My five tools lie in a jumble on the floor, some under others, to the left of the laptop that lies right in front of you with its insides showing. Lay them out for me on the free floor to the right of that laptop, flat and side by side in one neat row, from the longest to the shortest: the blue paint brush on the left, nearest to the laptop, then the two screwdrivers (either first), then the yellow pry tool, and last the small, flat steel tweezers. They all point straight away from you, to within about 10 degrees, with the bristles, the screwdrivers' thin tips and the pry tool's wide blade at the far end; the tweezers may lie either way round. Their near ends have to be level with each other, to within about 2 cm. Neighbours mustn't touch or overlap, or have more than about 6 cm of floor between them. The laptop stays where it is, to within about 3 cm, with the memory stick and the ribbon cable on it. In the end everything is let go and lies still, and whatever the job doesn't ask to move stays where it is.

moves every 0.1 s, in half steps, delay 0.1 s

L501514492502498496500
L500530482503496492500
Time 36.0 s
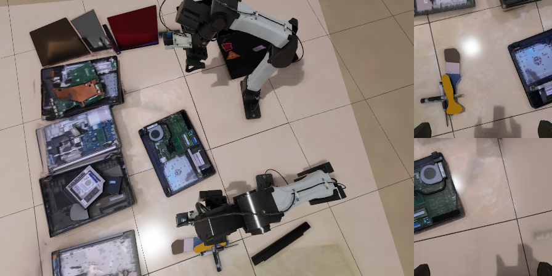C573 R481690383454589496488499599093 L496689247452588496490500600093

L499554472505494486462
L498570462506492483462
L496576457506492483482
L496576459506492483500
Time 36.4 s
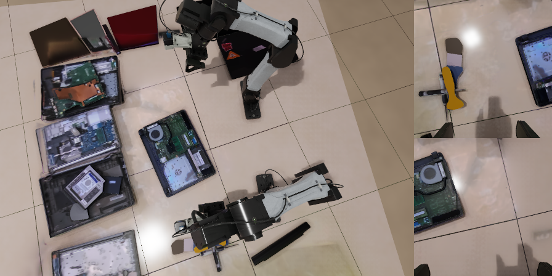C573 R481690383454589496488499599093 L497697243460592496485498599055

L496576457506494485500
L496576457506494483500
L499576456506492483500
L499576456506492483500
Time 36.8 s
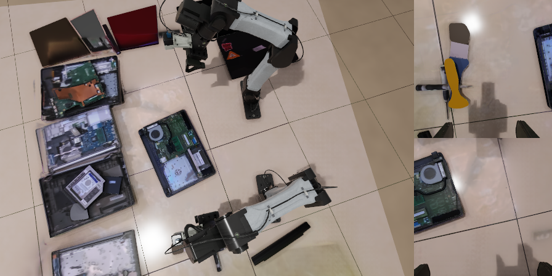C573 R481690383454589496488499599093 L496710236470595497478496598055

L501576456504492482500
L501576456504492482500
L503578454502492482500
L503578450502492480500
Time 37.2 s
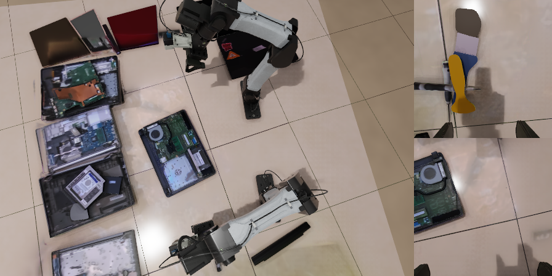C573 R481690383454589496488499599093 L495722230480598499472495596055

L505578454502492480500
L504574460502492482500
L507556471499496486500
L507546477499496488500
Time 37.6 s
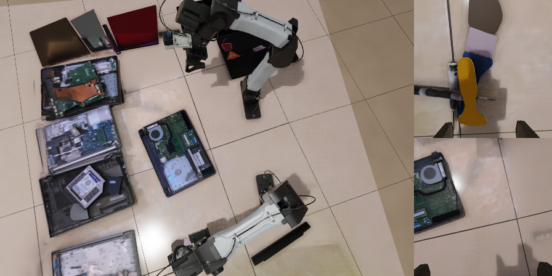C573 R481690383454589496488499599093 L495734224490599501467496594055

L506542479499496490500
L506542481499496490500
L508536485501496492500
L505530488501496494500
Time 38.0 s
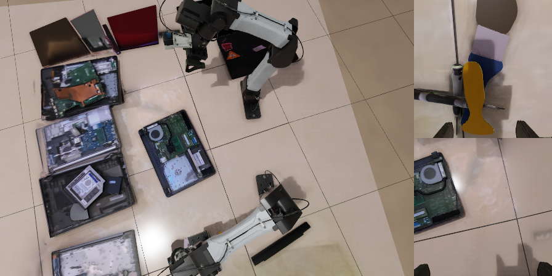C573 R481690383454589496488499599093 L495739221495600501466498594055

L505526490501496494500
L507528493501498494500
L507528493501498494500
L505522494
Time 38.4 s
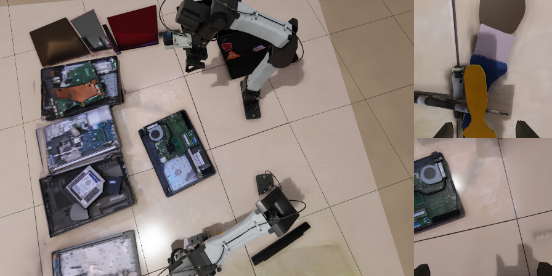C573 R481690383454589496488499599093 L495742221497600501466498594055

L505522494499498494500
L505524494499498494500
L504522496
L504516498
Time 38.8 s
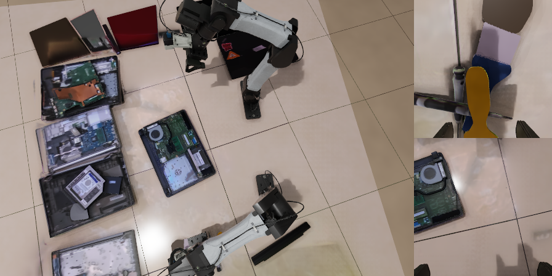C573 R481690383454589496488499599093 L496744220500600501465499594055

L502512498
L500510498
L500510498
L500510498
L502508500
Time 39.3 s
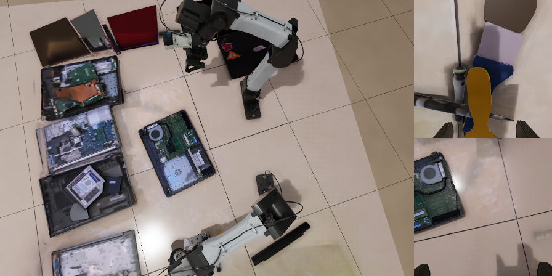C573 R481690383454589496488499599093 L496745220500600501465499594055

L502506500
hold
hold
hold
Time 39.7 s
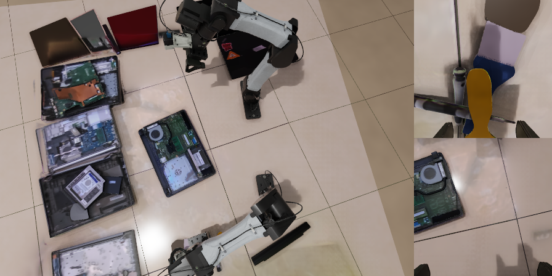C573 R481690383454589496488499599093 L496746220501600501465500594055

hold
L506512501500498500500
L510524501500496500500
L516534502
L514532501
L512524499500496500500
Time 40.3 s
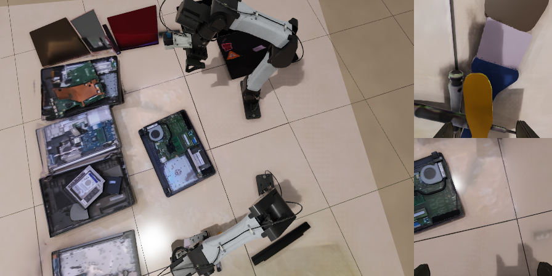C573 R481690383454589496488499599093 L497751221501600501464500593055

L508520497
L505518494
L505516494
L501512492
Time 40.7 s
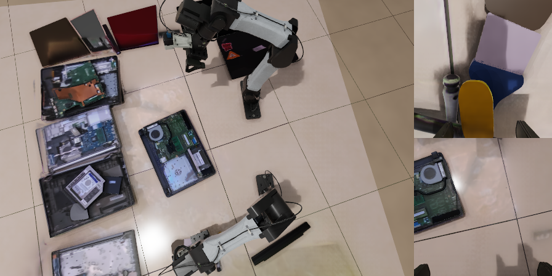C573 R481690383454589496488499599093 L498755221501600500464500593055

L495506487
L490504485
L484498480
L484492480
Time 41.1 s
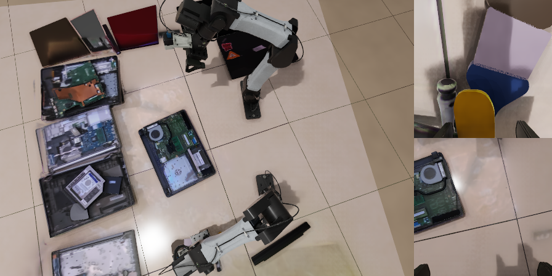C573 R481690383454589496488499599093 L498758221503600502464499593055

L482484480497498506500
L484482480497498506500
L484484482495498506500
L488484485497498506500
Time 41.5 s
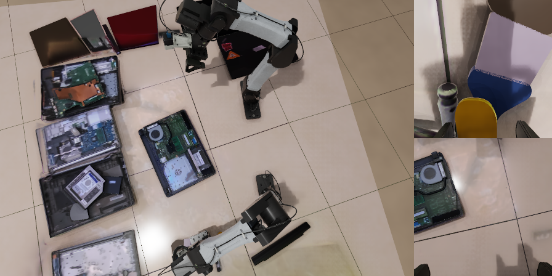C573 R481690383454589496488499599093 L498758221504600502463499593055

L488484485497498506500
L489486487497498506500
L495492493
L498496498
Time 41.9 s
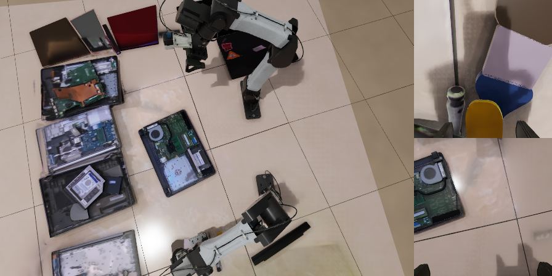C573 R481690383454589496488499599093 L496757219502600501463500593055

L498496500
L498496500
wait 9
L498498500500500500460
L498498500500500500460
L500498500500500500468
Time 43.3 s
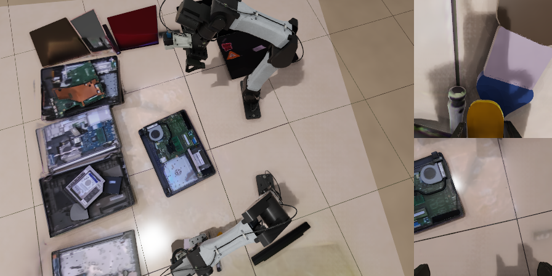C573 R481690383454589496488499599093 L496757219501600501462500593030

L502500500500500500475
L502500502500500500475
L502500502500500498475
L502486500
L502472500
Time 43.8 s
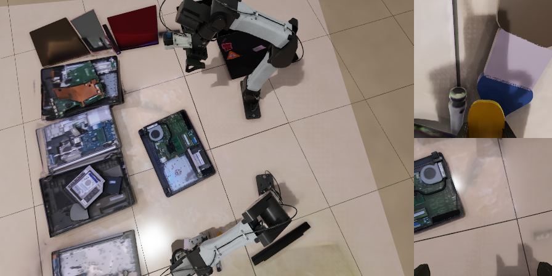C573 R481690383454589496488499599093 L496757219501600501462500593026

L498446500
L494424497
L490440495495500506490
L490466495495500508490
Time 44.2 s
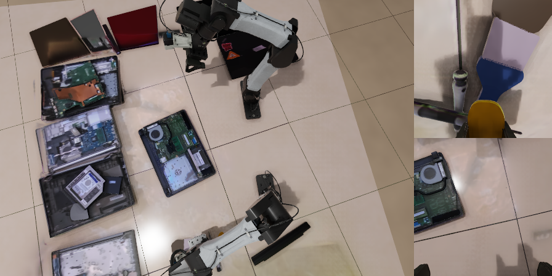C573 R481690383454589496488499599093 L497750219504600503462499593026

L500492500
L502498502
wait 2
L502498518500506500490
L504498537500512500490
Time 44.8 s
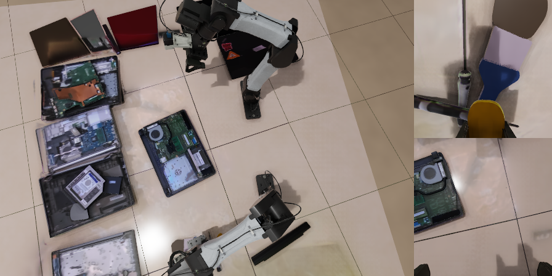C573 R481690383454589496488499599093 L495746218501600500462500593026

L509500563500520498490
L513508586502528496490
L516512594502532496490
L516512594502532496490
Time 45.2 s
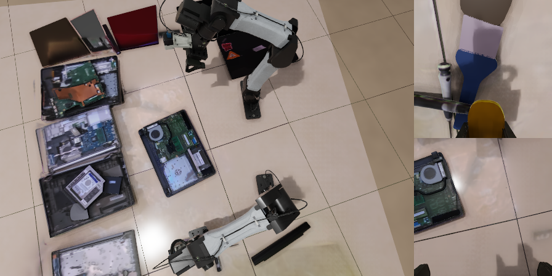C573 R481690383454589496488499599093 L496745227500600500471500596026

L514510592502532498490
L513512590500532498490
L515512590500532498490
L517514590500532498490
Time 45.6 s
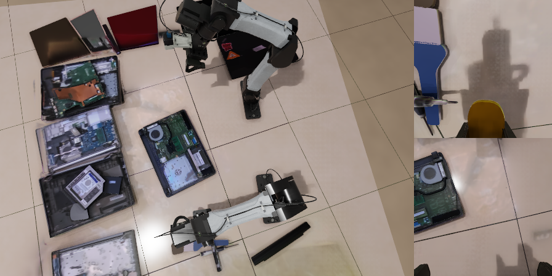C573 R481690383454589496488499599093 L498744241500600500486500599026

L517512588500530498490
L517514586500528498490
L519514586500526496490
L521514587500526496490
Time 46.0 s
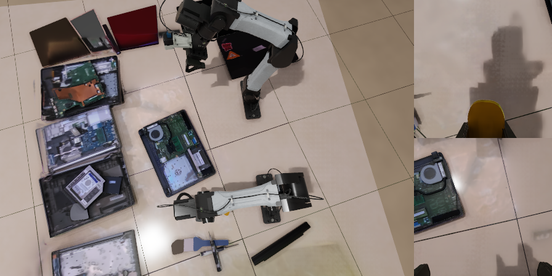C573 R481690383454589496488499599093 L499744257500600500508500600026

L523514587500526496490
L525514585500526496490
L525514585500526496490
L525514585500524496490
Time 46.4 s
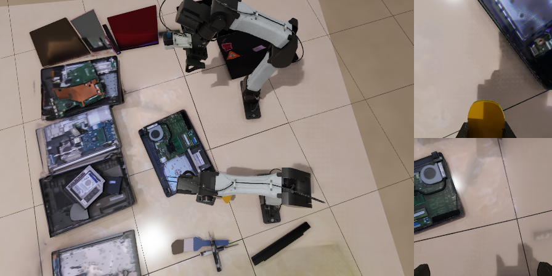C573 R481690383454589496488499599093 L501744272499600500525500597026

L527514583498524496490
L527514583498524496490
L526514581498524496490
L523514583498524496490
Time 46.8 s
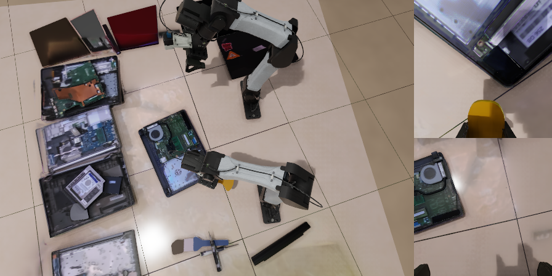C573 R481690383454589496488499599093 L505744287499600500541500591026

L519514584498526496490
L515514586498526496490
L513516588498524498490
L513520588498524498490
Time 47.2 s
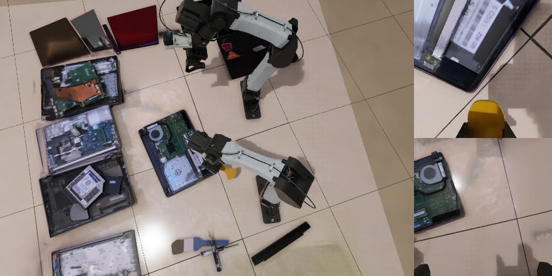C573 R481690383454589496488499599093 L509744300500600500555500584026

L513528588498524498490
L513534586498524498490
L516546580498522498490
L515552570498518498490
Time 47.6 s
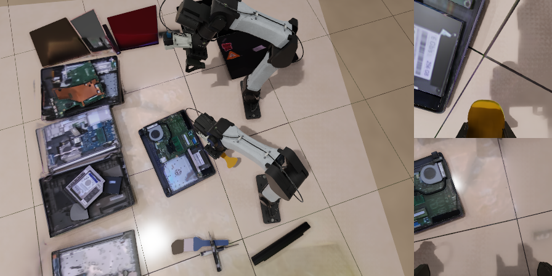C573 R481690383454589496488499599093 L512747314500600500567500574026

L511546549496512496490
L507546533496508496490
L503546528498508498490
L505546525498508498490
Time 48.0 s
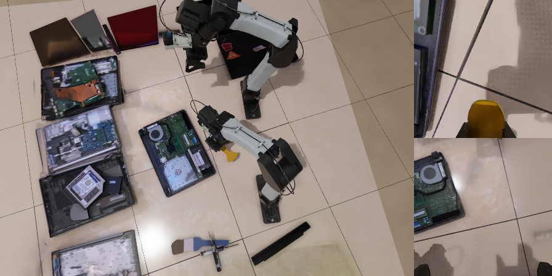C573 R481690383454589496488499599093 L513752321500600500572500570026

L510542515496508496490
L512542505494506495490
L512544501494504495490
L514548497493504493490
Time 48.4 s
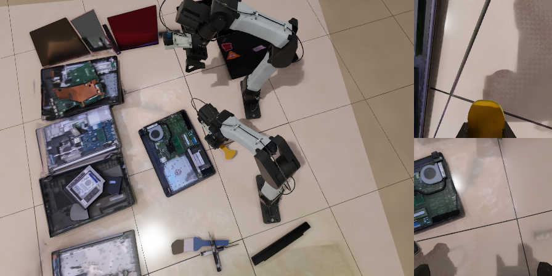C573 R481690383454589496488499599093 L512755325498600503573500568026

L519552494491504491490
L519548492491504491490
L519546490491504493490
L519546490493504493490
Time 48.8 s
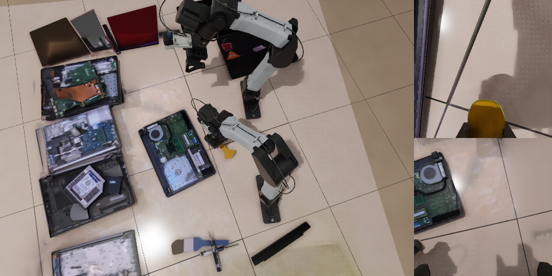C573 R481690383454589496488499599093 L512757326498600502573500568026

L519544490493504493490
L519540490491504491490
L517536490491504493490
L517534492493504493490
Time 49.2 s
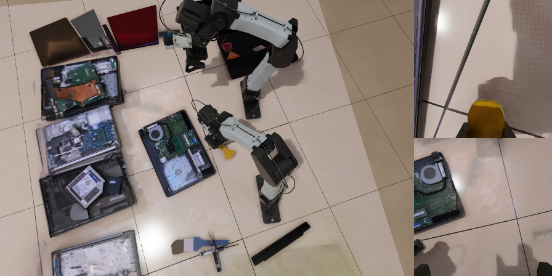C573 R481690383454589496488499599093 L512759326498600502574500568026

L517532492493504493490
L517532492493504493490
L515526492493504493490
L509514495
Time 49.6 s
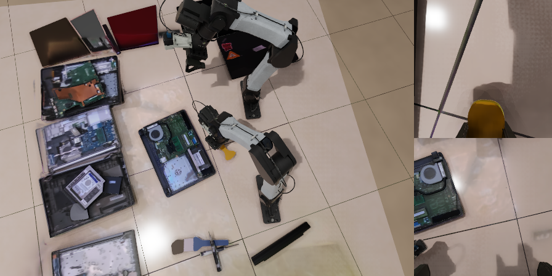C573 R481690383454589496488499599093 L513762325500600500574500567026

L502506498
hold
hold
hold
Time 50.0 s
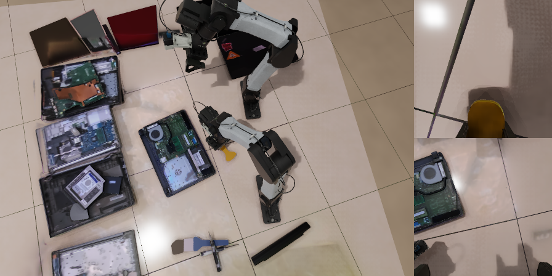C573 R481690383454589496488499599093 L514763325501600499575500566026

hold
hold
L500500500500500500532
L500500500500500500532
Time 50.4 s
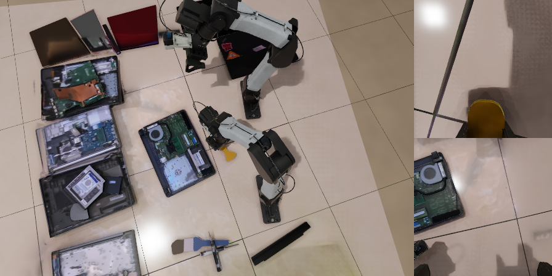C573 R481690383454589496488499599093 L514763325501600499575500566030

L500500500500498500524
hold
hold
hold
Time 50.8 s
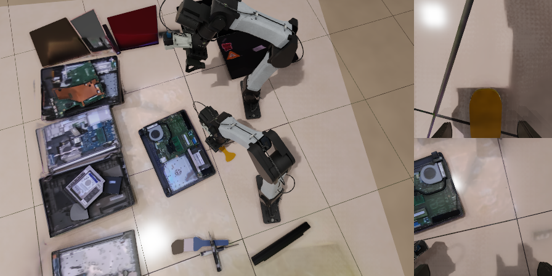C573 R481690383454589496488499599093 L514763325501600499575500566057

R505506492504494498472 L500482500
R507514487506488497473 L500464500
R514524479513478495487 L498436502
R519532472517470496500 L491408511506498505500
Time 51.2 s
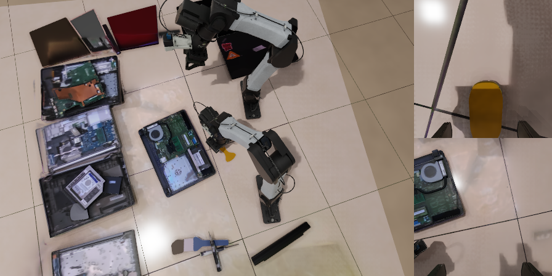C573 R482691382455589495486498599065 L515763323504600495575500566057

R521530468518466498500 L479392510511490509500
R523528468520464498500 L474388499515480514500
R523530470520464498500 L474414475513468513488
R521532470523464496500 L471440451511454511488
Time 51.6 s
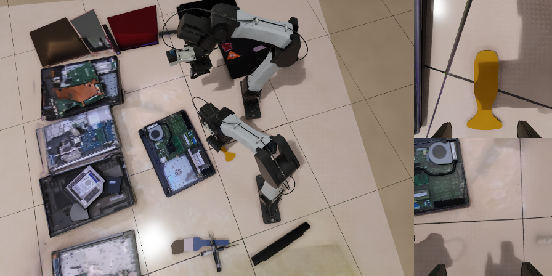C573 R485697376460591494469492595065 L516751321504600495573500569054

R521532472521464496500 L475460433507448509494
R519532472520462498500 L486474420504444504500
R519532472520462498500 L490480421502444502500
R521530472518462498500 L490480421502444502500
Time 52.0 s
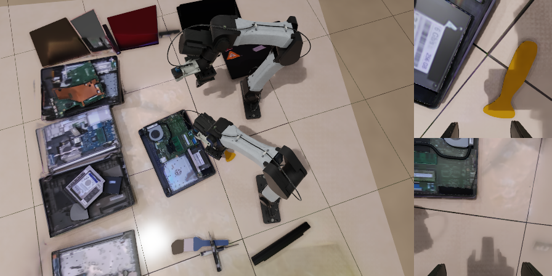C573 R488702370464593495450486586065 L512747311502600498553500585046

R521532472518462498500 L492482421504444504500
R521532472518462498500 L494482421504444504500
R521532470516462498500 L494482421504444504500
R519532472516462498500 L494482423502444504500
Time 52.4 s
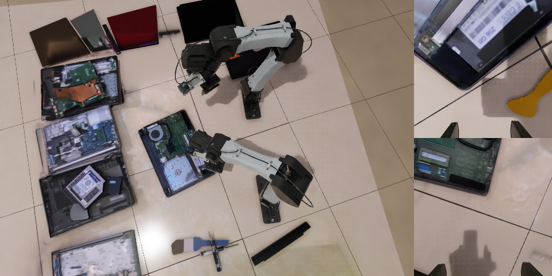C573 R492708364468595496434481573065 L510747298502600499526501597046

R519532472516462498500 L494484423502444504500
R519532472516462498500 L496484423502444504500
R519532470514462497500 L498484421502444502500
R519534472515462496500 L500484422502446502500
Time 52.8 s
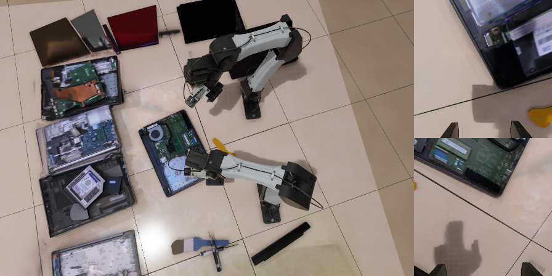C573 R495713359472596496420479557065 L508747285502600499496501600046

R521536470515462496500 L500486424502446504500
R519536470515460496500 L502486424502446504500
R519538470513460493500 L502486424502446504500
R517540470513460493500 L502486426500446504500
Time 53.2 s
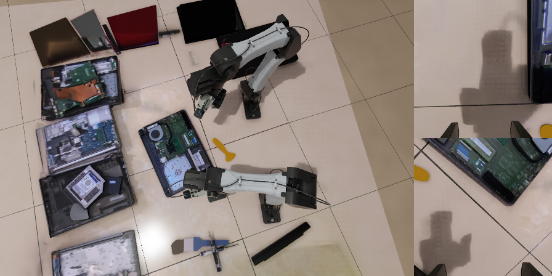C573 R498718353475597497410478538065 L507747272502600500468501595046

R519542470513460493500 L504486426500448502500
R519542468513460493500 L504486426500448504500
R521542470513460493500 L502486424500446504500
R519542470513460493500 L500486426500446504500
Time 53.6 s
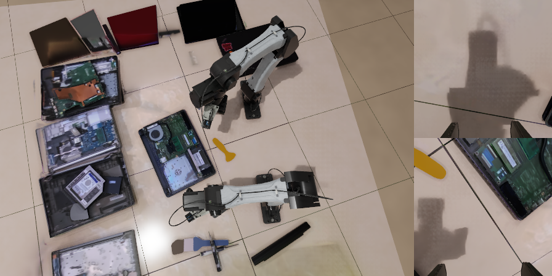C573 R501724347480598497404480519065 L507747259502600500442501582046

R521540470511458493500 L498486425500446504500
R521540470511458493500 L494486423500446504500
R521540468511458491500 L490484423500446504500
R521542468511458491500 L488480420499446506500
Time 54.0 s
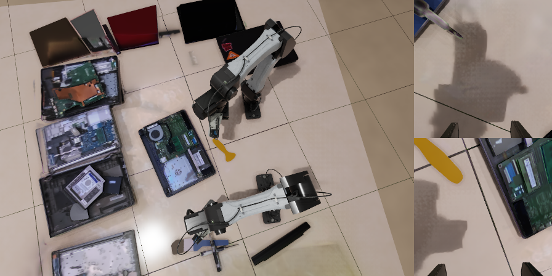C573 R504729343483598498402483500065 L509747248503600501424502564046

R523544468509458491500 L488480420497446506500
R525542469507458491500 L488480420497446506500
R527542469507458491500 L488482420497446506500
R528542467507456489500 L491482419497446506500
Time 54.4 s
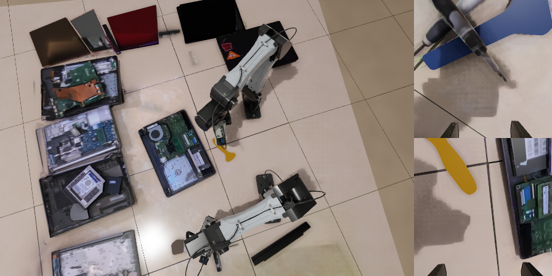C573 R506735336487599499404487477065 L509747234503600502407502537046

R530542467505456488500 L491482417497446506500
R528542467505456488500 L491482417497444506500
R530542467505456488500 L493482417497444506500
R529540469503460488500 L496484423498448504500
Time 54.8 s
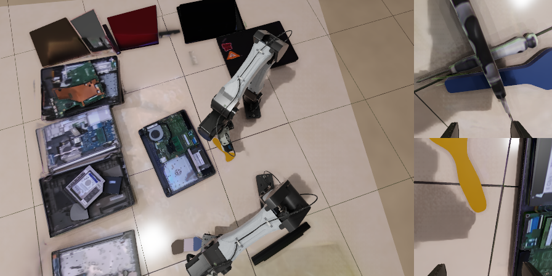C573 R509740331490600500410491457065 L509747222503600502401502510046

R527534477503468488500 L494482441498460504500
R524530482503474490500 L493486449498466504500
R522530484501476490500 L495488455498470504500
R520530486501478490500 L498490458498470504500
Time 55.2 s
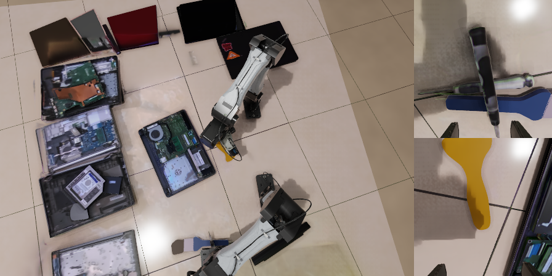C573 R512745327494600500417495444065 L509748213502600502401502490046

R519524492503484492500 L497488468498478504500
R517522494503486492500 L495490473496482504500
R515520496501488492500 L493492475496486504500
R515522496501488492500 L495496473496486504500
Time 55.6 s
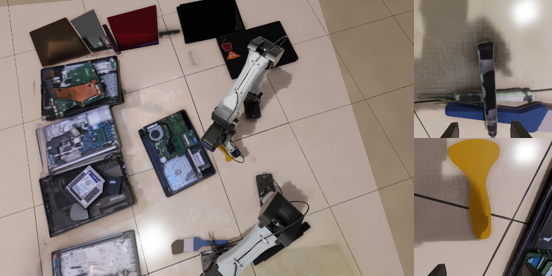C573 R513747325496600500420497439065 L510749210503600503402503481046

R514522497501488492500 L495498471495486506500
R514522497501490492500 L495498473495488506500
R514524499501492492500 L494500481498492504500
R514520501501494492500 L496498485498494504500
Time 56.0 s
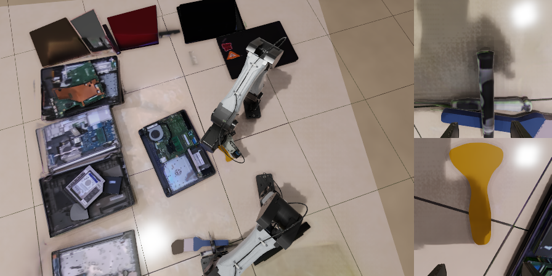C573 R513749324497600500423498436065 L510750208502600502403503477046

R514516501503496492500 L495496487498494504500
R510512501501496494500 L497492490498494504500
R510510501500496496500 L499492490498494502500
R510508501 L499492490
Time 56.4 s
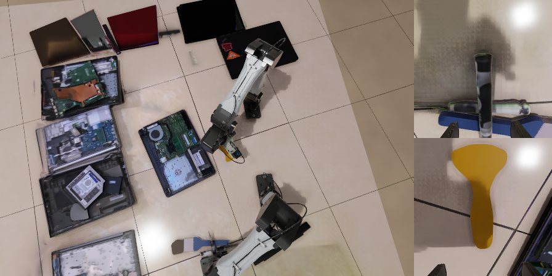C573 R513750324498600501423499436065 L509751208502600502403502476046

R510508501 L499492490
R508506501 L499492492
R506504499 L497492492
R504504498 L497494494
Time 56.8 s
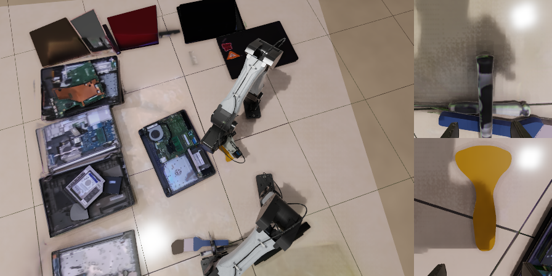C573 R514751324499600501424500435065 L510751207502600502403502474046

L497494494
L496496496
L498496498
hold
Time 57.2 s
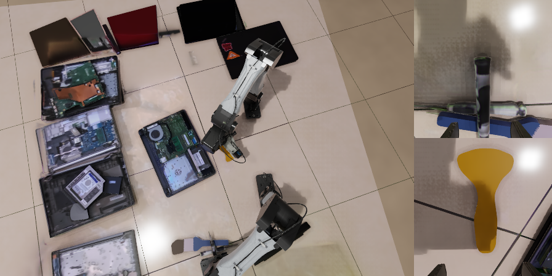C573 R514751324500600500424500435065 L509750206501600501404501474046

hold
hold
R503514494 L508516503
R503530488500498500500 L514532503500498500500
R505544490 L519552508
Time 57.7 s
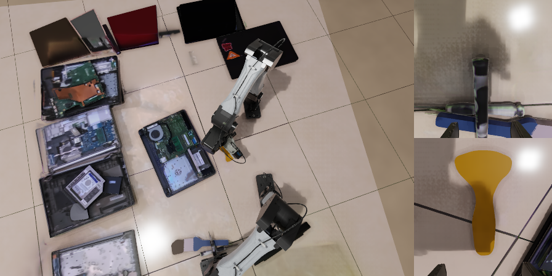C573 R514752324500600500425499434065 L509750206500600500404501473046

R504546496504498498500 L526562517506498497500
R504540500 L522558518507498495500
R502530500 L518554518507500495500
R502524502 L516548520507500495500
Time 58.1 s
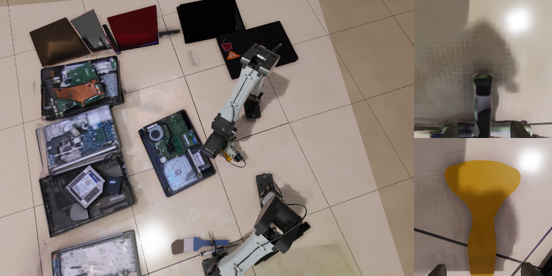C573 R515759322500600501426500433065 L510756205499600499404498472046

R500518502 L514542520507500495500
R500514502 L514534518506500497500
R500510502 L509530513504500496500
R500508500 L505526509504500496500
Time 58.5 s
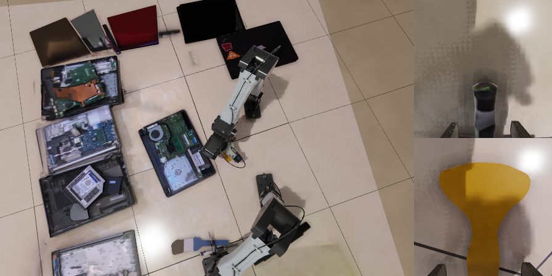C573 R515763322500600501426501432065 L510761205499600499404499472046

R500508500 L504524504506500497500
R498508502 L500522502504502496500
R498506502 L498514500
R500506502 L496506498
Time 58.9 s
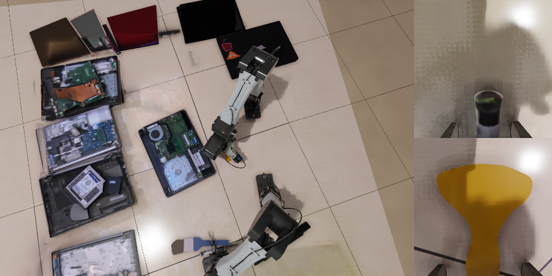C573 R515764322500600501426501432065 L510764205501600501404501471046

R500506502 L496506500
R500506502 L496506500
R500506502 L498506500
R500506502 L498506500
R500506502 L498506500
R500506502 L498506500
R500506502 L500506502
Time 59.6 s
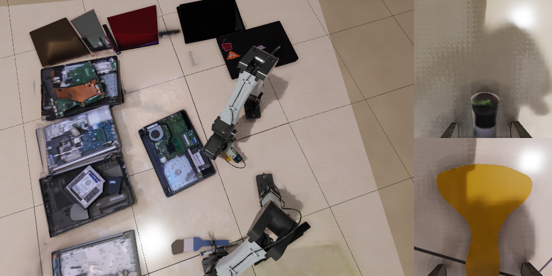C573 R515764322500600501426501432065 L510764205500600500404500471045

R500506502 L502504504
R500506502 L502504504
R500506502 L502506504
R500506504500502500460 L502504504502500498460
R500506502500502500460 L502504504502500498460
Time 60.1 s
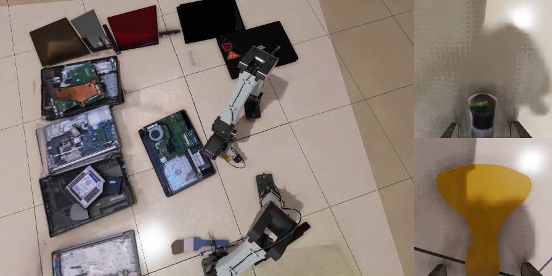C573 R515764322500600500426500432054 L510764204500600500404500471033

R501506506502502498460 L503506506502500498479
R500500504502502500473 L503504506502500498485
R500500504502502500474 L505504507502500498486
R500500504502502500474 L503504506502500498486
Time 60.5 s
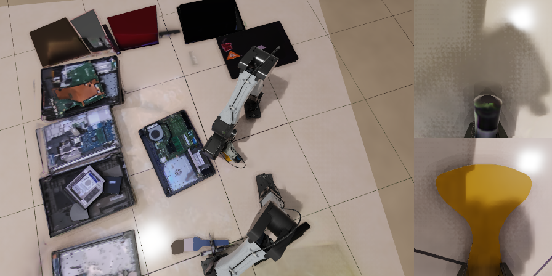C573 R515764321500600500426500432027 L509764204500600500404500471016

R500500504502502500474 L503504506
R500482504 L505488507
R500464504 L505470507
R496436500 L502442504
R488408485493502505490 L496414498
R479418472485502510490 L491424491493500505490
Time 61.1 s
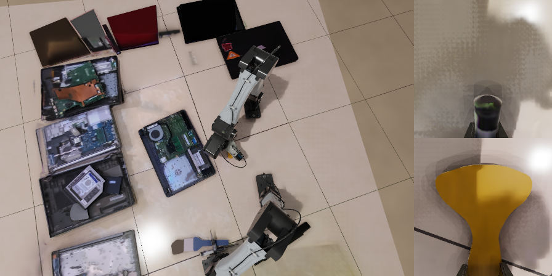C573 R518761326505600507427508433027 L511762206504600504404505472016

R477442469483502510490 L489442489491500509490
R484466480489502507490 L493458493491500507490
R486472482491502507490 L496464498493500507490
R484472480491502507490 L496464498493500507490
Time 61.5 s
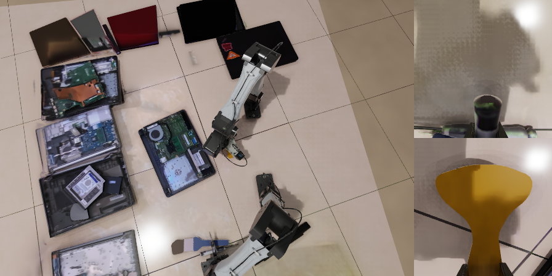C573 R517756324503600504426505432027 L510758205503600504404504472016

R484472482491502507490 L496464498493500507490
R487478487493502505490 L496468498495500506490
R493484493496502504490 L496480498
R494492497 L496492498
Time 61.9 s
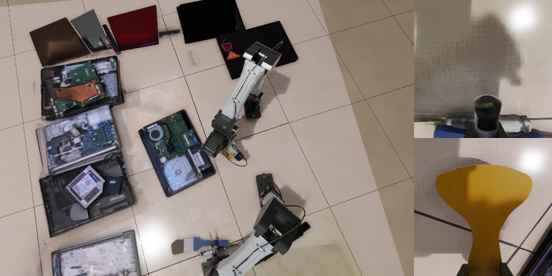C573 R516753322501600501426501432027 L510754205501600501404501472016

R496496500
hold
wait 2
R495488508500506502490 L499486510500508500490
R490478517500512502490 L500474522498516500490
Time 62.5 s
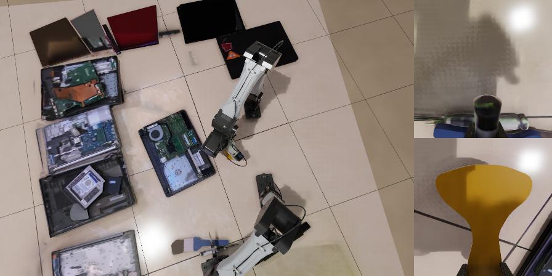C573 R515752322500600501426501433027 L510753205501600501404501472016

R476476534498524502490 L495472544498530502490
R465480545498534502490 L494478560498542502490
R464490557500540500490 L500498578502550498490
R467500563502542498490 L511514590505554492490
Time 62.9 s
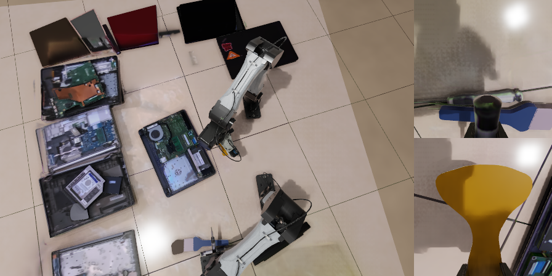C573 R511748327499600499418499443027 L508747210497600498401497486016

R471508569502544496490 L515522590505554492490
R476516576505544494490 L513520588505556492490
R480518576505544494490 L513518584505556492490
R482518575505542492490 L511518584503556492490
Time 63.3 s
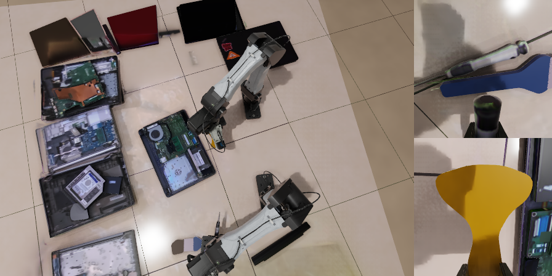C573 R504746336497600498406497465027 L508747223498600499401498515016

R482518575505544492490 L513520584503554494490
R482518575505544492490 L515520584503554494490
R484518573503544492490 L517518582503554492490
R486518573503542494490 L518518580503554492490
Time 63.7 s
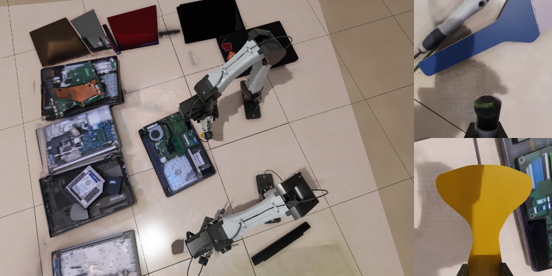C573 R498746346497600499401497486027 L507746235498600499408498540016

R486518571503542492490 L518520580503552492490
R489518569503542492490 L522520581503552492490
R487518569503544492490 L522520581501552490490
R483518567501544492490 L524520579501552490490
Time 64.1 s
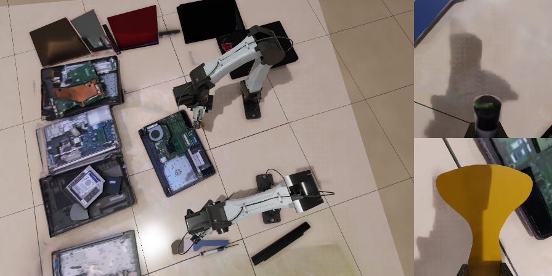C573 R492746359497600499401497514027 L507746249497600499427498568016

R481518566501544492490 L522522577501552490490
R479518564501544492490 L524522575499552490490
R473514562501544494490 L524520575499552492490
R473512562501544494490 L526520573499550492490
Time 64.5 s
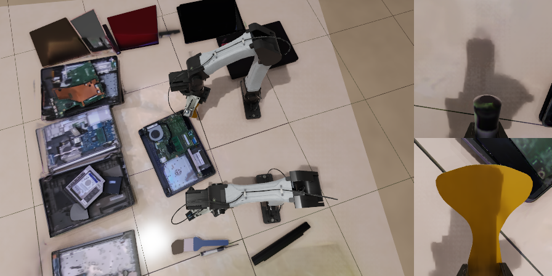C573 R489747370498600500407498538027 L507746263497600500450498586016

R473512562501544494490 L527520571499550492490
R473514564499544494490 L527522569497550490490
R473514564499544494490 L525522569497550490490
R475514564499544494490 L523522569497550492490
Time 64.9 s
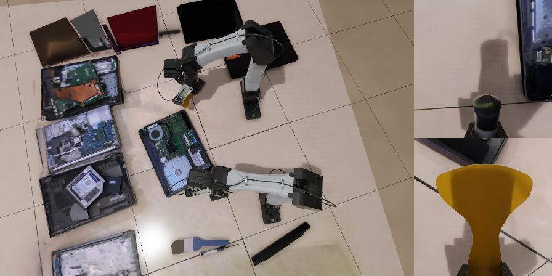C573 R483746381498600500420498559027 L508746276496600501477498597016

R476516560499544494490 L521522569495550491490
R475516562499546494490 L517520568495550491490
R475516562499546494490 L511518570495550491490
R475516562499546494490 L507514571497552494490
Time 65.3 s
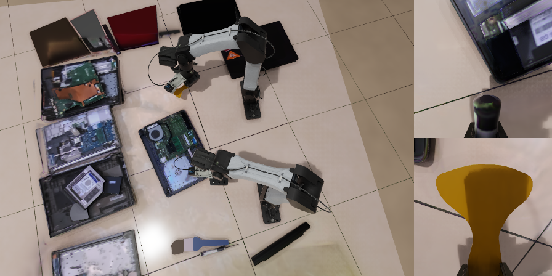C573 R478746392498600501436498577027 L511747289498600501505499600016

R477516562499546494490 L506514573496552496490
R477518564499546494490 L509516571494552495490
R479518564497548494490 L508516573494552495490
R479520564497548494490 L506518573494552495490
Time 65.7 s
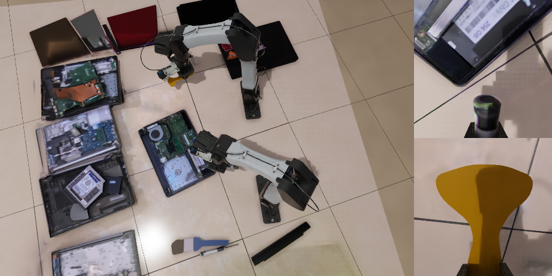C573 R474746401498600501454498589027 L512747300499600501530499595016

R479524564496548496490 L506520573494552497490
R477528562496546496490 L508522573494554497490
R482546554497542494490 L509538569494550497490
R485558545497534494490 L506550561496544498490
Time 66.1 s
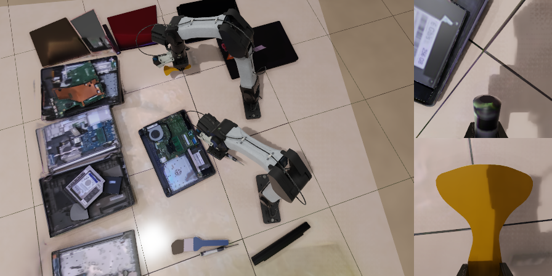C573 R470746412498600501477498597027 L514747313499600501555500583016

R493556529497524494490 L504548541494530497490
R496554520496518496490 L503550524494522497490
R497550514498512498490 L498550518496516498490
R501552510496510496490 L501554512496512498490
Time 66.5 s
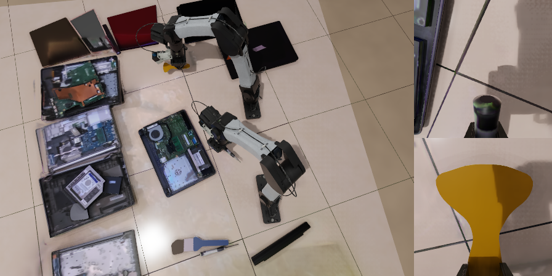C573 R467752418498600501492499600027 L514752321499600501570500571016

R510552505495508491490 L506552503492510495490
R514554501495506489490 L510550497490508495490
R514552499495504491490 L513552491491506493490
R516550498495504491490 L515554490491504493490
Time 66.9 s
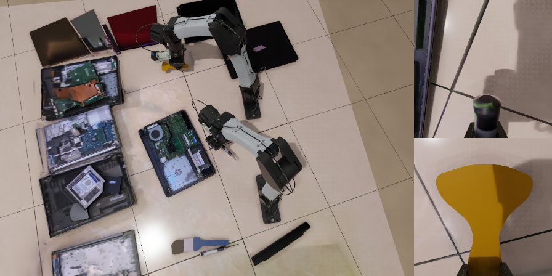C573 R466755420497600502495498600027 L513755324498600503573500568016

R521554496495502489490 L518556486489504493490
R523550494493502489490 L518552484489504493490
R523552494493502487490 L518552484489502493490
R523552494495502489490 L516552484491502493490
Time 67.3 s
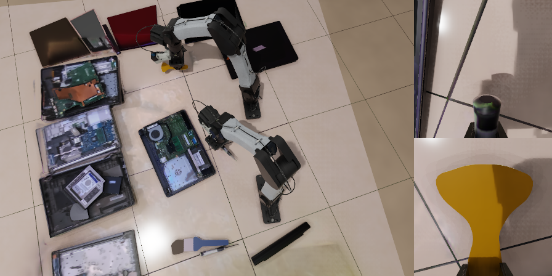C573 R465756420496600502496498600027 L512757324498600503574500567016

R521550496495502489490 L518548484491502493490
R523544494495502489490 L518544482489502493490
R521540494495502489490 L518540484489502493490
R521540494495502489490 L516538484491502493490
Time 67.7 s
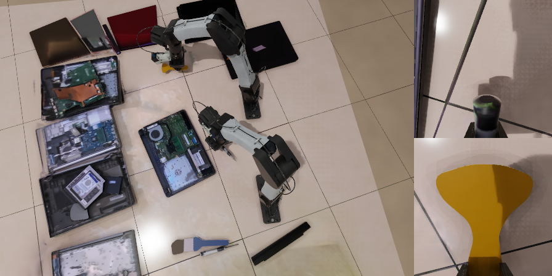C573 R465758420496600502496498600027 L513759324498600503574500567016

R521540496495502489490 L516538484491502493490
R521540496495500489490 L516538484491502493490
R519532496495500491490 L514530485491500493490
R512518499 L509516493494500497490
R504504500 L502506498
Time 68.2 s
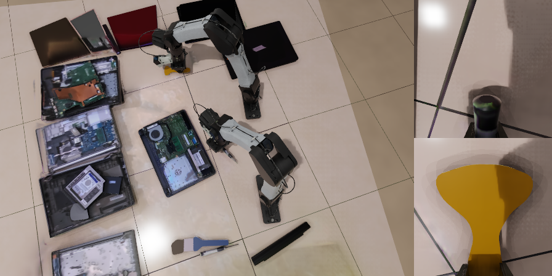C573 R468762419501600500497500600027 L514763323501600499575500566016

hold
hold
hold
R500500498500500500520 L500502500500498500532
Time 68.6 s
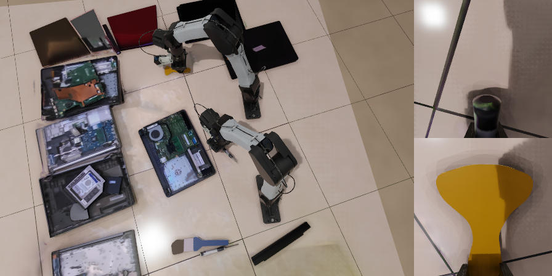C573 R468763420501600500497500600027 L515763323501600499575500566016

R500500498500500500520 L500500500500498500532
R498500498500500500517 L500500500500500500522
hold
hold
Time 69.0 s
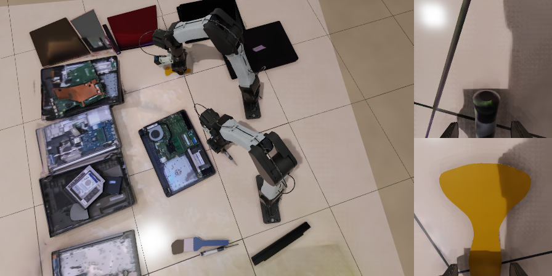C573 R468763419501600500497500600046 L515763323501600499575500566046

hold
R498482500 L500484498
R498464500 L500466498
R496436500 L498440500
R483408504503498506500 L489412509506498505500
R481396494505488513500 L473398507511494509500
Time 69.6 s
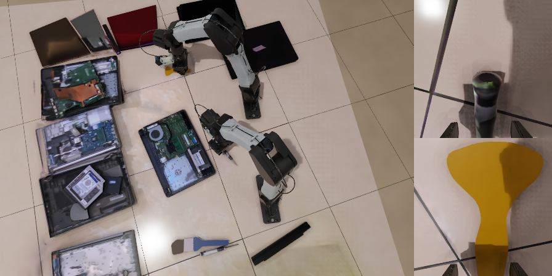C573 R471761418507600497497503600046 L517761320505600494575500566046

R484394478506478515500 L466398496513490511500
R497418455506464515505 L459422472511486511528
R501442436504452515505 L453442451511484509528
R518464421503446508500 L452458439509484509512
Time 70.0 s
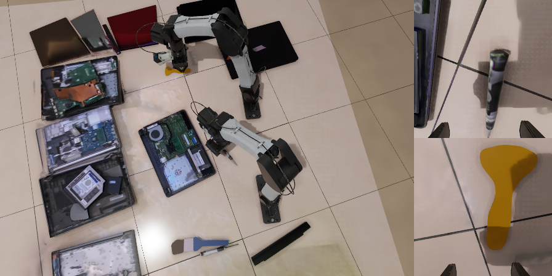C573 R471750414504600499487502599049 L514751317504600496571500570068

R527478418501444506500 L459466431507486507500
R527482420501442506500 L468476424504488504500
R527480420501442506500 L472482421502488504500
R527480420501442508500 L474482421502488504500
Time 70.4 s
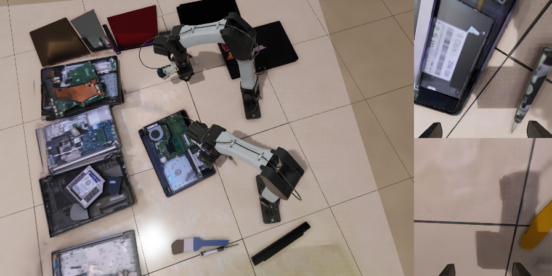C573 R476748401504600499460502592050 L507749306502600499562500579074

R527480420501442508500 L472480421504488504500
R528480423501442506500 L472480421504488504500
R530482423499444506500 L474482421502488504500
R532486423499444506500 L476482421502488504500
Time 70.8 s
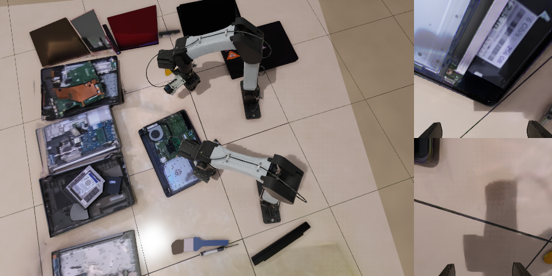C573 R480748389504600500438502578050 L502749294503600499554499584074

R532486421499444506500 L476482421502488504500
R532486421499444506500 L476482421502488504500
R534486421499444506500 L476482421502488504500
R536486423499444506500 L474482421502488504500
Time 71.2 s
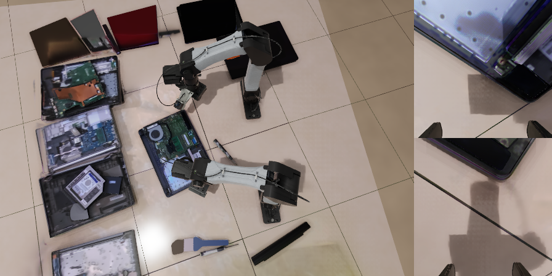C573 R487747374504600501416503553050 L497749279503600500543499590074

R536486423497446506500 L472482421502488504500
R538488424497446506500 L468482422502488504500
R540488424497446506500 L464482424499488506500
R542488424497446506500 L466482422500486504500
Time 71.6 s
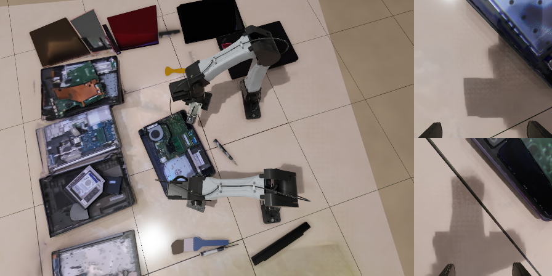C573 R492747363503600501405503530050 L495748267503600500534499594074

R540488424498448504500 L466482420500486504500
R540490424498448504500 L466484418500486504500
R542490424498448504500 L468484418500486504500
R544490426498450504500 L471484416500486504500
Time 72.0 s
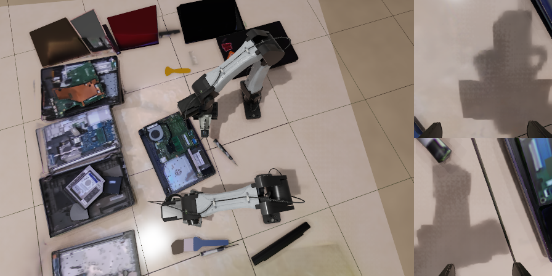C573 R500747348502600502400502497050 L490748253503600501522499598074

R542490426498450504500 L471482416500486504500
R540490424498450504500 L471482414500486504500
R538490422496450504500 L471484414499486506500
R535488419496450504500 L475486417497486506500
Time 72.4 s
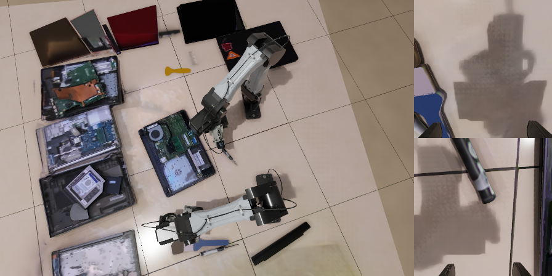C573 R508747338502600503404503473050 L487748241503600501512499599074

R528486423494456503500 L478486423498486504500
R519486438494466503500 L480484440498490504500
R516488447494472503500 L483488448500492504500
R513490451494474503500 L485490454500494504500
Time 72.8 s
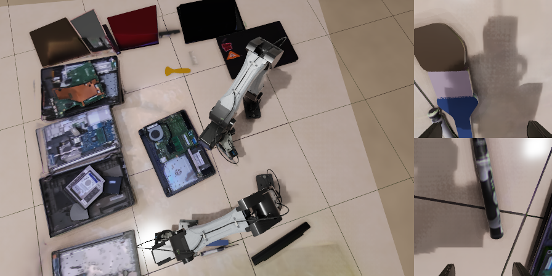C573 R514748328502600503413503451050 L484749230502600501502499600074

R513492453494476503500 L487492456500494502500
R508490463494482503500 L489492467
R505494468494486503500 L491492473
R503496470494488503500 L491494475498498504500
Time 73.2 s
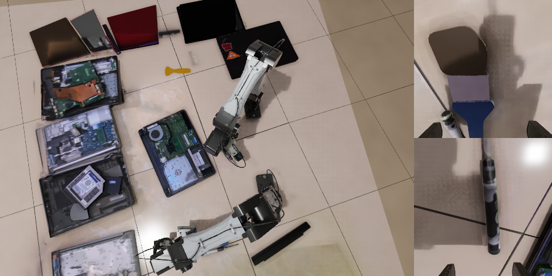C573 R517749323502600503419503441050 L483750224503600501498499600074

R503498472496488502500 L489494473
R505500474496488502500 L491496473498496504500
R502496478496490502500 L488492477
R500498480496492502500 L486494478497498506500
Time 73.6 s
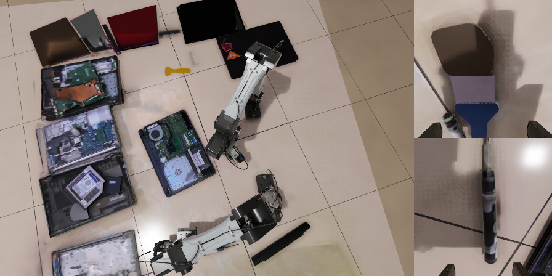C573 R518750321501600503421503438050 L484752223504600502496498600074

R500502484496492502500 L486496482497500506500
R500500484496494502500 L486496482497500506500
R503496490498494502500 L490492483497500506500
R505496492 L490490485497500506500
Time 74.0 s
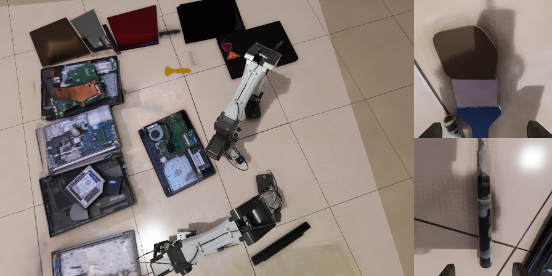C573 R517751319501600502422501437050 L483753222504600502496498600074

R503496492 L492490485
R503496494 L492490485
R503496494 L492490485
R501496494 L491490487
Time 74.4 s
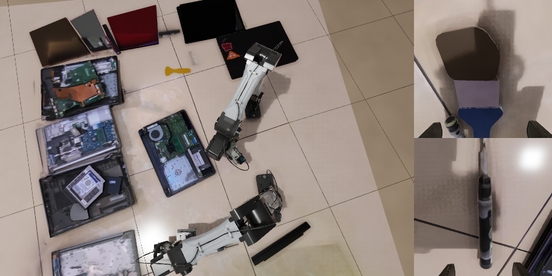C573 R518751319501600502423502436050 L483753221503600502496498600074

R501496494 L491490491
R498496496 L492494495
R498496496 L496496498
R496496496
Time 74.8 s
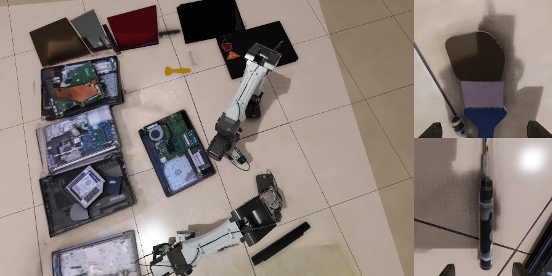C573 R518751319501600502424502435050 L482752220502600501496499600074

R496496496
R496496498
R498498498
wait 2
R502512504 L510514503
R505526511 L519528506
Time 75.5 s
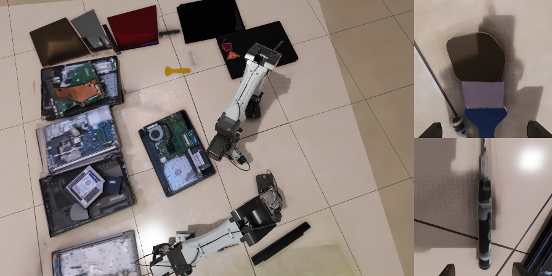C573 R518751318500600501424501435050 L482752220501600500496500600074

R508544517 L529544513
R515554530506498497500 L538548518503500494500
R515548530506498497500 L531536515
R513546526509500495500 L525528515
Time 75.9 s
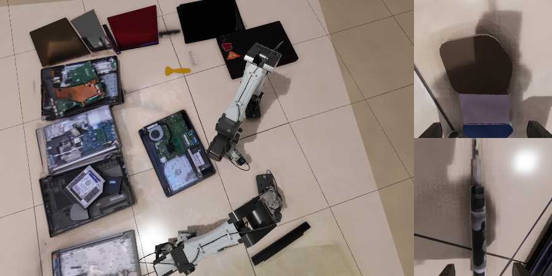C573 R517755318498600498424497435050 L483758220500600500496500600074

R512542523507500495500 L519522510
R512540523507500495500 L517522510
R512530523506500497500 L519518512
R508524517506500497500 L515518510503500494500
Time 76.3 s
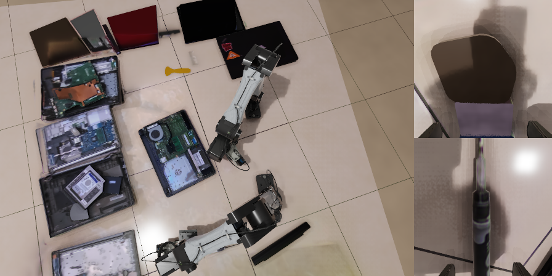C573 R518760318498600498425497434050 L483761220499600499496501600074

R505520511506502497500 L509516507503500494500
R503520506506502497500 L504518504503500494500
R500516500504502496500 L500518500503500494500
R498510498 L498510500
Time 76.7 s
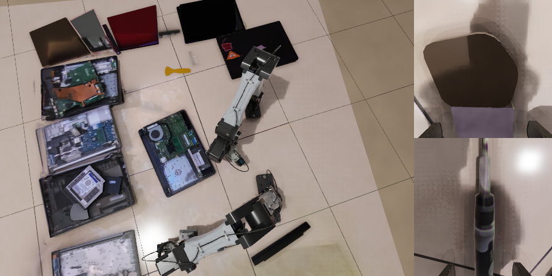C573 R518762318499600500425499434050 L484762220500600500496500600074

R498504498
hold
hold
L504502504
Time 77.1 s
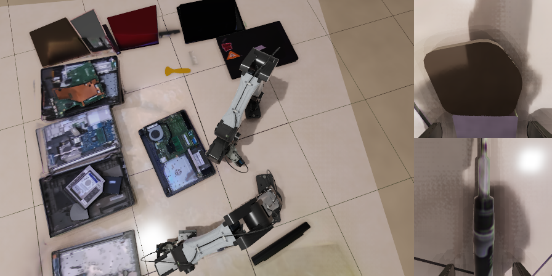C573 R518763318500600501425501434050 L483763220500600500496500600074

L504502502
L502502502
hold
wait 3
R502502500500500500460 L500500502502500500460
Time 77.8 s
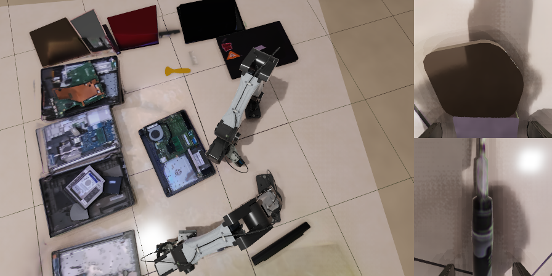C573 R518763318500600501425500434050 L483764220501600500496500600074

R502502500500500500460 L502500502502500500460
R502502502502500498471 L502500502500500500460
R502502504502500498486 L502500502500500500460
R502502502502500498487 L502500502500500500460
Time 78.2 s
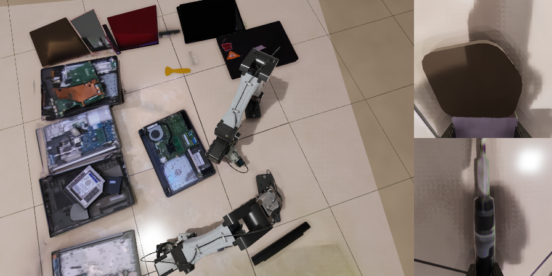C573 R518763318500600500425500434014 L483764220501600500496500600045

R502502502502500500487 L502500502500500500460
hold
R500484502 L502484502
R500468502 L502470500
R498440498 L498442500
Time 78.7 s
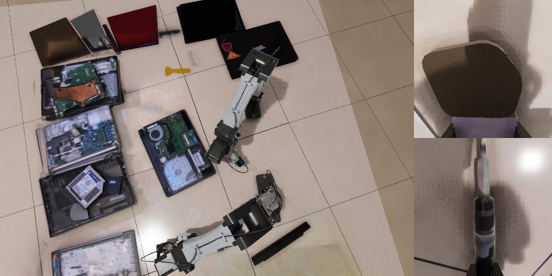C573 R518762319501600502425502434014 L484763220502600501496499600045

R493418491494500503490 L488414495497500506490
R492430485489500505490 L483426490495500510490
R490450481487500507490 L481444490493500513490
R495472489491500505490 L487462493493500511490
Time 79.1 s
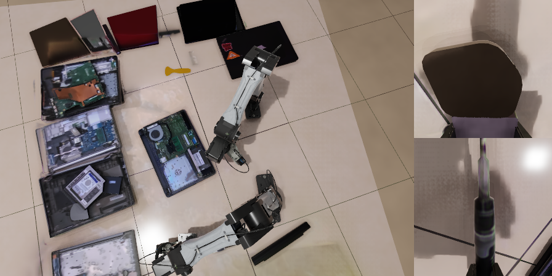C573 R518754319502600504425504434014 L484757221505600503496497600045

R498480496494500503490 L490468495495500510490
R497480494494500503490 L490468495495500510490
R497480494494500503490 L490470495495500510490
R497482494494500503490 L492472495495500508490
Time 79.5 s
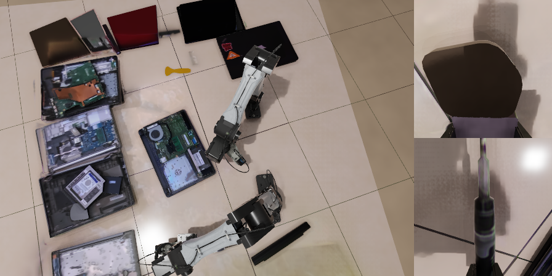C573 R518753318501600503425503434014 L484755220504600502496498600045

R496486496494500503490 L494482497
R498494498 L496492498
hold
hold
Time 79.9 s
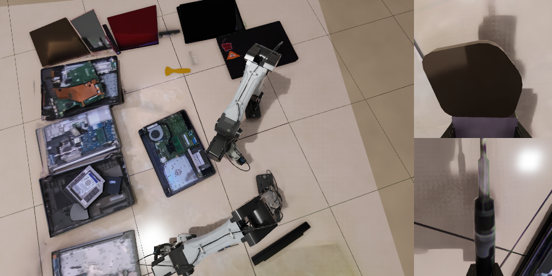C573 R518751318500600500425500434014 L483753220501600500496500600045

hold
R495492512500508500490 L505492513500496500490
R488484523500516500490 L510484523500492500490
R472482541500530500490 L520482542500486500490
R460488554500540500490 L532488562502482498490
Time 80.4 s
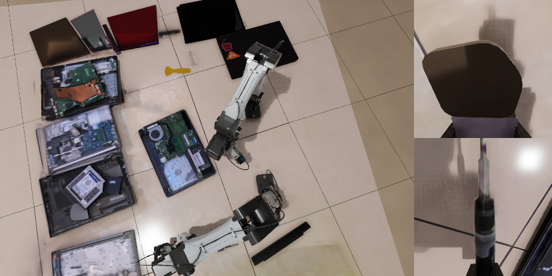C573 R516750319500600500422500438014 L483750221500600500494500600045

R457498566500548500490 L542504577505478494490
R460506574502550498490 L546512577505476494490
R466512579504550496490 L548516577503474494490
R468514577505550494490 L545516573502474496490
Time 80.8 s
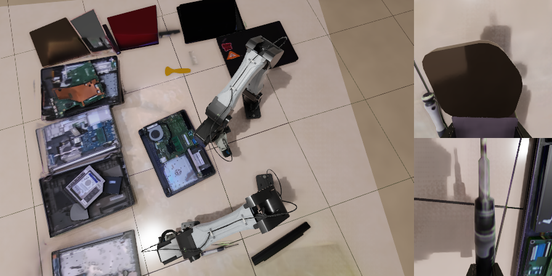C573 R508747329498600498409497459014 L488747232500600500486500599045

R470514577505550494490 L541516571502472496490
R472514577505550494490 L543518571502472496490
R474514578505550494490 L543520571502472496490
R474514578503550494490 L543518571502470496490
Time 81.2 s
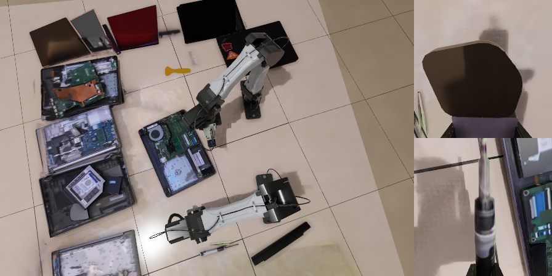C573 R500747340498600499401497486014 L494747244500600500476500597045

R474514576503552494490 L543518569502470496490
R476512574503550494490 L545520569502470496490
R476512574503550494490 L547520569503470494490
R474512572503550494490 L547520569503470494490
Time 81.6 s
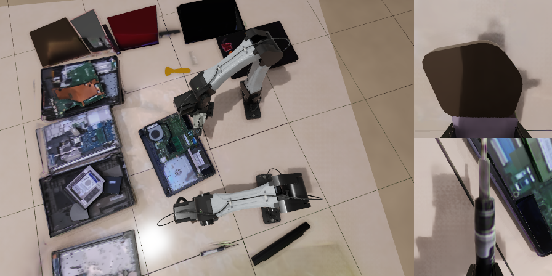C573 R493747352498600499401498514014 L499746255499600500466500594045

R473512569503550494490 L547520567503470494490
R471512567503550494490 L549520568503468494490
R465512567501552494490 L551520566501468494490
R463510568500552496490 L553520566501468492490
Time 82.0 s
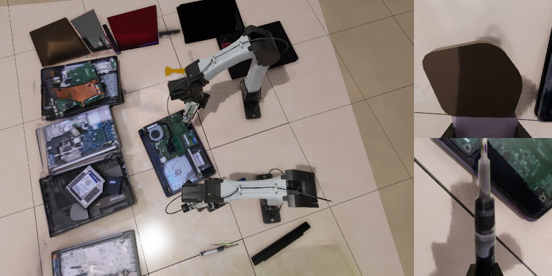C573 R488747364498600500409498541014 L505746267498600500456499590045

R463510568500552496490 L556522562501468492490
R465510567500550496490 L556522560501468490490
R465512567501552494490 L558522558499468490490
R465512567501552494490 L558522558499466490490
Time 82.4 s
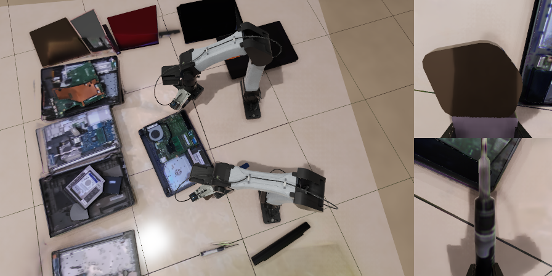C573 R482747376498600500423498564014 L510746279496600501447497585045

R467512567501552494490 L560522557499466490490
R467512567500552496490 L561522555499466490490
R467512569498552496490 L561524555497466490490
R469514569499554494490 L561526553497466490490
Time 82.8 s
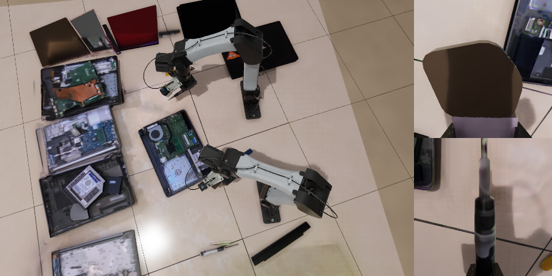C573 R475747387498600500444498583014 L517746290496600502439496579045

R469516569499554494490 L559534549495466489490
R469520567498554496490 L557538546495466489490
R471534563498550496490 L552552542495468489490
R478548554499542494490 L545562535493472491490
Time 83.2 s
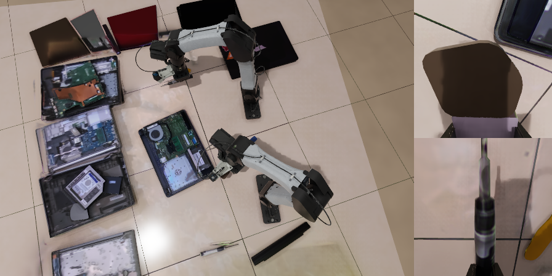C573 R470747398498600500468499595014 L524747301496600503431495572045

R486546537499530494490 L539562516491476489490
R489548525498522496490 L532560501491482489490
R490546517500516498490 L525560495491486491490
R494548515500514498490 L525560493489490489490
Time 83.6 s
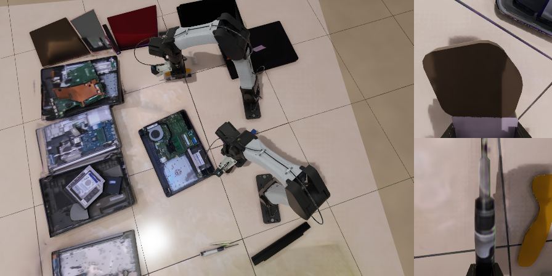C573 R468752404500600500482500598014 L528751307496600504425495566045

R503546510499510494490 L523554488489492489490
R511546507497508492490 L522548486489494491490
R516548504497506490490 L520546484491496491490
R518550502497506490490 L520548484491498491490
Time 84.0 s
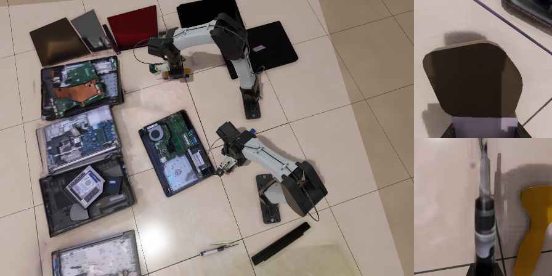C573 R465755405497600501487499599014 L528756308497600504422495563045

R520552500497504490490 L520548482491498491490
R520546500497504490490 L520542482489498491490
R520546500497504490490 L520540480489498491490
R520546500497504490490 L520542482491498491490
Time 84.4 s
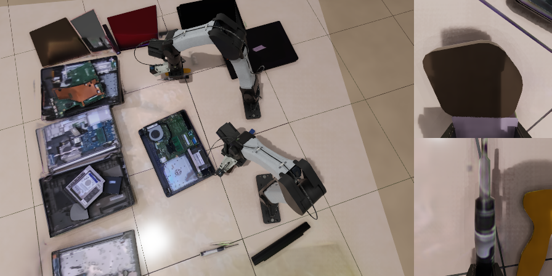C573 R465757406497600501488499599014 L528758308497600504422495562045

R522544500497504490490 L518540482491500491490
R522540500497502488490 L520536480489500491490
R520536500497502490490 L520532480489500491490
R520534500497502490490 L518532482491500491490
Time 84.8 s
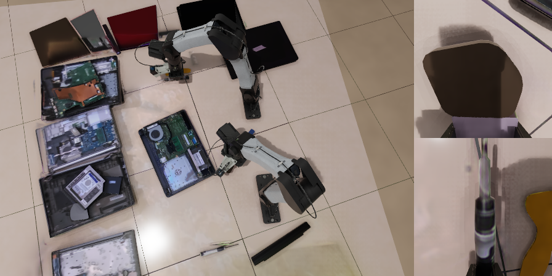C573 R465759406497600501488499599014 L528760308497600504422495562045

R518532500499502490490 L518532482491500491490
R518532502499502490490 L518530482491500491490
R516528502499502492490 L516524484493500493490
R512516503 L509512493
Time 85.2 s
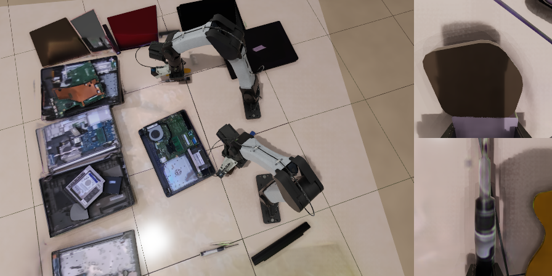C573 R466762405500600500488500599014 L530762307499600500422499562045

R506506503 L504506496
R504504502
R504504502
R504504502
R504504502
R504502502500502498520 L502500500500500500532
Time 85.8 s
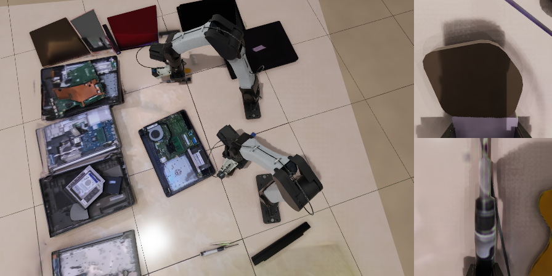C573 R466763405501600500489500599014 L531763306500600499422501562045

R504500502500502498520 L502500500500500500532
R504482502500502498515 L500484500500500500526
R500462500 L500468500
R496434500 L498444504
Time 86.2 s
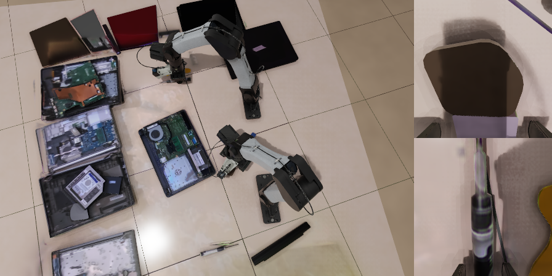C573 R468763406503600499490501599033 L531763305501600498422502562076

R482406502503498508500 L489418513506500505500
R481394492506494515500 L476408514511502509500
R488394477506488519500 L472410503511504509500
R505416456506484519526 L468430479509508507460
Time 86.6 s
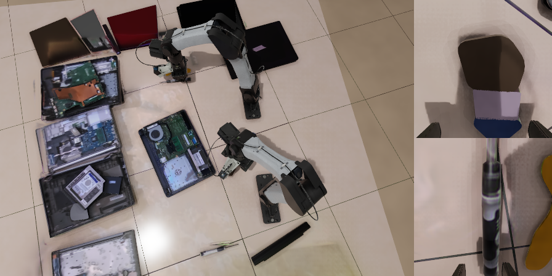C573 R471757405508600497490504599033 L533756304504600496422505562076

R517440437504480515526 L458448461509512507460
R536462423503478508512 L457464447507518507481
R544474424501478506500 L458472441505522507500
R544476426501480506500 L462478438504526504500
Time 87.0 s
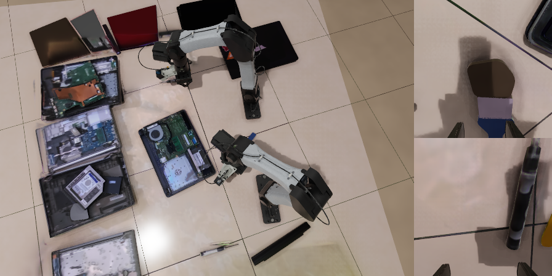C573 R476749395505600499481502598058 L527749296503600498422503563036

R540476428501480508500 L467484432504528504500
R540476428501480510500 L469486430502530504500
R542478428501480510500 L474488427502530504500
R542478428501480510500 L478492425500530502500
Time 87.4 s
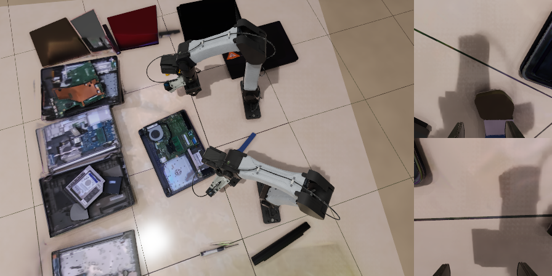C573 R485749384505600500470502596058 L521747285501600500427501568036

R542480428501482508500 L480492425500530502500
R544480428499482508500 L480492425500530502500
R548482431499484508500 L478492425500532500500
R550482431499484508500 L476492427500532500500
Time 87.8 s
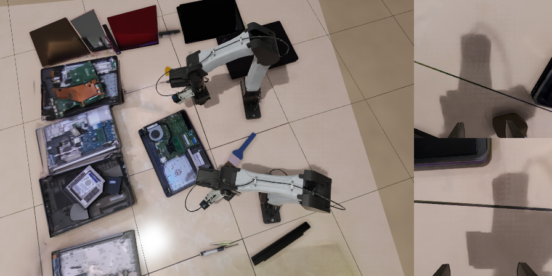C573 R493748372504600501460501592058 L517747273501600500432500574036

R552484431499484506500 L471490429500532502500
R553484433499484506500 L465484430499530506500
R555484433500486504500 L461482428499530506500
R555484433497486506500 L462484426499530506500
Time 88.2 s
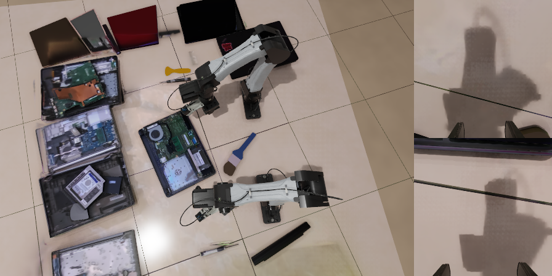C573 R502748361502600501450500586058 L515748261504600501439502580036

R557486434498488504500 L460484423499530508500
R559486436498488504500 L460482421499530508500
R559486436498488504500 L460482419497528508500
R559486436498488504500 L460484417497528508500
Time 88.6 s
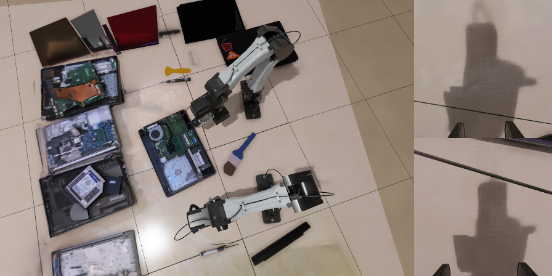C573 R510748351502600501442500581058 L512748251505600502446501584036

R561486438498490504500 L463484416497528508500
R561488438498490504500 L465484416497528508500
R561488438498490502500 L465484414495528508500
R561488438498490502500 L467484414495526508500
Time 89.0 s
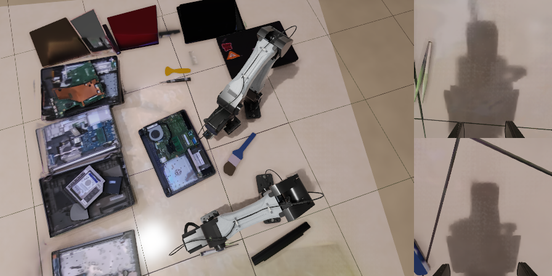C573 R520748340501600501434500575058 L508748239504600503454500589036

R561486436498490502500 L467484412495526508500
R558482430494490503500 L471484410495526508500
R550478429492492503500 L475486417495524506500
R535478439492496503500 L479486435495520506500
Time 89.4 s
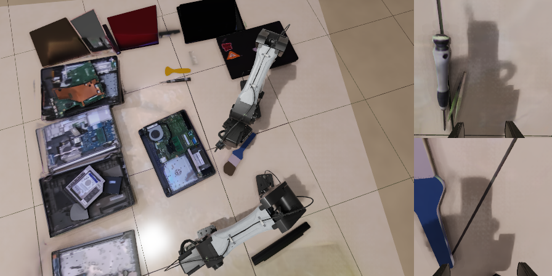C573 R532749332502600505427498568058 L504748225503600503464499593036

R528482445490496503500 L483490448496518504500
R526486448490496503500 L485492452496514504500
R527486453490494503500 L487494452496512504500
R521484458492494501500 L488492461496510504500
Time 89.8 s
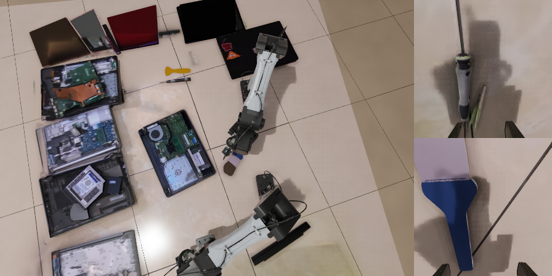C573 R537750326501600505425498566058 L502749219503600503470498595036

R516486461490494501500 L488494465494508503500
R514488463490494501500 L487494466493506505500
R514488465490494501500 L487496466493506505500
R516490467492494501500 L489496467494506503500
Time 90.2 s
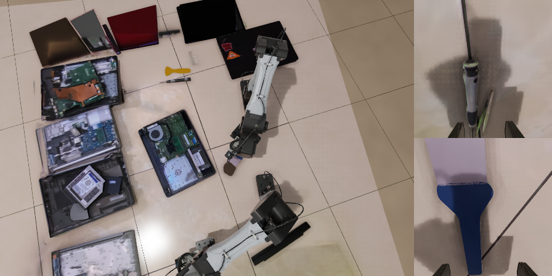C573 R539751324501600504424498565058 L502751216503600503473498596036

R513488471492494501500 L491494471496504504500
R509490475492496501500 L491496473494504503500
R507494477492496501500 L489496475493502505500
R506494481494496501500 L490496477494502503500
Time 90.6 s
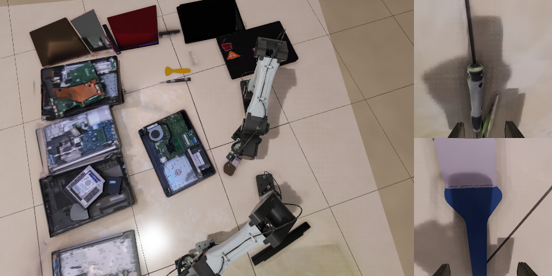C573 R540752322501600504424498565058 L502752215503600503475498597036

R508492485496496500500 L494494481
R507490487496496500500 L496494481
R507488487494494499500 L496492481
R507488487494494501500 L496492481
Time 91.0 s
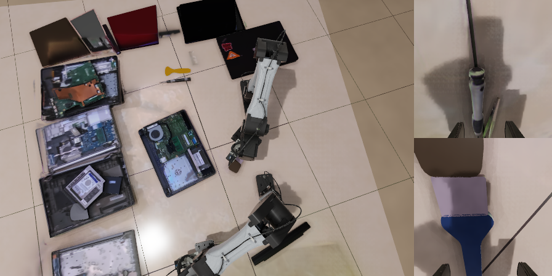C573 R540753321501600504424498565058 L501753215502600503475498597036

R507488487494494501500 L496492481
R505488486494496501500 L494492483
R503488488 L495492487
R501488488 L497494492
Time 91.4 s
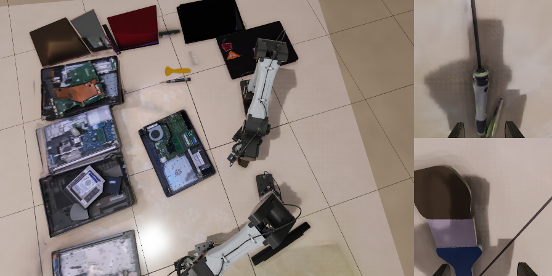C573 R541753321501600503423498564058 L501752213502600502475499597036

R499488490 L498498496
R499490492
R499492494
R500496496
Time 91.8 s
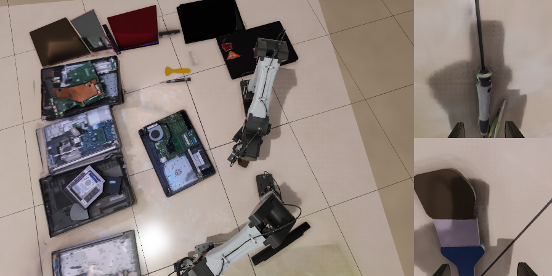C573 R541751320500600502423499563058 L501752213501600501476499597036

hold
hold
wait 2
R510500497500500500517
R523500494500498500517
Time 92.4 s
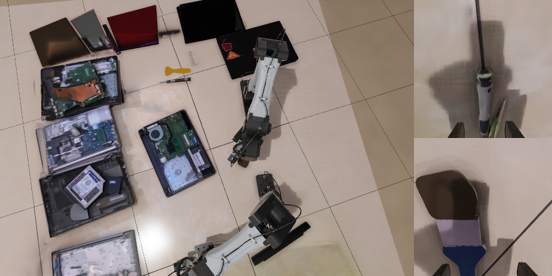C573 R541751320500600501423500563063 L500752213501600501476499597036

R529514491500498500508 L506512505
R527528489 L513524509
R516544498 L522542518502498498500
R508558515510502499500 L531550525507498495500
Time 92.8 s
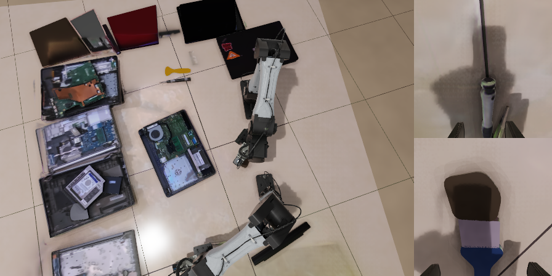C573 R546751315500600495421503561075 L499753211499600499476501597036

R503560528516502498500 L530542523505498494500
R503558532516502498500 L524536519505498494500
R503552528514502497500 L522534516505498494500
R503548532514502499500 L520534516505498494500
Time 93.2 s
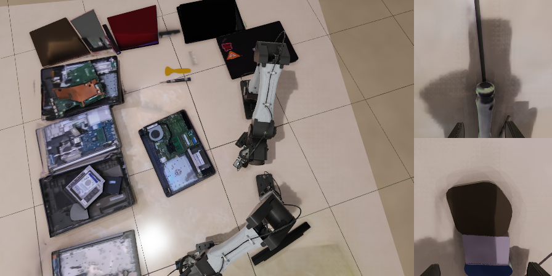C573 R546756314500600495421503561075 L501758213499600499475501597036

R501542526514502499500 L517530514507498495500
R502538520514502499500 L513524509507498493500
R501536514514502497500 L508520505507498495500
R501532510514502499500 L502516500504498496500
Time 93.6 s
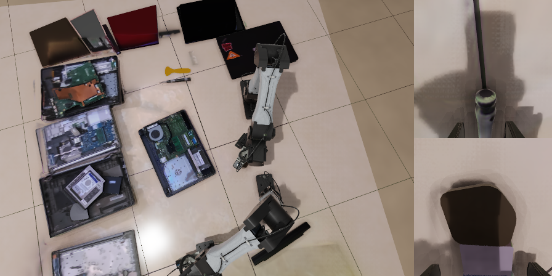C573 R546760314500600496421502561075 L501762213500600500475500597036

R501526510510500499500 L500508498
R499518506508500499500
R499514506506500499500
R499514508506500499500
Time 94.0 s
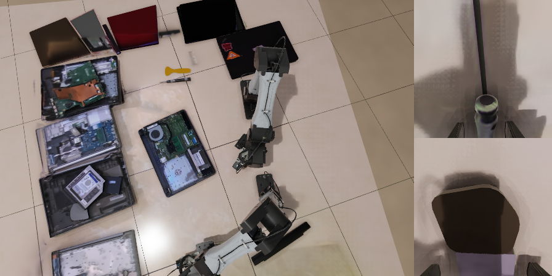C573 R546762314500600498421501562075 L501763213501600501475500597036

R499514508506500499500
R499514508506500499500
R499512508506502501500
R499508506
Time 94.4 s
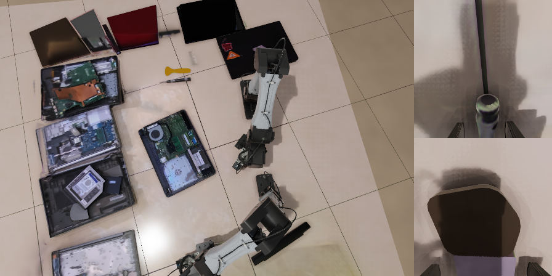C573 R546762315500600500421500562075 L501763212501600501475500597036

R500504504
R500502504
hold
hold
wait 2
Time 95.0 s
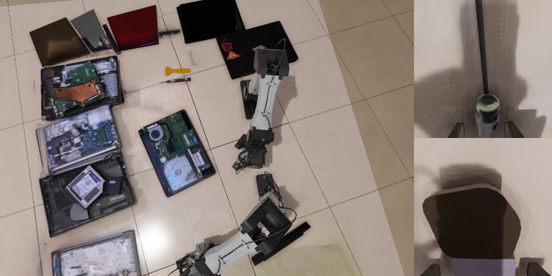C573 R546763315500600501421500562075 L501763212501600501475500597036

hold
hold
R500502502500500500460 L500500502500500500464
R500502502500500500460 L500500502500500500464
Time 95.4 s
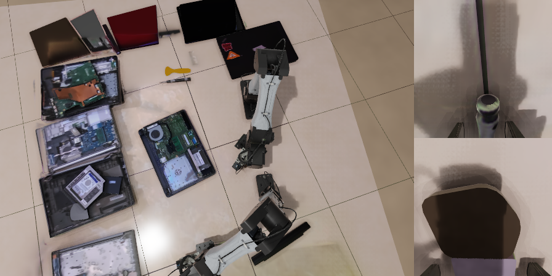C573 R546763315500600501422500562065 L501763212501600501475500597026

R500502502502498500460 L500500502500500500486
R500502502502498500460 L500500502500500500486
R500502502500498500460 L500500502500500500486
R500502502500498500460
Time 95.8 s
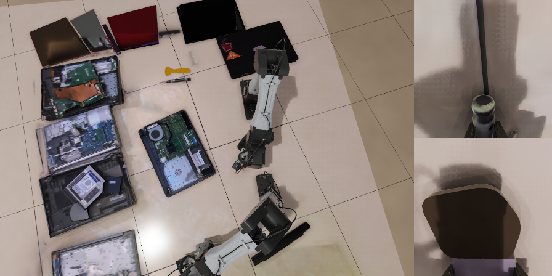C573 R546763315500600501422500562046 L501763212501600501474500597016

R500486502 L500486502
R500470502 L500470502
R500440498 L498442500
R499414486494500499490 L496418498
R497422472486500501490 L491428493495502506490
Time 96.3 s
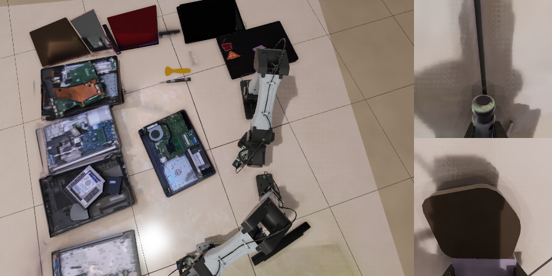C573 R547760318501600507422496562046 L502760213504600503474498597016

R497448470484500500490 L489448493493502507490
R498472484490500501490 L494468497495500506490
R499478488492500499490 L500478502
R499478488492500501490 L500478500
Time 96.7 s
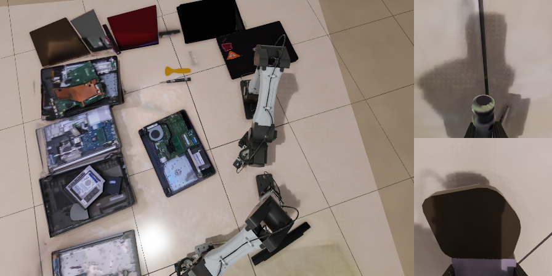C573 R546755316500600504422498562045 L501755212503600502474499597016

R499478488492500501490 L500478500
R499480488492500501490 L498478500496502504490
R499486490494500499490 L496484498
R498494496 L498492500
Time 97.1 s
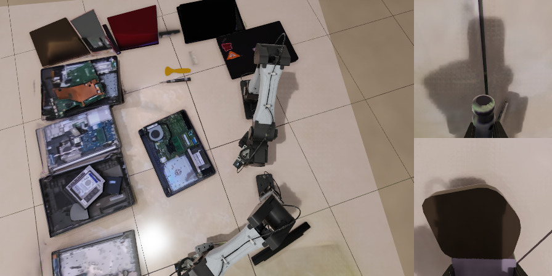C573 R546753315500600501422499562045 L501753212502600501474499597016

hold
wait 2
R487490505500502500490 L503490512500506500490
R473480509 L503482524500512500490
R448478517498508500490 L505482547500522500490
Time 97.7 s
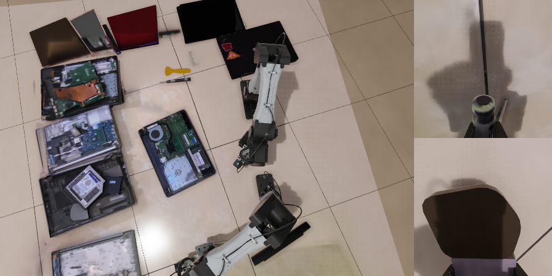C573 R546752315500600502422499562045 L501752212501600501474500597016

R429482521496510500490 L505490567500532500490
R423492528498510500490 L515504582502538496490
R422498532500508500490 L521514587503540494490
R424504536502506500490 L521516585503540494490
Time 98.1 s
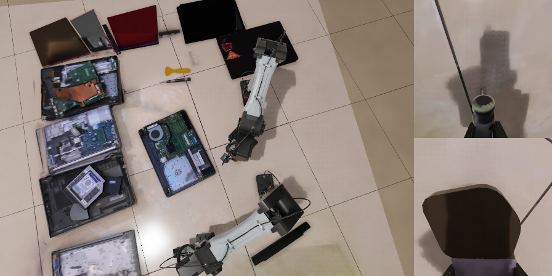C573 R535748318500600499427500569045 L500747221498600499487501599016

R423506540502506498490 L521518585503540492490
R425506542502506498490 L521518583503540494490
R425506542502508498490 L524518581503540494490
R425506540504508498490 L524518579503540494490
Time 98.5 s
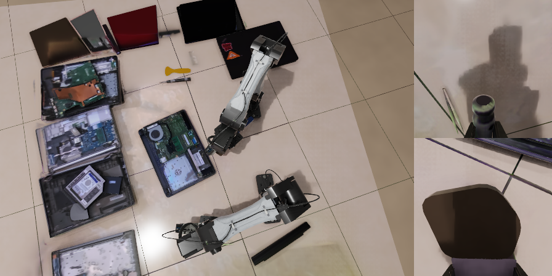C573 R520748325500600499434500575045 L502747236499600499512501599016

R424506538504508498490 L522516579501538494490
R424510536504508498490 L524518581501538494490
R426514538504508496490 L526518579501538494490
R425514540504508496490 L526518577501538492490
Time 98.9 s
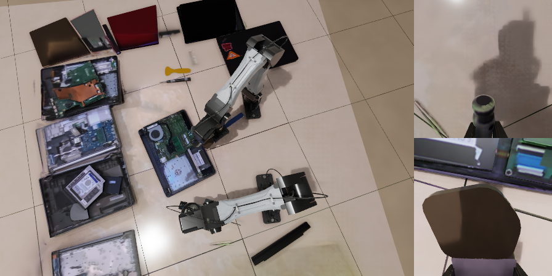C573 R507747331499600499441500581045 L503746250498600499533501594016

R425512540504510496490 L526520575501538492490
R425514542504510496490 L528520575501536492490
R427514545504510496490 L532520576499536492490
R427516547502512496490 L530518576499536492490
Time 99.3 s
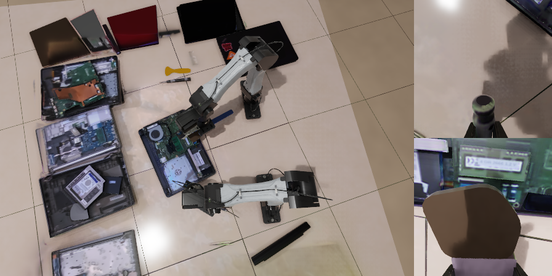C573 R494747338499600499448500586045 L504746263498600500553501585016

R429514547502512496490 L530518574499534492490
R431516547503512494490 L533520570499532492490
R431516547505514494490 L533520568499532492490
R430518549503514494490 L533520568497532492490
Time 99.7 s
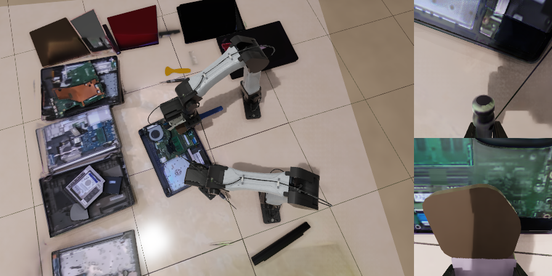C573 R481746345498600499457500590045 L506746277497600500570502571016

R432518551503516494490 L533520570497532492490
R434518555503516494490 L531520570497530492490
R434518555503518494490 L527520567497530492490
R436520556503518494490 L523520569495530493490
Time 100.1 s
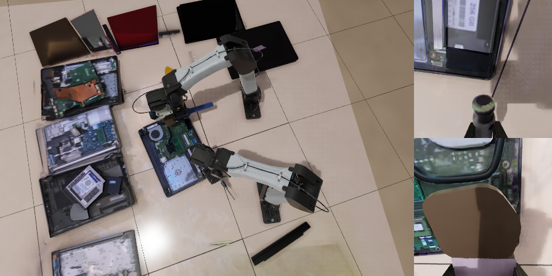C573 R469746353498600499467500594045 L511746290498600501583501555016

R436520558503518494490 L519516570495532493490
R439522560503520494490 L514514574496532496490
R439522564503520494490 L513516572496530496490
R443524566501522494490 L515522572496530496490
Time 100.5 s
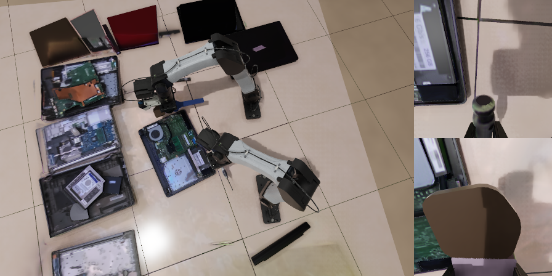C573 R457746362498600500478500597045 L514747303499600501593501537016

R445526567501522494490 L514526574496532496490
R451542563501522494490 L513540570496528498490
R460554556501520494490 L508550559496524498490
R478554540501514492490 L506548537496518498490
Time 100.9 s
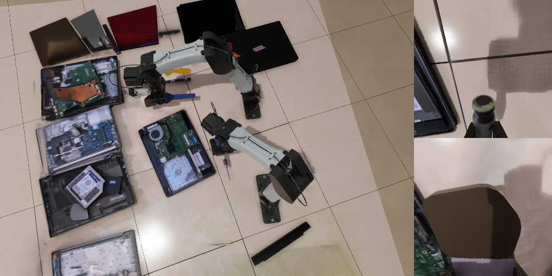C573 R448746372498600500488500599045 L517748313499600501597501523016

R485558527501510494490 L504548523496512498490
R488558517500508496490 L502548516496510498490
R493560513501508494490 L505554509492510495490
R503558514501508490490 L510552499491508493490
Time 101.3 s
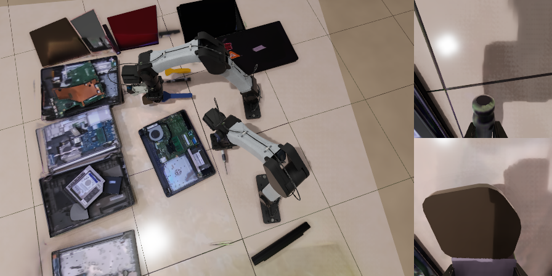C573 R444752377497600500493500600045 L517753320498600502599502516016

R507558513501508490490 L511548493491508493490
R507554511501508492490 L511548491493506493490
R511556509501506490490 L513550487491506493490
R519560510501506488490 L516552484491506493490
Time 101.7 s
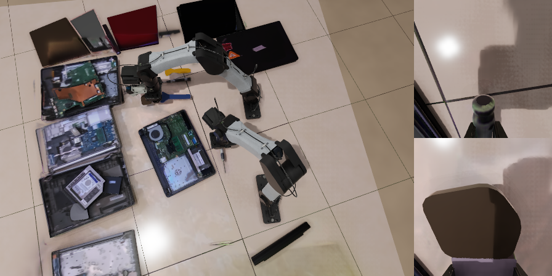C573 R442754377496600500494500600045 L516755322497600503599502514016

R521560510501506486490 L516548486491504493490
R521560510501506486490 L516548484489504493490
R519560510501506488490 L516550484489504493490
R521556510501506488490 L516546484489504493490
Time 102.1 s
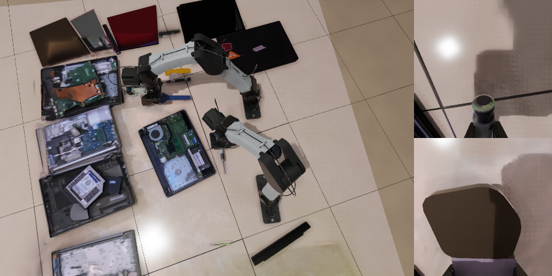C573 R442757377496600500494500600045 L516758322497600503599502513016

R523550510501506486490 L516540482491502493490
R521546508499506486490 L514536483491502493490
R521546508499506488490 L514536483491502493490
R519544508501506488490 L514534483491502493490
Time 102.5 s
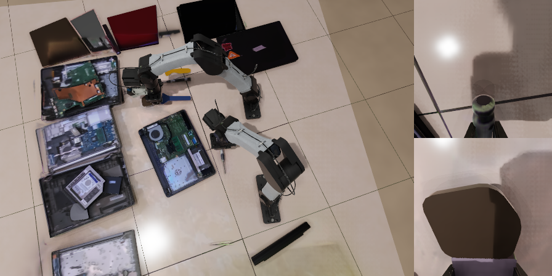C573 R442758377496600500495500600045 L516759322498600503599502513016

R519542508501504488490 L514534483491502493490
R517536508501504490490 L512528485492502495490
R512522505501502494490 L507516493
R504508502 L502506496
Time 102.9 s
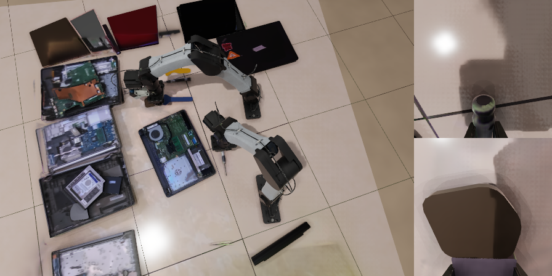C573 R444763378501600500496500600045 L518763320500600499599500513016

hold
hold
hold
R500502500500500500520 L500502500500500498532
R500502500500500500520 L500502500500500498532
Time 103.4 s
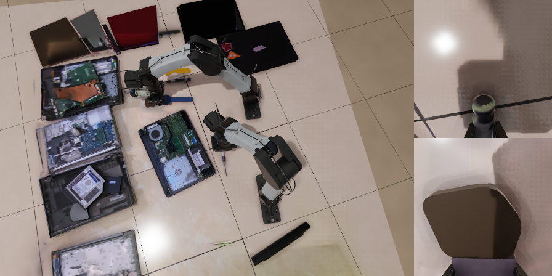C573 R445763378501600500497500600046 L518763320500600499599500512020

R500502500500500500517 L500502500500500500522
hold
hold
hold
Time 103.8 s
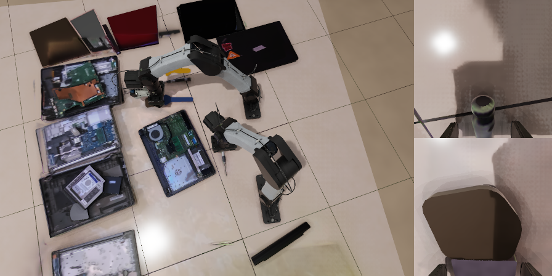C573 R444763378501600500497500600064 L518764320501600499599499512046

R502482500 L500480500
R502464500 L500462500
R498436500 L498434502
R486408499499500506500 L489406513506500505500
R485398486499490512500 L475394507511492509500
R497400474498480516500 L473400491513484511500
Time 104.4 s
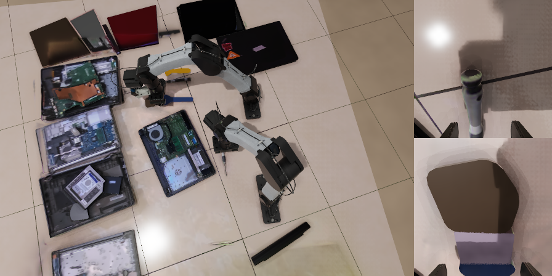C573 R447758378507600500497500600064 L520757317505600494599496512046

R519418456498466516487 L474430459511472509500
R531428439498456516487 L472452441509464509500
R550448427499448512494 L478470425507460507500
R552464425499446510500 L491484413502460502500
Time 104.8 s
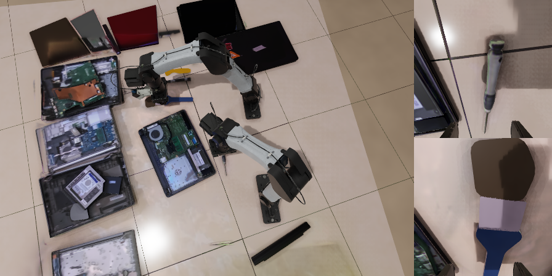C573 R452751373505600500484501599052 L516748311501600498597500524046

R556468429499446508500 L493488411502458500500
R556466431497446510500 L493486413502458502500
R555464433497446510500 L495486413502458502500
R555466433497446510500 L497488413502458502500
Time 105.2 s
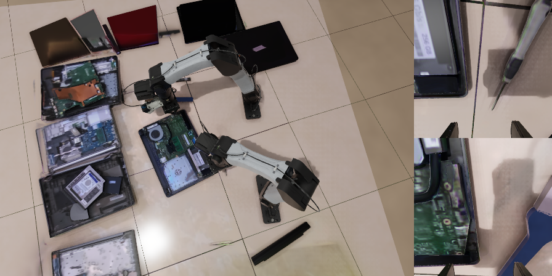C573 R462751362506600501460501592052 L514748296501600499589500545046

R555468433497446510500 L497488413502460502500
R557470436497446510500 L499490413502460502500
R559470436497448510500 L499490413502462502500
R559472438495448510500 L501490414500462502500
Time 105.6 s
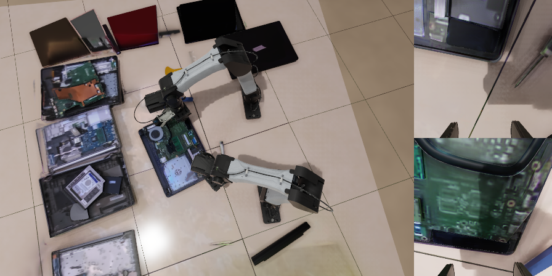C573 R471750353506600502441502580052 L513747283501600499578500563046

R559472438495448510500 L503490414500464500500
R561474438495450508500 L505490414500464502500
R561474438495450508500 L507490414500466502500
R561476438495450510500 L507490416500466502500
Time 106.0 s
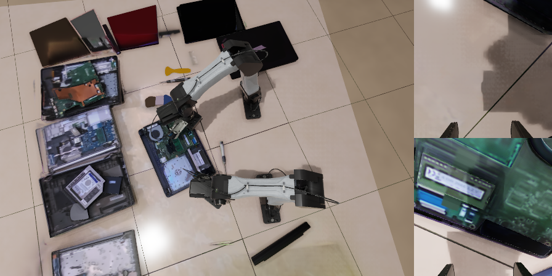C573 R483749343505600503421502561052 L512747266502600499559500581046

R563476440495452510500 L507490416500466502500
R565476440495452508500 L507490416500466502500
R564478442495452508500 L505490414500464502500
R564478442493454507500 L501490414500464502500
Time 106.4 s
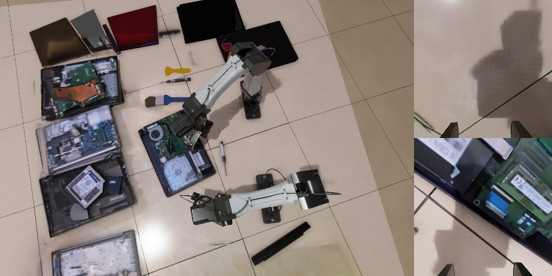C573 R494749333504600503408502540052 L514748252502600500539499592046

R566478443493454507500 L495488413500464502500
R566478443493454505500 L491484411500466504500
R566480445493456505500 L491484411497466506500
R560482450493460505500 L493486417497470506500
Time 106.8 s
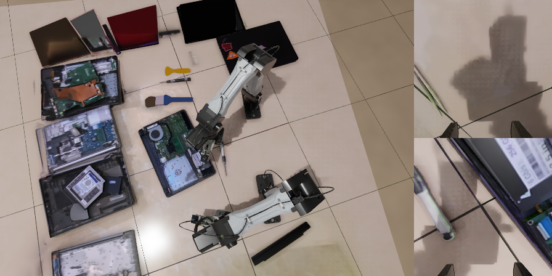C573 R506749324503600504402502518052 L516748238504600501518498598046

R546482463493470505500 L491486437497478506500
R537484470493474505500 L488488444497480508500
R533486473493478505500 L487490448495482508500
R531488473493478505500 L489490451495484508500
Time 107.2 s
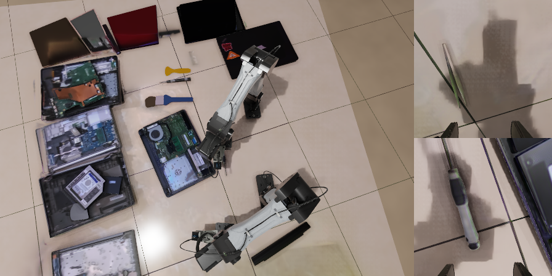C573 R513749319502600504400502503052 L517749229504600502505498600046

R524488478494482503500 L488490461497488506500
R518492484494484503500 L487492466497488506500
R516496486496486504500 L487496470495490506500
R517498488496486504500 L487498472495490506500
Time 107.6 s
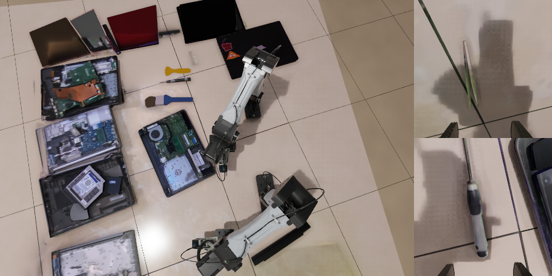C573 R516749316502600503400502497052 L517750225504600502499498600046

R517500488496486502500 L491498473495488506500
R513498491498488502500 L492496477498490504500
R509500493498490502500 L492498481498492504500
R509504493498490502500 L492502485498494504500
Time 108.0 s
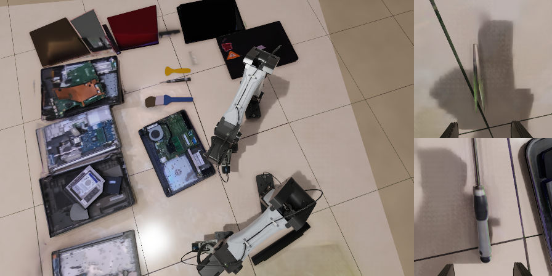C573 R518751315501600502400501494052 L517751222503600502497498600046

R509504495498490502500 L491500487498494504500
R508500497498492502500 L495496489498494504500
R506498497498492502500 L497496492500494502500
R507496495498492502500 L499496492500494502500
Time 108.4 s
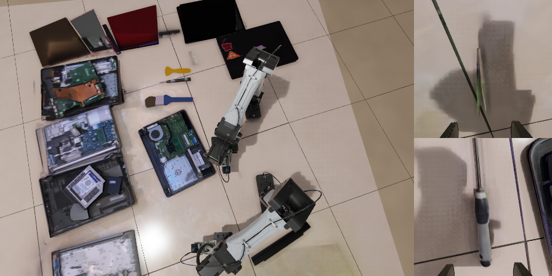C573 R518752315501600502400501493052 L516752222502600501496499600046

R507494495498492502500 L499496492500494502500
R507494495498492502500 L499496494500494502500
R505494494498494502500 L497496494
R502494496 L496496496
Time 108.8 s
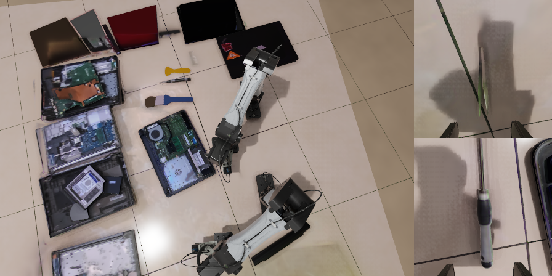C573 R519752315501600502400501491052 L516752221502600501495499600046

R500494498 L494496495
R498494498 L494494497
R498494498 L494494497
R500494498 L494496497
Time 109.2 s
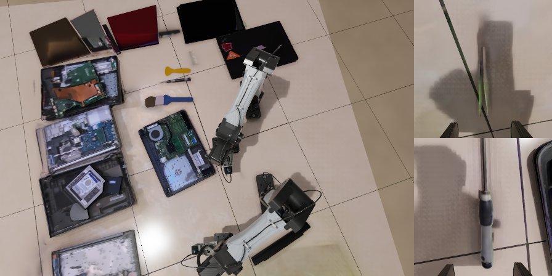C573 R519752315500600502401501490052 L516752221502600501494499600046

R500494498 L496496500
R500494498
hold
hold
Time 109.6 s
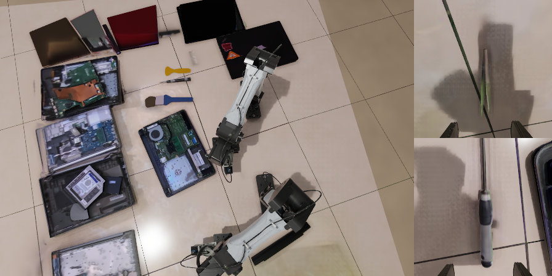C573 R519751314500600501401500490052 L515751220502600500494500600046

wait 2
R499512510500496500500 L502516502
R500526520500492500500 L504530502
R503542528502492498500 L506548505
R503544526504492498500 L517560514505500494500
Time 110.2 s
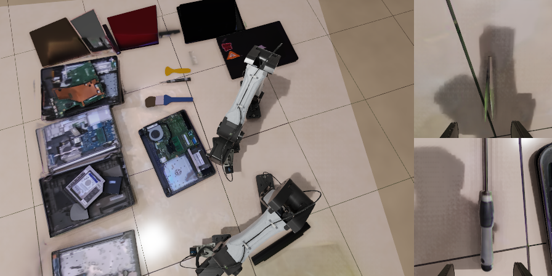C573 R519754315499600500401499487052 L514752219499600499494501600046

R500540522502496498500 L520558516505500492500
R498534516 L518550516505500494500
R497532514 L517542514505500494500
R497528510 L519538514505500494500
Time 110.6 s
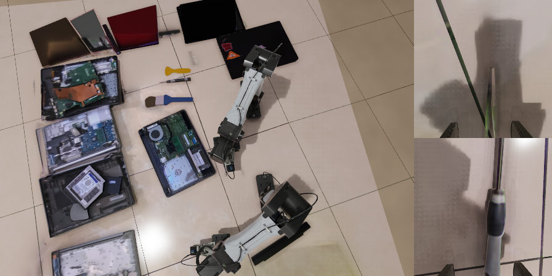C573 R520759317499600499401499484052 L514759219499600499494501600046

R497524512506500497500 L519530514505500494500
R495522508506500497500 L519526514505500494500
R492522503506502497500 L517524514
R490524497506502497500 L517526514
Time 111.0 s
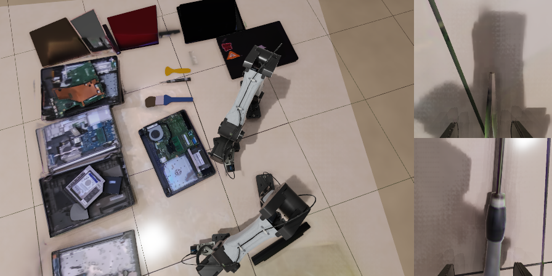C573 R520760317499600498401498484052 L514761219499600499494501600046

R487522493506502497500 L517526514
R487516493 L517522514
R485508490 L517520514
R487504491 L517518514
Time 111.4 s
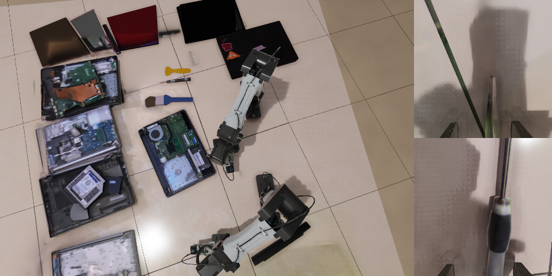C573 R520763317500600501401500484052 L514763219500600499494501600046

R487504491 L517518514
R487504493 L517516514
R487504493 L513512509
R490504497 L508506505
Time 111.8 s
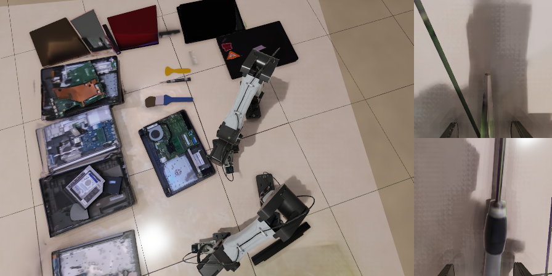C573 R519763316500600501401500484052 L515764220501600500494500600046

R494504497 L506506505
L506506505
L506506503
L506506503
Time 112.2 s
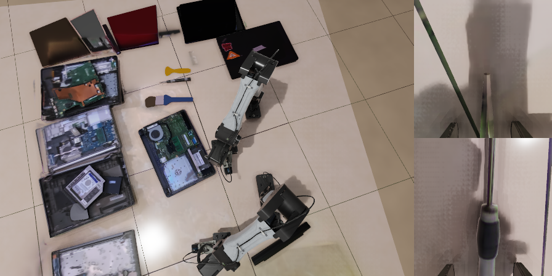C573 R518763316500600501401500485052 L515764220501600501494500600046

L506506505
R500500500500500500460 L506506505500500500460
R500500500500500500460 L506506503500500500460
R500500500500500500470 L509502507502500498477
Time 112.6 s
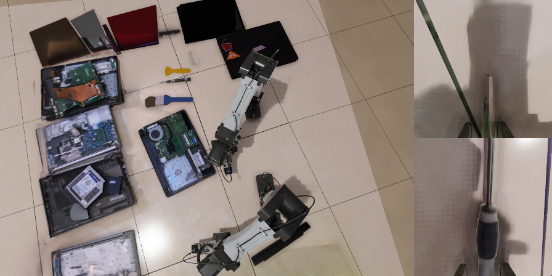C573 R518763316500600501401500484023 L515764220500600500493500600017

R500500500500500500485 L509500507502500498491
R500500500500500500485 L507500507502500498491
R500500500500500500485 L507500507502500498491
R500486500 L508482505
R500470500 L507466507
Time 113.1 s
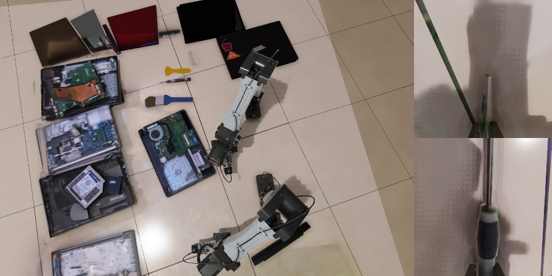C573 R518763316500600501401500484015 L515764220500600500493500600010

R500442500 L504438502
R500422498 L491410491493500505491
R497434494492500503490 L480418478489500511491
R493456489489500505490 L478444478487500513491
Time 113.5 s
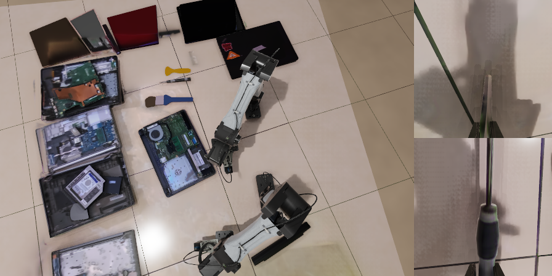C573 R518757316501600504401502484016 L518758223505600505493496600010

R498478498 L487470487491500507491
R502486502 L491476489493500505491
R502486500 L491476491493500505491
R502486500 L491476491493500505491
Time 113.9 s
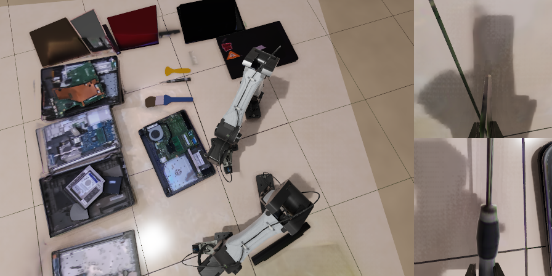C573 R518754315500600502401501485015 L517756222503600503493497600010

R502486500 L491478489493500505491
R500488498 L493482491496500504491
R500494498 L498492496
hold
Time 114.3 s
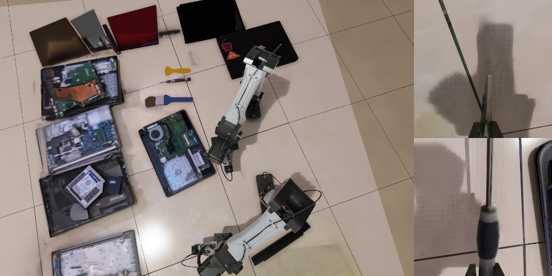C573 R518752316500600500401500485015 L516753221501600501493499600010

hold
hold
R495490508500506500490 L499490512
R488480517500510500490 L497480526
R475478531498522500490 L493476550
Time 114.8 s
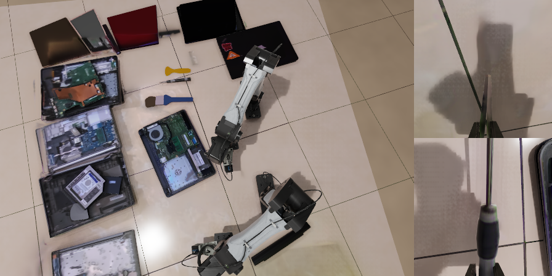C573 R518752317500600501401500485015 L516752222501600501493499600010

R464480540498530502490 L489480567
R462490550498534500490 L491490582
R464500558500536498490 L503504589502494496491
R469508567502536496490 L510516594505492492491
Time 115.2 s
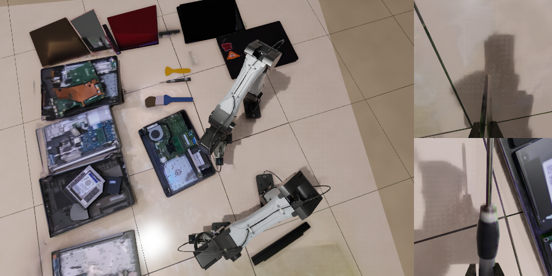C573 R510747322498600498400498500015 L513746231498600498495501600010

R474516572505538494490 L512518592505492492491
R478518572505538494490 L512518592503492492491
R479518570505538492490 L514518592503490492491
R479516570505538492490 L515518590503490492491
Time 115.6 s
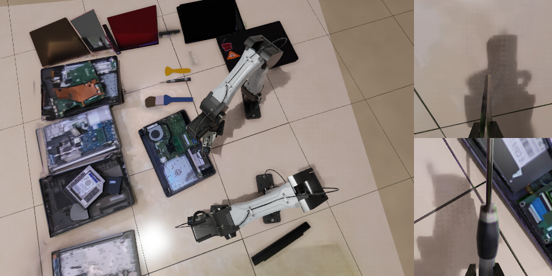C573 R503747333498600498402498520015 L511746246497600499496501600010

R479516568505538492490 L517518588503488492491
R481516568505538494490 L517518586501488492491
R483516569503538494490 L517518586501488490491
R482518571503540494490 L519520584501488490491
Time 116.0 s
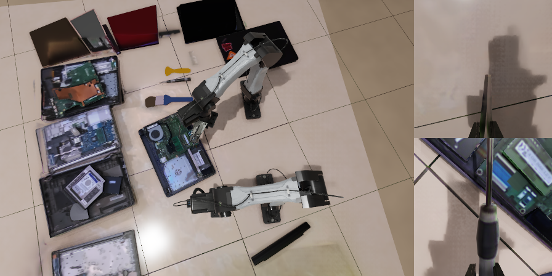C573 R496746343497600499408498539015 L510746261497600500496500600010

R483518569503540492490 L519520583501488490491
R483518567503538492490 L518520580499488492491
R481518564503538492490 L518520580499488492491
R479518564503540492490 L516520580499488490491
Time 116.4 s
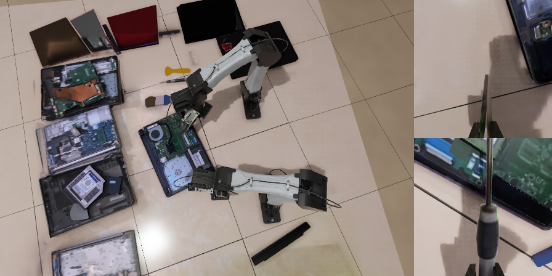C573 R490746354497600499418498558015 L511746276497600501496499600010

R477516562501540492490 L509518581499488492491
R474516560501540492490 L501512583499488494491
R468514559501540494490 L499510586498488496491
R468514559501540494490 L499512586498488496491
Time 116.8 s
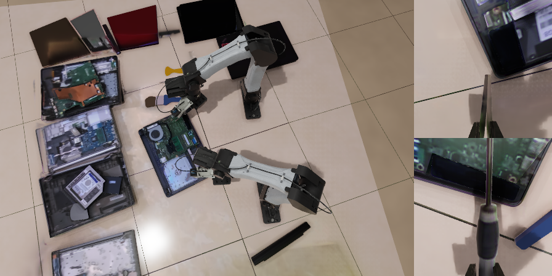C573 R485747365498600500432499574015 L513747289500600500495500600010

R470514559501540494490 L501514585498490496491
R470514559501540494490 L501514585498490498491
R472516559499540494490 L501512587498490498491
R472518559499542494490 L501514587498492498491
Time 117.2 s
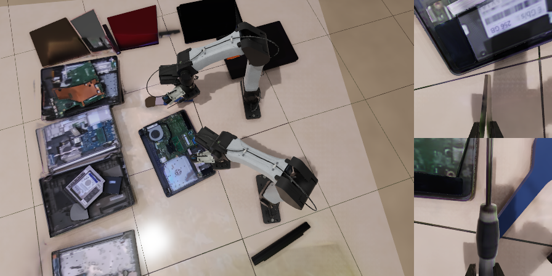C573 R480747375498600500447498585015 L514747302500600500493500600010

R472518559499542494490 L501518587498492498491
R472522557499540494490 L505524585498492498491
R474528558499540494490 L505526585498492498491
R479544550499536492490 L506538579496494498491
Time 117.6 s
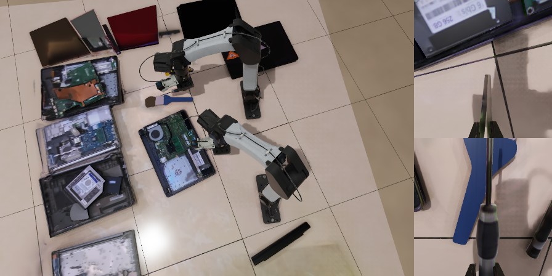C573 R474747387498600501468499595015 L514747318500600500491500600010

R481554542499532494490 L505548571496494498491
R485550527498522496490 L505548551496496496491
R492548515498516496490 L505550533496496496491
R497550508499512494490 L503548524
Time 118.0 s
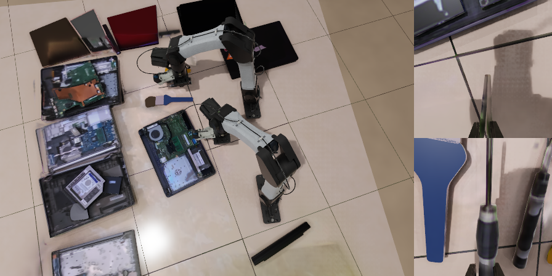C573 R471752394498600501481499598015 L514751328500600500490500599010

R503554506497512492490 L506550523
R512550503497510490490 L510544515496500496491
R516546500497508490490 L511544509494500495491
R518546498497506492490 L510542505494500495491
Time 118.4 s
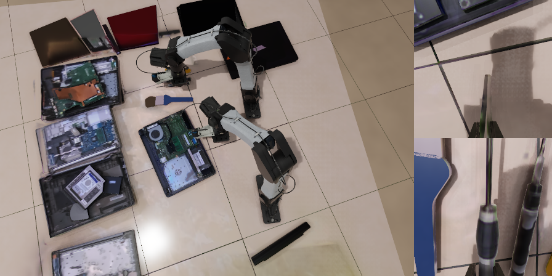C573 R468755395497600501485498599015 L513755331499600502488498599010

R521550496497506490490 L512546501494502495491
R523552496497506488490 L512548499492502495491
R523546496497506488490 L517544494493502493491
R523546496497506488490 L519548488491502493491
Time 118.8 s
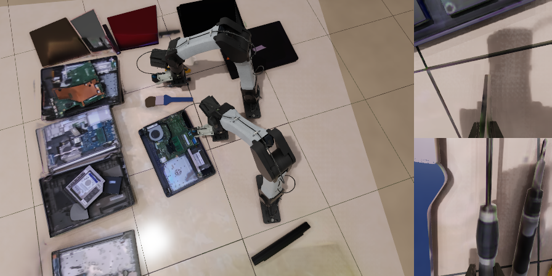C573 R468757395496600501485498599015 L512757333498600503488497599010

R523548496497506488490 L519550488491502493491
R524546497497506488490 L520548486491502493491
R527542495497504488490 L520544486489502491491
R525536495497504490490 L520540486489502491491
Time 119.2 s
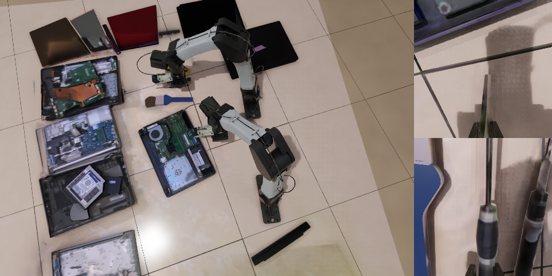C573 R468759395496600501486498599015 L512758333497600504488496599010

R523534496497504490490 L520540486491502493491
R523534496497504490490 L519536488491502493491
R521532496497504490490 L519534488491502493491
R519528496497504490490 L515530488493502493491
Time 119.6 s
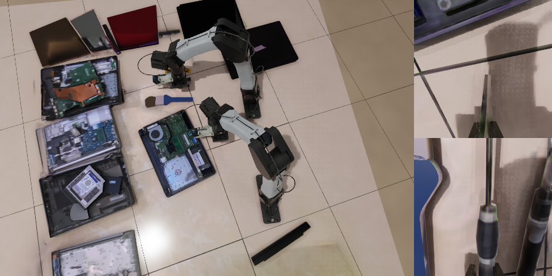C573 R469760395498600501486499599015 L513760333499600502488498599010

R510516497499504494490 L511520491494502495491
R504508498 L504508496
hold
hold
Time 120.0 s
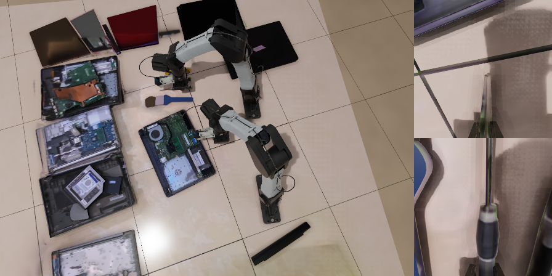C573 R470763395501600500488500599015 L515763331501600499488501599010

hold
R500500500500500500520 L500500502500500500532
R500500500500500500520 L500500502500500500532
R500500500500498500515 L500500502500500500521
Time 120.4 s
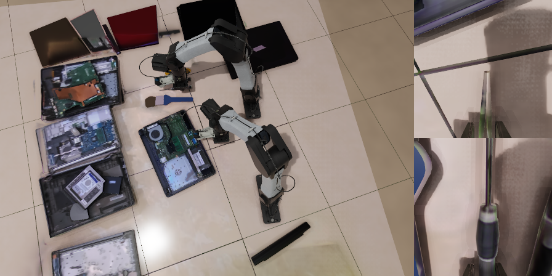C573 R470763395501600500488500599018 L515763331501600499488501599020

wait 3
R500484500 L500484498
R500466500 L500468496
R498436500 L497462476
R486408501501500508500 L492454457506500505500
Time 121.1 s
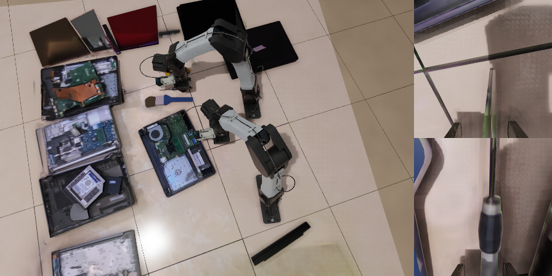C573 R473763394505600500488501599034 L516763330503600497488504599041

R479396488503500514500 L490450441508502505540
R485396472502500518500 L492454425506500505540
R499422452502500516515 L494464421504502502530
R509446431503500514515 L498468419502504502512
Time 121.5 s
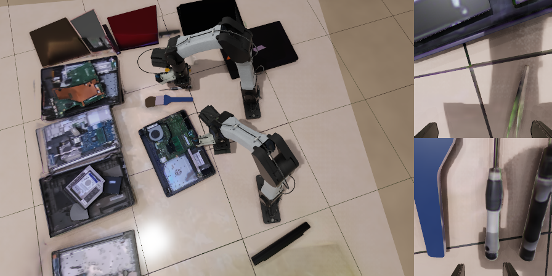C573 R474752393506600499488501599038 L515758322502600499487502599084

R525464420501502510507 L496468421502504502506
R541476420499504506500 L496468421502506502500
R546480422500506504500 L496468421504506502500
R544480424502506504500 L498470419502506504500
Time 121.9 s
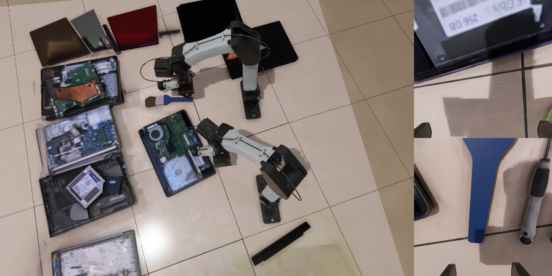C573 R478749382503600500486500599049 L514755311502600499486502599092

R544482424501506506500 L500470422502506504500
R546482426499506506500 L502472422502508502500
R548482429499508506500 L500472420502508502500
R548482429499508506500 L500474422502508502500
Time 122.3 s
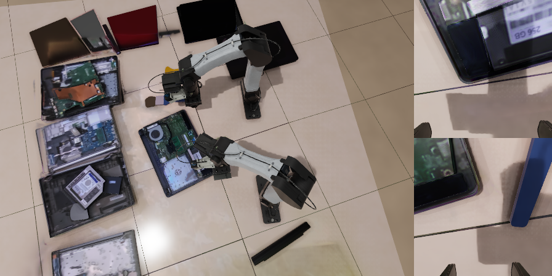C573 R487748368504600501486500599049 L514752297502600499486501599092

R550484429499508506500 L502474422502508504500
R552486429499508506500 L504474422502508504500
R554486431499510506500 L504474422502508502500
R553486433499510506500 L504476422500510502500
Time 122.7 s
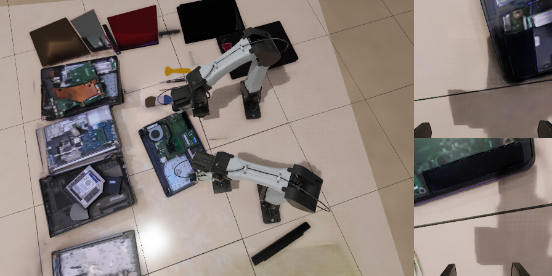C573 R495748356503600501485499599049 L513748284502600500485500599092

R555486435499510506500 L504478424500510502500
R555486435500510504500 L504476424500510504500
R557488440500510504500 L504474424500510504500
R552488445500510504500 L503474430500512504500
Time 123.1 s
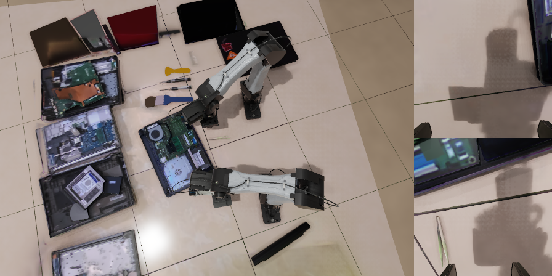C573 R504748344502600501485499599049 L513746271503600500484500599092

R540488462498510504500 L499476450499512506500
R533490469498510504500 L494474457499512508500
R531494473497508506500 L492472461499508508500
R529496473497506506500 L490472461499506510500
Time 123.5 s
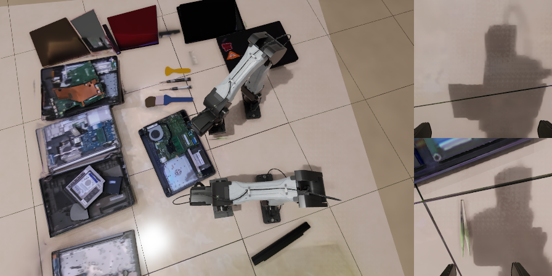C573 R511748337503600502487499599049 L514746263505600501486500599092

R518494480497506506500 L489472471499506510500
R512494485497504506500 L491474475499506510500
R511498487497502506500 L490474477497504510500
R511502487 L490474477497504508500
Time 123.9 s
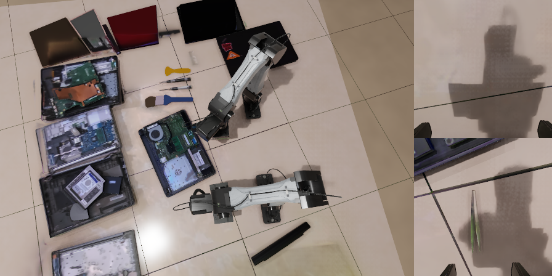C573 R514749334503600501489499599049 L514745259504600501488500599092

R511502487 L490474477497502508500
R507498491 L490476479497502508500
R505502494 L492478481497502508500
R502508496 L492478479497502508500
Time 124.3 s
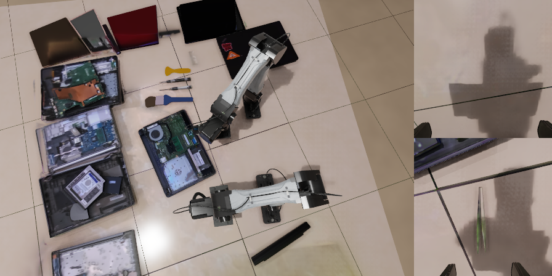C573 R515750333502600501490500599049 L514744257504600501488500599092

R504506498 L492478481497502508500
R504502500 L492478485497502506500
L493480489497502506500
R502498498 L493480489497500506500
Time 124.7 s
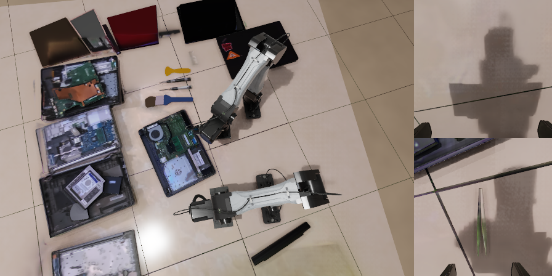C573 R515751333502600500490500600049 L514744256503600501489499599092

R502498498 L493482491497500506500
R502498498 L493482491497500506500
L495484493497500506500
L497488494
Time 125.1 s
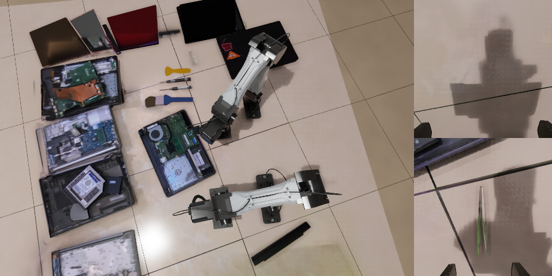C573 R516751332502600500490500599049 L513743255503600501489499599092

R498496500 L498492498
R496496500 L498494498
R496496500
R498496500
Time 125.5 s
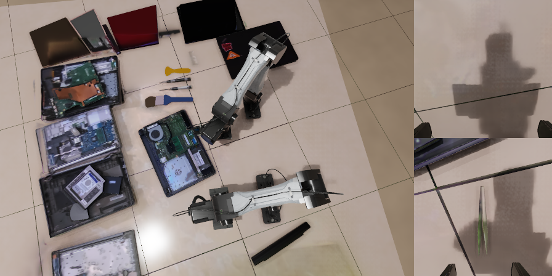C573 R516751332501600501490499599049 L513741255501600501489500599092

R498496500
hold
hold
hold
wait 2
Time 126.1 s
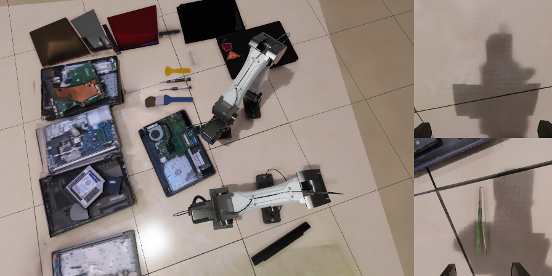C573 R516751332501600501490499599049 L513741255501600500489500599092

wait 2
R500514498
R500530498
R502544500
R507550507505500494500
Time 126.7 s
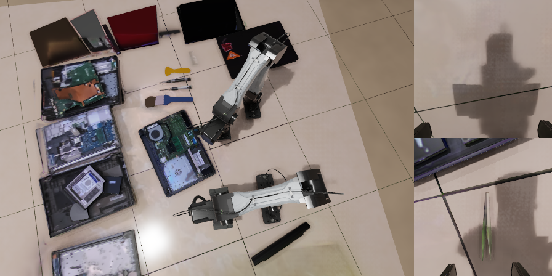C573 R515753331499600498490502599049 L513741254501600500489500599092

R509550509507500495500
R509544509507500495500
R509538509507500495500
R509534509507500495500
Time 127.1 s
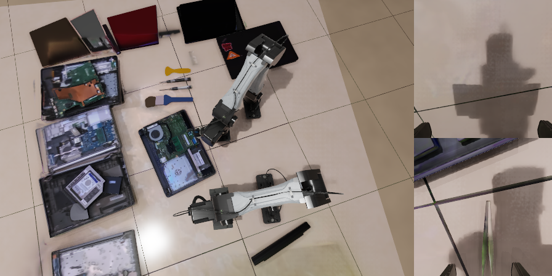C573 R515758331498600498490502599049 L513741254501600500489500599092

R509534509507500495500
R507532509507500495500
R507532509507500495500
R509532509507500495500
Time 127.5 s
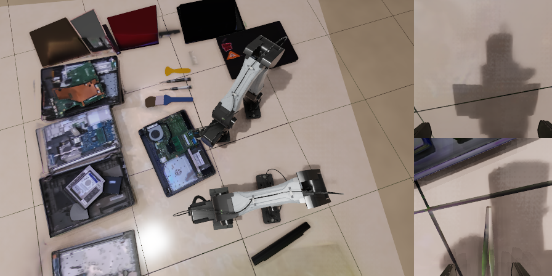C573 R515761331499600498490502599049 L513741254501600500489500599092

R509526509507500495500
R509520509505500494500
R507518509504500496500
R507516509504500496500
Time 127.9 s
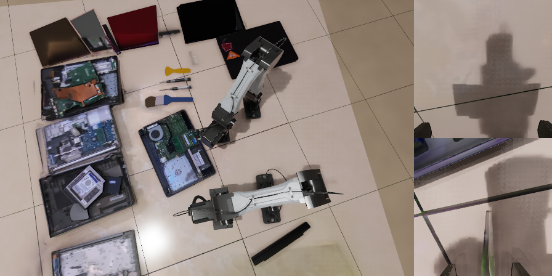C573 R515763331499600499490501599049 L513741254501600500489500599092

R507516507504500496500
R507514507504500496500
R507512507
R506508505
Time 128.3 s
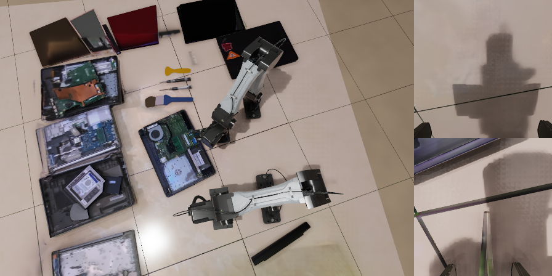C573 R515764332500600500490500599049 L513741254501600500489500599092

R502504502
R502504502
R502504502
R502504502
R502504500502500498460
R502504502502500498460
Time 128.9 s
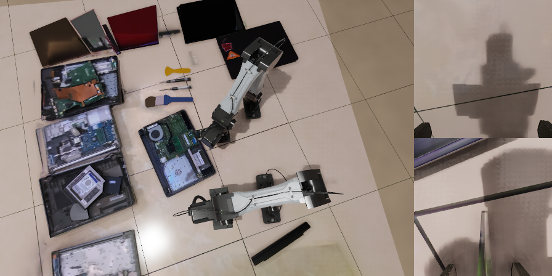C573 R515764332500600500489500599049 L513741254501600500489500599092

R504502502500500498473
R504496500500500498489
R504496502500500498490
R504496502500500498490
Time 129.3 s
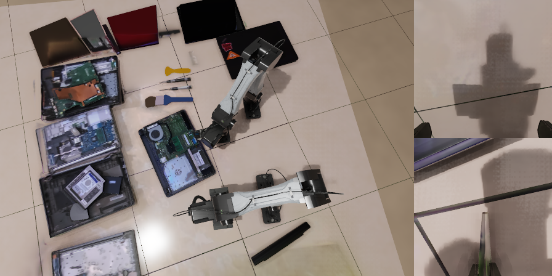C573 R515764332500600500490500599011 L513741254501600500489500599092

R504496502
R504480502
R504462502
R500434496
R488408481491500505490
R479418470485500510490
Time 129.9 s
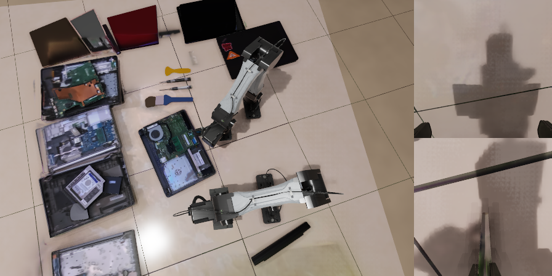C573 R518761336505600507490494599011 L513741254501600500489500599092

R479444470485500510490
R488468481489500505490
R490472485491500505490
R490472483491500505490
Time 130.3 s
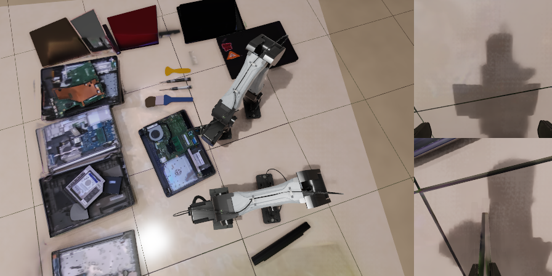C573 R517756334503600504490496599011 L513741254501600500489500599092

R490472483491500505490
R490476485491500505490
R495484489494500503490
R498492496
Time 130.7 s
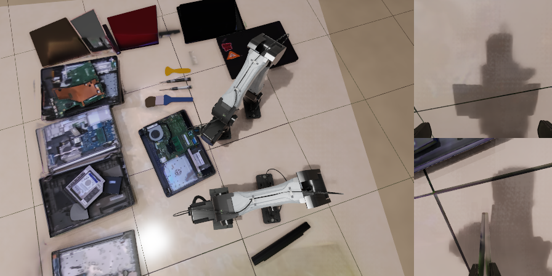C573 R516753332500600501490499599011 L513741254501600500489500599092

hold
hold
hold
R493490509
R486480523
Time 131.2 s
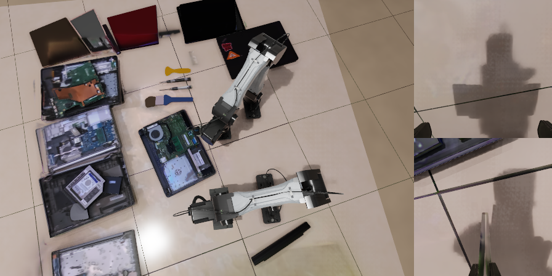C573 R516752332500600500490500599011 L513741254501600500489500599092

R471478543
R459482560
R456490570
R458496574502492500490
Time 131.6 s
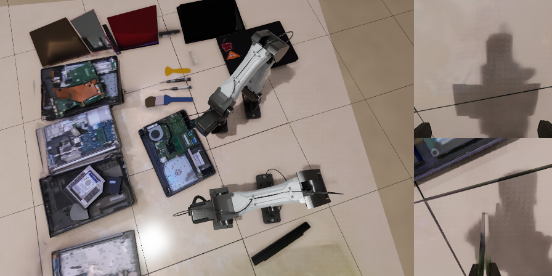C573 R512749337500600500493501600011 L513741254501600500489500599092

R462504578502490498490
R465508581502488496490
R469512583504486496490
R473512582504486496490
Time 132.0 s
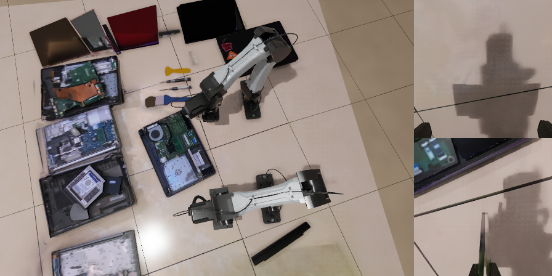C573 R503746351499600499495501600011 L513741254501600500489500599092

R473512582505486494490
R473512582503486494490
R471512581503486494490
R468512579503486494490
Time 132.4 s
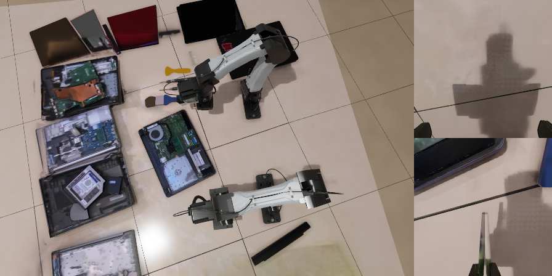C573 R497747364499600499495501600011 L513741254501600500489500599092

R464512577502488496490
R464512577502488496490
R464512579502488496490
R462512578500488496490
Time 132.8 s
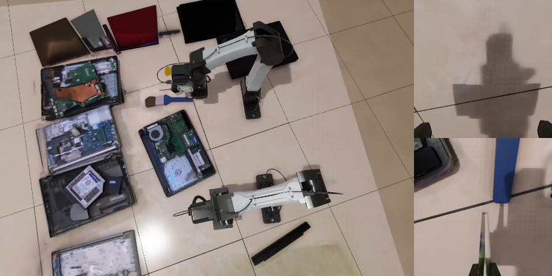C573 R492747375500600500495500600011 L513741254501600500489500599092

R461512580500488496490
R461512580500488498490
R463512581500488498490
R466512579500490496490
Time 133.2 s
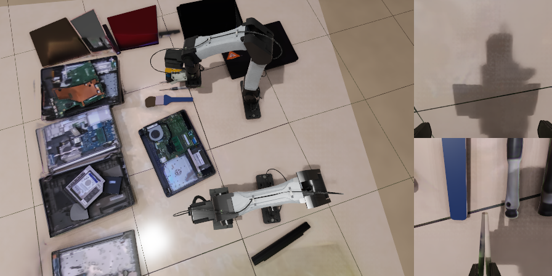C573 R485746390500600500494500600011 L513741254501600500489500599092

R466514579500490496490
R467516581500492496490
R471516581501492494490
R473516582501492494490
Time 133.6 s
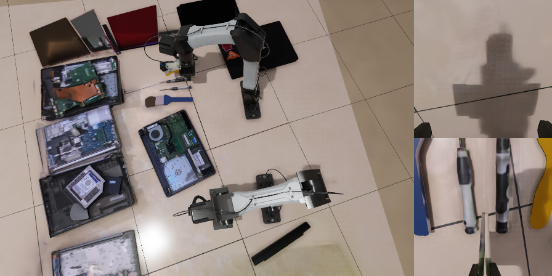C573 R478746402498600500493500600011 L513741254501600500489500599092

R475518582499492494490
R477520582499492494490
R477524582499492494490
R475528580499492494490
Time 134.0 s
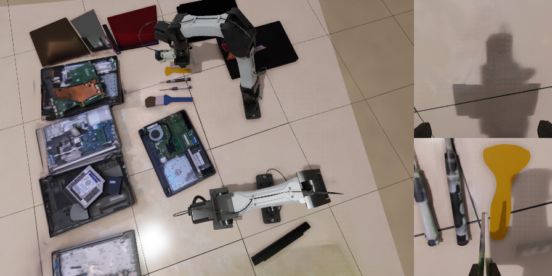C573 R472746416498600501493499600011 L513741254501600500489500599092

R480542576499494494490
R485552567499494494490
R495550548497494492490
R496552536499494494490
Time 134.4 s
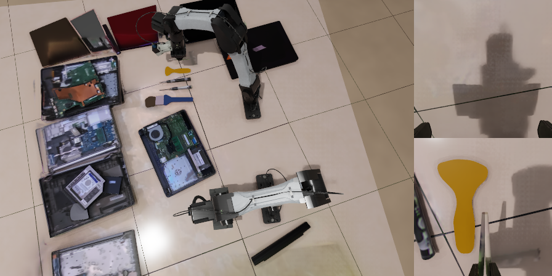C573 R468749427499600500492500600011 L513741254501600500489500599092

R497552530498496496490
R499554526498498496490
R504548521499498494490
R506544515499498494490
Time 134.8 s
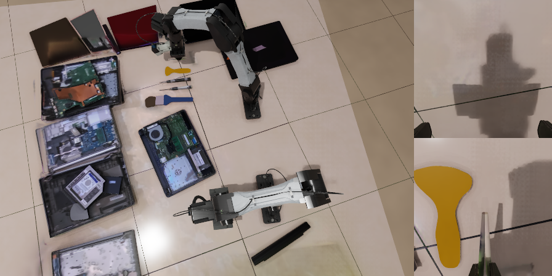C573 R466754430499600500491499600011 L513741254501600500489500599092

R507542513499498494490
R509544511499498494490
R511548509497498494490
R515544508497498492490
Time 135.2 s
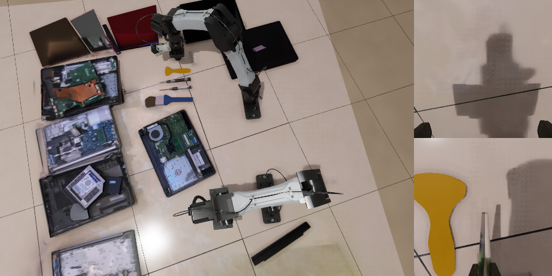C573 R465756431497600501490499599011 L513741254501600500489500599092

R519548506495500489490
R520550504495500489490
R520548504497500492490
R520542504497500492490
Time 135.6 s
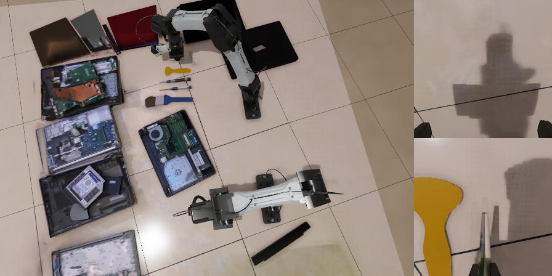C573 R464758432497600501490498599011 L513741254501600500489500599092

R524540501495500489490
R526538501495500489490
R526538501495500489490
R526538501495500489490
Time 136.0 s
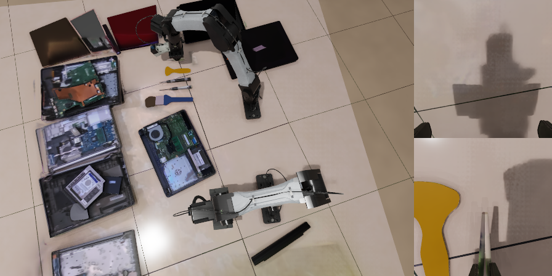C573 R464758432497600502490498599011 L513741254501600500489500599092

R522534500495500491490
R514522499499498494490
R504510498
R500502500
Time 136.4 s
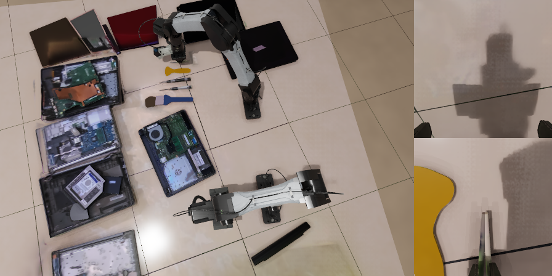C573 R467763432501600499490501600011 L513741254501600500489500599092

hold
hold
hold
R498500498500500500520
R498500498500500500520
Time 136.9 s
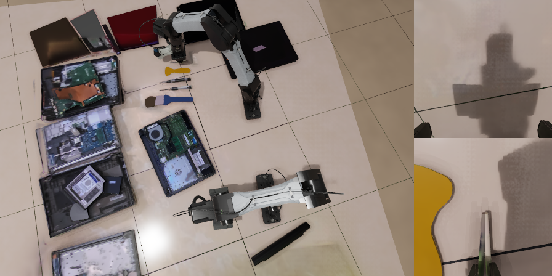C573 R467763432501600500490500599013 L513741254501600500489500599092

R500500498500500500514
R500500500
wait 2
R498482500499500506500
R498464500499500510500
R496436498498500518500
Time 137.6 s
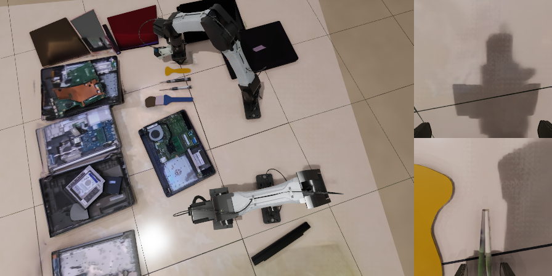C573 R467763432501600500490500599029 L513741254501600500489500599092

R494406497497500526500
R491388487497500530500
R491386473497500532500
R491398455495500530540
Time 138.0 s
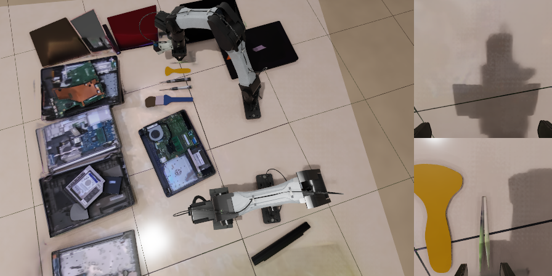C573 R467755432494600500490500599029 L513741254501600500489500599092

R494408443495500526540
R493412435493500523540
R489412428493500523523
R489412428493502525511
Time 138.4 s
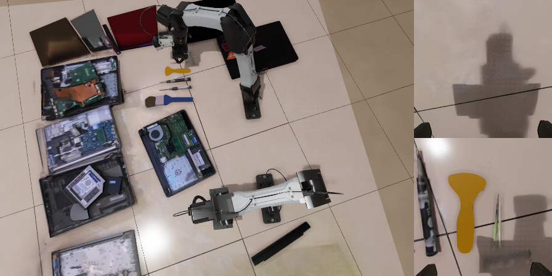C573 R467741425482598499489499599086 L513741254501600500489500599092

R493414429493504525500
R495414429493504523500
R496414427492504523500
R497422433492504521500
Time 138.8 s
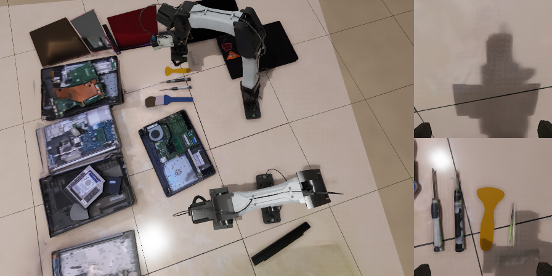C573 R465730416471596498488498599091 L513741254501600500489500599092

R499428438492504519500
R500440446492504517500
R499448452492504515500
R502458462495504514500
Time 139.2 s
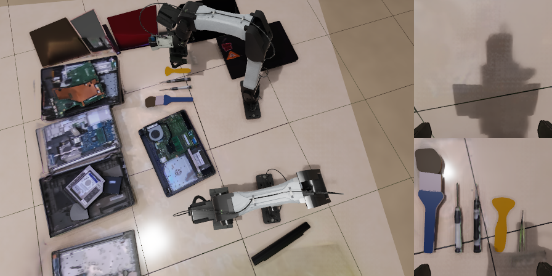C573 R464721408464593497489498599091 L513741254501600500489500599092

R503464468495502512500
R505472476495502508500
R502474482495502508500
R502478484495502508500
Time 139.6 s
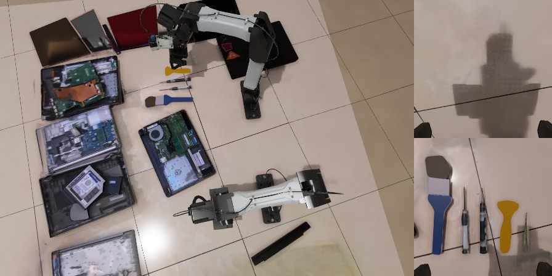C573 R464719405462592497489499599091 L513741254501600500489500599092

R501478486495500508500
R503478486495500508500
R503478486497500508500
R503480488497500506500
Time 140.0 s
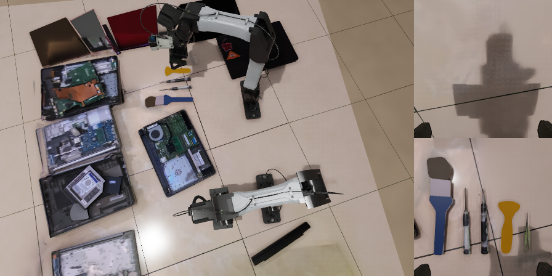C573 R464718404461592496490500599091 L513741254501600500489500599092

R501488490
R500498496
hold
hold
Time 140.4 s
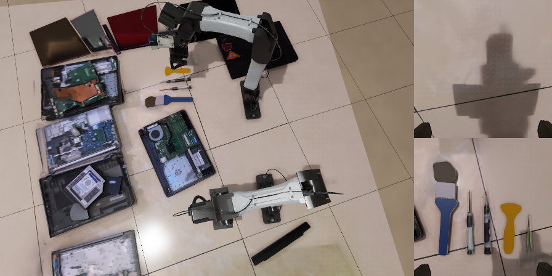C573 R464716403459591495490500599091 L513741254501600500489500599092

hold
hold
hold
hold
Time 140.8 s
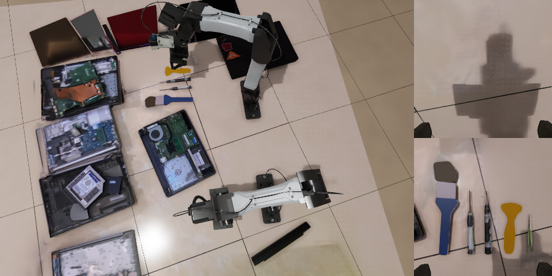C573 R464716403459591495490501599091 L513741254501600500489500599092

hold
hold
hold
hold
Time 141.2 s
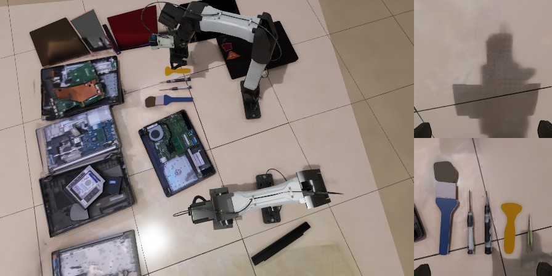C573 R464716403459591495490501599091 L513741254501600500489500599092

hold
hold
hold
hold
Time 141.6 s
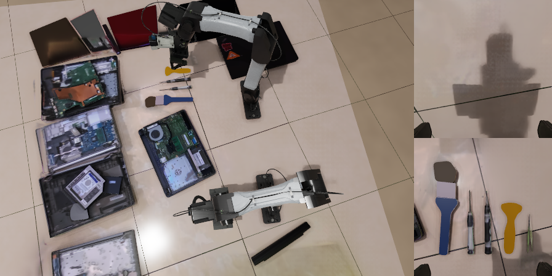C573 R464716403459591495490501599091 L513741254501600500489500599092

done
